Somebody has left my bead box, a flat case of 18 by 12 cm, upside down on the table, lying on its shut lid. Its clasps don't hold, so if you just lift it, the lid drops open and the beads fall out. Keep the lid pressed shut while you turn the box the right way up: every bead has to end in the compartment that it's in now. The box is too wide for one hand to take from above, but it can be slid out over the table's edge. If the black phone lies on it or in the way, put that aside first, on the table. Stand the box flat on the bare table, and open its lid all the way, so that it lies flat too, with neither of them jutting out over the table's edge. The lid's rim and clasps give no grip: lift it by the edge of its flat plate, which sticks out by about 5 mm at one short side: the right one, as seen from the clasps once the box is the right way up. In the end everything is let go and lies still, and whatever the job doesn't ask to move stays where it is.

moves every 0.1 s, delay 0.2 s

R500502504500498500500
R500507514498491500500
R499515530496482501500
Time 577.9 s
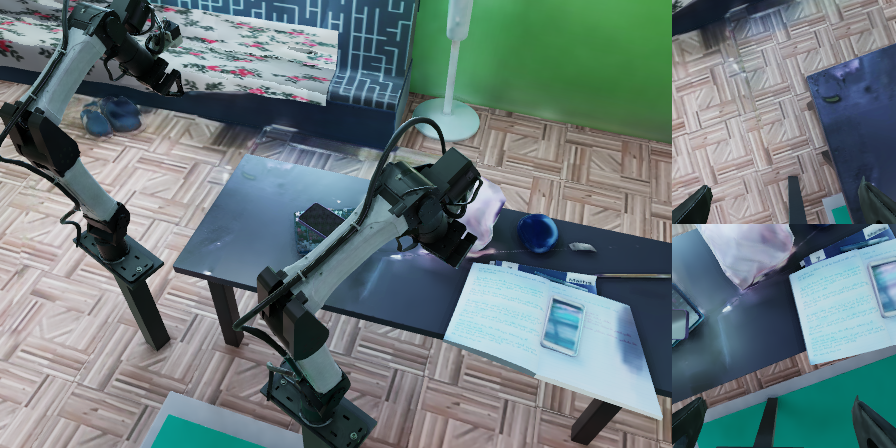C550 R544714412532588534575498434092 L399710529526588540580504440092

R496525550494470501500
R489533565494461501500
R479539574494453501500
R467545578494447501500
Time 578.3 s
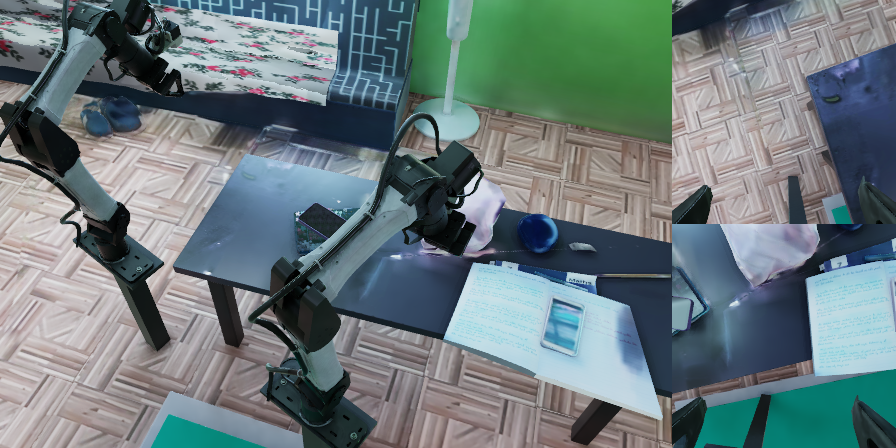C550 R544719422524591535586496450092 L399710529526588540580504440092

R456552579495443501500
R447554577497442501500
R438555570499442501500
R434554560500445502500
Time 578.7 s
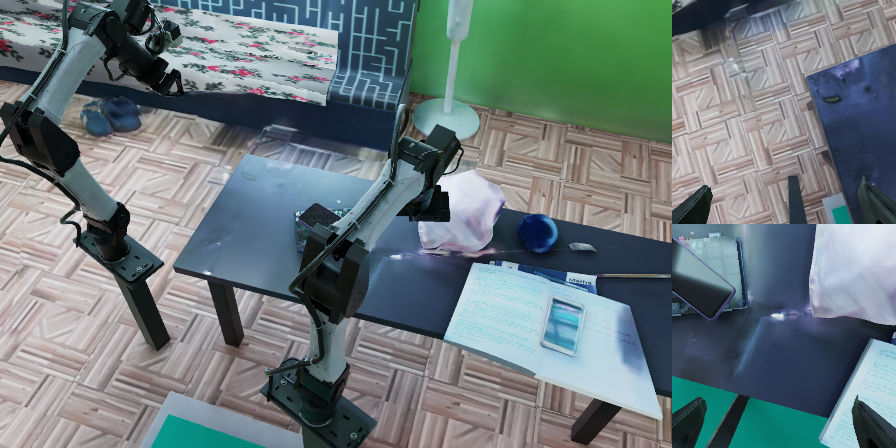C550 R534737448503594533600496502092 L399710529526588540580504440092

R435551548501450502500
R440544537502456503500
R450535527502465503500
R465523518502475503500
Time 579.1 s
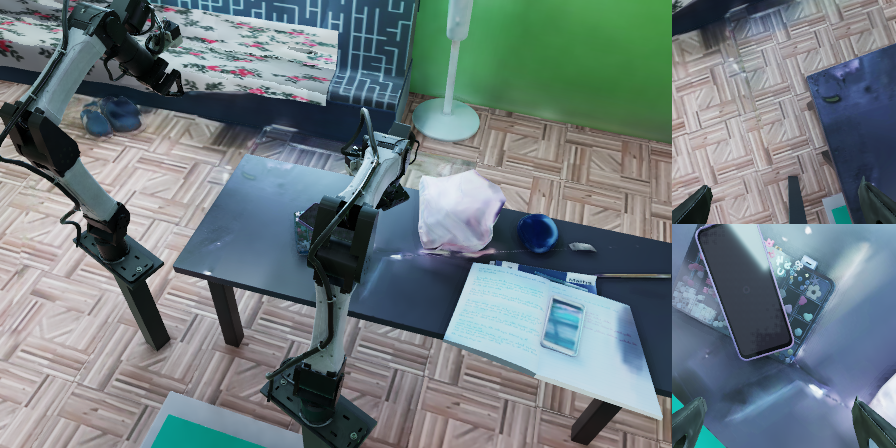C550 R514756468485595526583499555092 L399710529526588540580504440092

R481510512503486503500
R491501509503493502500
R494498508503496502500
R494498507503497502500
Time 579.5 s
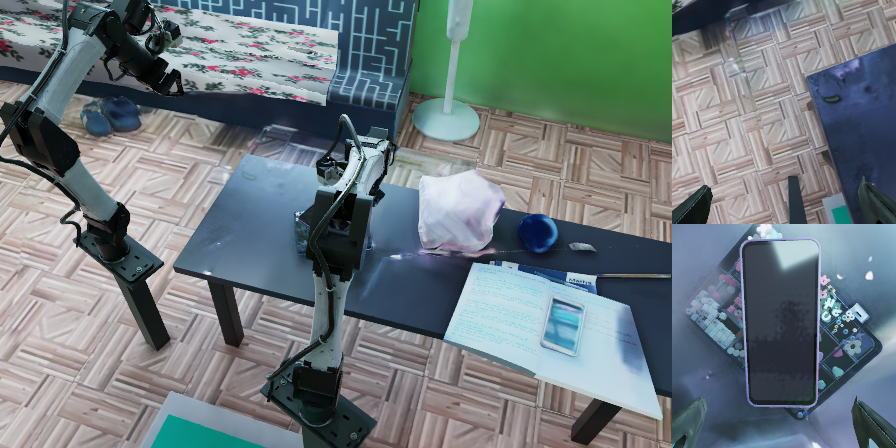C550 R504764472478595520568500574092 L399710529526588540580504440092

R494498507502498502500
R494498507502498503500
R495498507502499502500
R496499505
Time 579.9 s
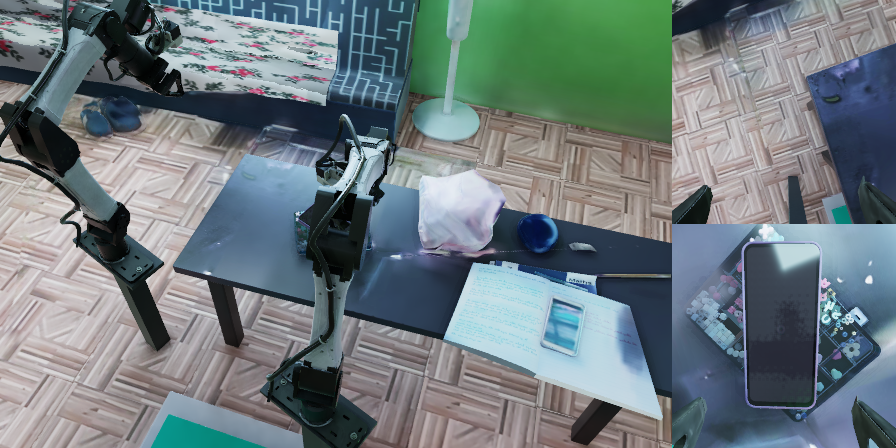C550 R503764473477595521566500575092 L399710529526588540580504440092

R498499503
hold
hold
hold
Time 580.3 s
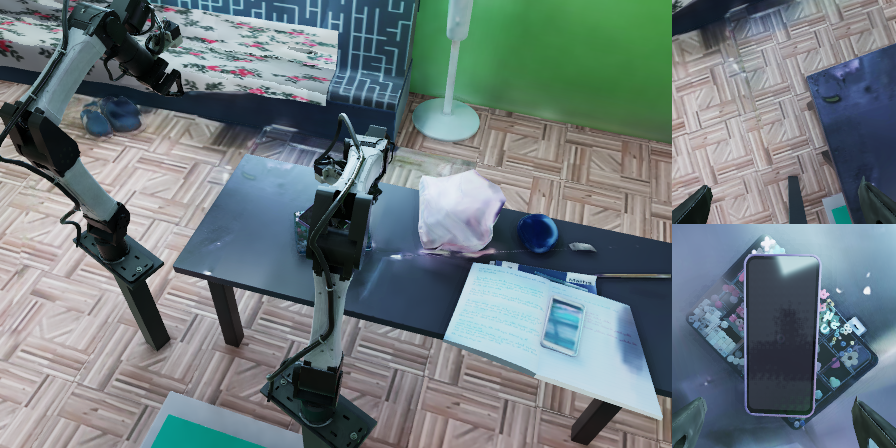C550 R502764474475594522566500575092 L399710529526588540580504440092

hold
R491509506497500496500
R482517512494500493500
R484517509494501493500
R491520505493502491500
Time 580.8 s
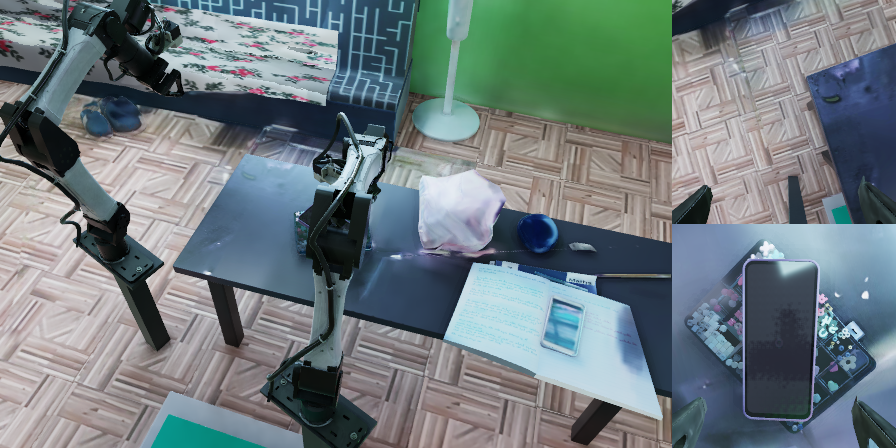C550 R500765476475595521565500576092 L399710529526588540580504440092

R499519504493504489500
R502519504493504488500
R501520500494503491500
R505517498496503493500
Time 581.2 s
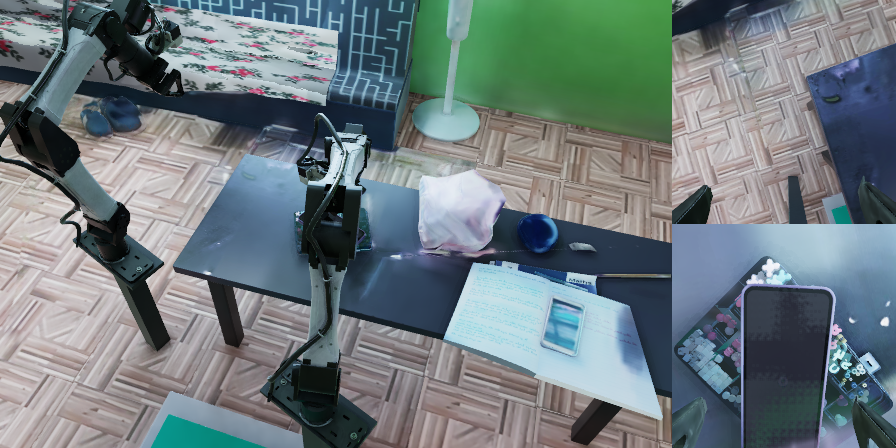C550 R494771479481597515563500578092 L399710529526588540580504440092

R507514497498503495500
R506514496498503496500
R505515492496503497500
R505516490495502497500
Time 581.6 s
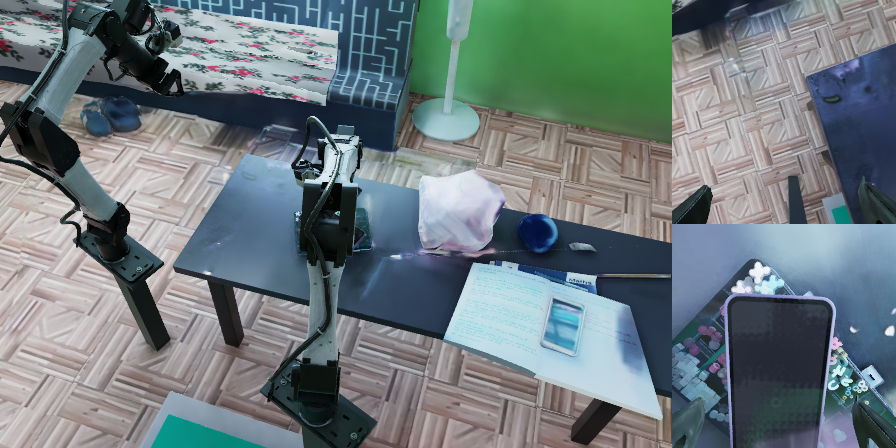C550 R494774481485598515564498577092 L399710529526588540580504440092

R504517490495502497500
R504519490495502497500
R504517490495502497500
R504514489495502497500
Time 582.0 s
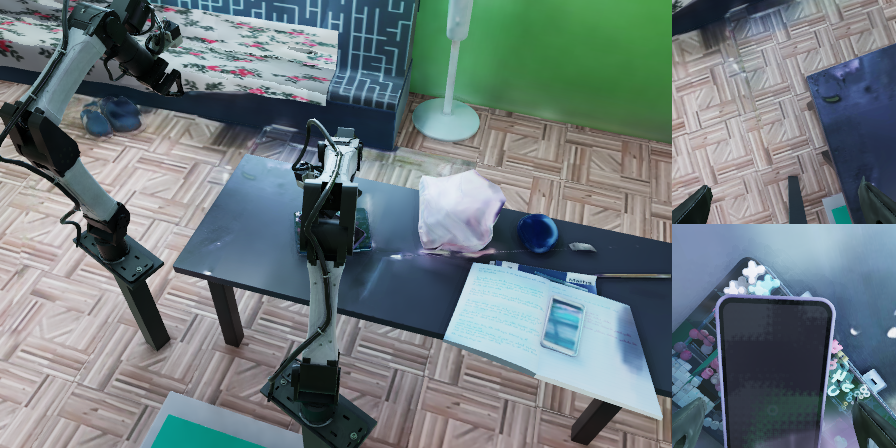C550 R494776482485598515564498577092 L399710529526588540580504440092

R504511490496502497500
R504510490496501497500
R504509490496501497500
R504509490496501497500
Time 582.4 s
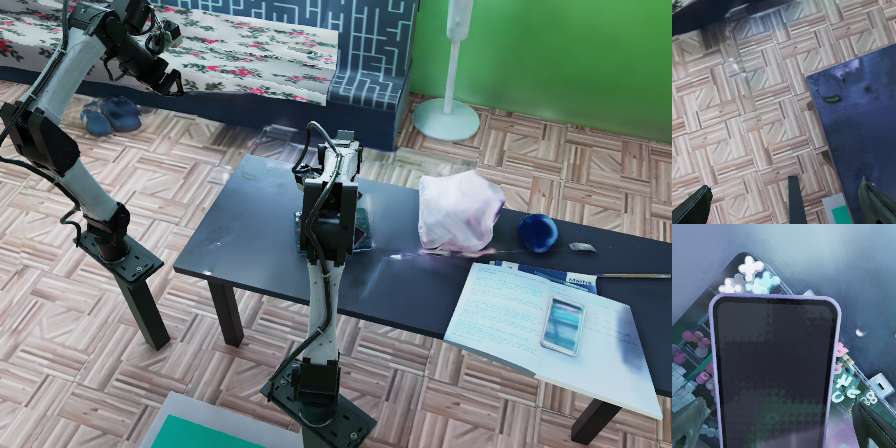C550 R494778481485598514564499577092 L399710529526588540580504440092

R504506493497501497500
R503503496
R501501498
R500501498
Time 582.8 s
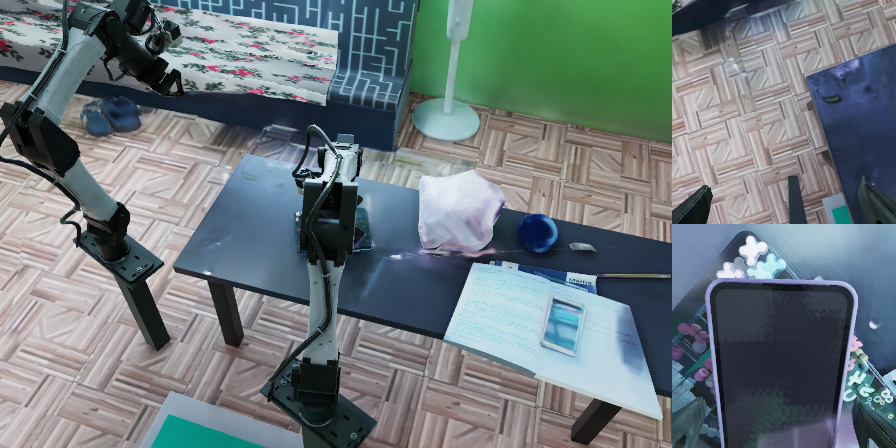C550 R495780479487598512565499576092 L399710529526588540580504440092

hold
hold
hold
R500500499500501501495
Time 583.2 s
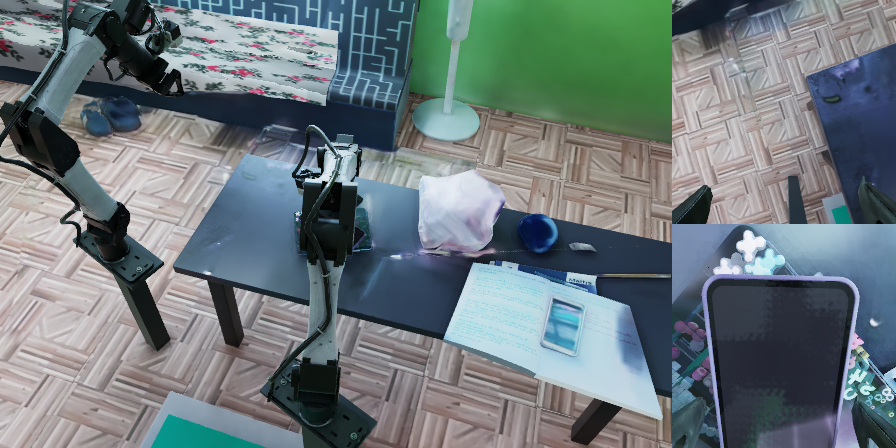C550 R495780479488599511565499576092 L399710529526588540580504440092

R500500499500500501495
R500500498500500501490
R499500498499500501490
R499500498499500501490
R499500499500500501490
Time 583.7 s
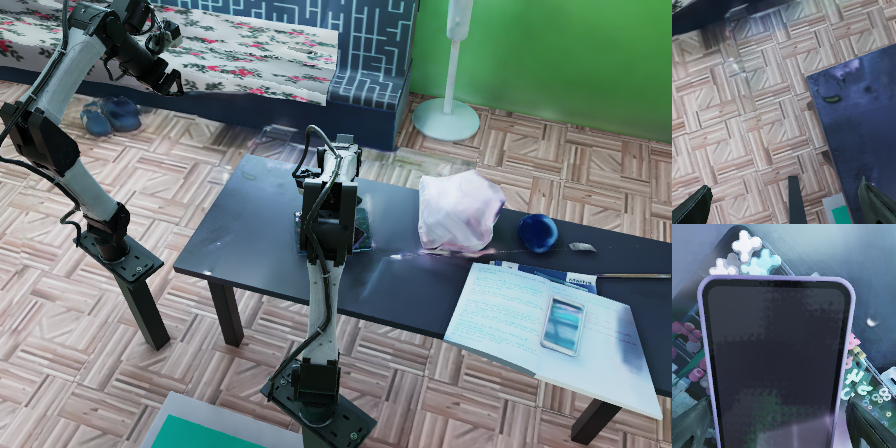C550 R495780480489599512565498576082 L399710529526588540580504440092

R499500499500500501490
R499500499500500501490
R499500499500500501495
R499500499500500501495
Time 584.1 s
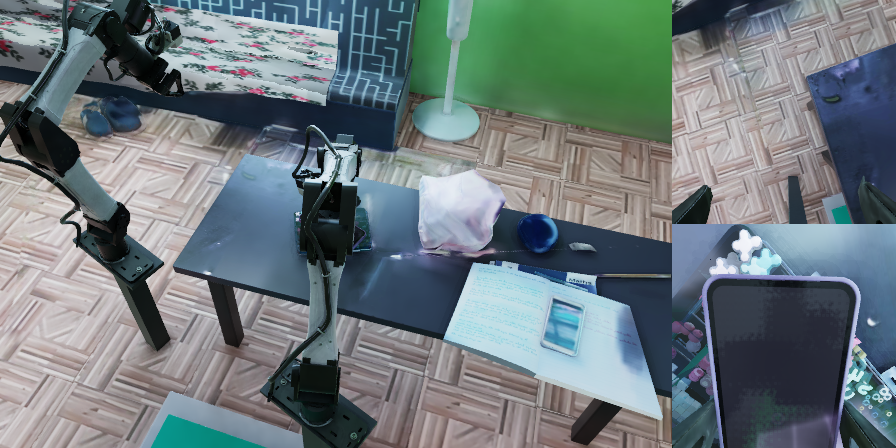C550 R495780479489599512565498576073 L399710529526588540580504440092

R499493499500500501495
R499486500500500501505
R500476497
R502467498
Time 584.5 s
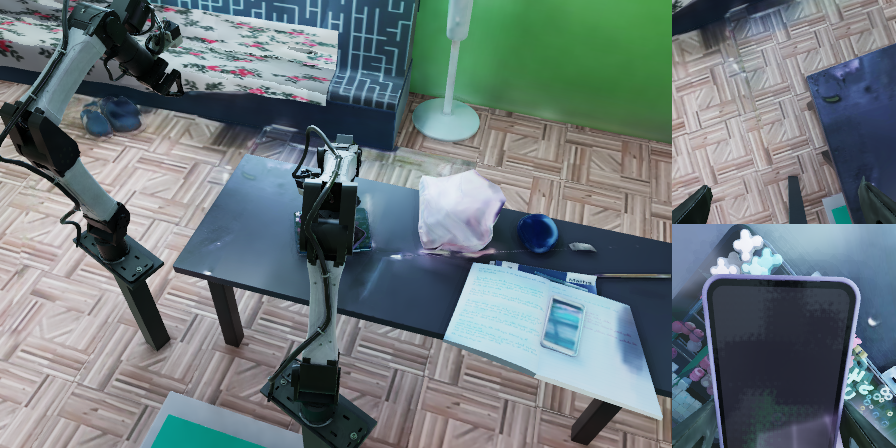C550 R495780479489599511565499576073 L399710529526588540580504440092

R508461493505497499500
R513455489508493499500
R518457481510491499500
R522465474510490499500
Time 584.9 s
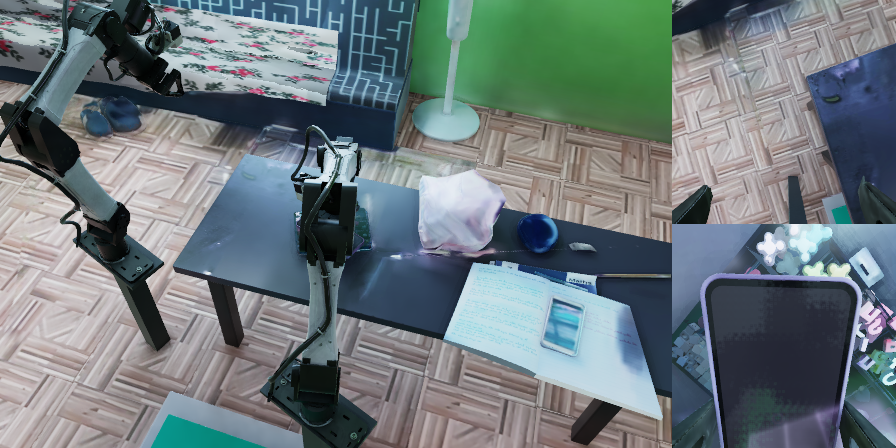C550 R494778472486599503564507576074 L399710529526588540580504440092

R520475477509490499500
R518483477508489499500
R517488477509489499500
R518489475508489498500
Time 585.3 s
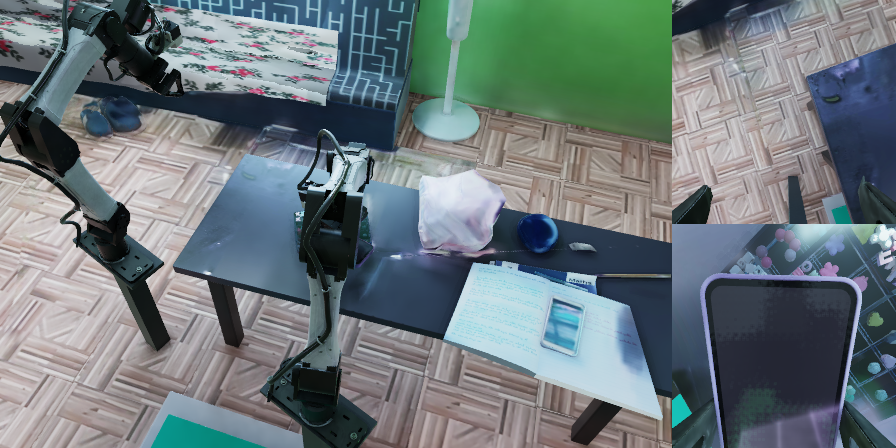C550 R499773460485599503558506581073 L399710529526588540580504440092

R519493477509489498500
R519498478509488498500
R516498484508490498500
R514501489508490498500
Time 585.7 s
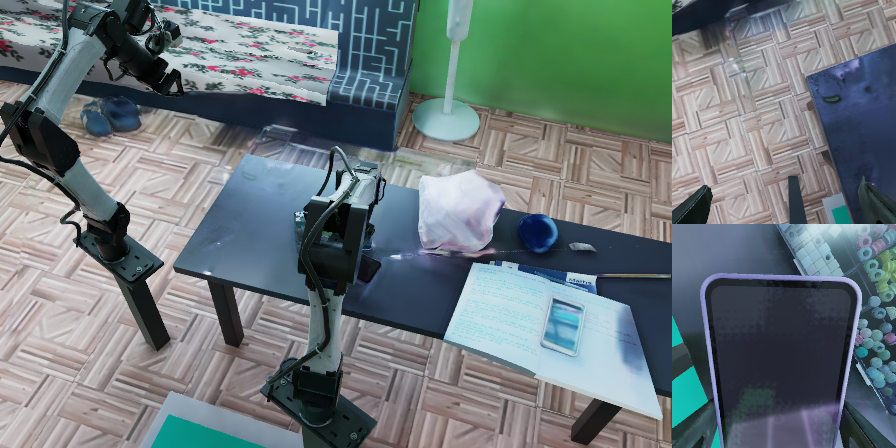C550 R503775448484599502551506586073 L399710529526588540580504440092

R512502496508491498500
R512502496507492498500
R510502501507495498500
R509500505508496498500
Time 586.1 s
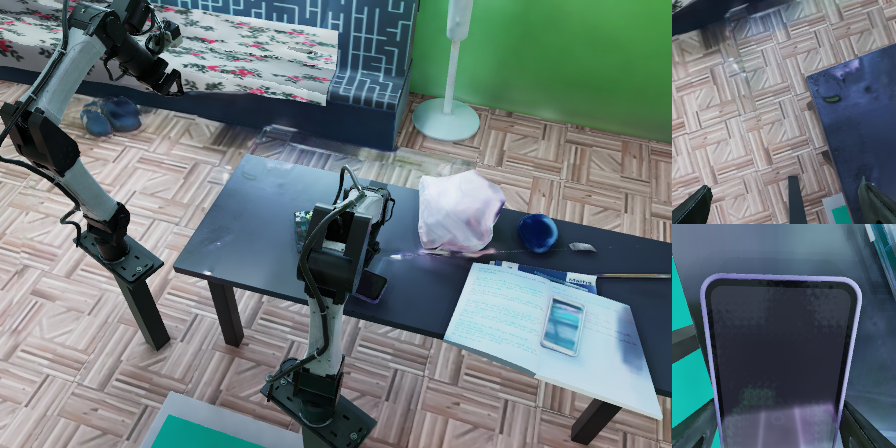C550 R505780441483599502545506589073 L399710529526588540580504440092

R508498508508498498500
R508496508507498498500
R508494509507499498500
R508495510507499498500
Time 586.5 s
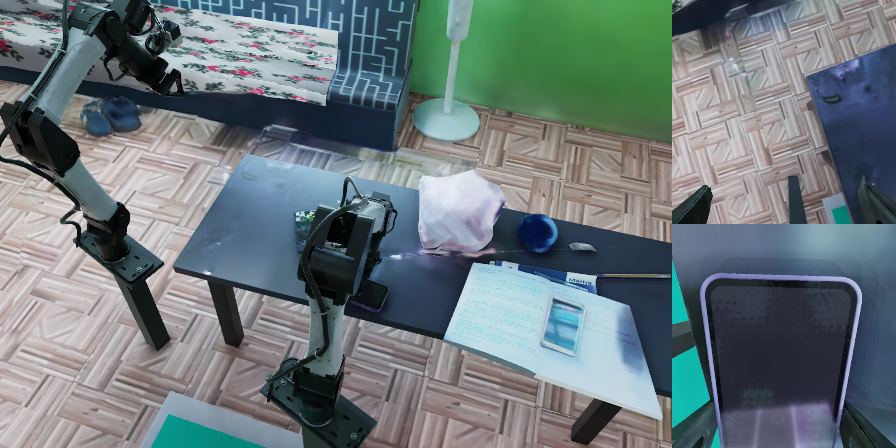C550 R506785438483599502542506591073 L399710529526588540580504440092

R508498510506499498500
R507500510505499498500
R507500509505499498500
R507499508504499498500
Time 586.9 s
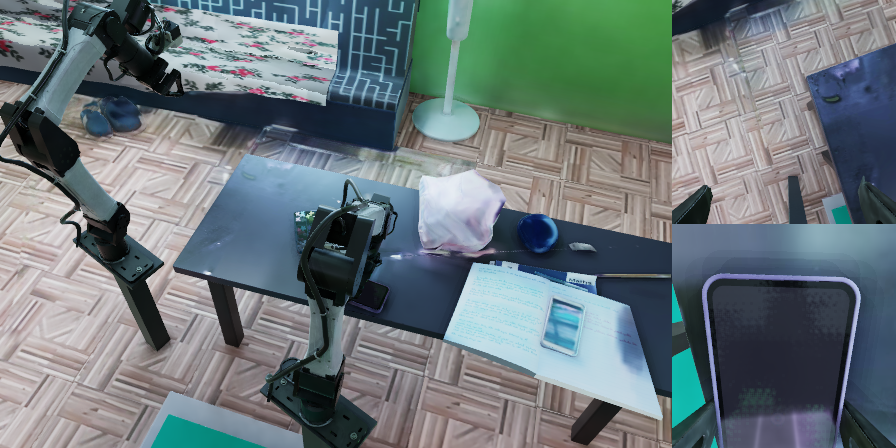C550 R506786438483599504541504591074 L399710529526588540580504440092

R506499507503499499500
R507499507503499499500
R506499507503499499500
R506499507503499499500
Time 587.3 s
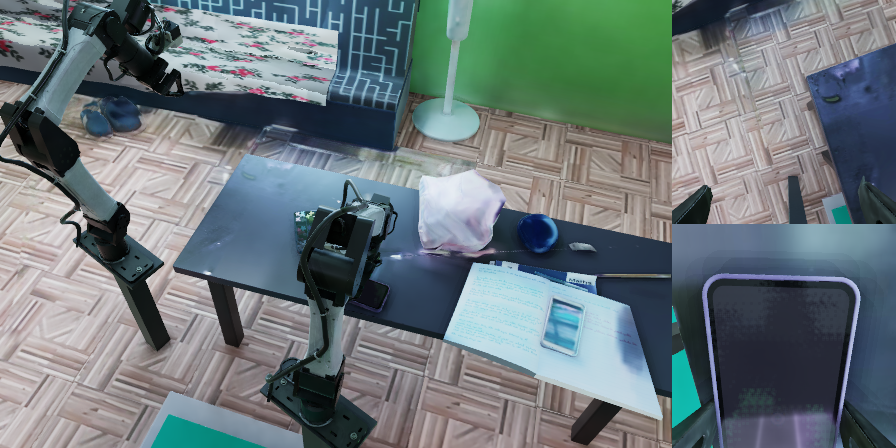C550 R506786439484599505541502591074 L399710529526588540580504440092

R505498506
R504498505
R503498504
R503498504
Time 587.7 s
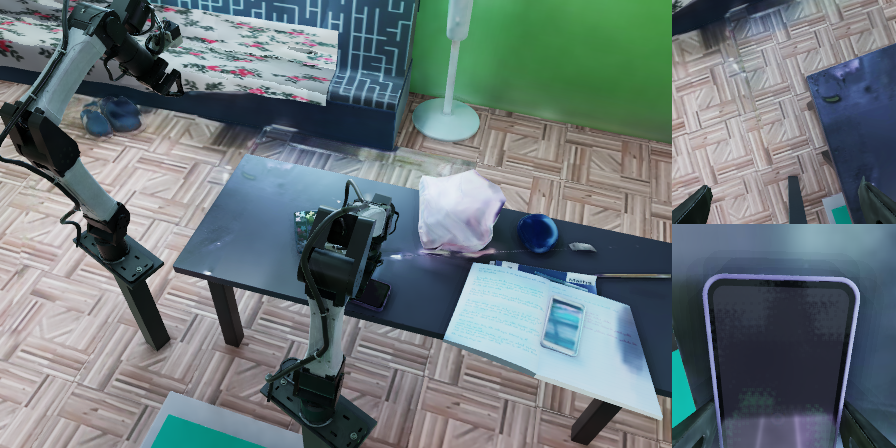C550 R507786440484599506540501591074 L399710529526588540580504440092

R503498504
R502498504
R502498503
R501498502
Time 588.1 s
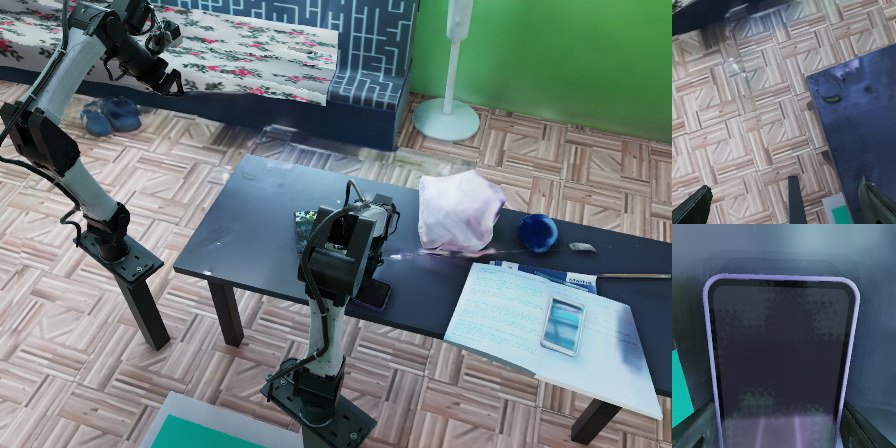C550 R507786440484598507540500591074 L399710529526588540580504440092

R501498502
R501498502
R501498501
hold
hold
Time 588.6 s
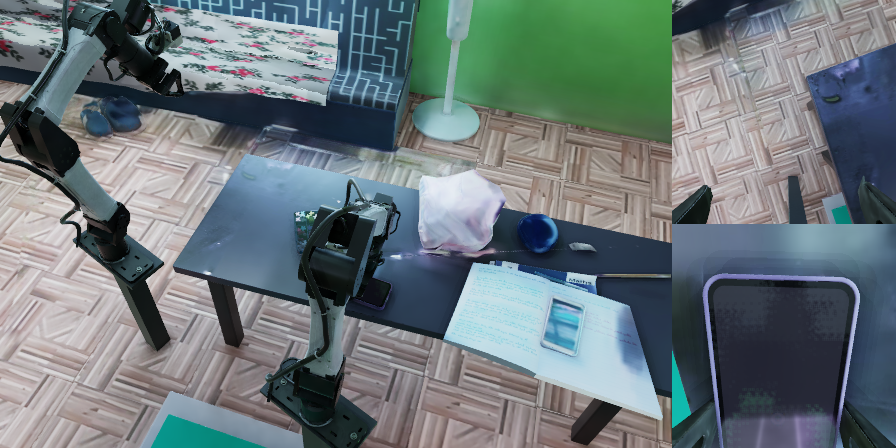C550 R508786440484598507540500591074 L399710529526588540580504440092

hold
hold
R501499501501500499519
R500499501501500499519
R500499500500500499511
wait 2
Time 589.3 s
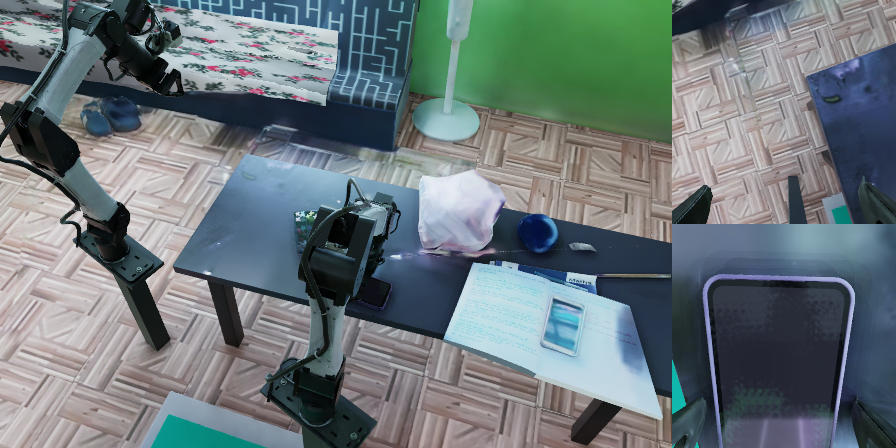C550 R508786441484598507540500591091 L399710529526588540580504440092

hold
R500493499
R500487499
R500474500
R500465501
R501465508500499507478
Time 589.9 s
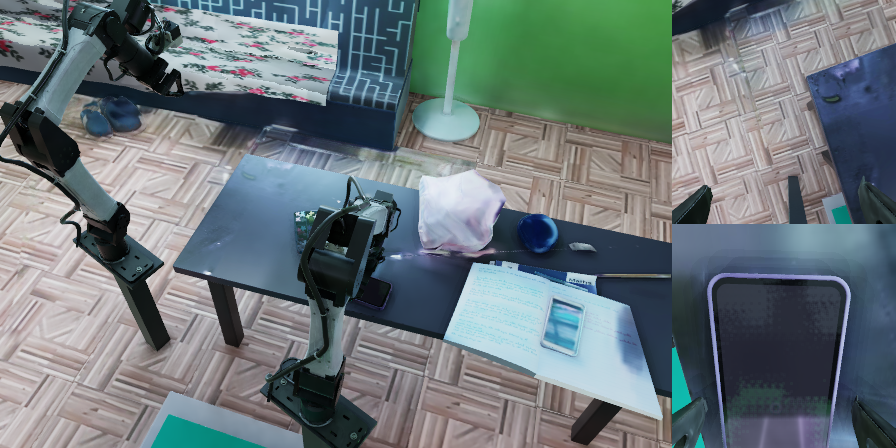C550 R508783441485599507540500591091 L399710529526588540580504440092

R502470514499498514478
R504483523498497521466
R502497527497496525476
R500509530498495527466
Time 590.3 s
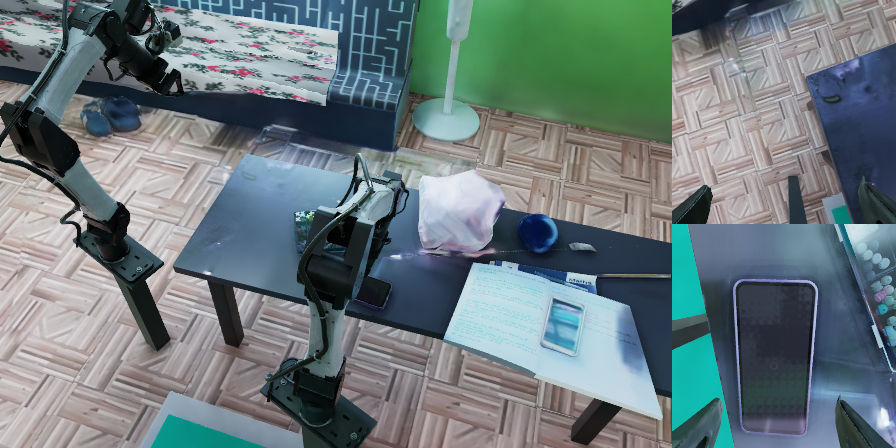C550 R510770443479598506541503591064 L399710529526588540580504440092

R499513531499495527477
R498519527499496527467
R497521522500496525477
R496519516500497521494
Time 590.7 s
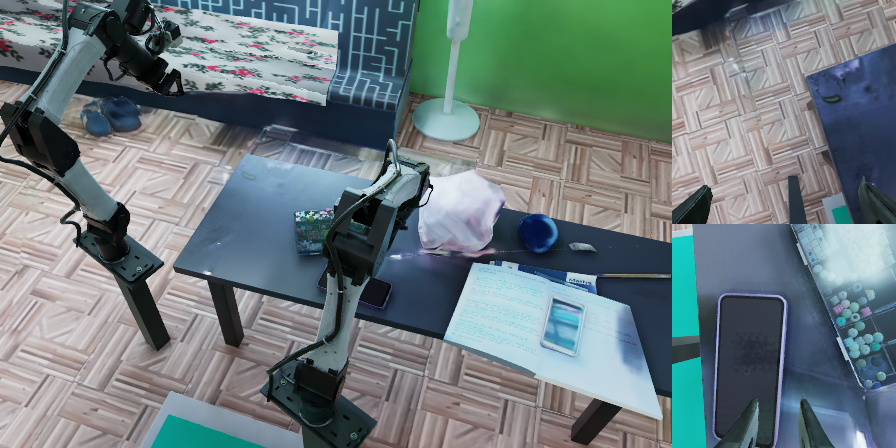C550 R512771452457590499535517592015 L399710529526588540580504440092

R495518512501498515500
R495516509501499511500
R495515505500500509500
R496515503499501508500
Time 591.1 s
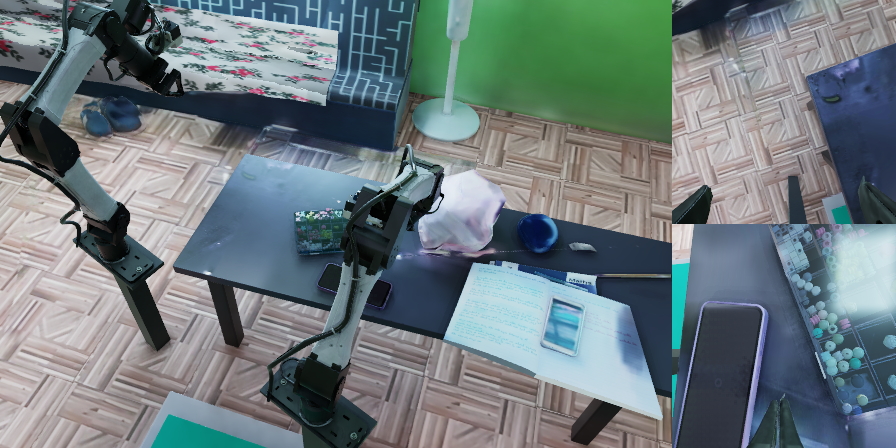C550 R512777457444582497529523593000 L399710529526588540580504440092

R496513502499501507500
R497513501499501506500
R497514502499501506500
R497516502499501505500
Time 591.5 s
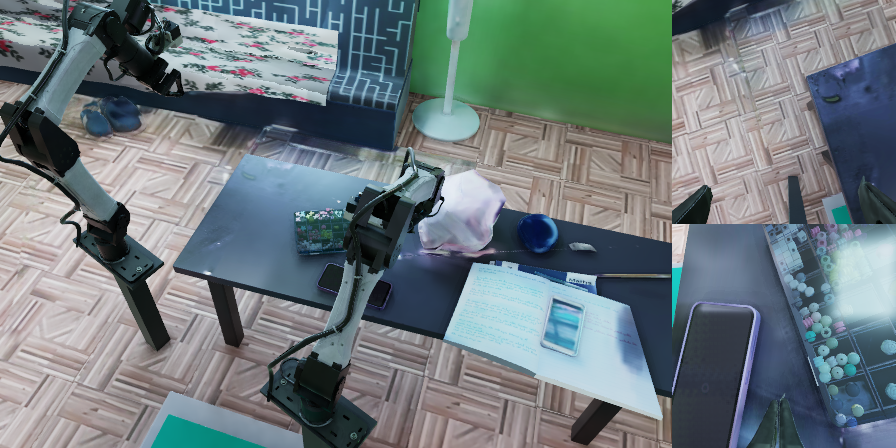C550 R512779458441581497528524593000 L399710529526588540580504440092

R498516502499501505500
R497513500499501505500
R497510500499501505500
R497509500499501505500
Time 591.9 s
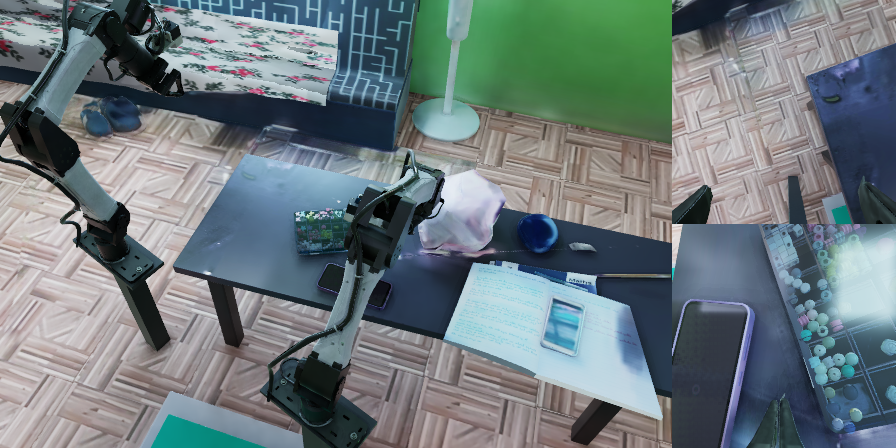C550 R512781459441580497527524593000 L399710529526588540580504440092

R497509500499502505500
R497509500499502505500
R497507499499501504500
R498504499
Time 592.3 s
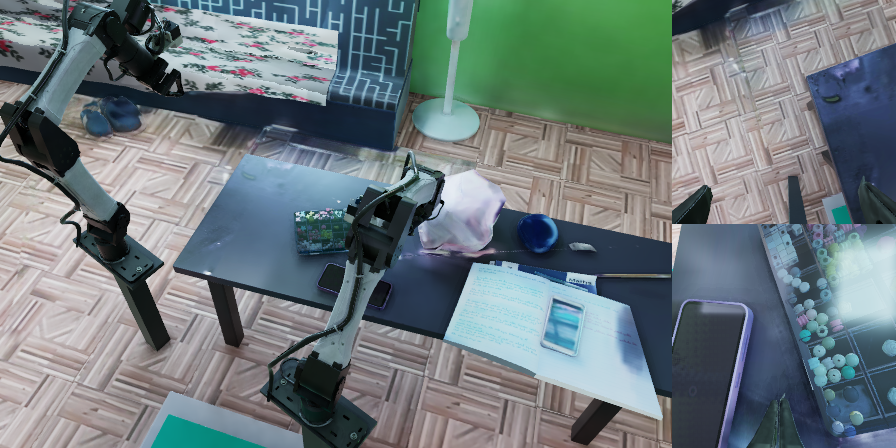C550 R512782459439579497527525593000 L399710529526588540580504440092

R498502499
hold
hold
hold
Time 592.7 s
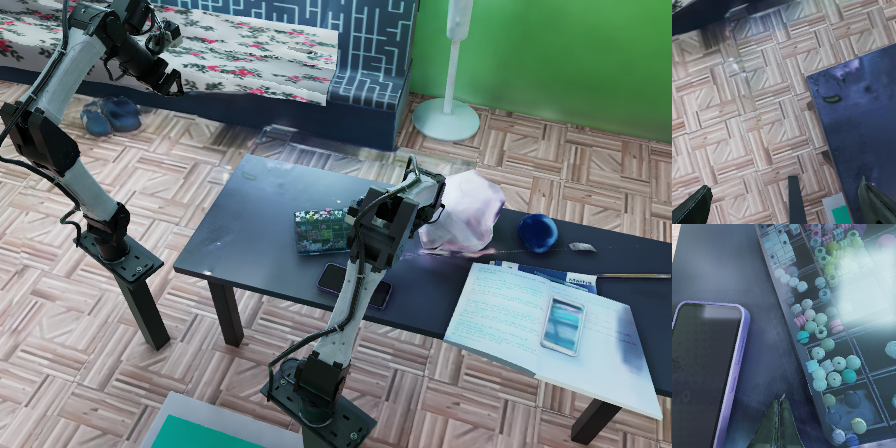C550 R511784459437578497527525593000 L399710529526588540580504440092

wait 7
R500501506501504501500
R501501514503508502500
R500500524506512503500
R498499530507514504500
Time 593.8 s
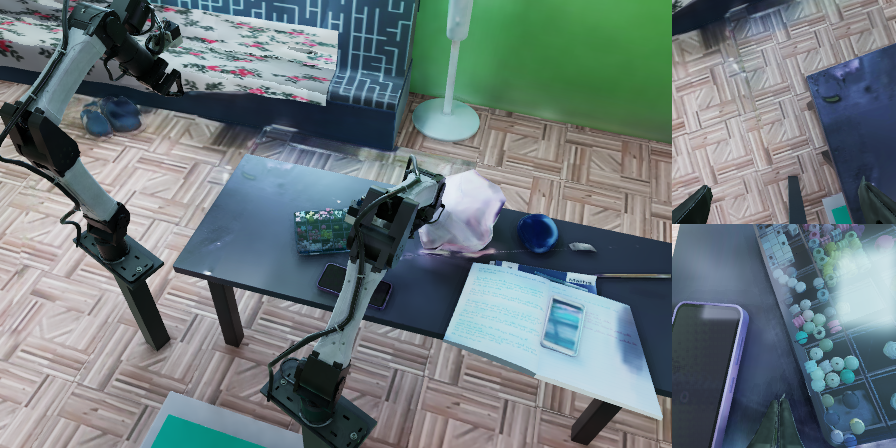C550 R511784460437578499528524593000 L399710529526588540580504440092

R495498534507514504500
R492496536507513504500
R487496538507511504500
R483496538507510503500
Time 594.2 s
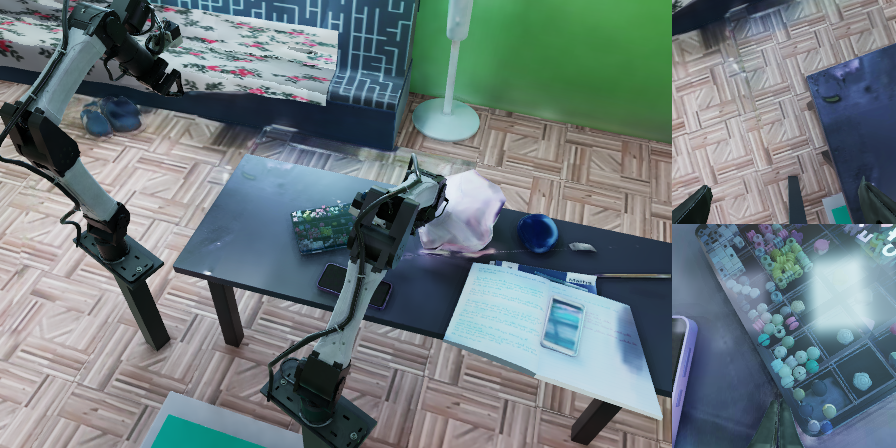C550 R513785470438577514539514591000 L399710529526588540580504440092

R476496539506508503500
R473495536504507502500
R471495534503506502500
R471495533502506501500
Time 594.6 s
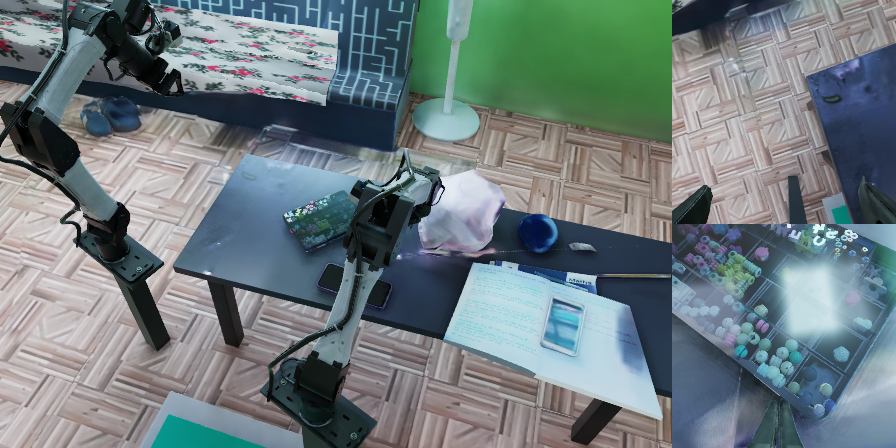C550 R512785483441575529547503588000 L399710529526588540580504440092

R469496532500508501500
R468497532498510501500
R466498530496512500500
R467499528495512500500
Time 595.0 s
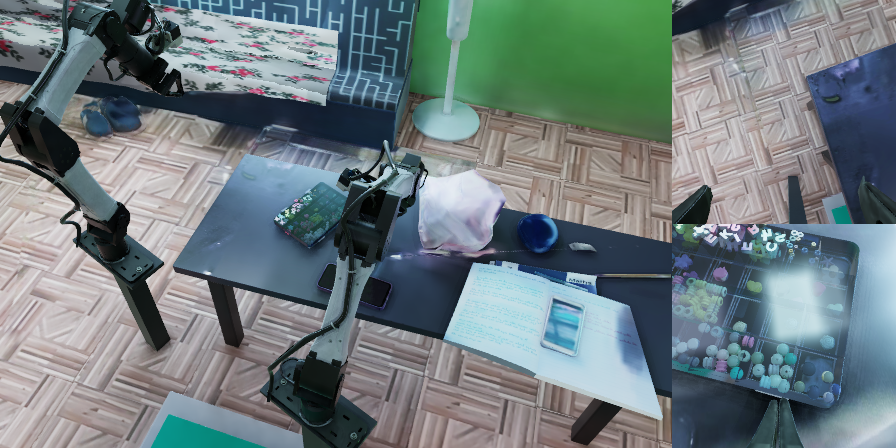C550 R506784492444574536551498586000 L399710529526588540580504440092

R466500525494513499500
R467500523495513499500
R476499517496510499500
R478499512495509499500
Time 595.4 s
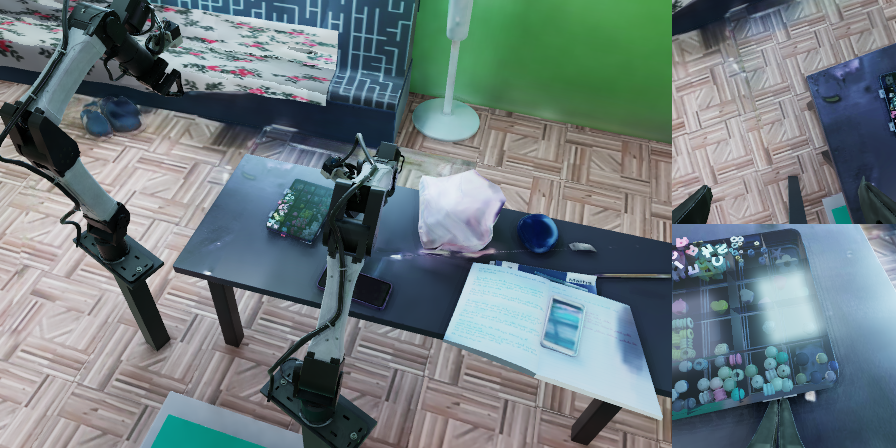C550 R497784501447575540559499581000 L399710529526588540580504440092

R481499511496508498500
R481498512498507498500
R479497512499505498500
R481497510499504498500
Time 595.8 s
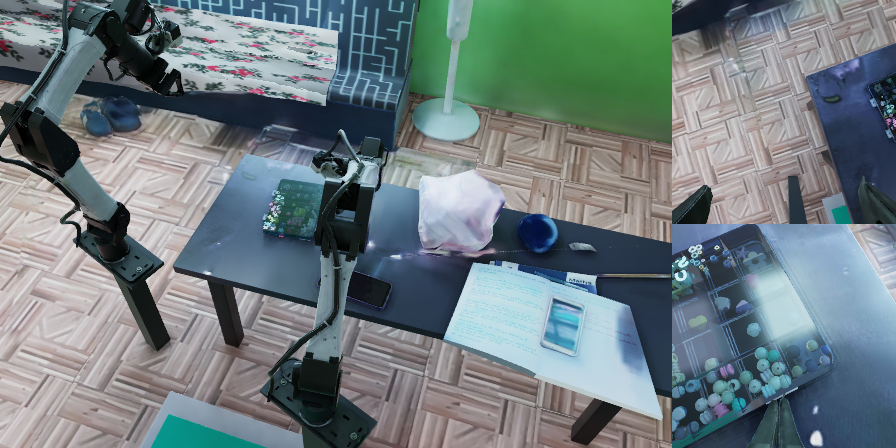C550 R491784505451577542566501575000 L399710529526588540580504440092

R483497509500504498500
R485496510501503498500
R485497508500503499500
R485497507
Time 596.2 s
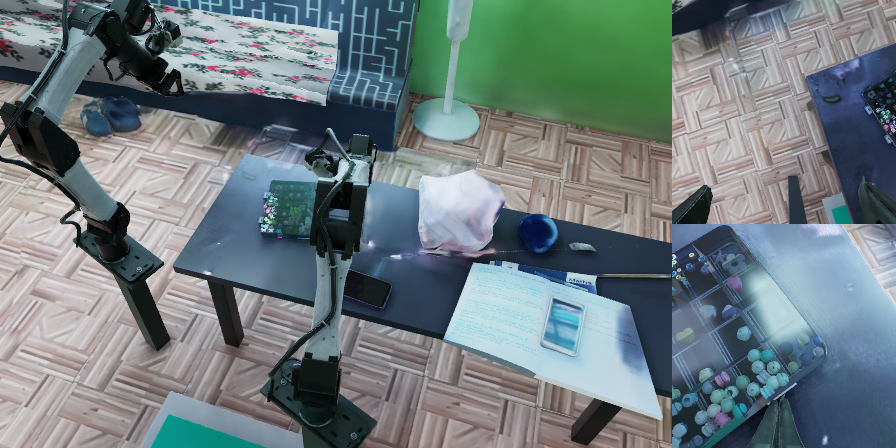C550 R486785507454578543569501572000 L399710529526588540580504440092

R484497507
R486496507
R488496507
R491496506
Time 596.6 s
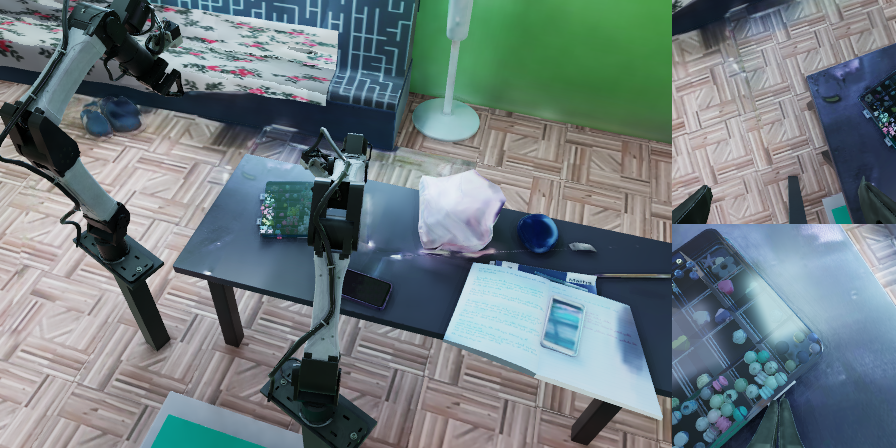C550 R484785508455578543570502571000 L399710529526588540580504440092

R492496506
R492495507
R492496507
R493495506
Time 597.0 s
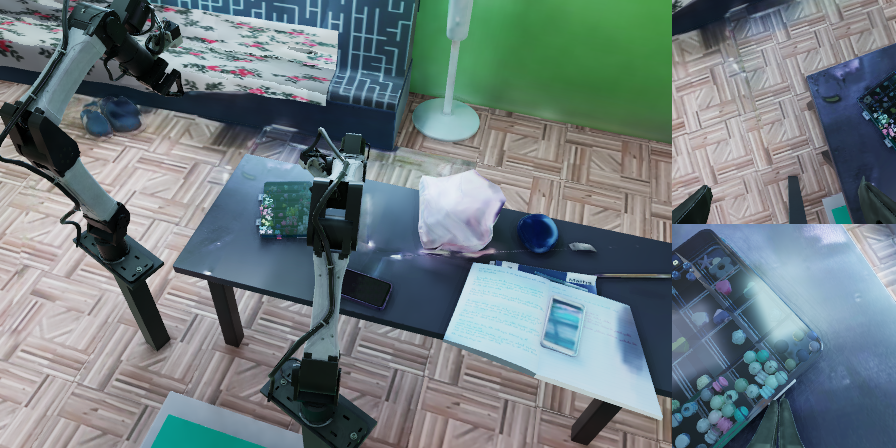C550 R483785508455578542571503571000 L399710529526588540580504440092

R495495505
R499495504
R501496503
R501498502
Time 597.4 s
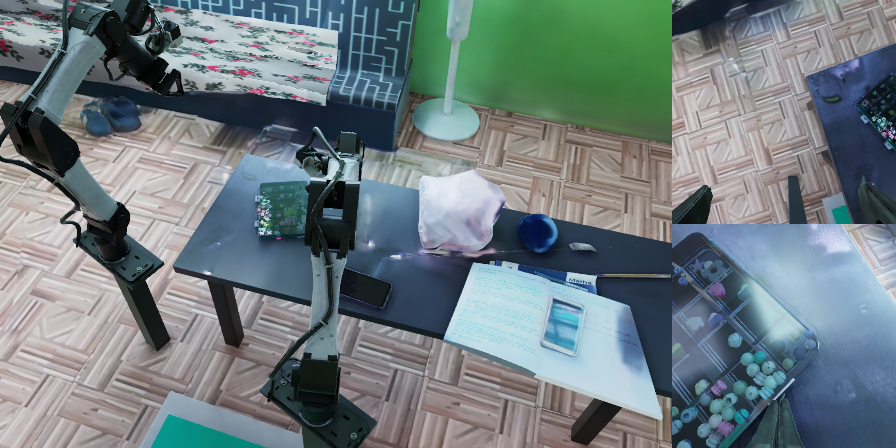C550 R481785509455579543570502571000 L399710529526588540580504440092

hold
hold
R509494501 L502511502493496498500
R517488501 L504523504486492496500
R516485498501498502514 L506532504480489494500
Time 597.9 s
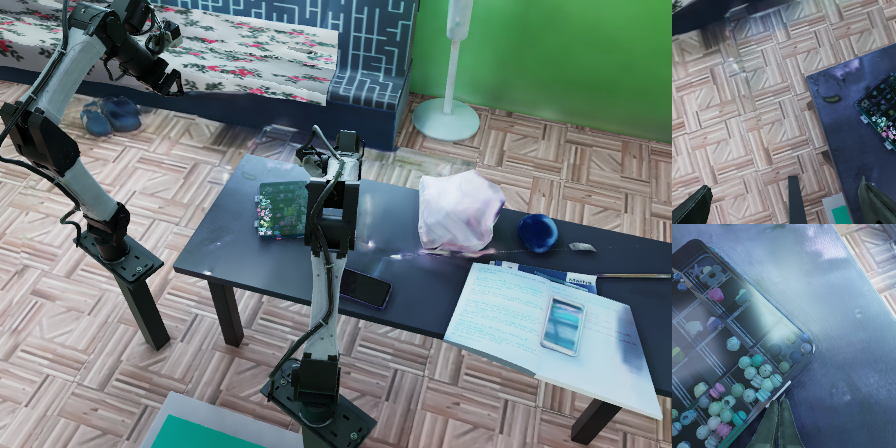C550 R481784510455578543570501571000 L399710529526588540580504440092

R513486496503494505510 L506535503478486493500
R511487490504492507516 L506533501478485493495
R509484487506490509509 L506531499478484492495
R507484481506489510515 L505530498477483493500
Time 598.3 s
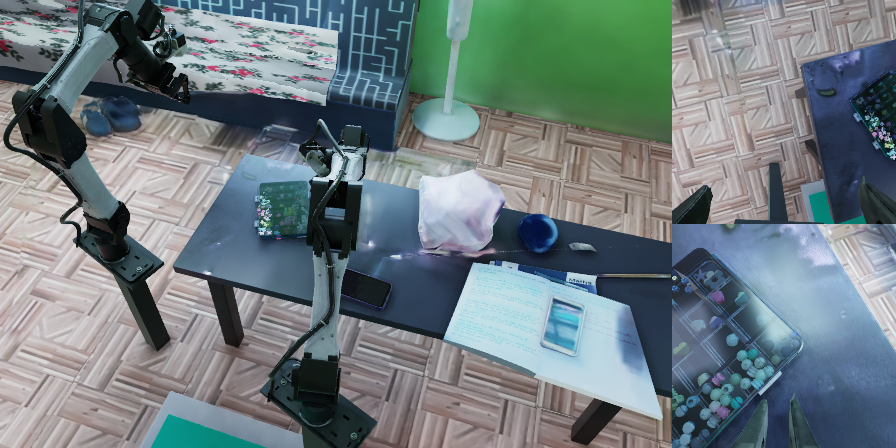C550 R483780510455578543570501572012 L400719531525593528585493447092

R507484474506488511510 L505529497477483493500
R507482470506488512515 L505528497477483493500
R508475470508488512511 L505528496477483494500
R508473470510488511515 L504526495477482494495
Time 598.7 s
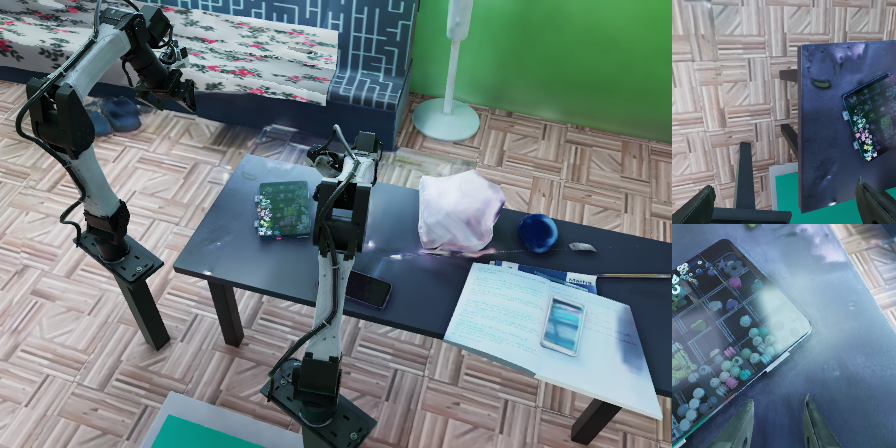C550 R486781506444572541563505578033 L401731531527596509592477467088

R507474469510488511511 L504525495477482495495
R507479468510488511515 L503524495478481495500
R507482469511488512510 L504524494477481495500
R507485471511488512515 L504522494477481496500
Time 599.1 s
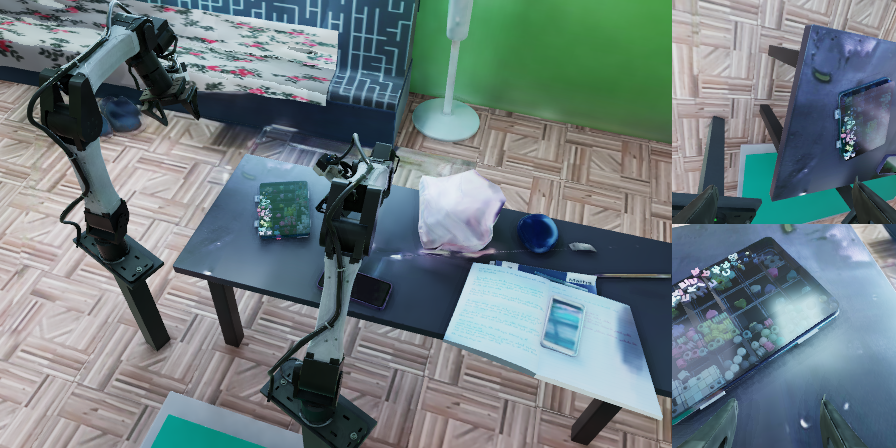C550 R488779498434565537554507584053 L402740530531595493594469488084

R507486475512488511511 L504521494478482496500
R504487483511491509505 L503514495484486497500
R503494487510492508511 L502512494485487498495
R503499488508493509511 L502510495485488498495
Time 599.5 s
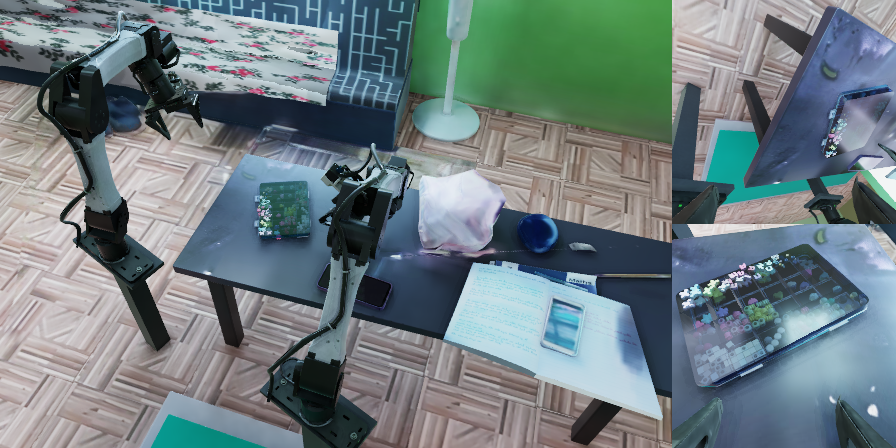C550 R490777490425558533546508589071 L402747528535592480594467509084

R504503489507494509505 L501512495485488498500
R506501493507496507500 L501510496488490498500
R505499496507497506509 L501508496489491499500
R504498497506497506509 L502507496489491499500
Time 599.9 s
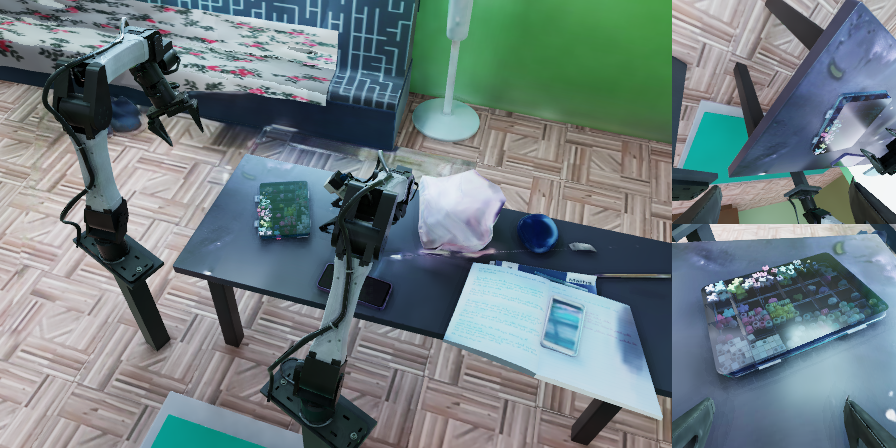C550 R490778486419551530537505593081 L402752526538588471591468525079

R504501497505497507505 L501509496487490499500
R505503496505497507500 L500510495487490499500
R505501497505498506500 L500508496489492499500
R505498499505499505500 L501504497492494499500
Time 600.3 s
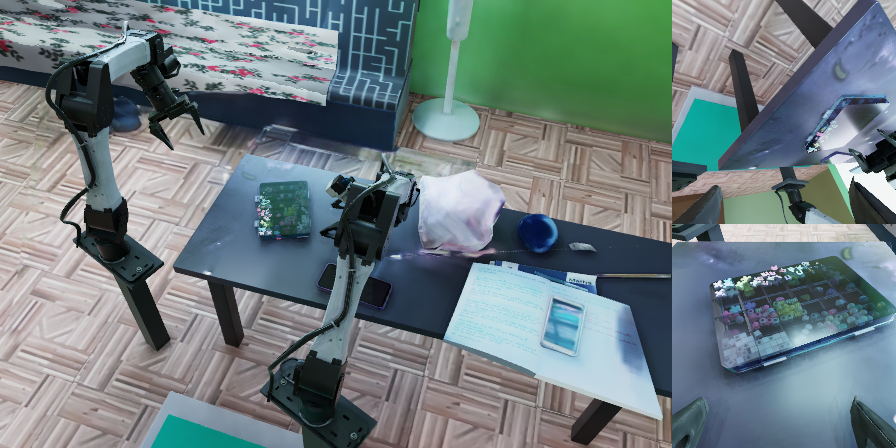C550 R490779485417548528533504594090 L402754526540585467590470533079

R504495500504500504500 L501502497495496499500
R504495499503501504500 L500501498496497499500
R504495498502502504500 L500501498496497499500
R504496498501502504500 L500501498497497499500
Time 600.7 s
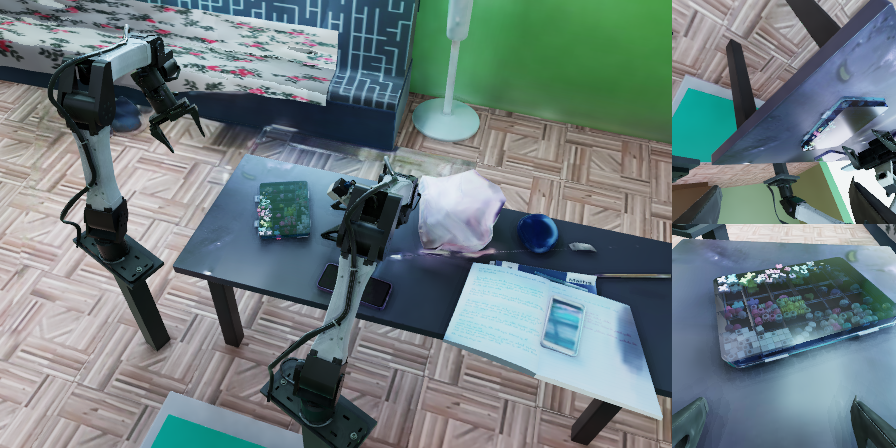C550 R490780485415545526530501595090 L402755525542583464588472539079

R504497498500502504500 L500501498497498499500
R501498497 L500501498
R499500498
R499501498
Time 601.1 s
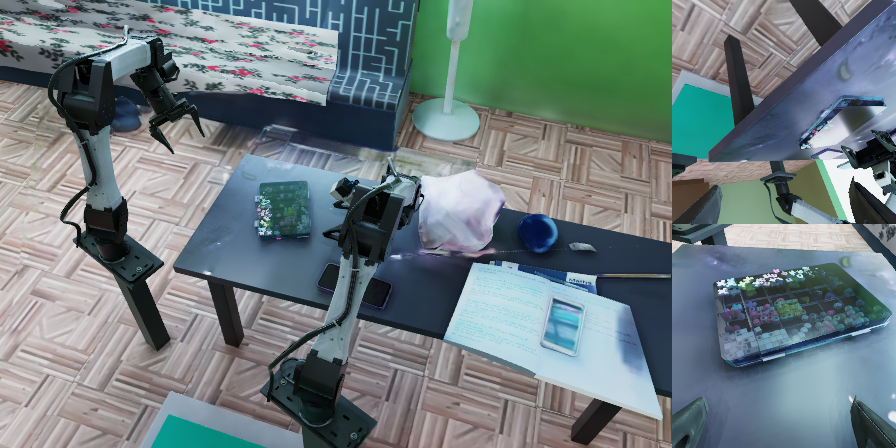C550 R491779485414543529532500595090 L402755524544582463587473542079

R499502497
R499502498
R500502498
hold
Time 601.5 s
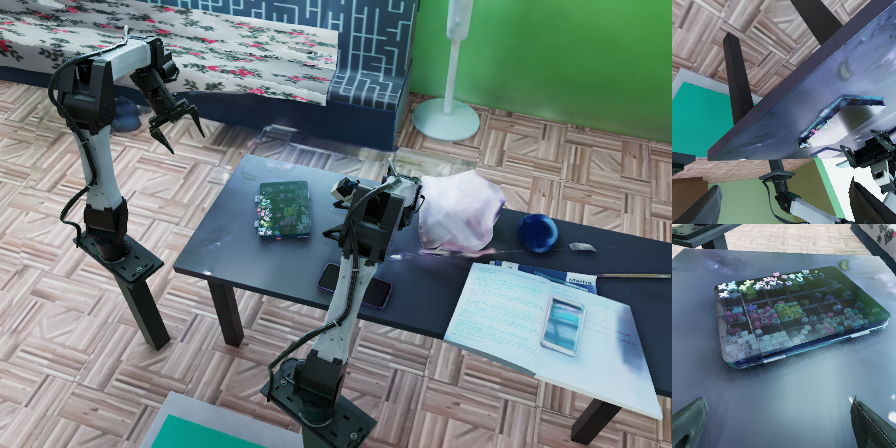C550 R491779485414541529532501595090 L402755524544581462586473542079

hold
R497504504499500497500 L500506498494495501500
R494507508499500495500 L500512497487490501500
R490510511498500494500 L500515495482486501495
R487511511495499493500 L501515495480485500495
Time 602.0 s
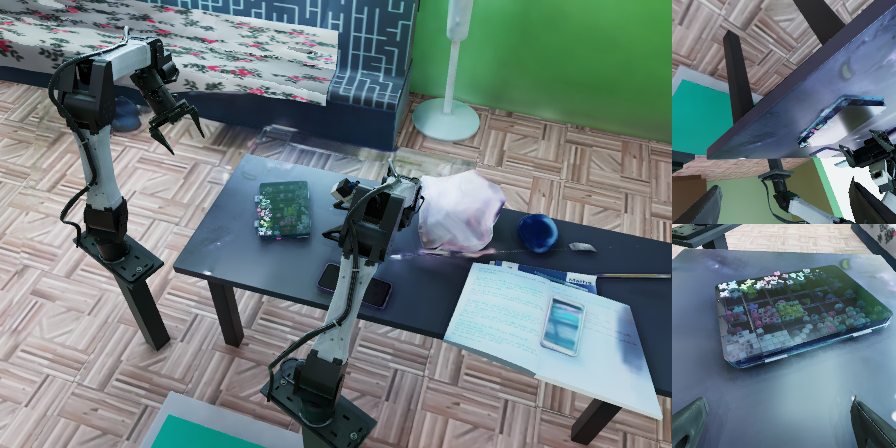C550 R491779486414542529532500595090 L402757523545580461586474545079

R480509512495499494500 L502513495480484500500
R477508515496499494500 L503512496480484500500
R477505516497500496500 L503511496480484501500
R478503514496500497500 L503510496480484501500
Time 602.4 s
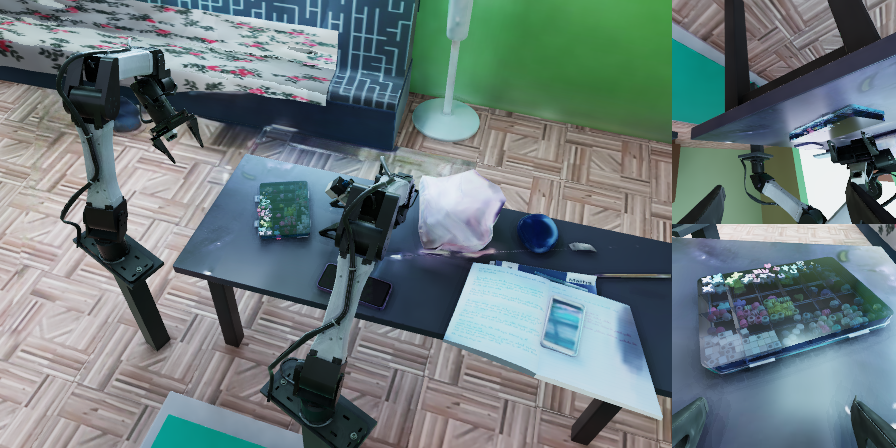C550 R489781488416545529532500595090 L402762521549573452579486560075

R480502512496500498500 L503510496480484502495
R481502513497500497500 L503509496479484502495
R480502516499501497500 L503509496479484502500
R478501519499501497500 L503509497479484502500
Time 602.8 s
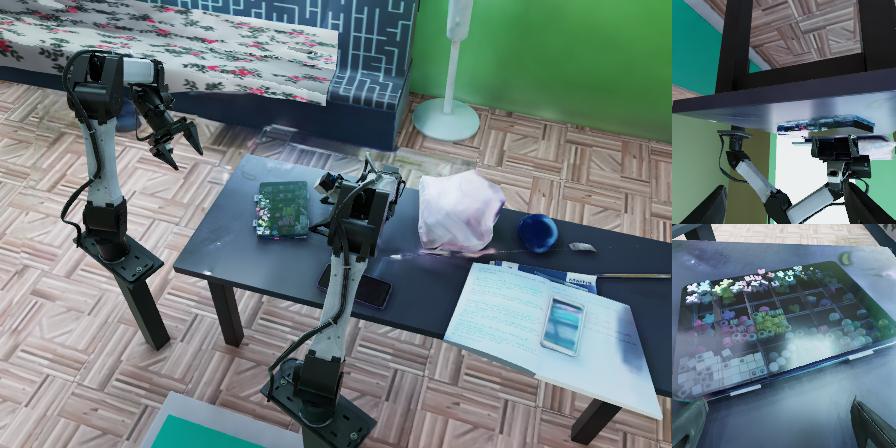C550 R482782492416547528532501595090 L402766518557561445567504574072

R473501518497502497500 L503508497479484502500
R470500519497502497500 L503508498479484502500
R466500520496503497500 L503507498478484502500
R464500520496503497500 L503507498478485502500
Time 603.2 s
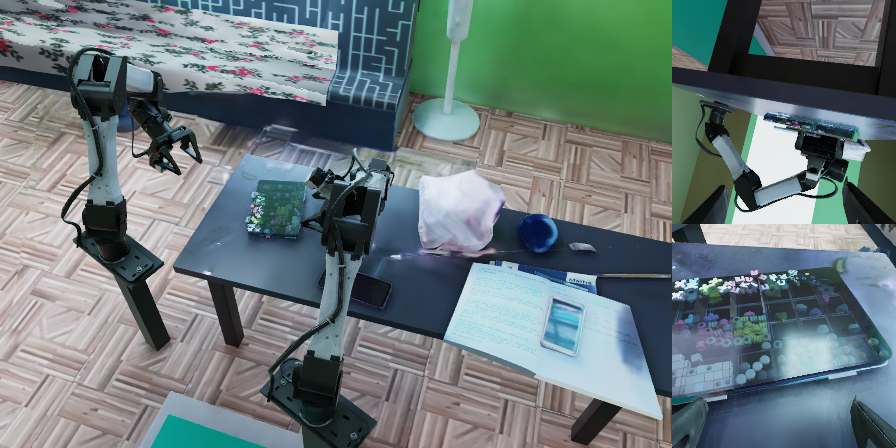C550 R477783497417548529533499595090 L402769515565549442554524581071

R462500519495504496500 L503507499478485503495
R462501518495504496500 L503507499478485503494
R461501517496504496500 L502507499478485503500
R461500517496505496500 L502506499477485503500
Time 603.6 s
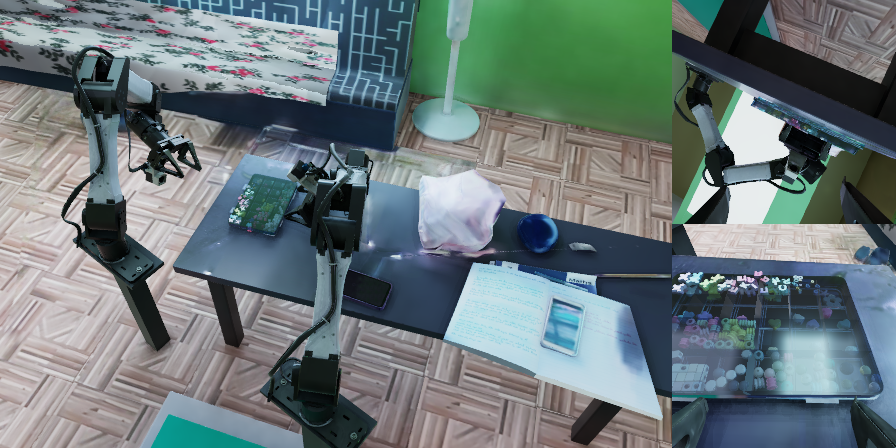C550 R468783502418549530534499594090 L403772513572539443542542581068

R462500515496505496500 L502506500477486503500
R463500513496505496500 L502506500477486503500
R466500511498504496500 L502507501477486503500
R469499510499504496500 L501506501477486503500
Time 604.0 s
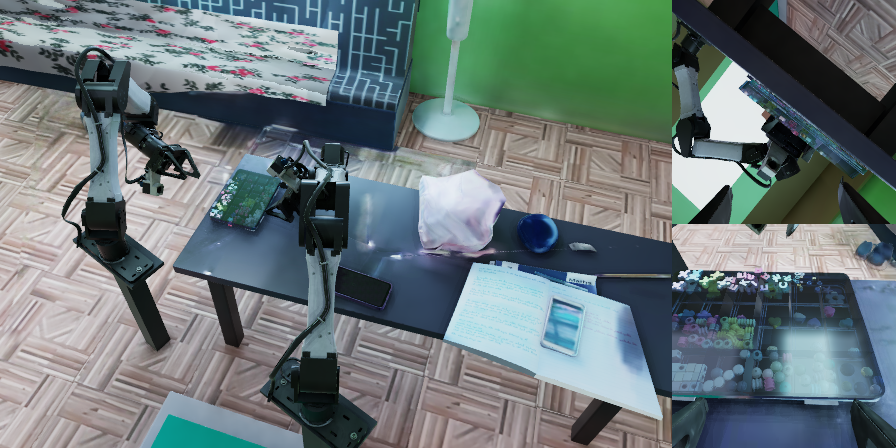C550 R455783506420552530536501593090 L403774512580527447527564572066

R473499508499503496500 L501506501476487503495
R476499507499503497500 L501506501476487502495
R479498507500502497500 L501507501476487502500
R482497507501502497500 L501507502477488503500
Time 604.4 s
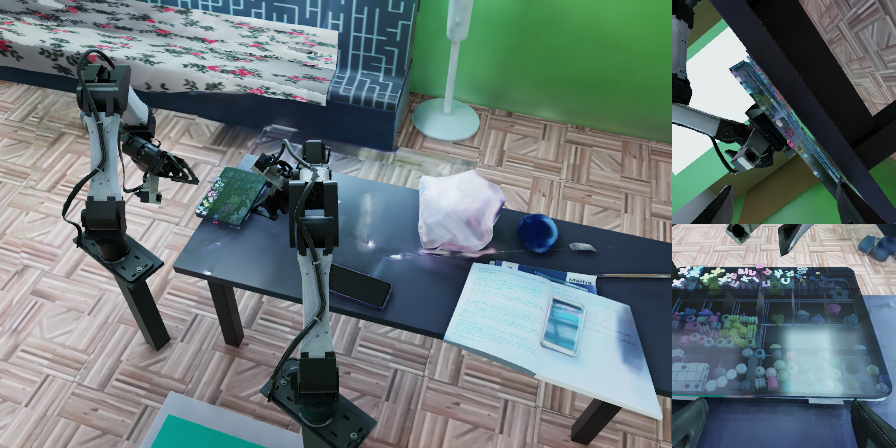C550 R446784507422555530537503593090 L404775511587516453516581557062

R486497507502501498500 L500507503477488503500
R489496508502501498500 L500506502476488503500
R504493503502501496500 L500507502475488502495
R516491498501501494500 L500507502475488502495
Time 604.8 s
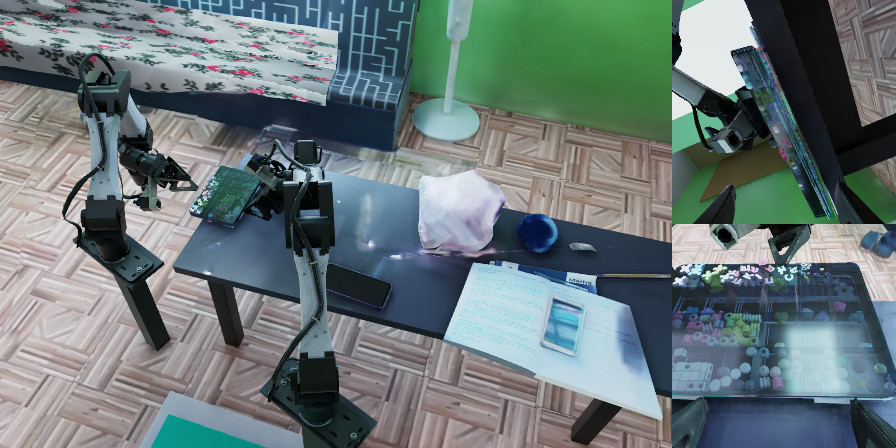C550 R443784507423556529538504592090 L404777511592508462507592537061

R528484495501501492500 L499508503477489502500
R537478493501501489500 L499507502477490502500
R535478499504502490500 L499505502483492501500
R530468505507501488500 L500502502489496501500
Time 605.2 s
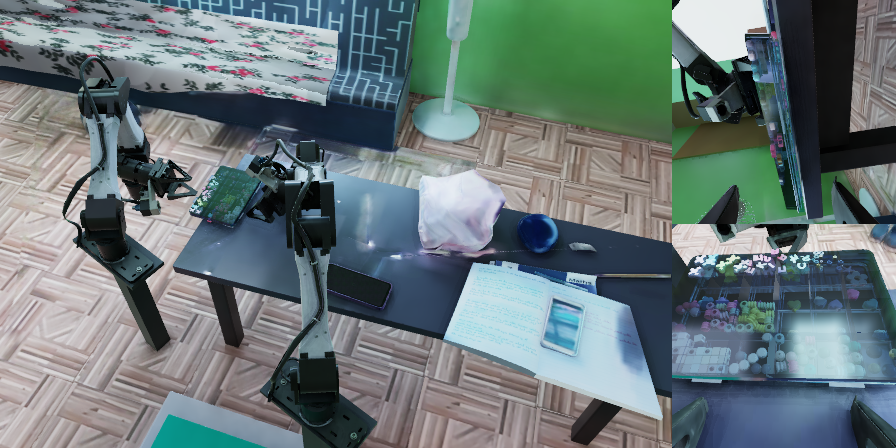C550 R446784503424560525537508593090 L404778512596502472502599514057

R524461505506500488500 L500500502495498501500
R520453507508500488500 L501500501
R516455514512500490500
R511455515512500493500
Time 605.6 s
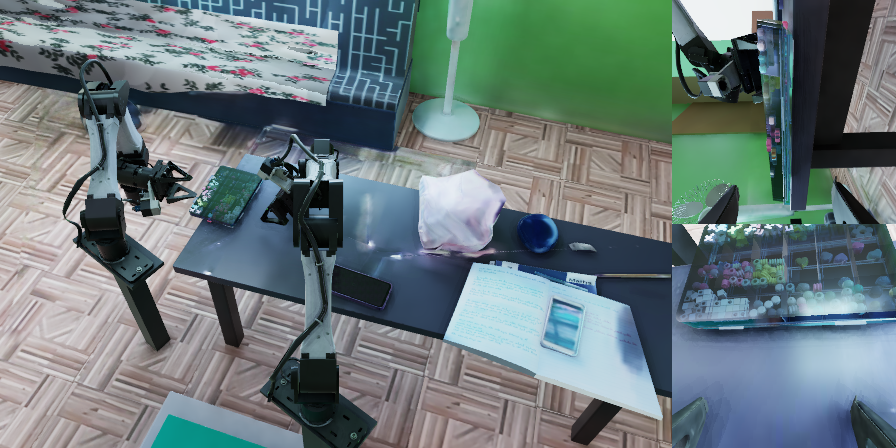C550 R455783498429568520538513592090 L404779513597500477501600503057

R507458513510500495500
R506460512509500496500
R505461512510501496500
R505462512510501497500
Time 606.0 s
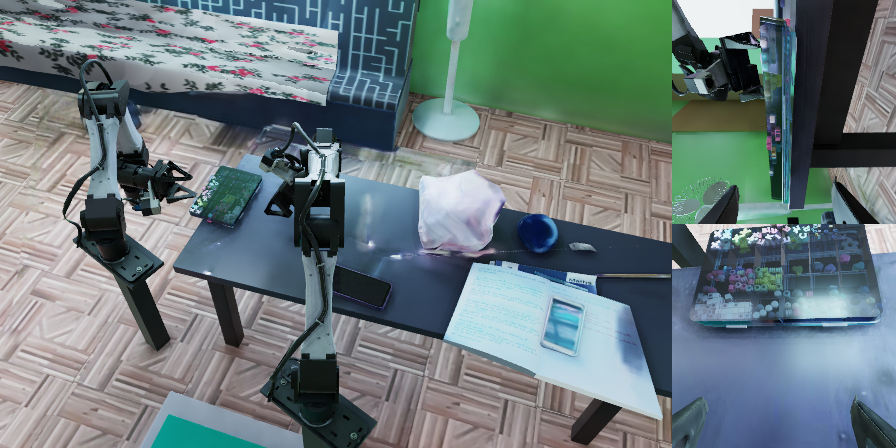C550 R458777498431570520538510592090 L404779513598500478501600501057

R505463511509501497500
R505463511509501497500
R505462511510501497500
R505464510509501497500
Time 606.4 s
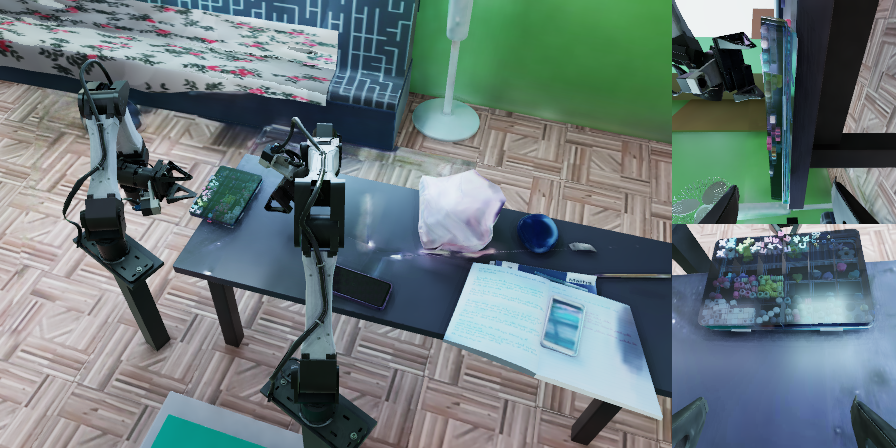C550 R458773499432570520537510592090 L404779513598500478501600501057

R504466510509501497500
R504468511510501497500
R504471510509501497500
R504471509509501497500
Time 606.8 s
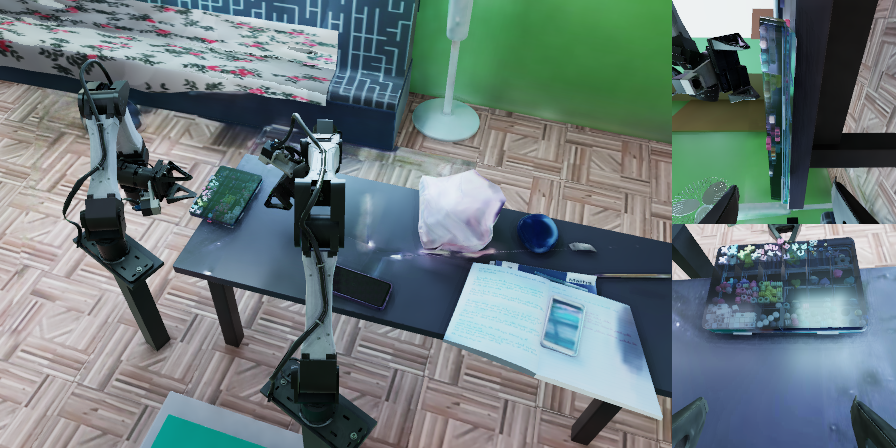C550 R458771499432570521538509592090 L404779513598500478501600501057

R504471509509501497500
R504471509509501497500
R503475509508501498500
R503484506505500498500
R502496503
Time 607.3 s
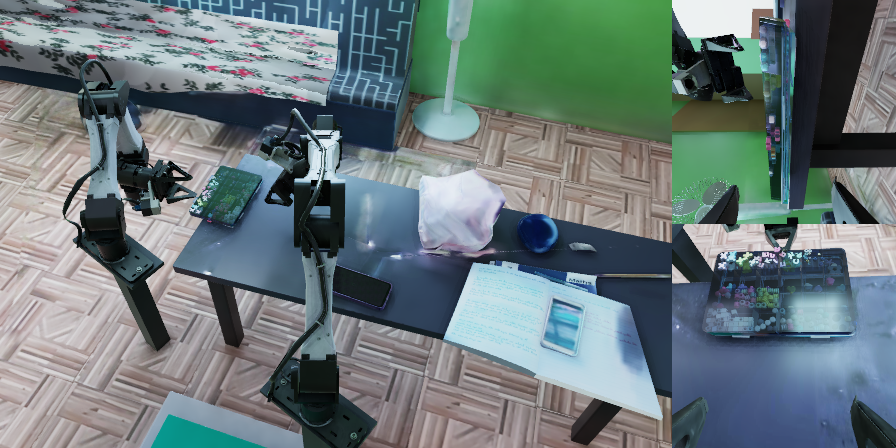C550 R459766500433570524538505592090 L404779513598500478501600501057

R501504500
R500506499
R500506498
R500505499
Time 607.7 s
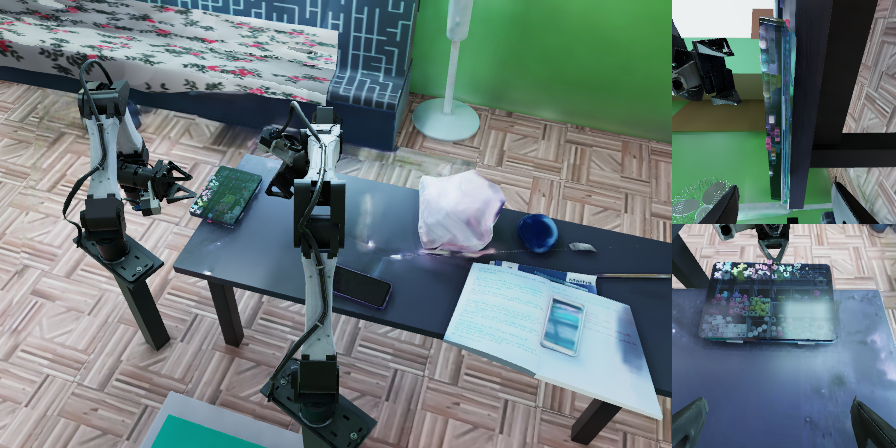C550 R459762502434570528538500592090 L404779513598500478501600501057

R499505499
R500505500
R500505500
R500504500
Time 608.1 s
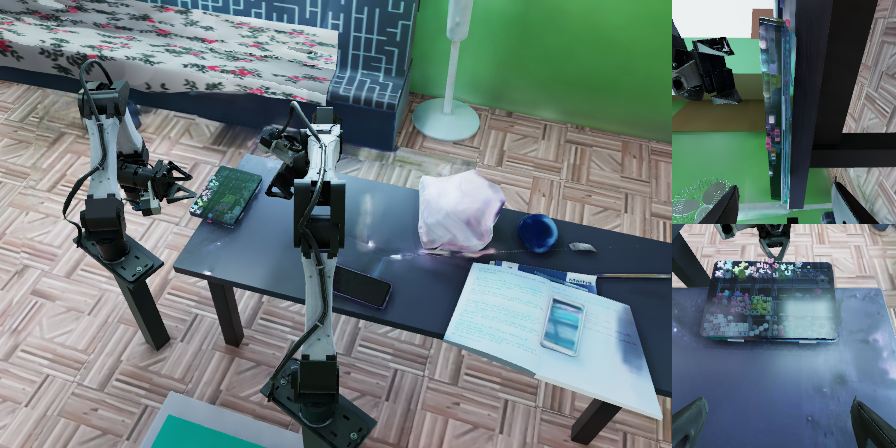C550 R459762502434570527538500592090 L404779513598500478501600501057

R500504500
R499504500 L510498496500503499495
R500504500 L520497491500506499495
R500505500 L528497488500508499494
R500504500 L529496490499507499500
R500502500 L526496494499503499500
L522497497
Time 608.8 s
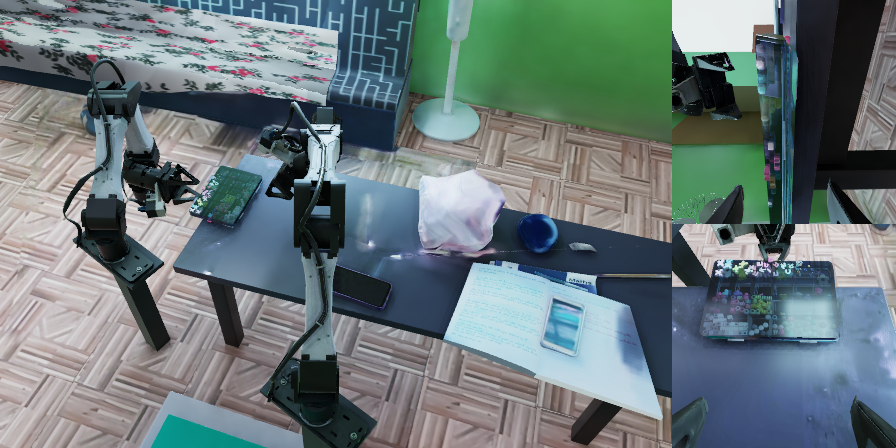C550 R459763502434570527538500592090 L409779510596499471501600502051

L518498499
L516498500
L510498502500498500460
L506499503501498500460
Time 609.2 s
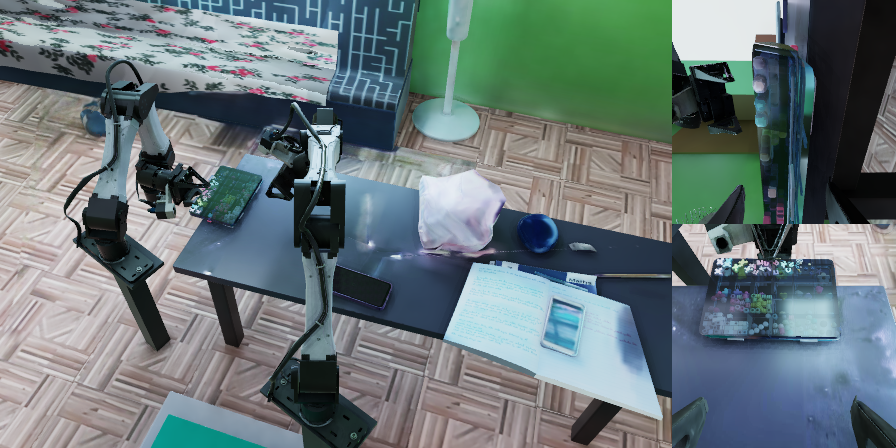C550 R459763502434570526538501592090 L416778506594499466502600500049

L503499503501498500473
L502500503499498500477
L502500503499498500478
L502500503500498500478
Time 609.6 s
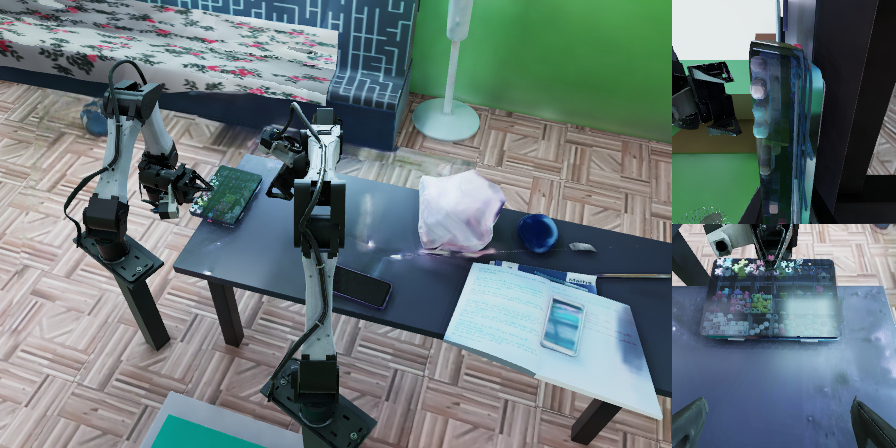C550 R459763502434570526538501592090 L418778506594499466502600501023

L502500503
L502500503
L501495502
L500490501
L500477501506501500490
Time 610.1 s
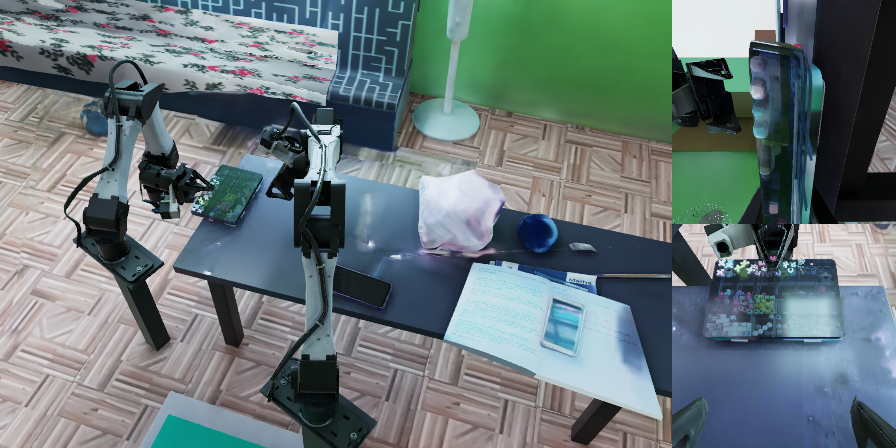C550 R459763502434570526538501592090 L419778507595499468502600501023

L500465501512501499490
L500457502517501499490
L500456502519501498490
L500456502519501498490
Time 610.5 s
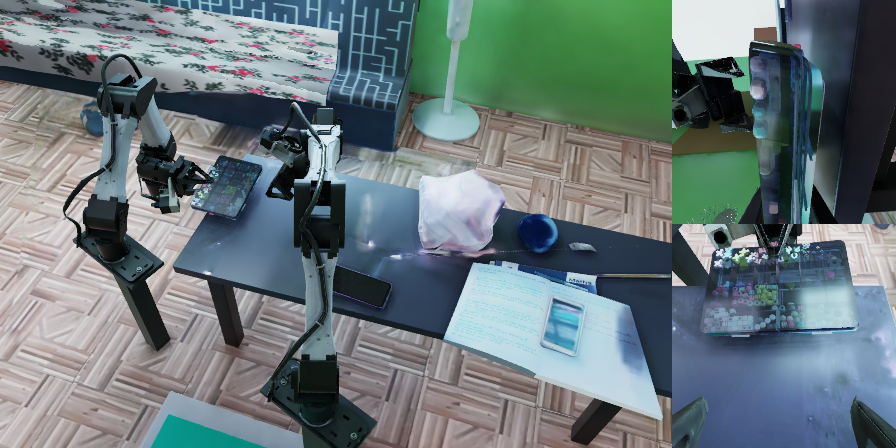C550 R459763502434570526538501592090 L419771508595501469503599511023

L499456501520501498490
L499458500520501498490
L499462500520501498490
L499477500531503494490
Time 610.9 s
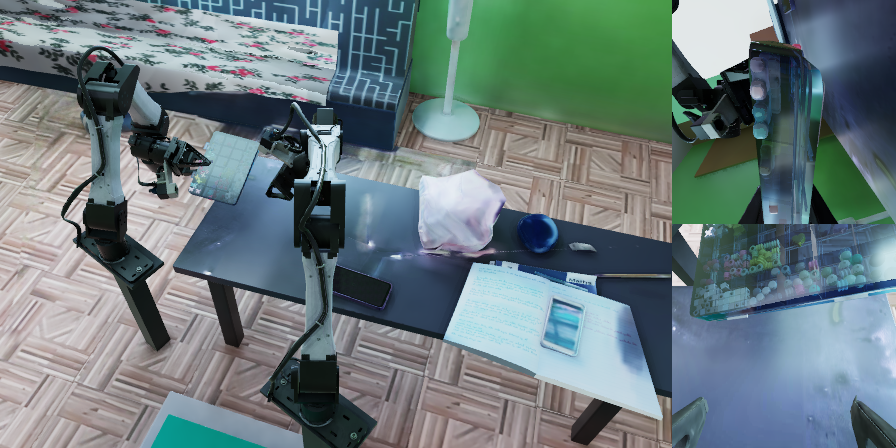C550 R459763502434570526538501592090 L419758509595505470506594533023

L499490500544505489490
L499498501557507485490
L499500502566508482490
L500499502570508481490
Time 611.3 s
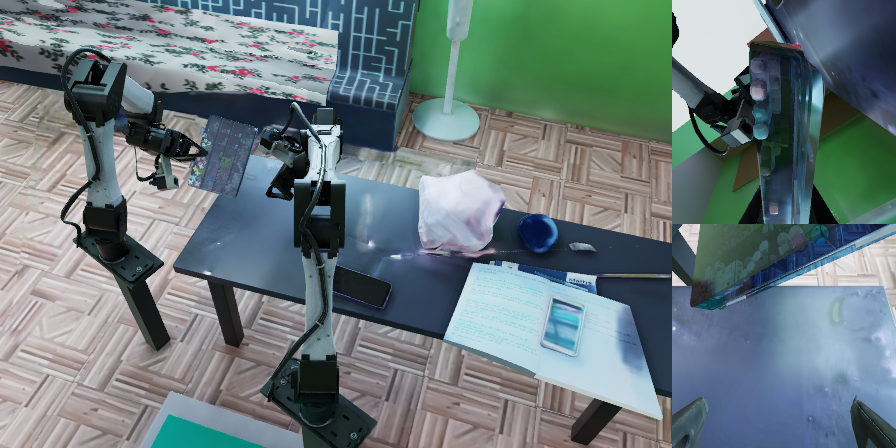C550 R459763502434570526538501592090 L419750508595507471513577562023

L500499502572508480490
L500499502573509479490
L500498502574509479490
L500498502574509479490
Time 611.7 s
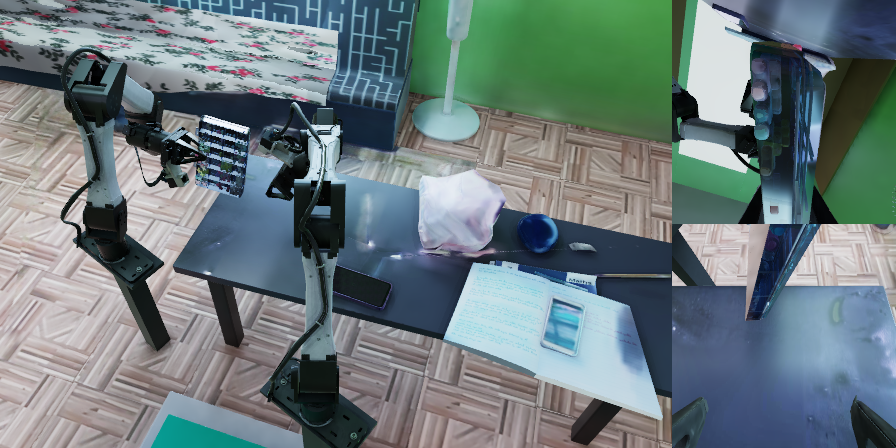C550 R459763502434570526538501592090 L419753508595509470528522593023

L500498503573509479490
L500498503574509479490
L500498503574508479490
L500511504561507482490
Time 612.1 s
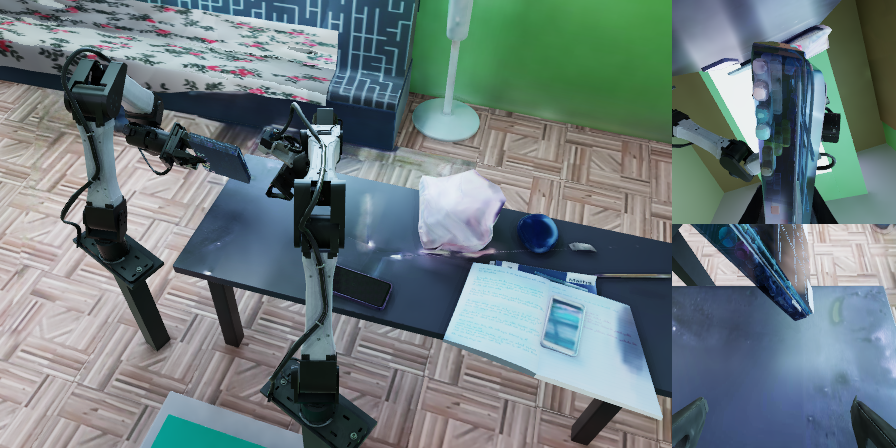C550 R459763502434570526538501592090 L419754510595510469532453582023

L500525505549505484490
L500538506538504486490
L500545507533503487490
L500531506526502490490
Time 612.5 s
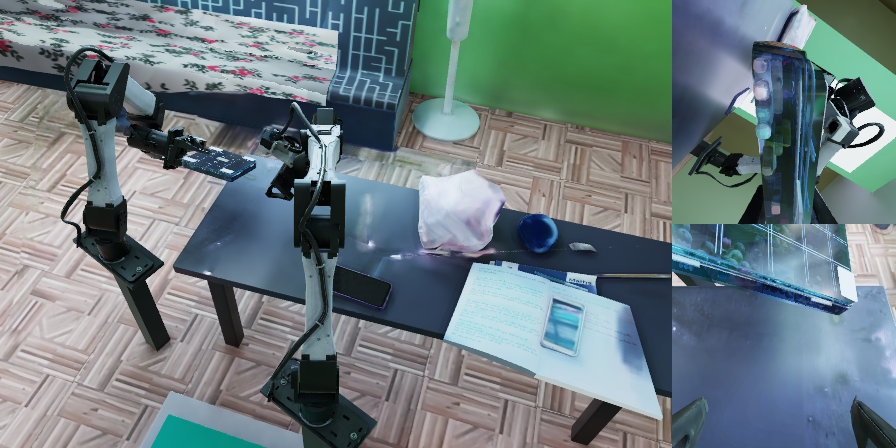C550 R459763502434570526538501592090 L420757512595511469525415547023

L500528507525501490490
L501527509525500490490
L500527508521500491490
L500523507520500492490
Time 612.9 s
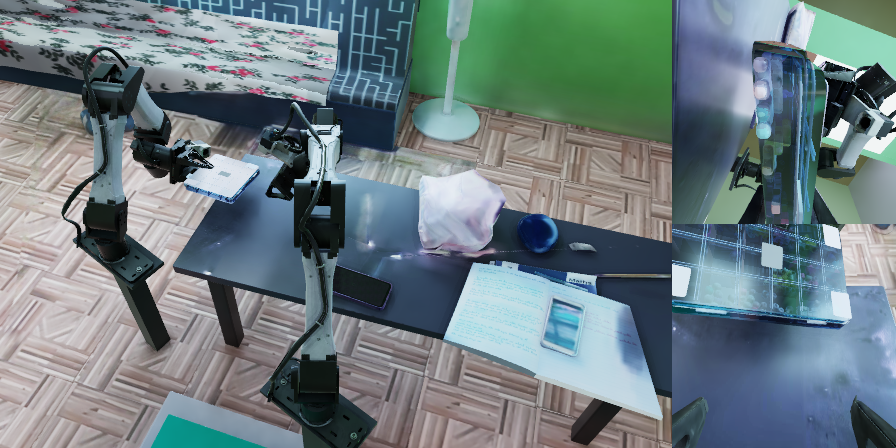C550 R459763502434570526538501592090 L420769513595508469516404524023

L500520507519500493490
L500518507517500493490
L499516505513500495490
L499514504510500496490
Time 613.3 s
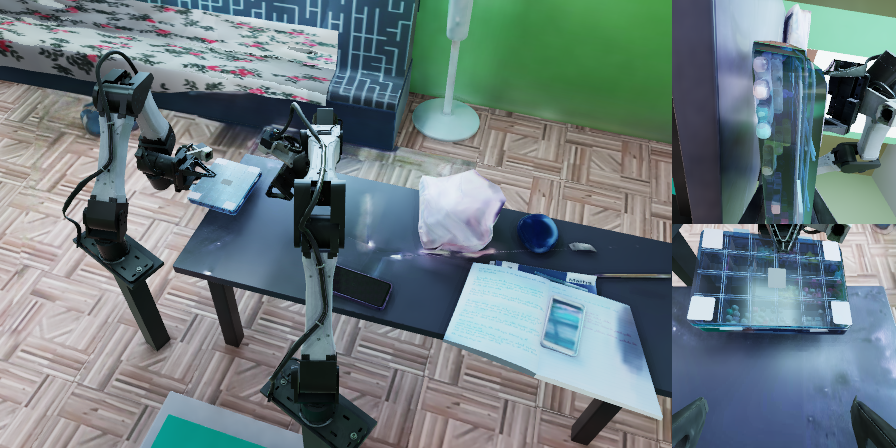C550 R459763502434570526538501592090 L421776515595506470509401508023

L499512504508501497490
L499513504505501497490
L499511503504500498490
L499511502504500498490
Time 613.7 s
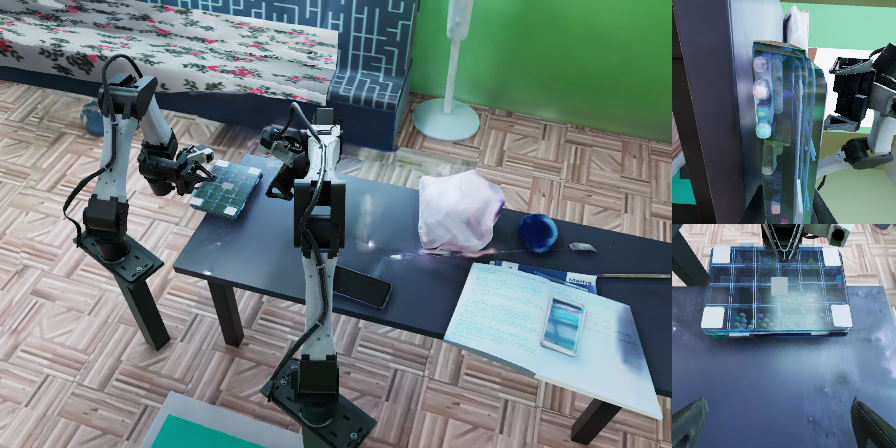C550 R459763502434570526538501592090 L421779516595505470505400502023

L499510502504501499490
L498510502503501499490
L498507502
L498506501
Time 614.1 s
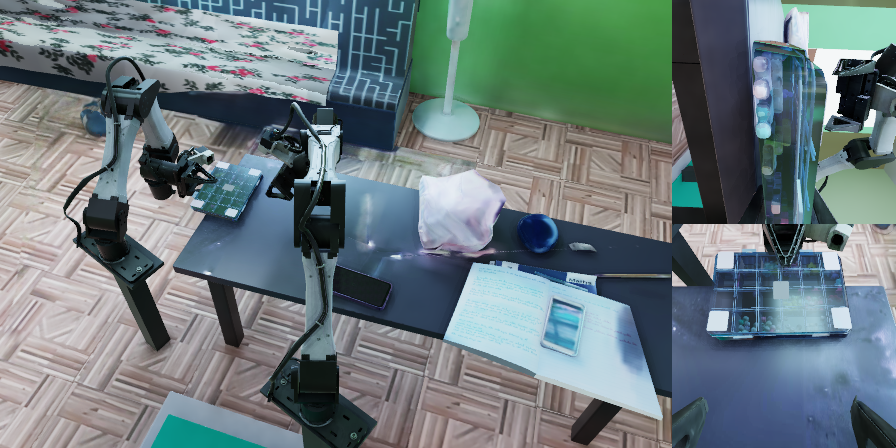C550 R459763502434570526538501592090 L421781516596504471504400501023

L498505501
L498505501
L498505501
L499503499
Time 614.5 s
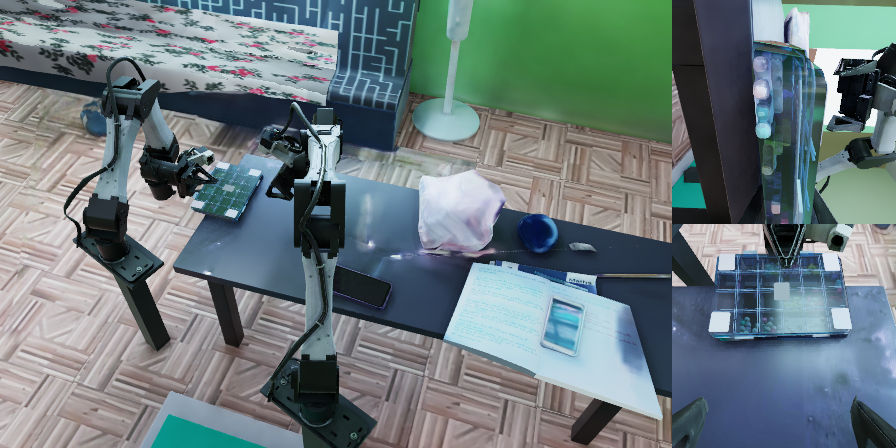C550 R459763502434570526538501592090 L421782517596504471504400499023

L499502498
L499502498
L499501498
hold
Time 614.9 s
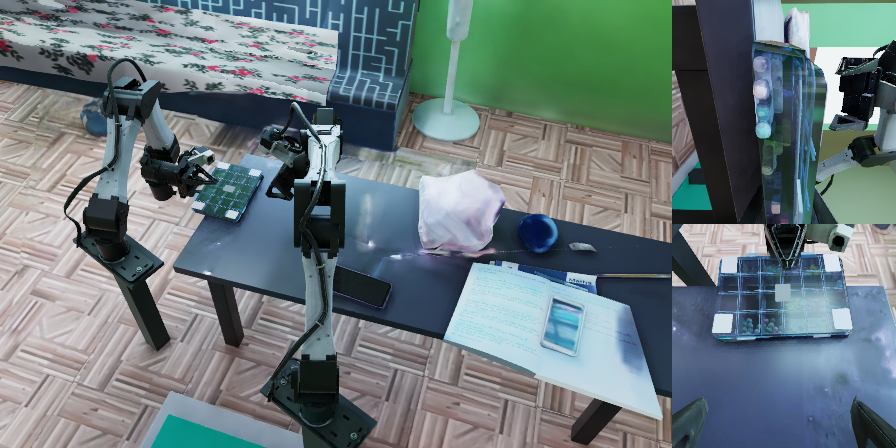C550 R459763502434570526538501592090 L421783517596504471503400497023

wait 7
L499501499499500500521
L500501499499501500521
L500501499499500500517
L500498503
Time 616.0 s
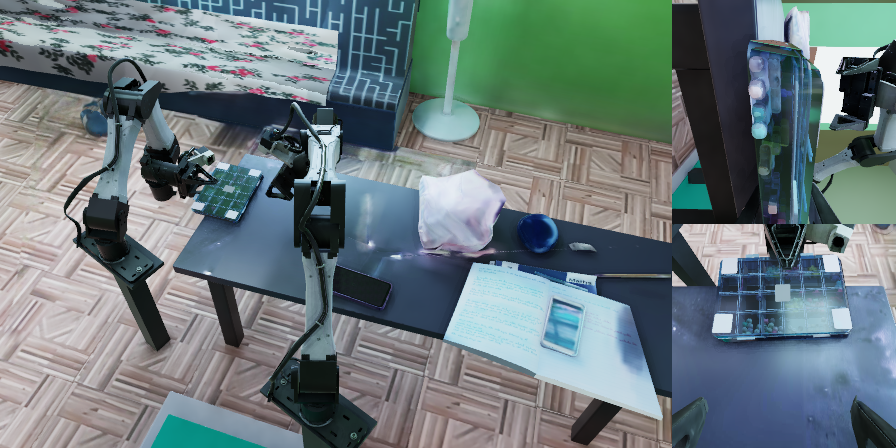C550 R459763502434570526538501592090 L421783516595504470503400499034

L501497504503499499500
L501497504503499499500
R491500494503503496500 L490498507503499501500
R483500488506506491500 L480498509504499502500
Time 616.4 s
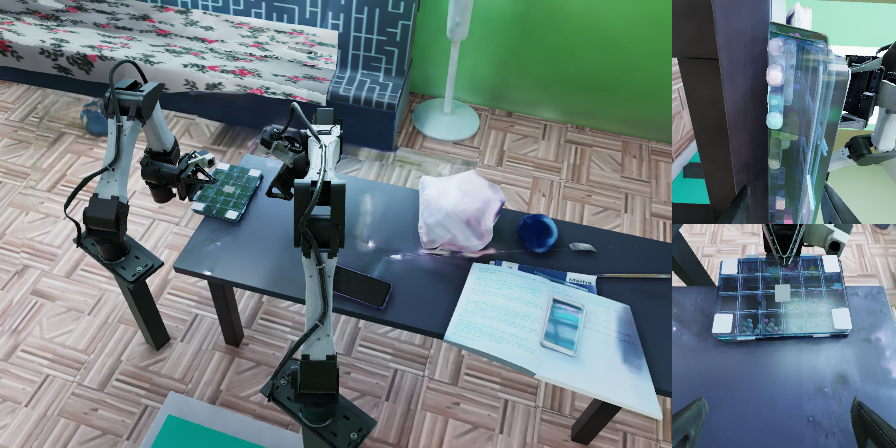C550 R459763502434570526538501592090 L421784516595503469504400501043

R478497479506509486500 L472497508504501504500
R472486478508509484500 L472494503504505506500
R481483485507508487500 L481495499503506506500
R489489488506510487500 L490496496503510508477
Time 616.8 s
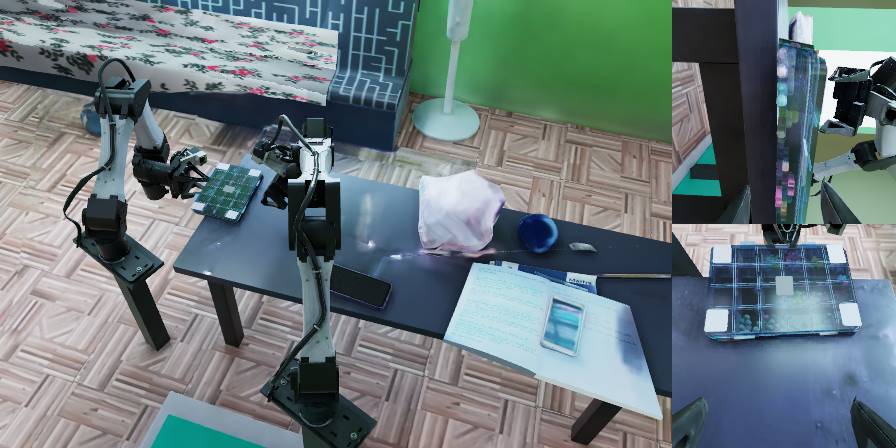C550 R455767499440573533541492591090 L415784519596506471506400499043

R493495489505510487500 L496497496503512509477
R494496489505510487500 L498496498503512509489
R493492491505507490500 L498496499502509507500
R495490493506507492500 L500497498502508506479
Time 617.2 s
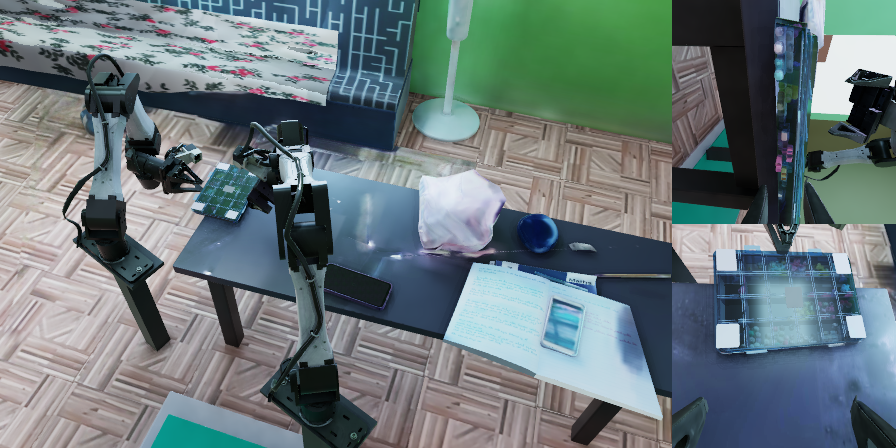C550 R450765496451577541544482588090 L411784518592513464512401495021

R497490494506507492500 L502498498503507505479
R495490492506507492500 L503497500504506505500
R493489492506506492500 L504496501504505504500
R494489492506506492500 L504496502504504504500
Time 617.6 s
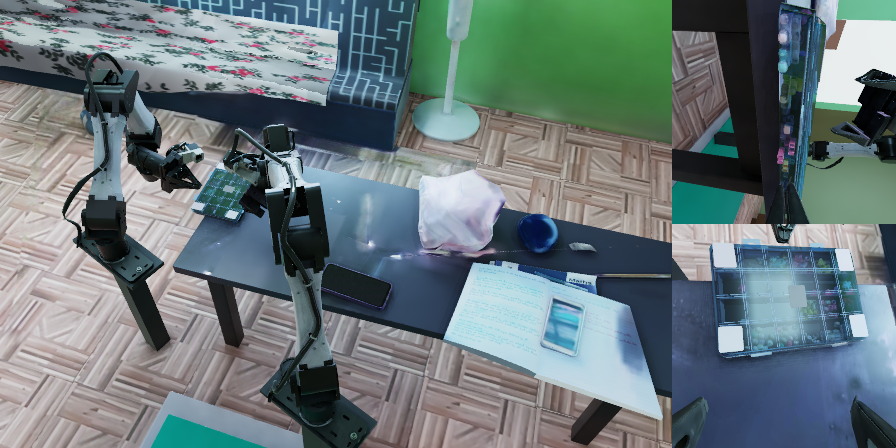C550 R448766494458579545546476585090 L410784517588518457517402494000

R496489493506506493500 L504496502504504503500
R499489495505506495500 L503496502504503502500
R501489496504505497500 L503496502504502501500
R502489497503504498500 L503496502504501501500
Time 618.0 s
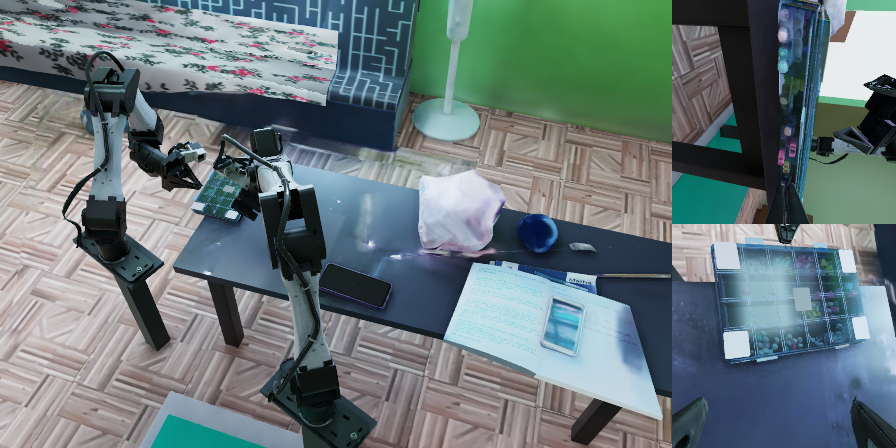C550 R446766493464580549547470583090 L410784517586522454520402492000

R501488496503503498500 L503496503504501500500
R500488496503502498500 L502496502
R500488497504502498500 L501498501
R499490497503502499500
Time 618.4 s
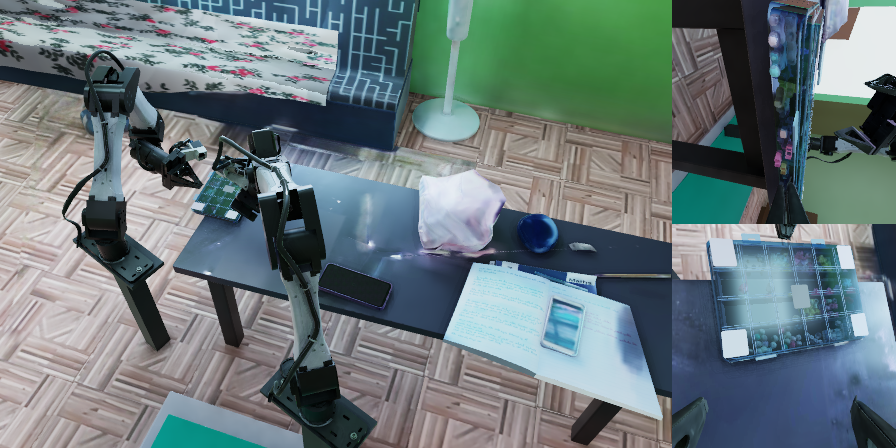C550 R446766493466580550548469582090 L410783517585524453521403489000

R499494498
hold
hold
hold
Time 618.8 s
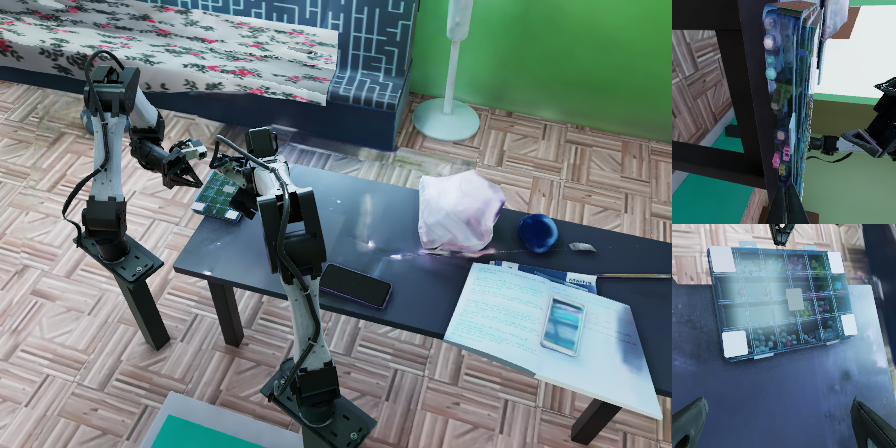C550 R446763492468579552549466581090 L411783517585524453521403489000

hold
hold
R494501496503502495500 L506500498500501500500
R487501493506505490500 L512500497500502499500
R484502490508507486500 L519500495499503499500
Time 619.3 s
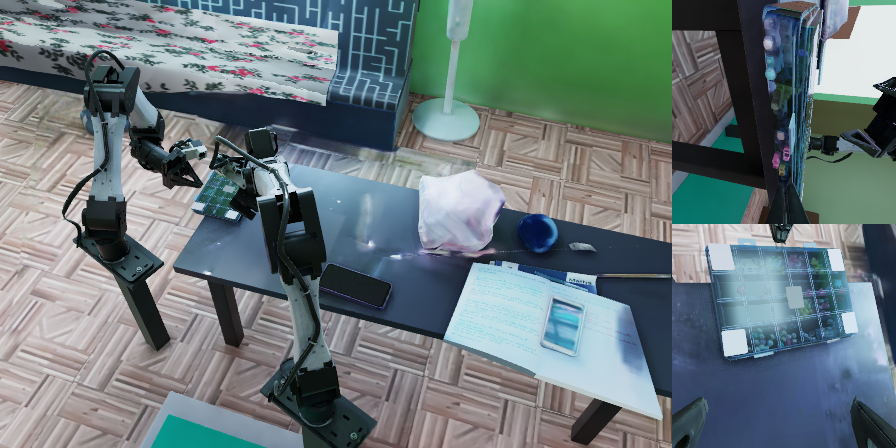C550 R446763492468579552549466580090 L411783517585524453521403489000

R487501492510510484500 L523500496499502499500
R495502494510512483500 L527500496499501498500
R499503496510513483500 L529500496498500498500
R501502497511514482500 L529499496497499498500
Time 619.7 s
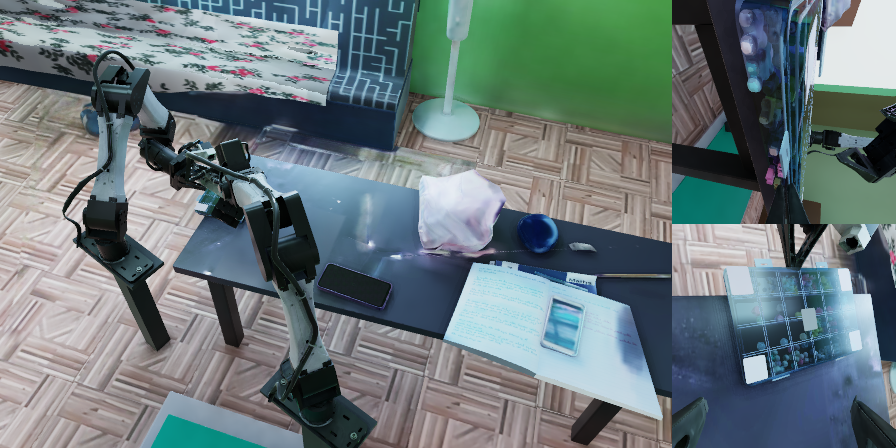C550 R438763489477577559546455576090 L415783515582524448520403487000

R501502498511514482500 L529498497496498497500
R502505499511514482500 L526498498496497497500
R503510500511514481500 L523498499496497497500
R505516500509514480500 L519499501496496498500
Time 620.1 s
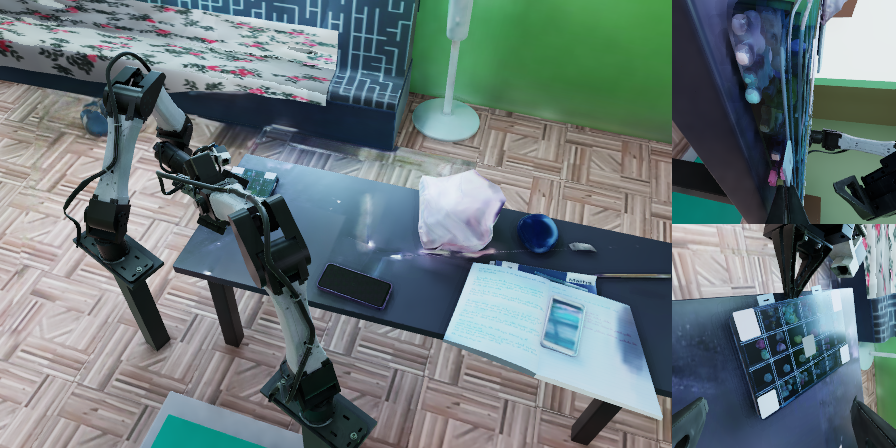C550 R434762486495572569544440566090 L424784512580522444518403486000

R506520500508514479500 L516499501496496498500
R506517502510513480500 L511499502496496499500
R504511505512513481500 L506499503497497499500
R504508506512513482500 L494499506498496500500
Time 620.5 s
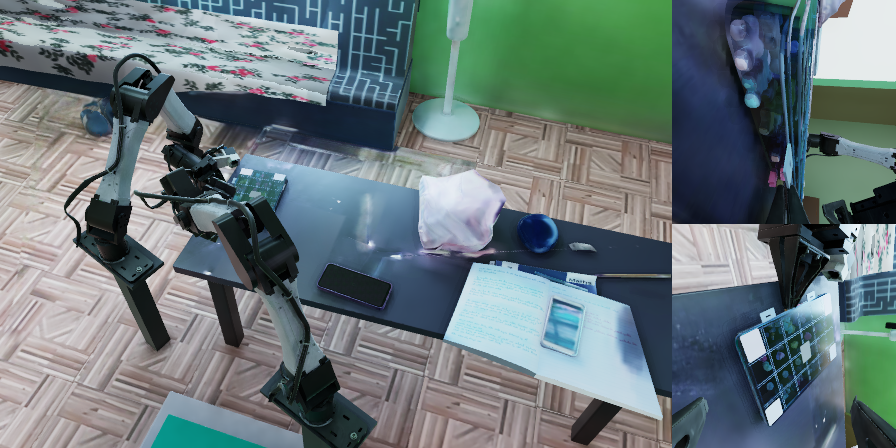C550 R433763484514564576539426555090 L431783510580520444516402487000

R504507507511512483500 L486500508499496501500
R505504507510510486500 L485500507500497501500
R505503507508509489500 L486496506500497500500
R504502507507507491500 L491492503
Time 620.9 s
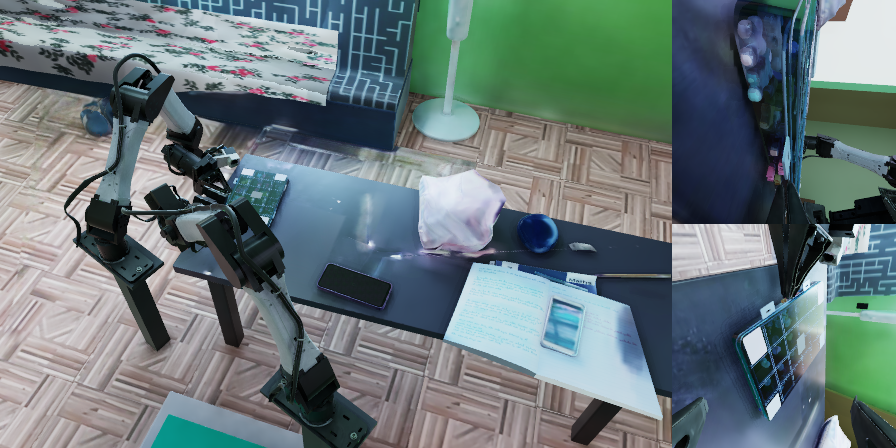C550 R433767483533551579528414543090 L430783511581519445516402489000

R502504506506506492500 L493490502501498498500
R502506505504505493500 L494491503502497498500
R501506505504504493500 L494492503501497498500
R500505505504504494500 L494492502500497499500
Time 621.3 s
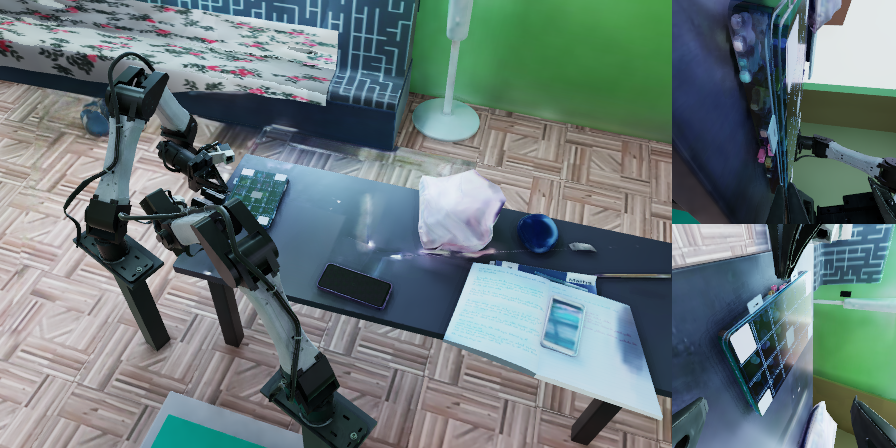C550 R434766484541543580524410536090 L428780512582519446516402490000

R500506505503504494500 L494492501499497499500
R500507505502504494500 L494493501499496499500
R500507504502503495500 L495496500499497499500
R501506503501502496500 L496499499498497499500
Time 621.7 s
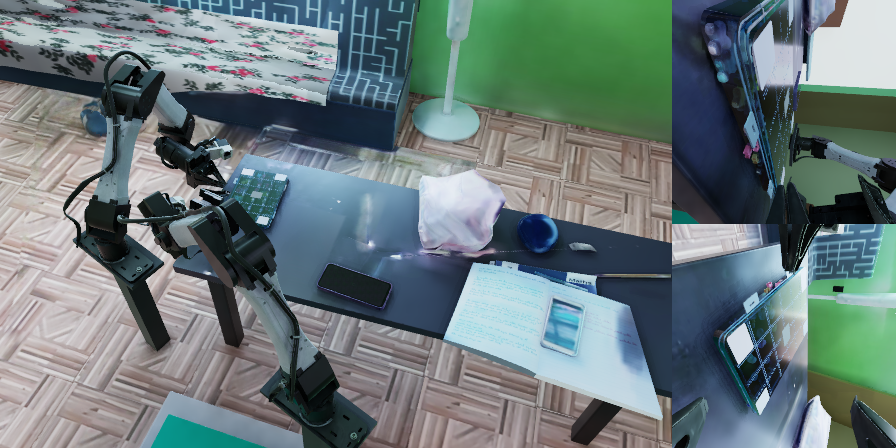C550 R434766484544539581522408533090 L427777513583519447515402489000

R500507503501502496500 L497500499498497500500
R500507503500502497500 L497501499498497500500
R500507503500502497500 L496500499497497500500
R500506502 L497501501498498500500
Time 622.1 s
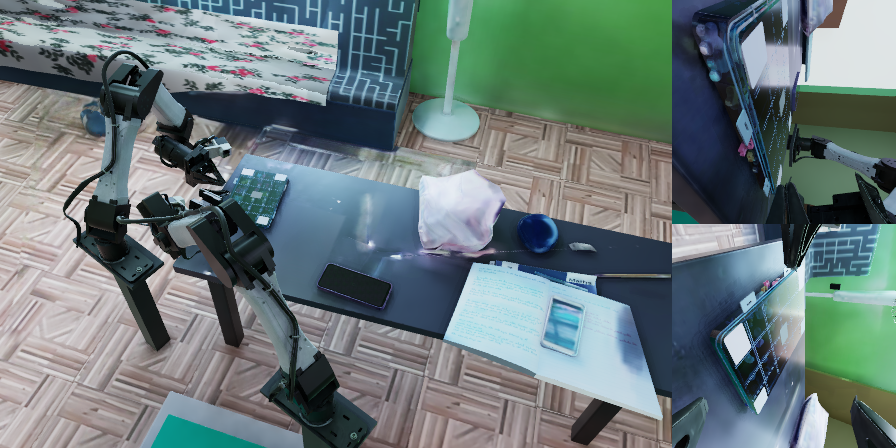C550 R434766484546538581521407532090 L427776513583519448515402489000

R500503502
hold
hold
hold
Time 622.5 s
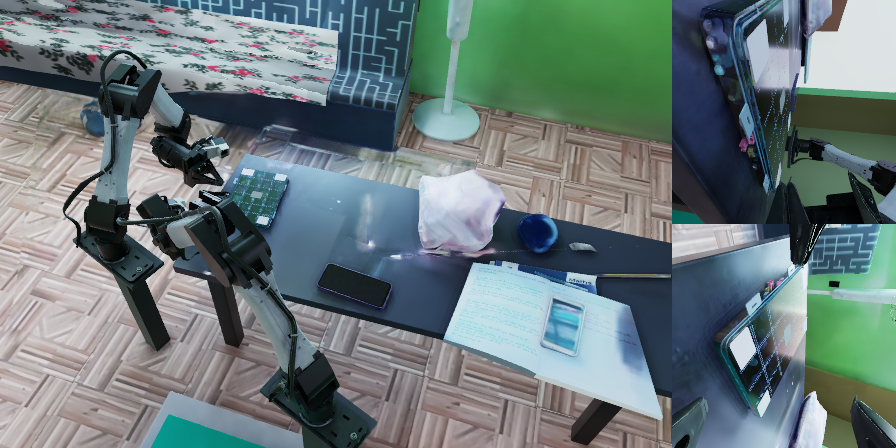C550 R434767485547537580519407531090 L426776513584518449515402490000

hold
hold
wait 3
R502504506497498501500
R504507511495496503500
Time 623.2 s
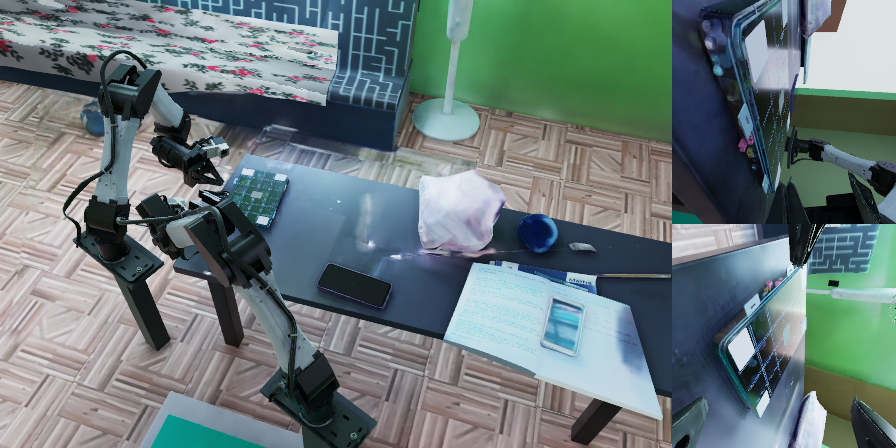C550 R434767485548536580519407531090 L426776513584518449515402490000

R504509516493494504500
R506511518491492504500
R508510518492493502500
R506508516493492501500
R504506513494492501500
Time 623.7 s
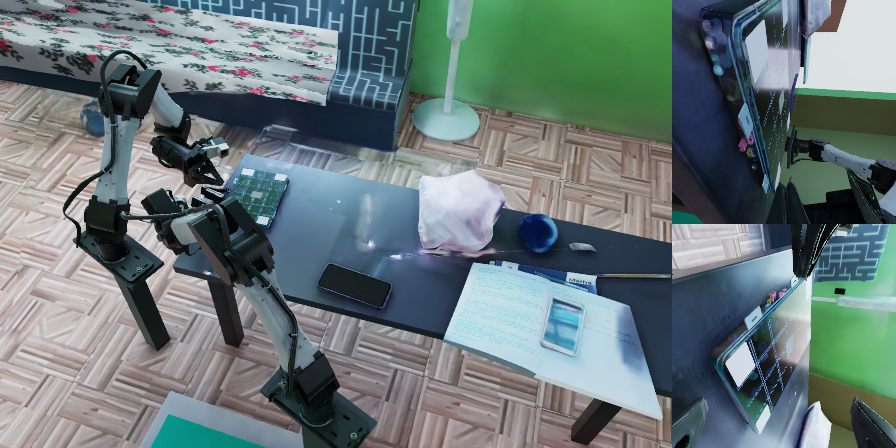C550 R434769488544540580521408535090 L426776513584518449515402490000

R504506512494493501500
R505506510495494500500
R504504510496494501500
R503504507497495501500
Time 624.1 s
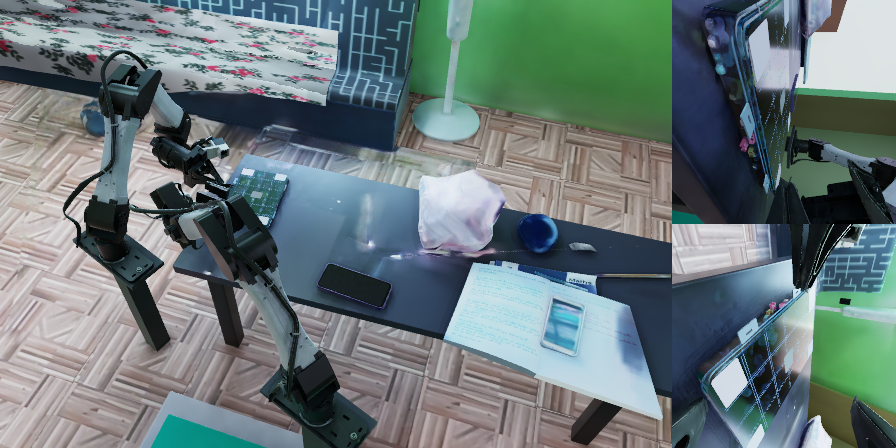C550 R435770493538544581520410540090 L426777513584518449515402491000

R503504504497496500500
R504502503498498501500
R505499503
R505493504500499502500
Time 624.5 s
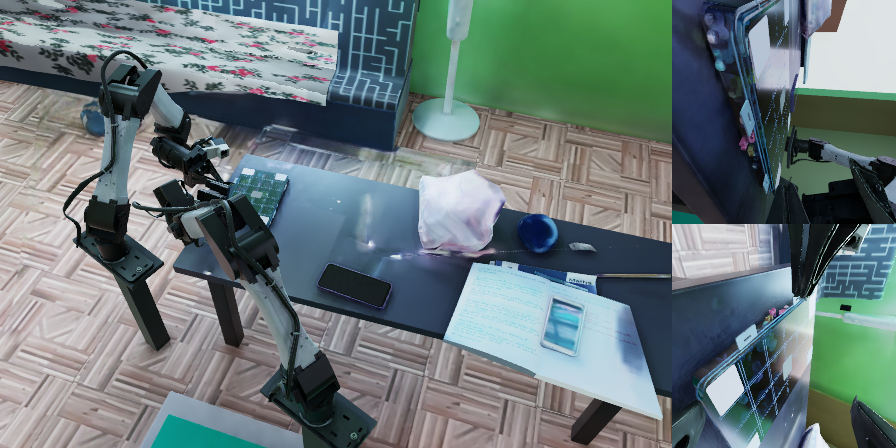C550 R434770494536545582519411541090 L426777513584518449515402491000

R506487505501499503500
R506480505502499504500
R506473506503499505500
R507467506504499505500
R507461506505499506500
R506466505505499505500
R506473504504499504500
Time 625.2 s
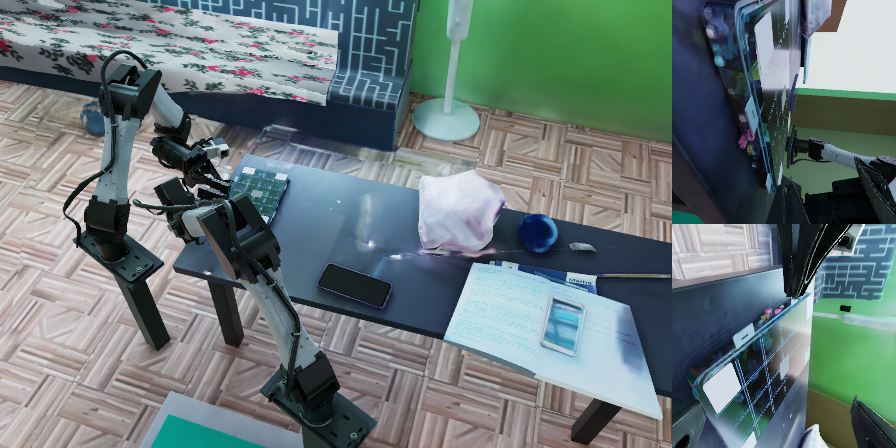C550 R435769495535545582519411541090 L426777513584518449515402491000

R506480504503499503500
R506482503502500503500
R506483503502500503500
R506483503502500503500
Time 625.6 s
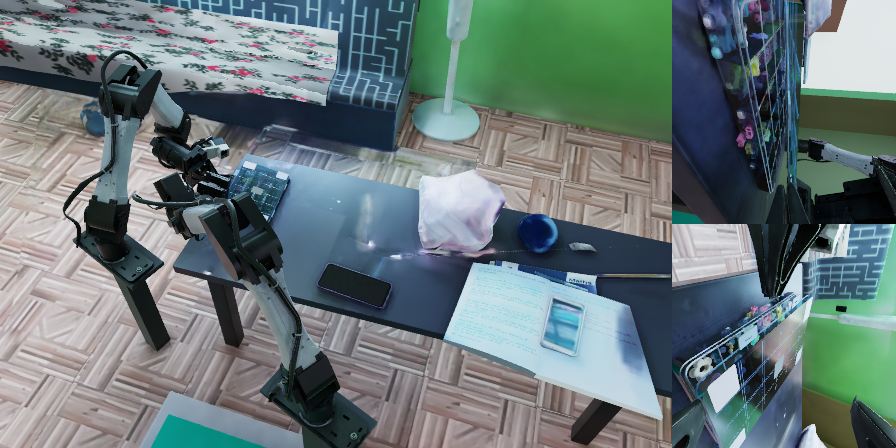C550 R435764495534544583521410539090 L426777513584518449515402491000

R505484502502500503500
R504490501
R502498500
R501505499
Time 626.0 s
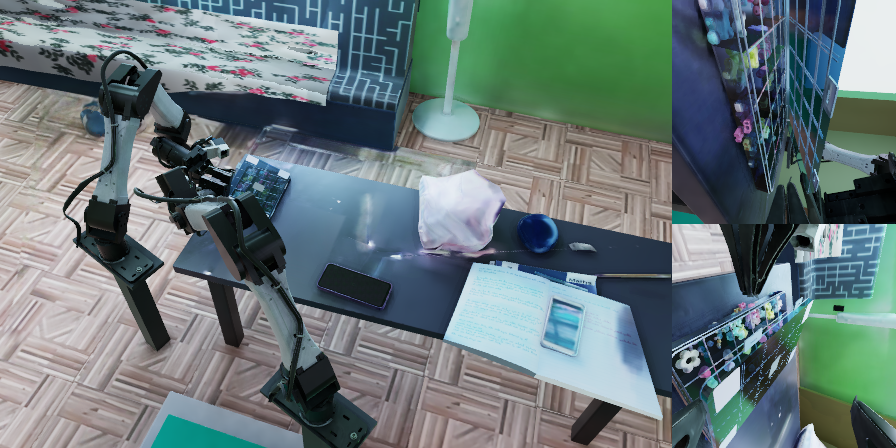C550 R436761496534543584524410537090 L426777513584518449515402491000

R500506498
R500505499
R499503499
R499503500
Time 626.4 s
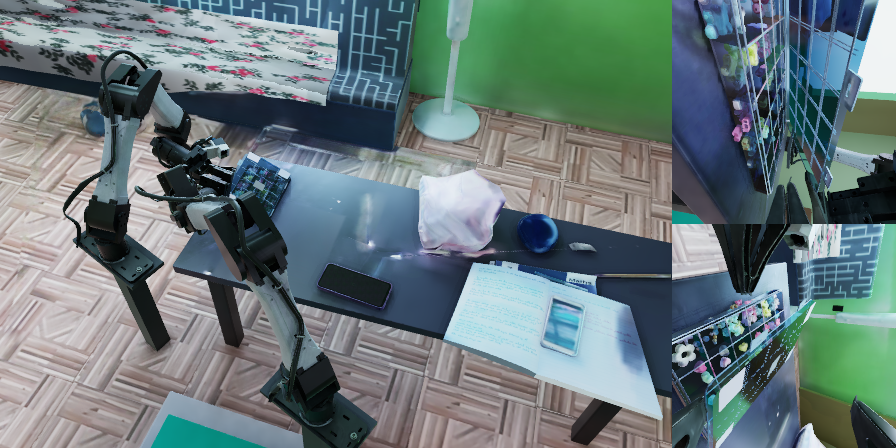C550 R436759496533543584524410537090 L426777513584518449515402491000

R499502500
R499502500
R500502500
R500502500
R498500495 L508500499500502499500
R496499489 L516499498500504499500
R492492481 L523499499501505499500
R490483474 L528497499502506498500
R490470470498497505500 L528497500502505498500
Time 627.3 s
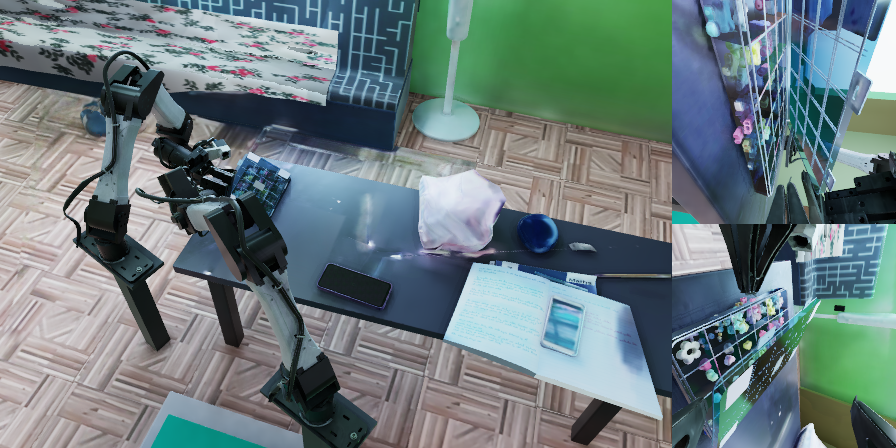C550 R437761495533544583523411538090 L428777512583517447515402491000

R494462469494494510500 L528498501501504498500
R504461471492493513500 L522491502505502498500
R508464472492493514500 L517485502508500498500
R508475475491493512500 L512479502508499499500
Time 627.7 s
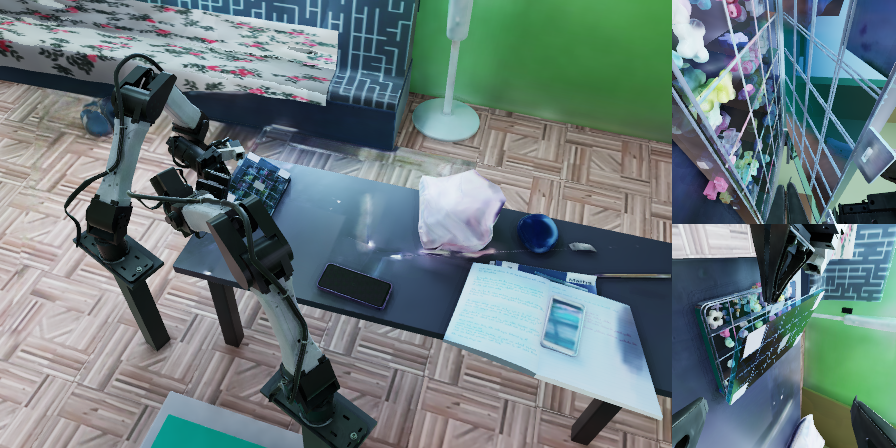C550 R436754486529551581523414546090 L435777510579517442513402489000

R517479473490493511500 L514467499510499499500
R525478469489493511500 L518463496512499499500
R527476469490493511500 L521462492512499500500
R524474473492493510500 L522463489510499502500
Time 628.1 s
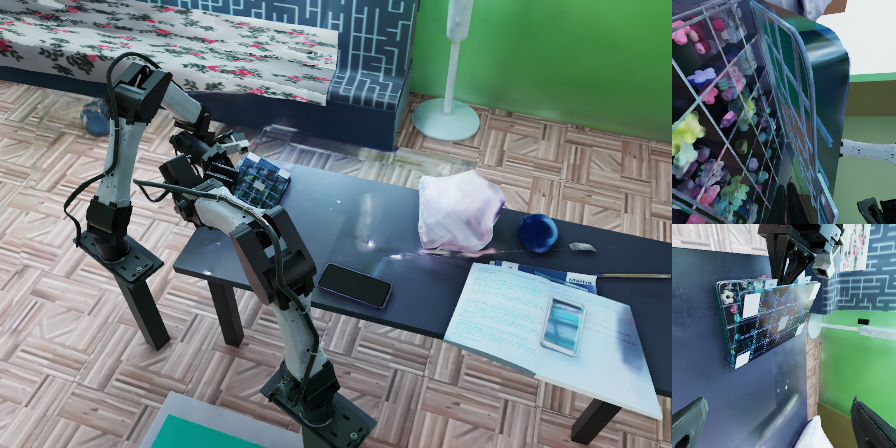C550 R441744476518561577528422555090 L439773512580523445510404474000

R518483477493493508500 L519469488506499504500
R519488477492493506500 L523472485507498506500
R521489476492493505500 L528473484511497506500
R515491483494494504500 L522477485506497506500
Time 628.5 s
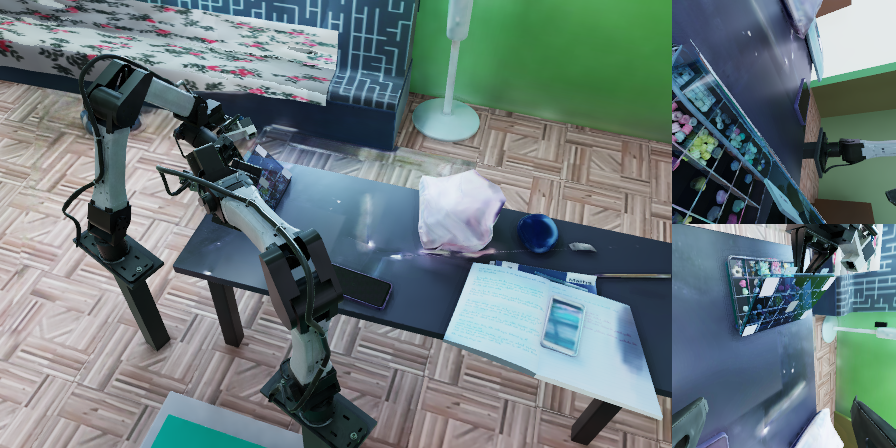C550 R450735469509567574533428561090 L445764511581530449507410457000

R512490485495494504500 L524482485507496508500
R513493484494494503500 L530489486512496507500
R509495488496496502500 L524490488511497506500
R502495493498497502500 L526492488512496506500
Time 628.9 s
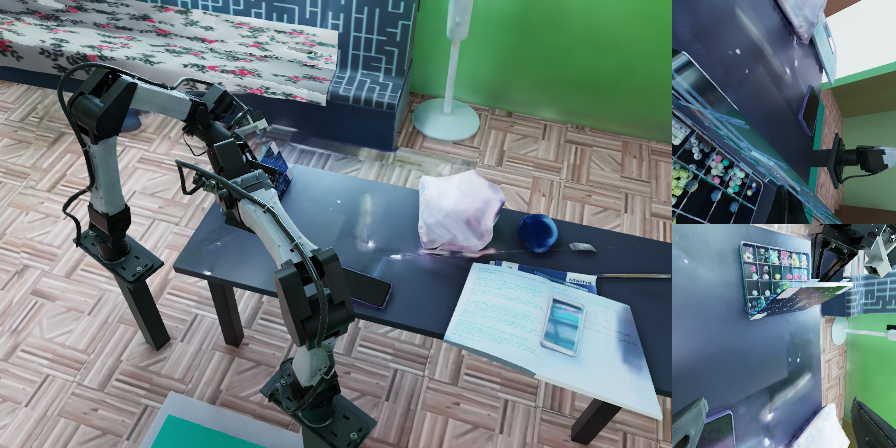C550 R458731462503572569534434567090 L455758508580541456510419442000

R498500496498497501500 L532495490516495506500
R498503498498498500500 L526495492513496505500
R499502499 L528497492514495506500
R499502499 L535497495517495505500
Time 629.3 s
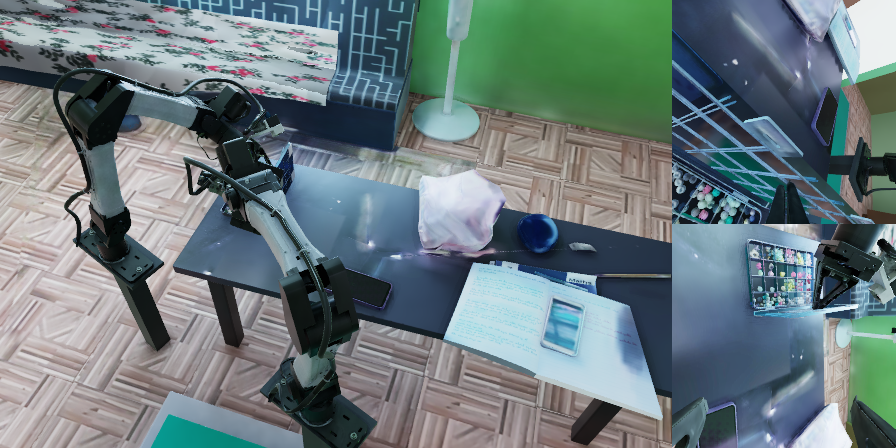C550 R460730460500573568533436569090 L463758502577552462515428432000

L531493499515496503500
L532500500515496503500
L534510500516495505500
L528508501513495504500
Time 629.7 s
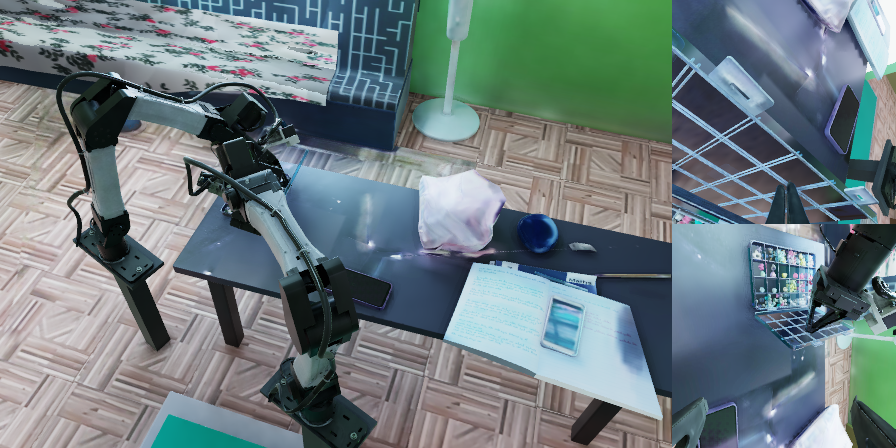C550 R459730459499573568533436569090 L471760498573562470520439424000

L527512500512496504500
L529515502512495504500
L525509504510496502500
L522513501509496503500
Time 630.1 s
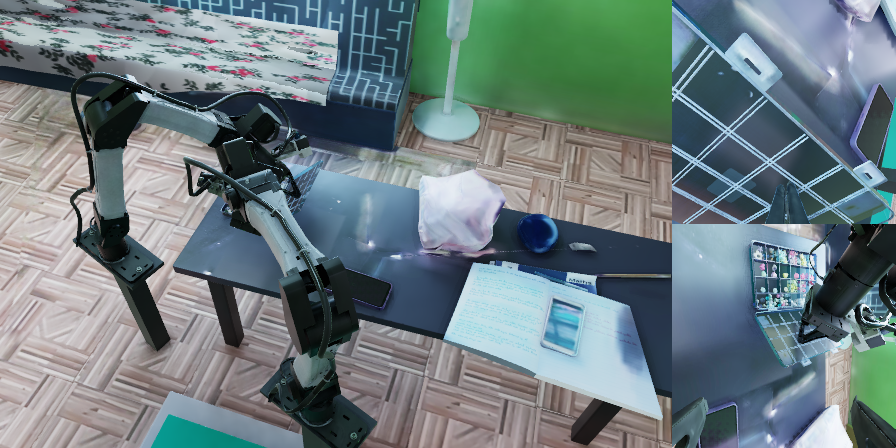C550 R459730459499574568533436570090 L476767496568569477525448418000

L521514503510496502500
L521518503510496503500
L516520502509496503500
L514516504508496502500
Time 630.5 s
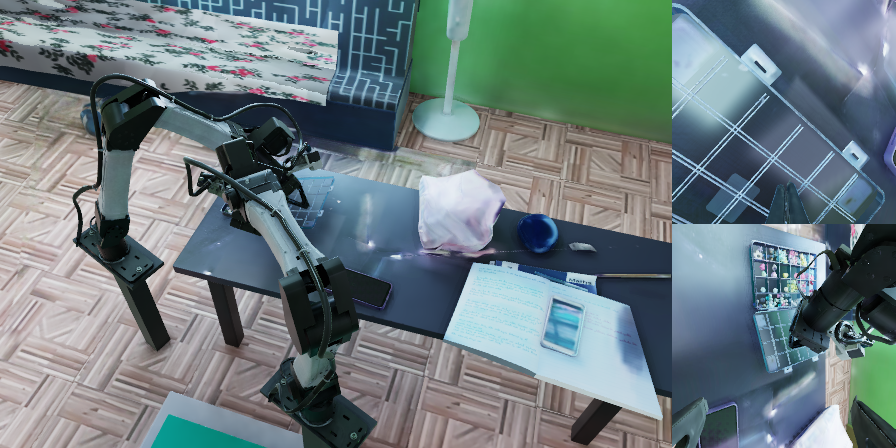C550 R459730459499574568533436570090 L481777496562577484530458415000

L512512505507496501500
L509513504506497502500
L505517503505497504500
L502517502505497504500
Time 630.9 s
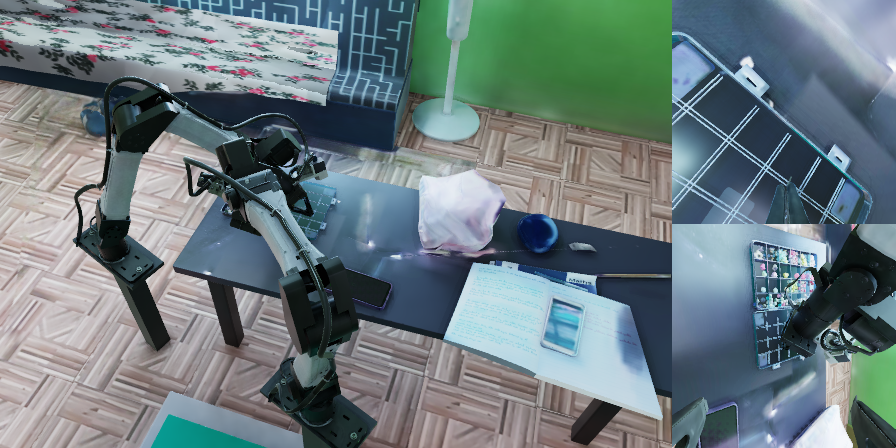C550 R459730459499574568533436570090 L483782496561579489532463413000

L500517501504497505500
L495504502503497505500
L492492503503497505500
L488478505503497504525
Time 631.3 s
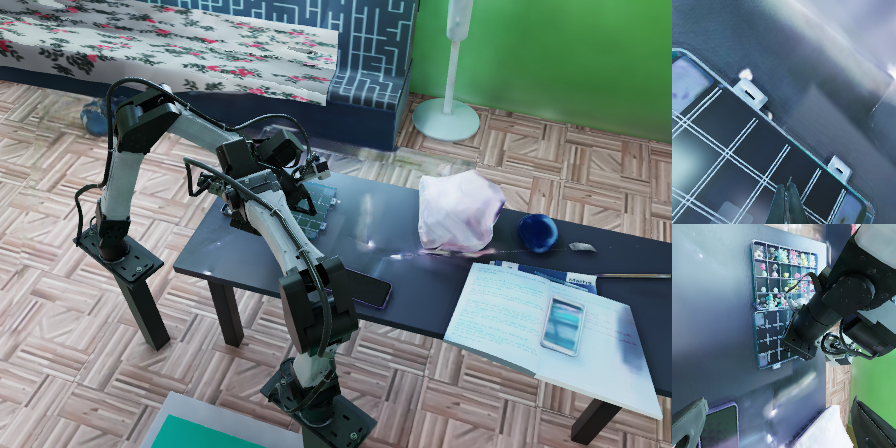C550 R459730459499574567533436570090 L485782496561578491532464412000

L485465507503498502525
L489456508504499498515
L498458511505499495500
L505454511506499493526
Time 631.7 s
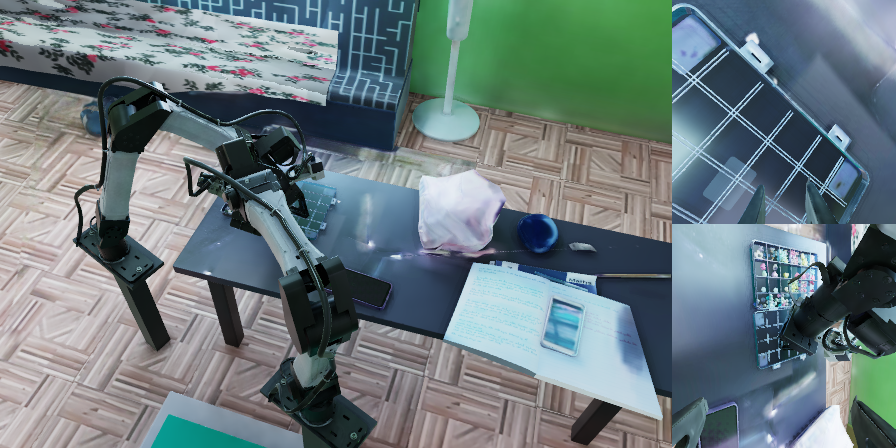C550 R459730459499574567533436570090 L478780495553584489536466413024

L507455508505500493526
L508455508505500493512
L509456509506499492500
L510459508505500492500
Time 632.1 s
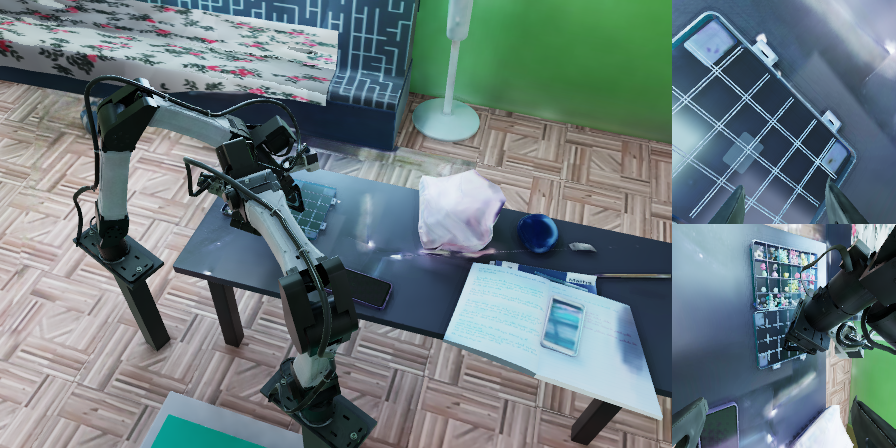C550 R459730459499574567533436570090 L475775496552585490537467413049

L509463507505500493500
L509465507505500493500
L508464507505499492500
L508464507505499492500
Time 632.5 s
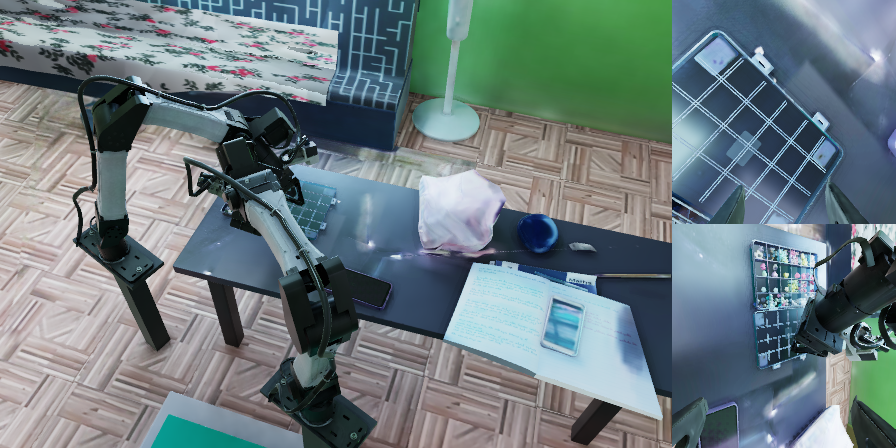C550 R459730459499574567533436570090 L475769497552585490537467413049

L508464507505499493500
L508467507504499493500
L508470507504499493500
L508473506504500493500
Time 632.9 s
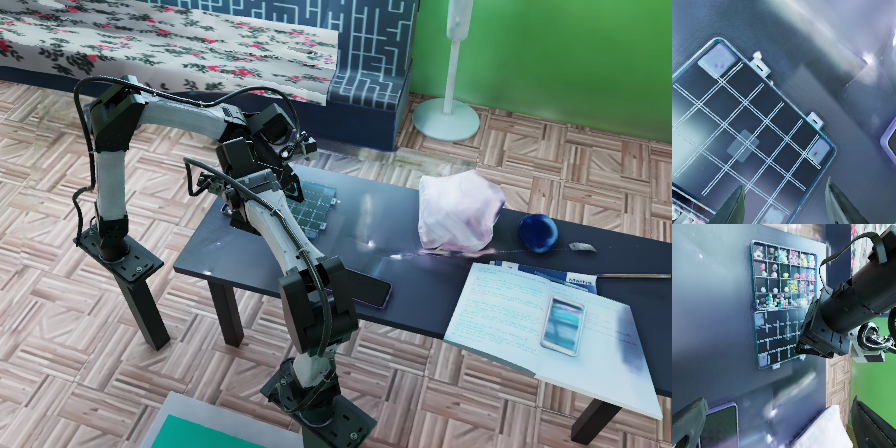C550 R459730459499574568533436570090 L475766497553584491537467413049

L508473506504500493500
L509473505504500493500
L509473505504500493500
L507477504504500494500
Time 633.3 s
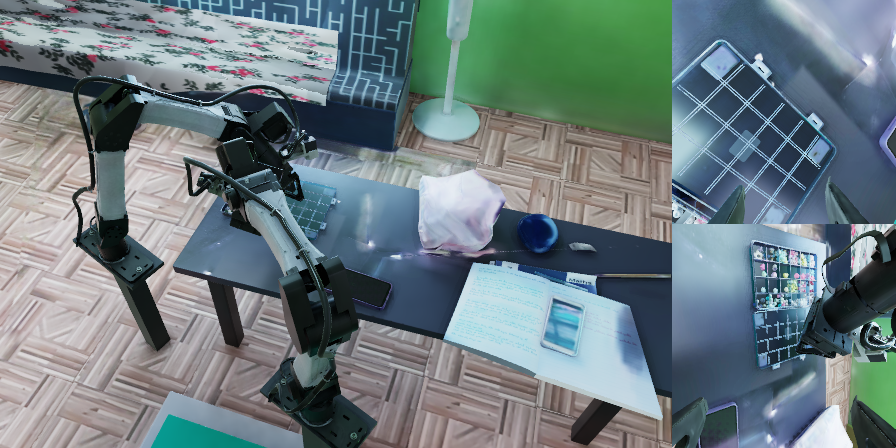C550 R459730459499574568533436570090 L475765497553584491537467413049

L504486502503500497500
L501496501
hold
L500502500
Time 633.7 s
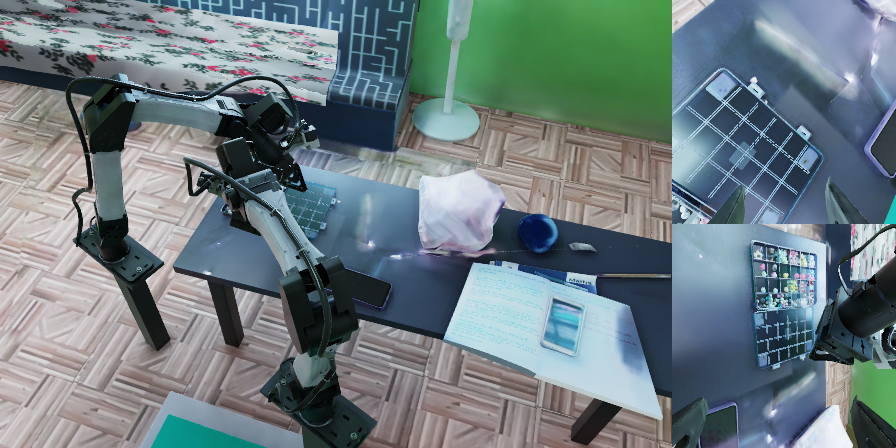C550 R459730459499574568533436570090 L477758498558581493535468412049

hold
L500502499
hold
hold
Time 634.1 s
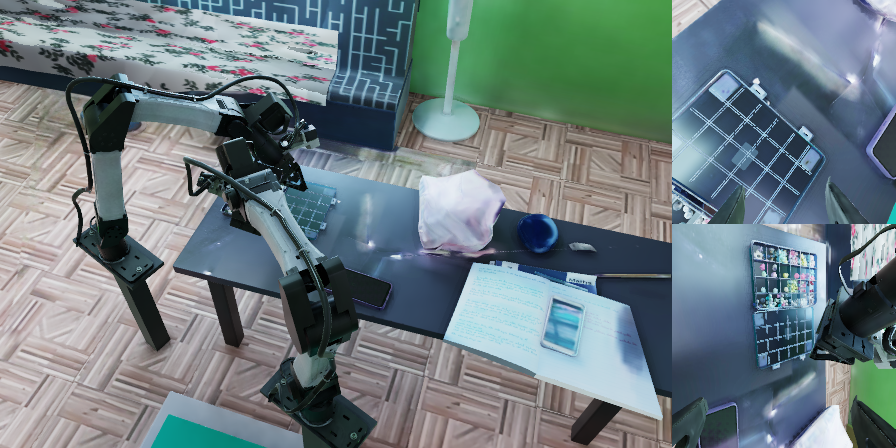C550 R459730459499574568533436570090 L477758499558581494535468412049

hold
hold
hold
hold
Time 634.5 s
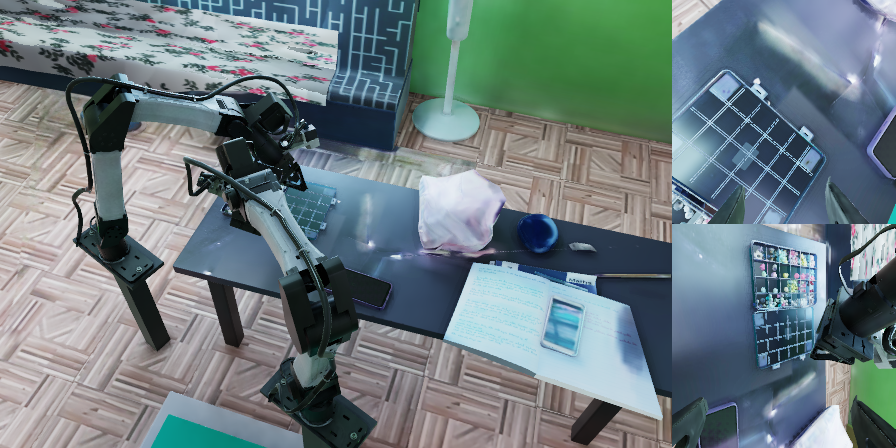C550 R459730459499574568533436570090 L477758499558581494536469412049

hold
hold
hold
hold
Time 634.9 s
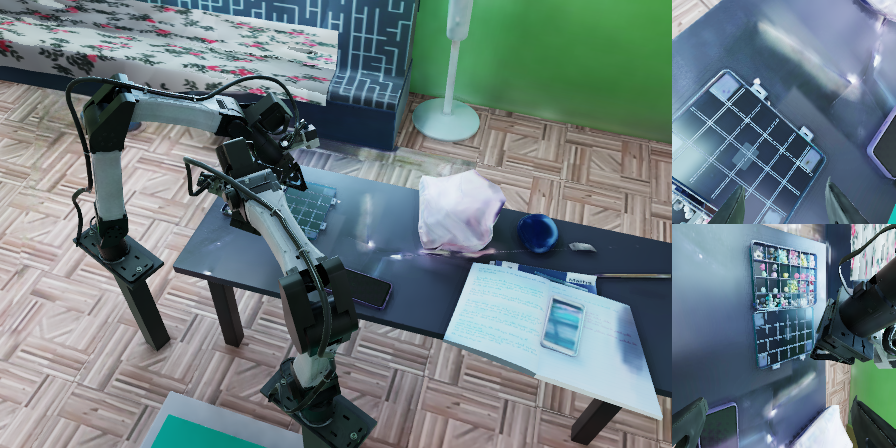C550 R459730459499574568533436570090 L477758499558581494536469412049

hold
hold
hold
hold
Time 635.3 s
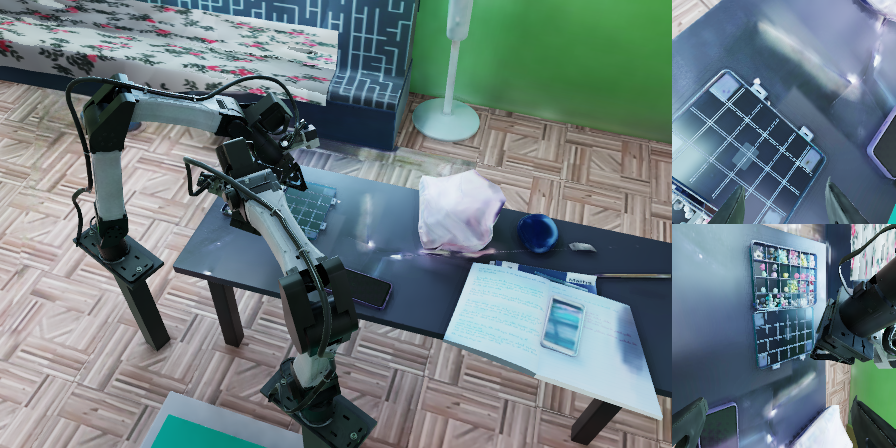C550 R459730459499574568533436570090 L477758499558581494536469412049

done
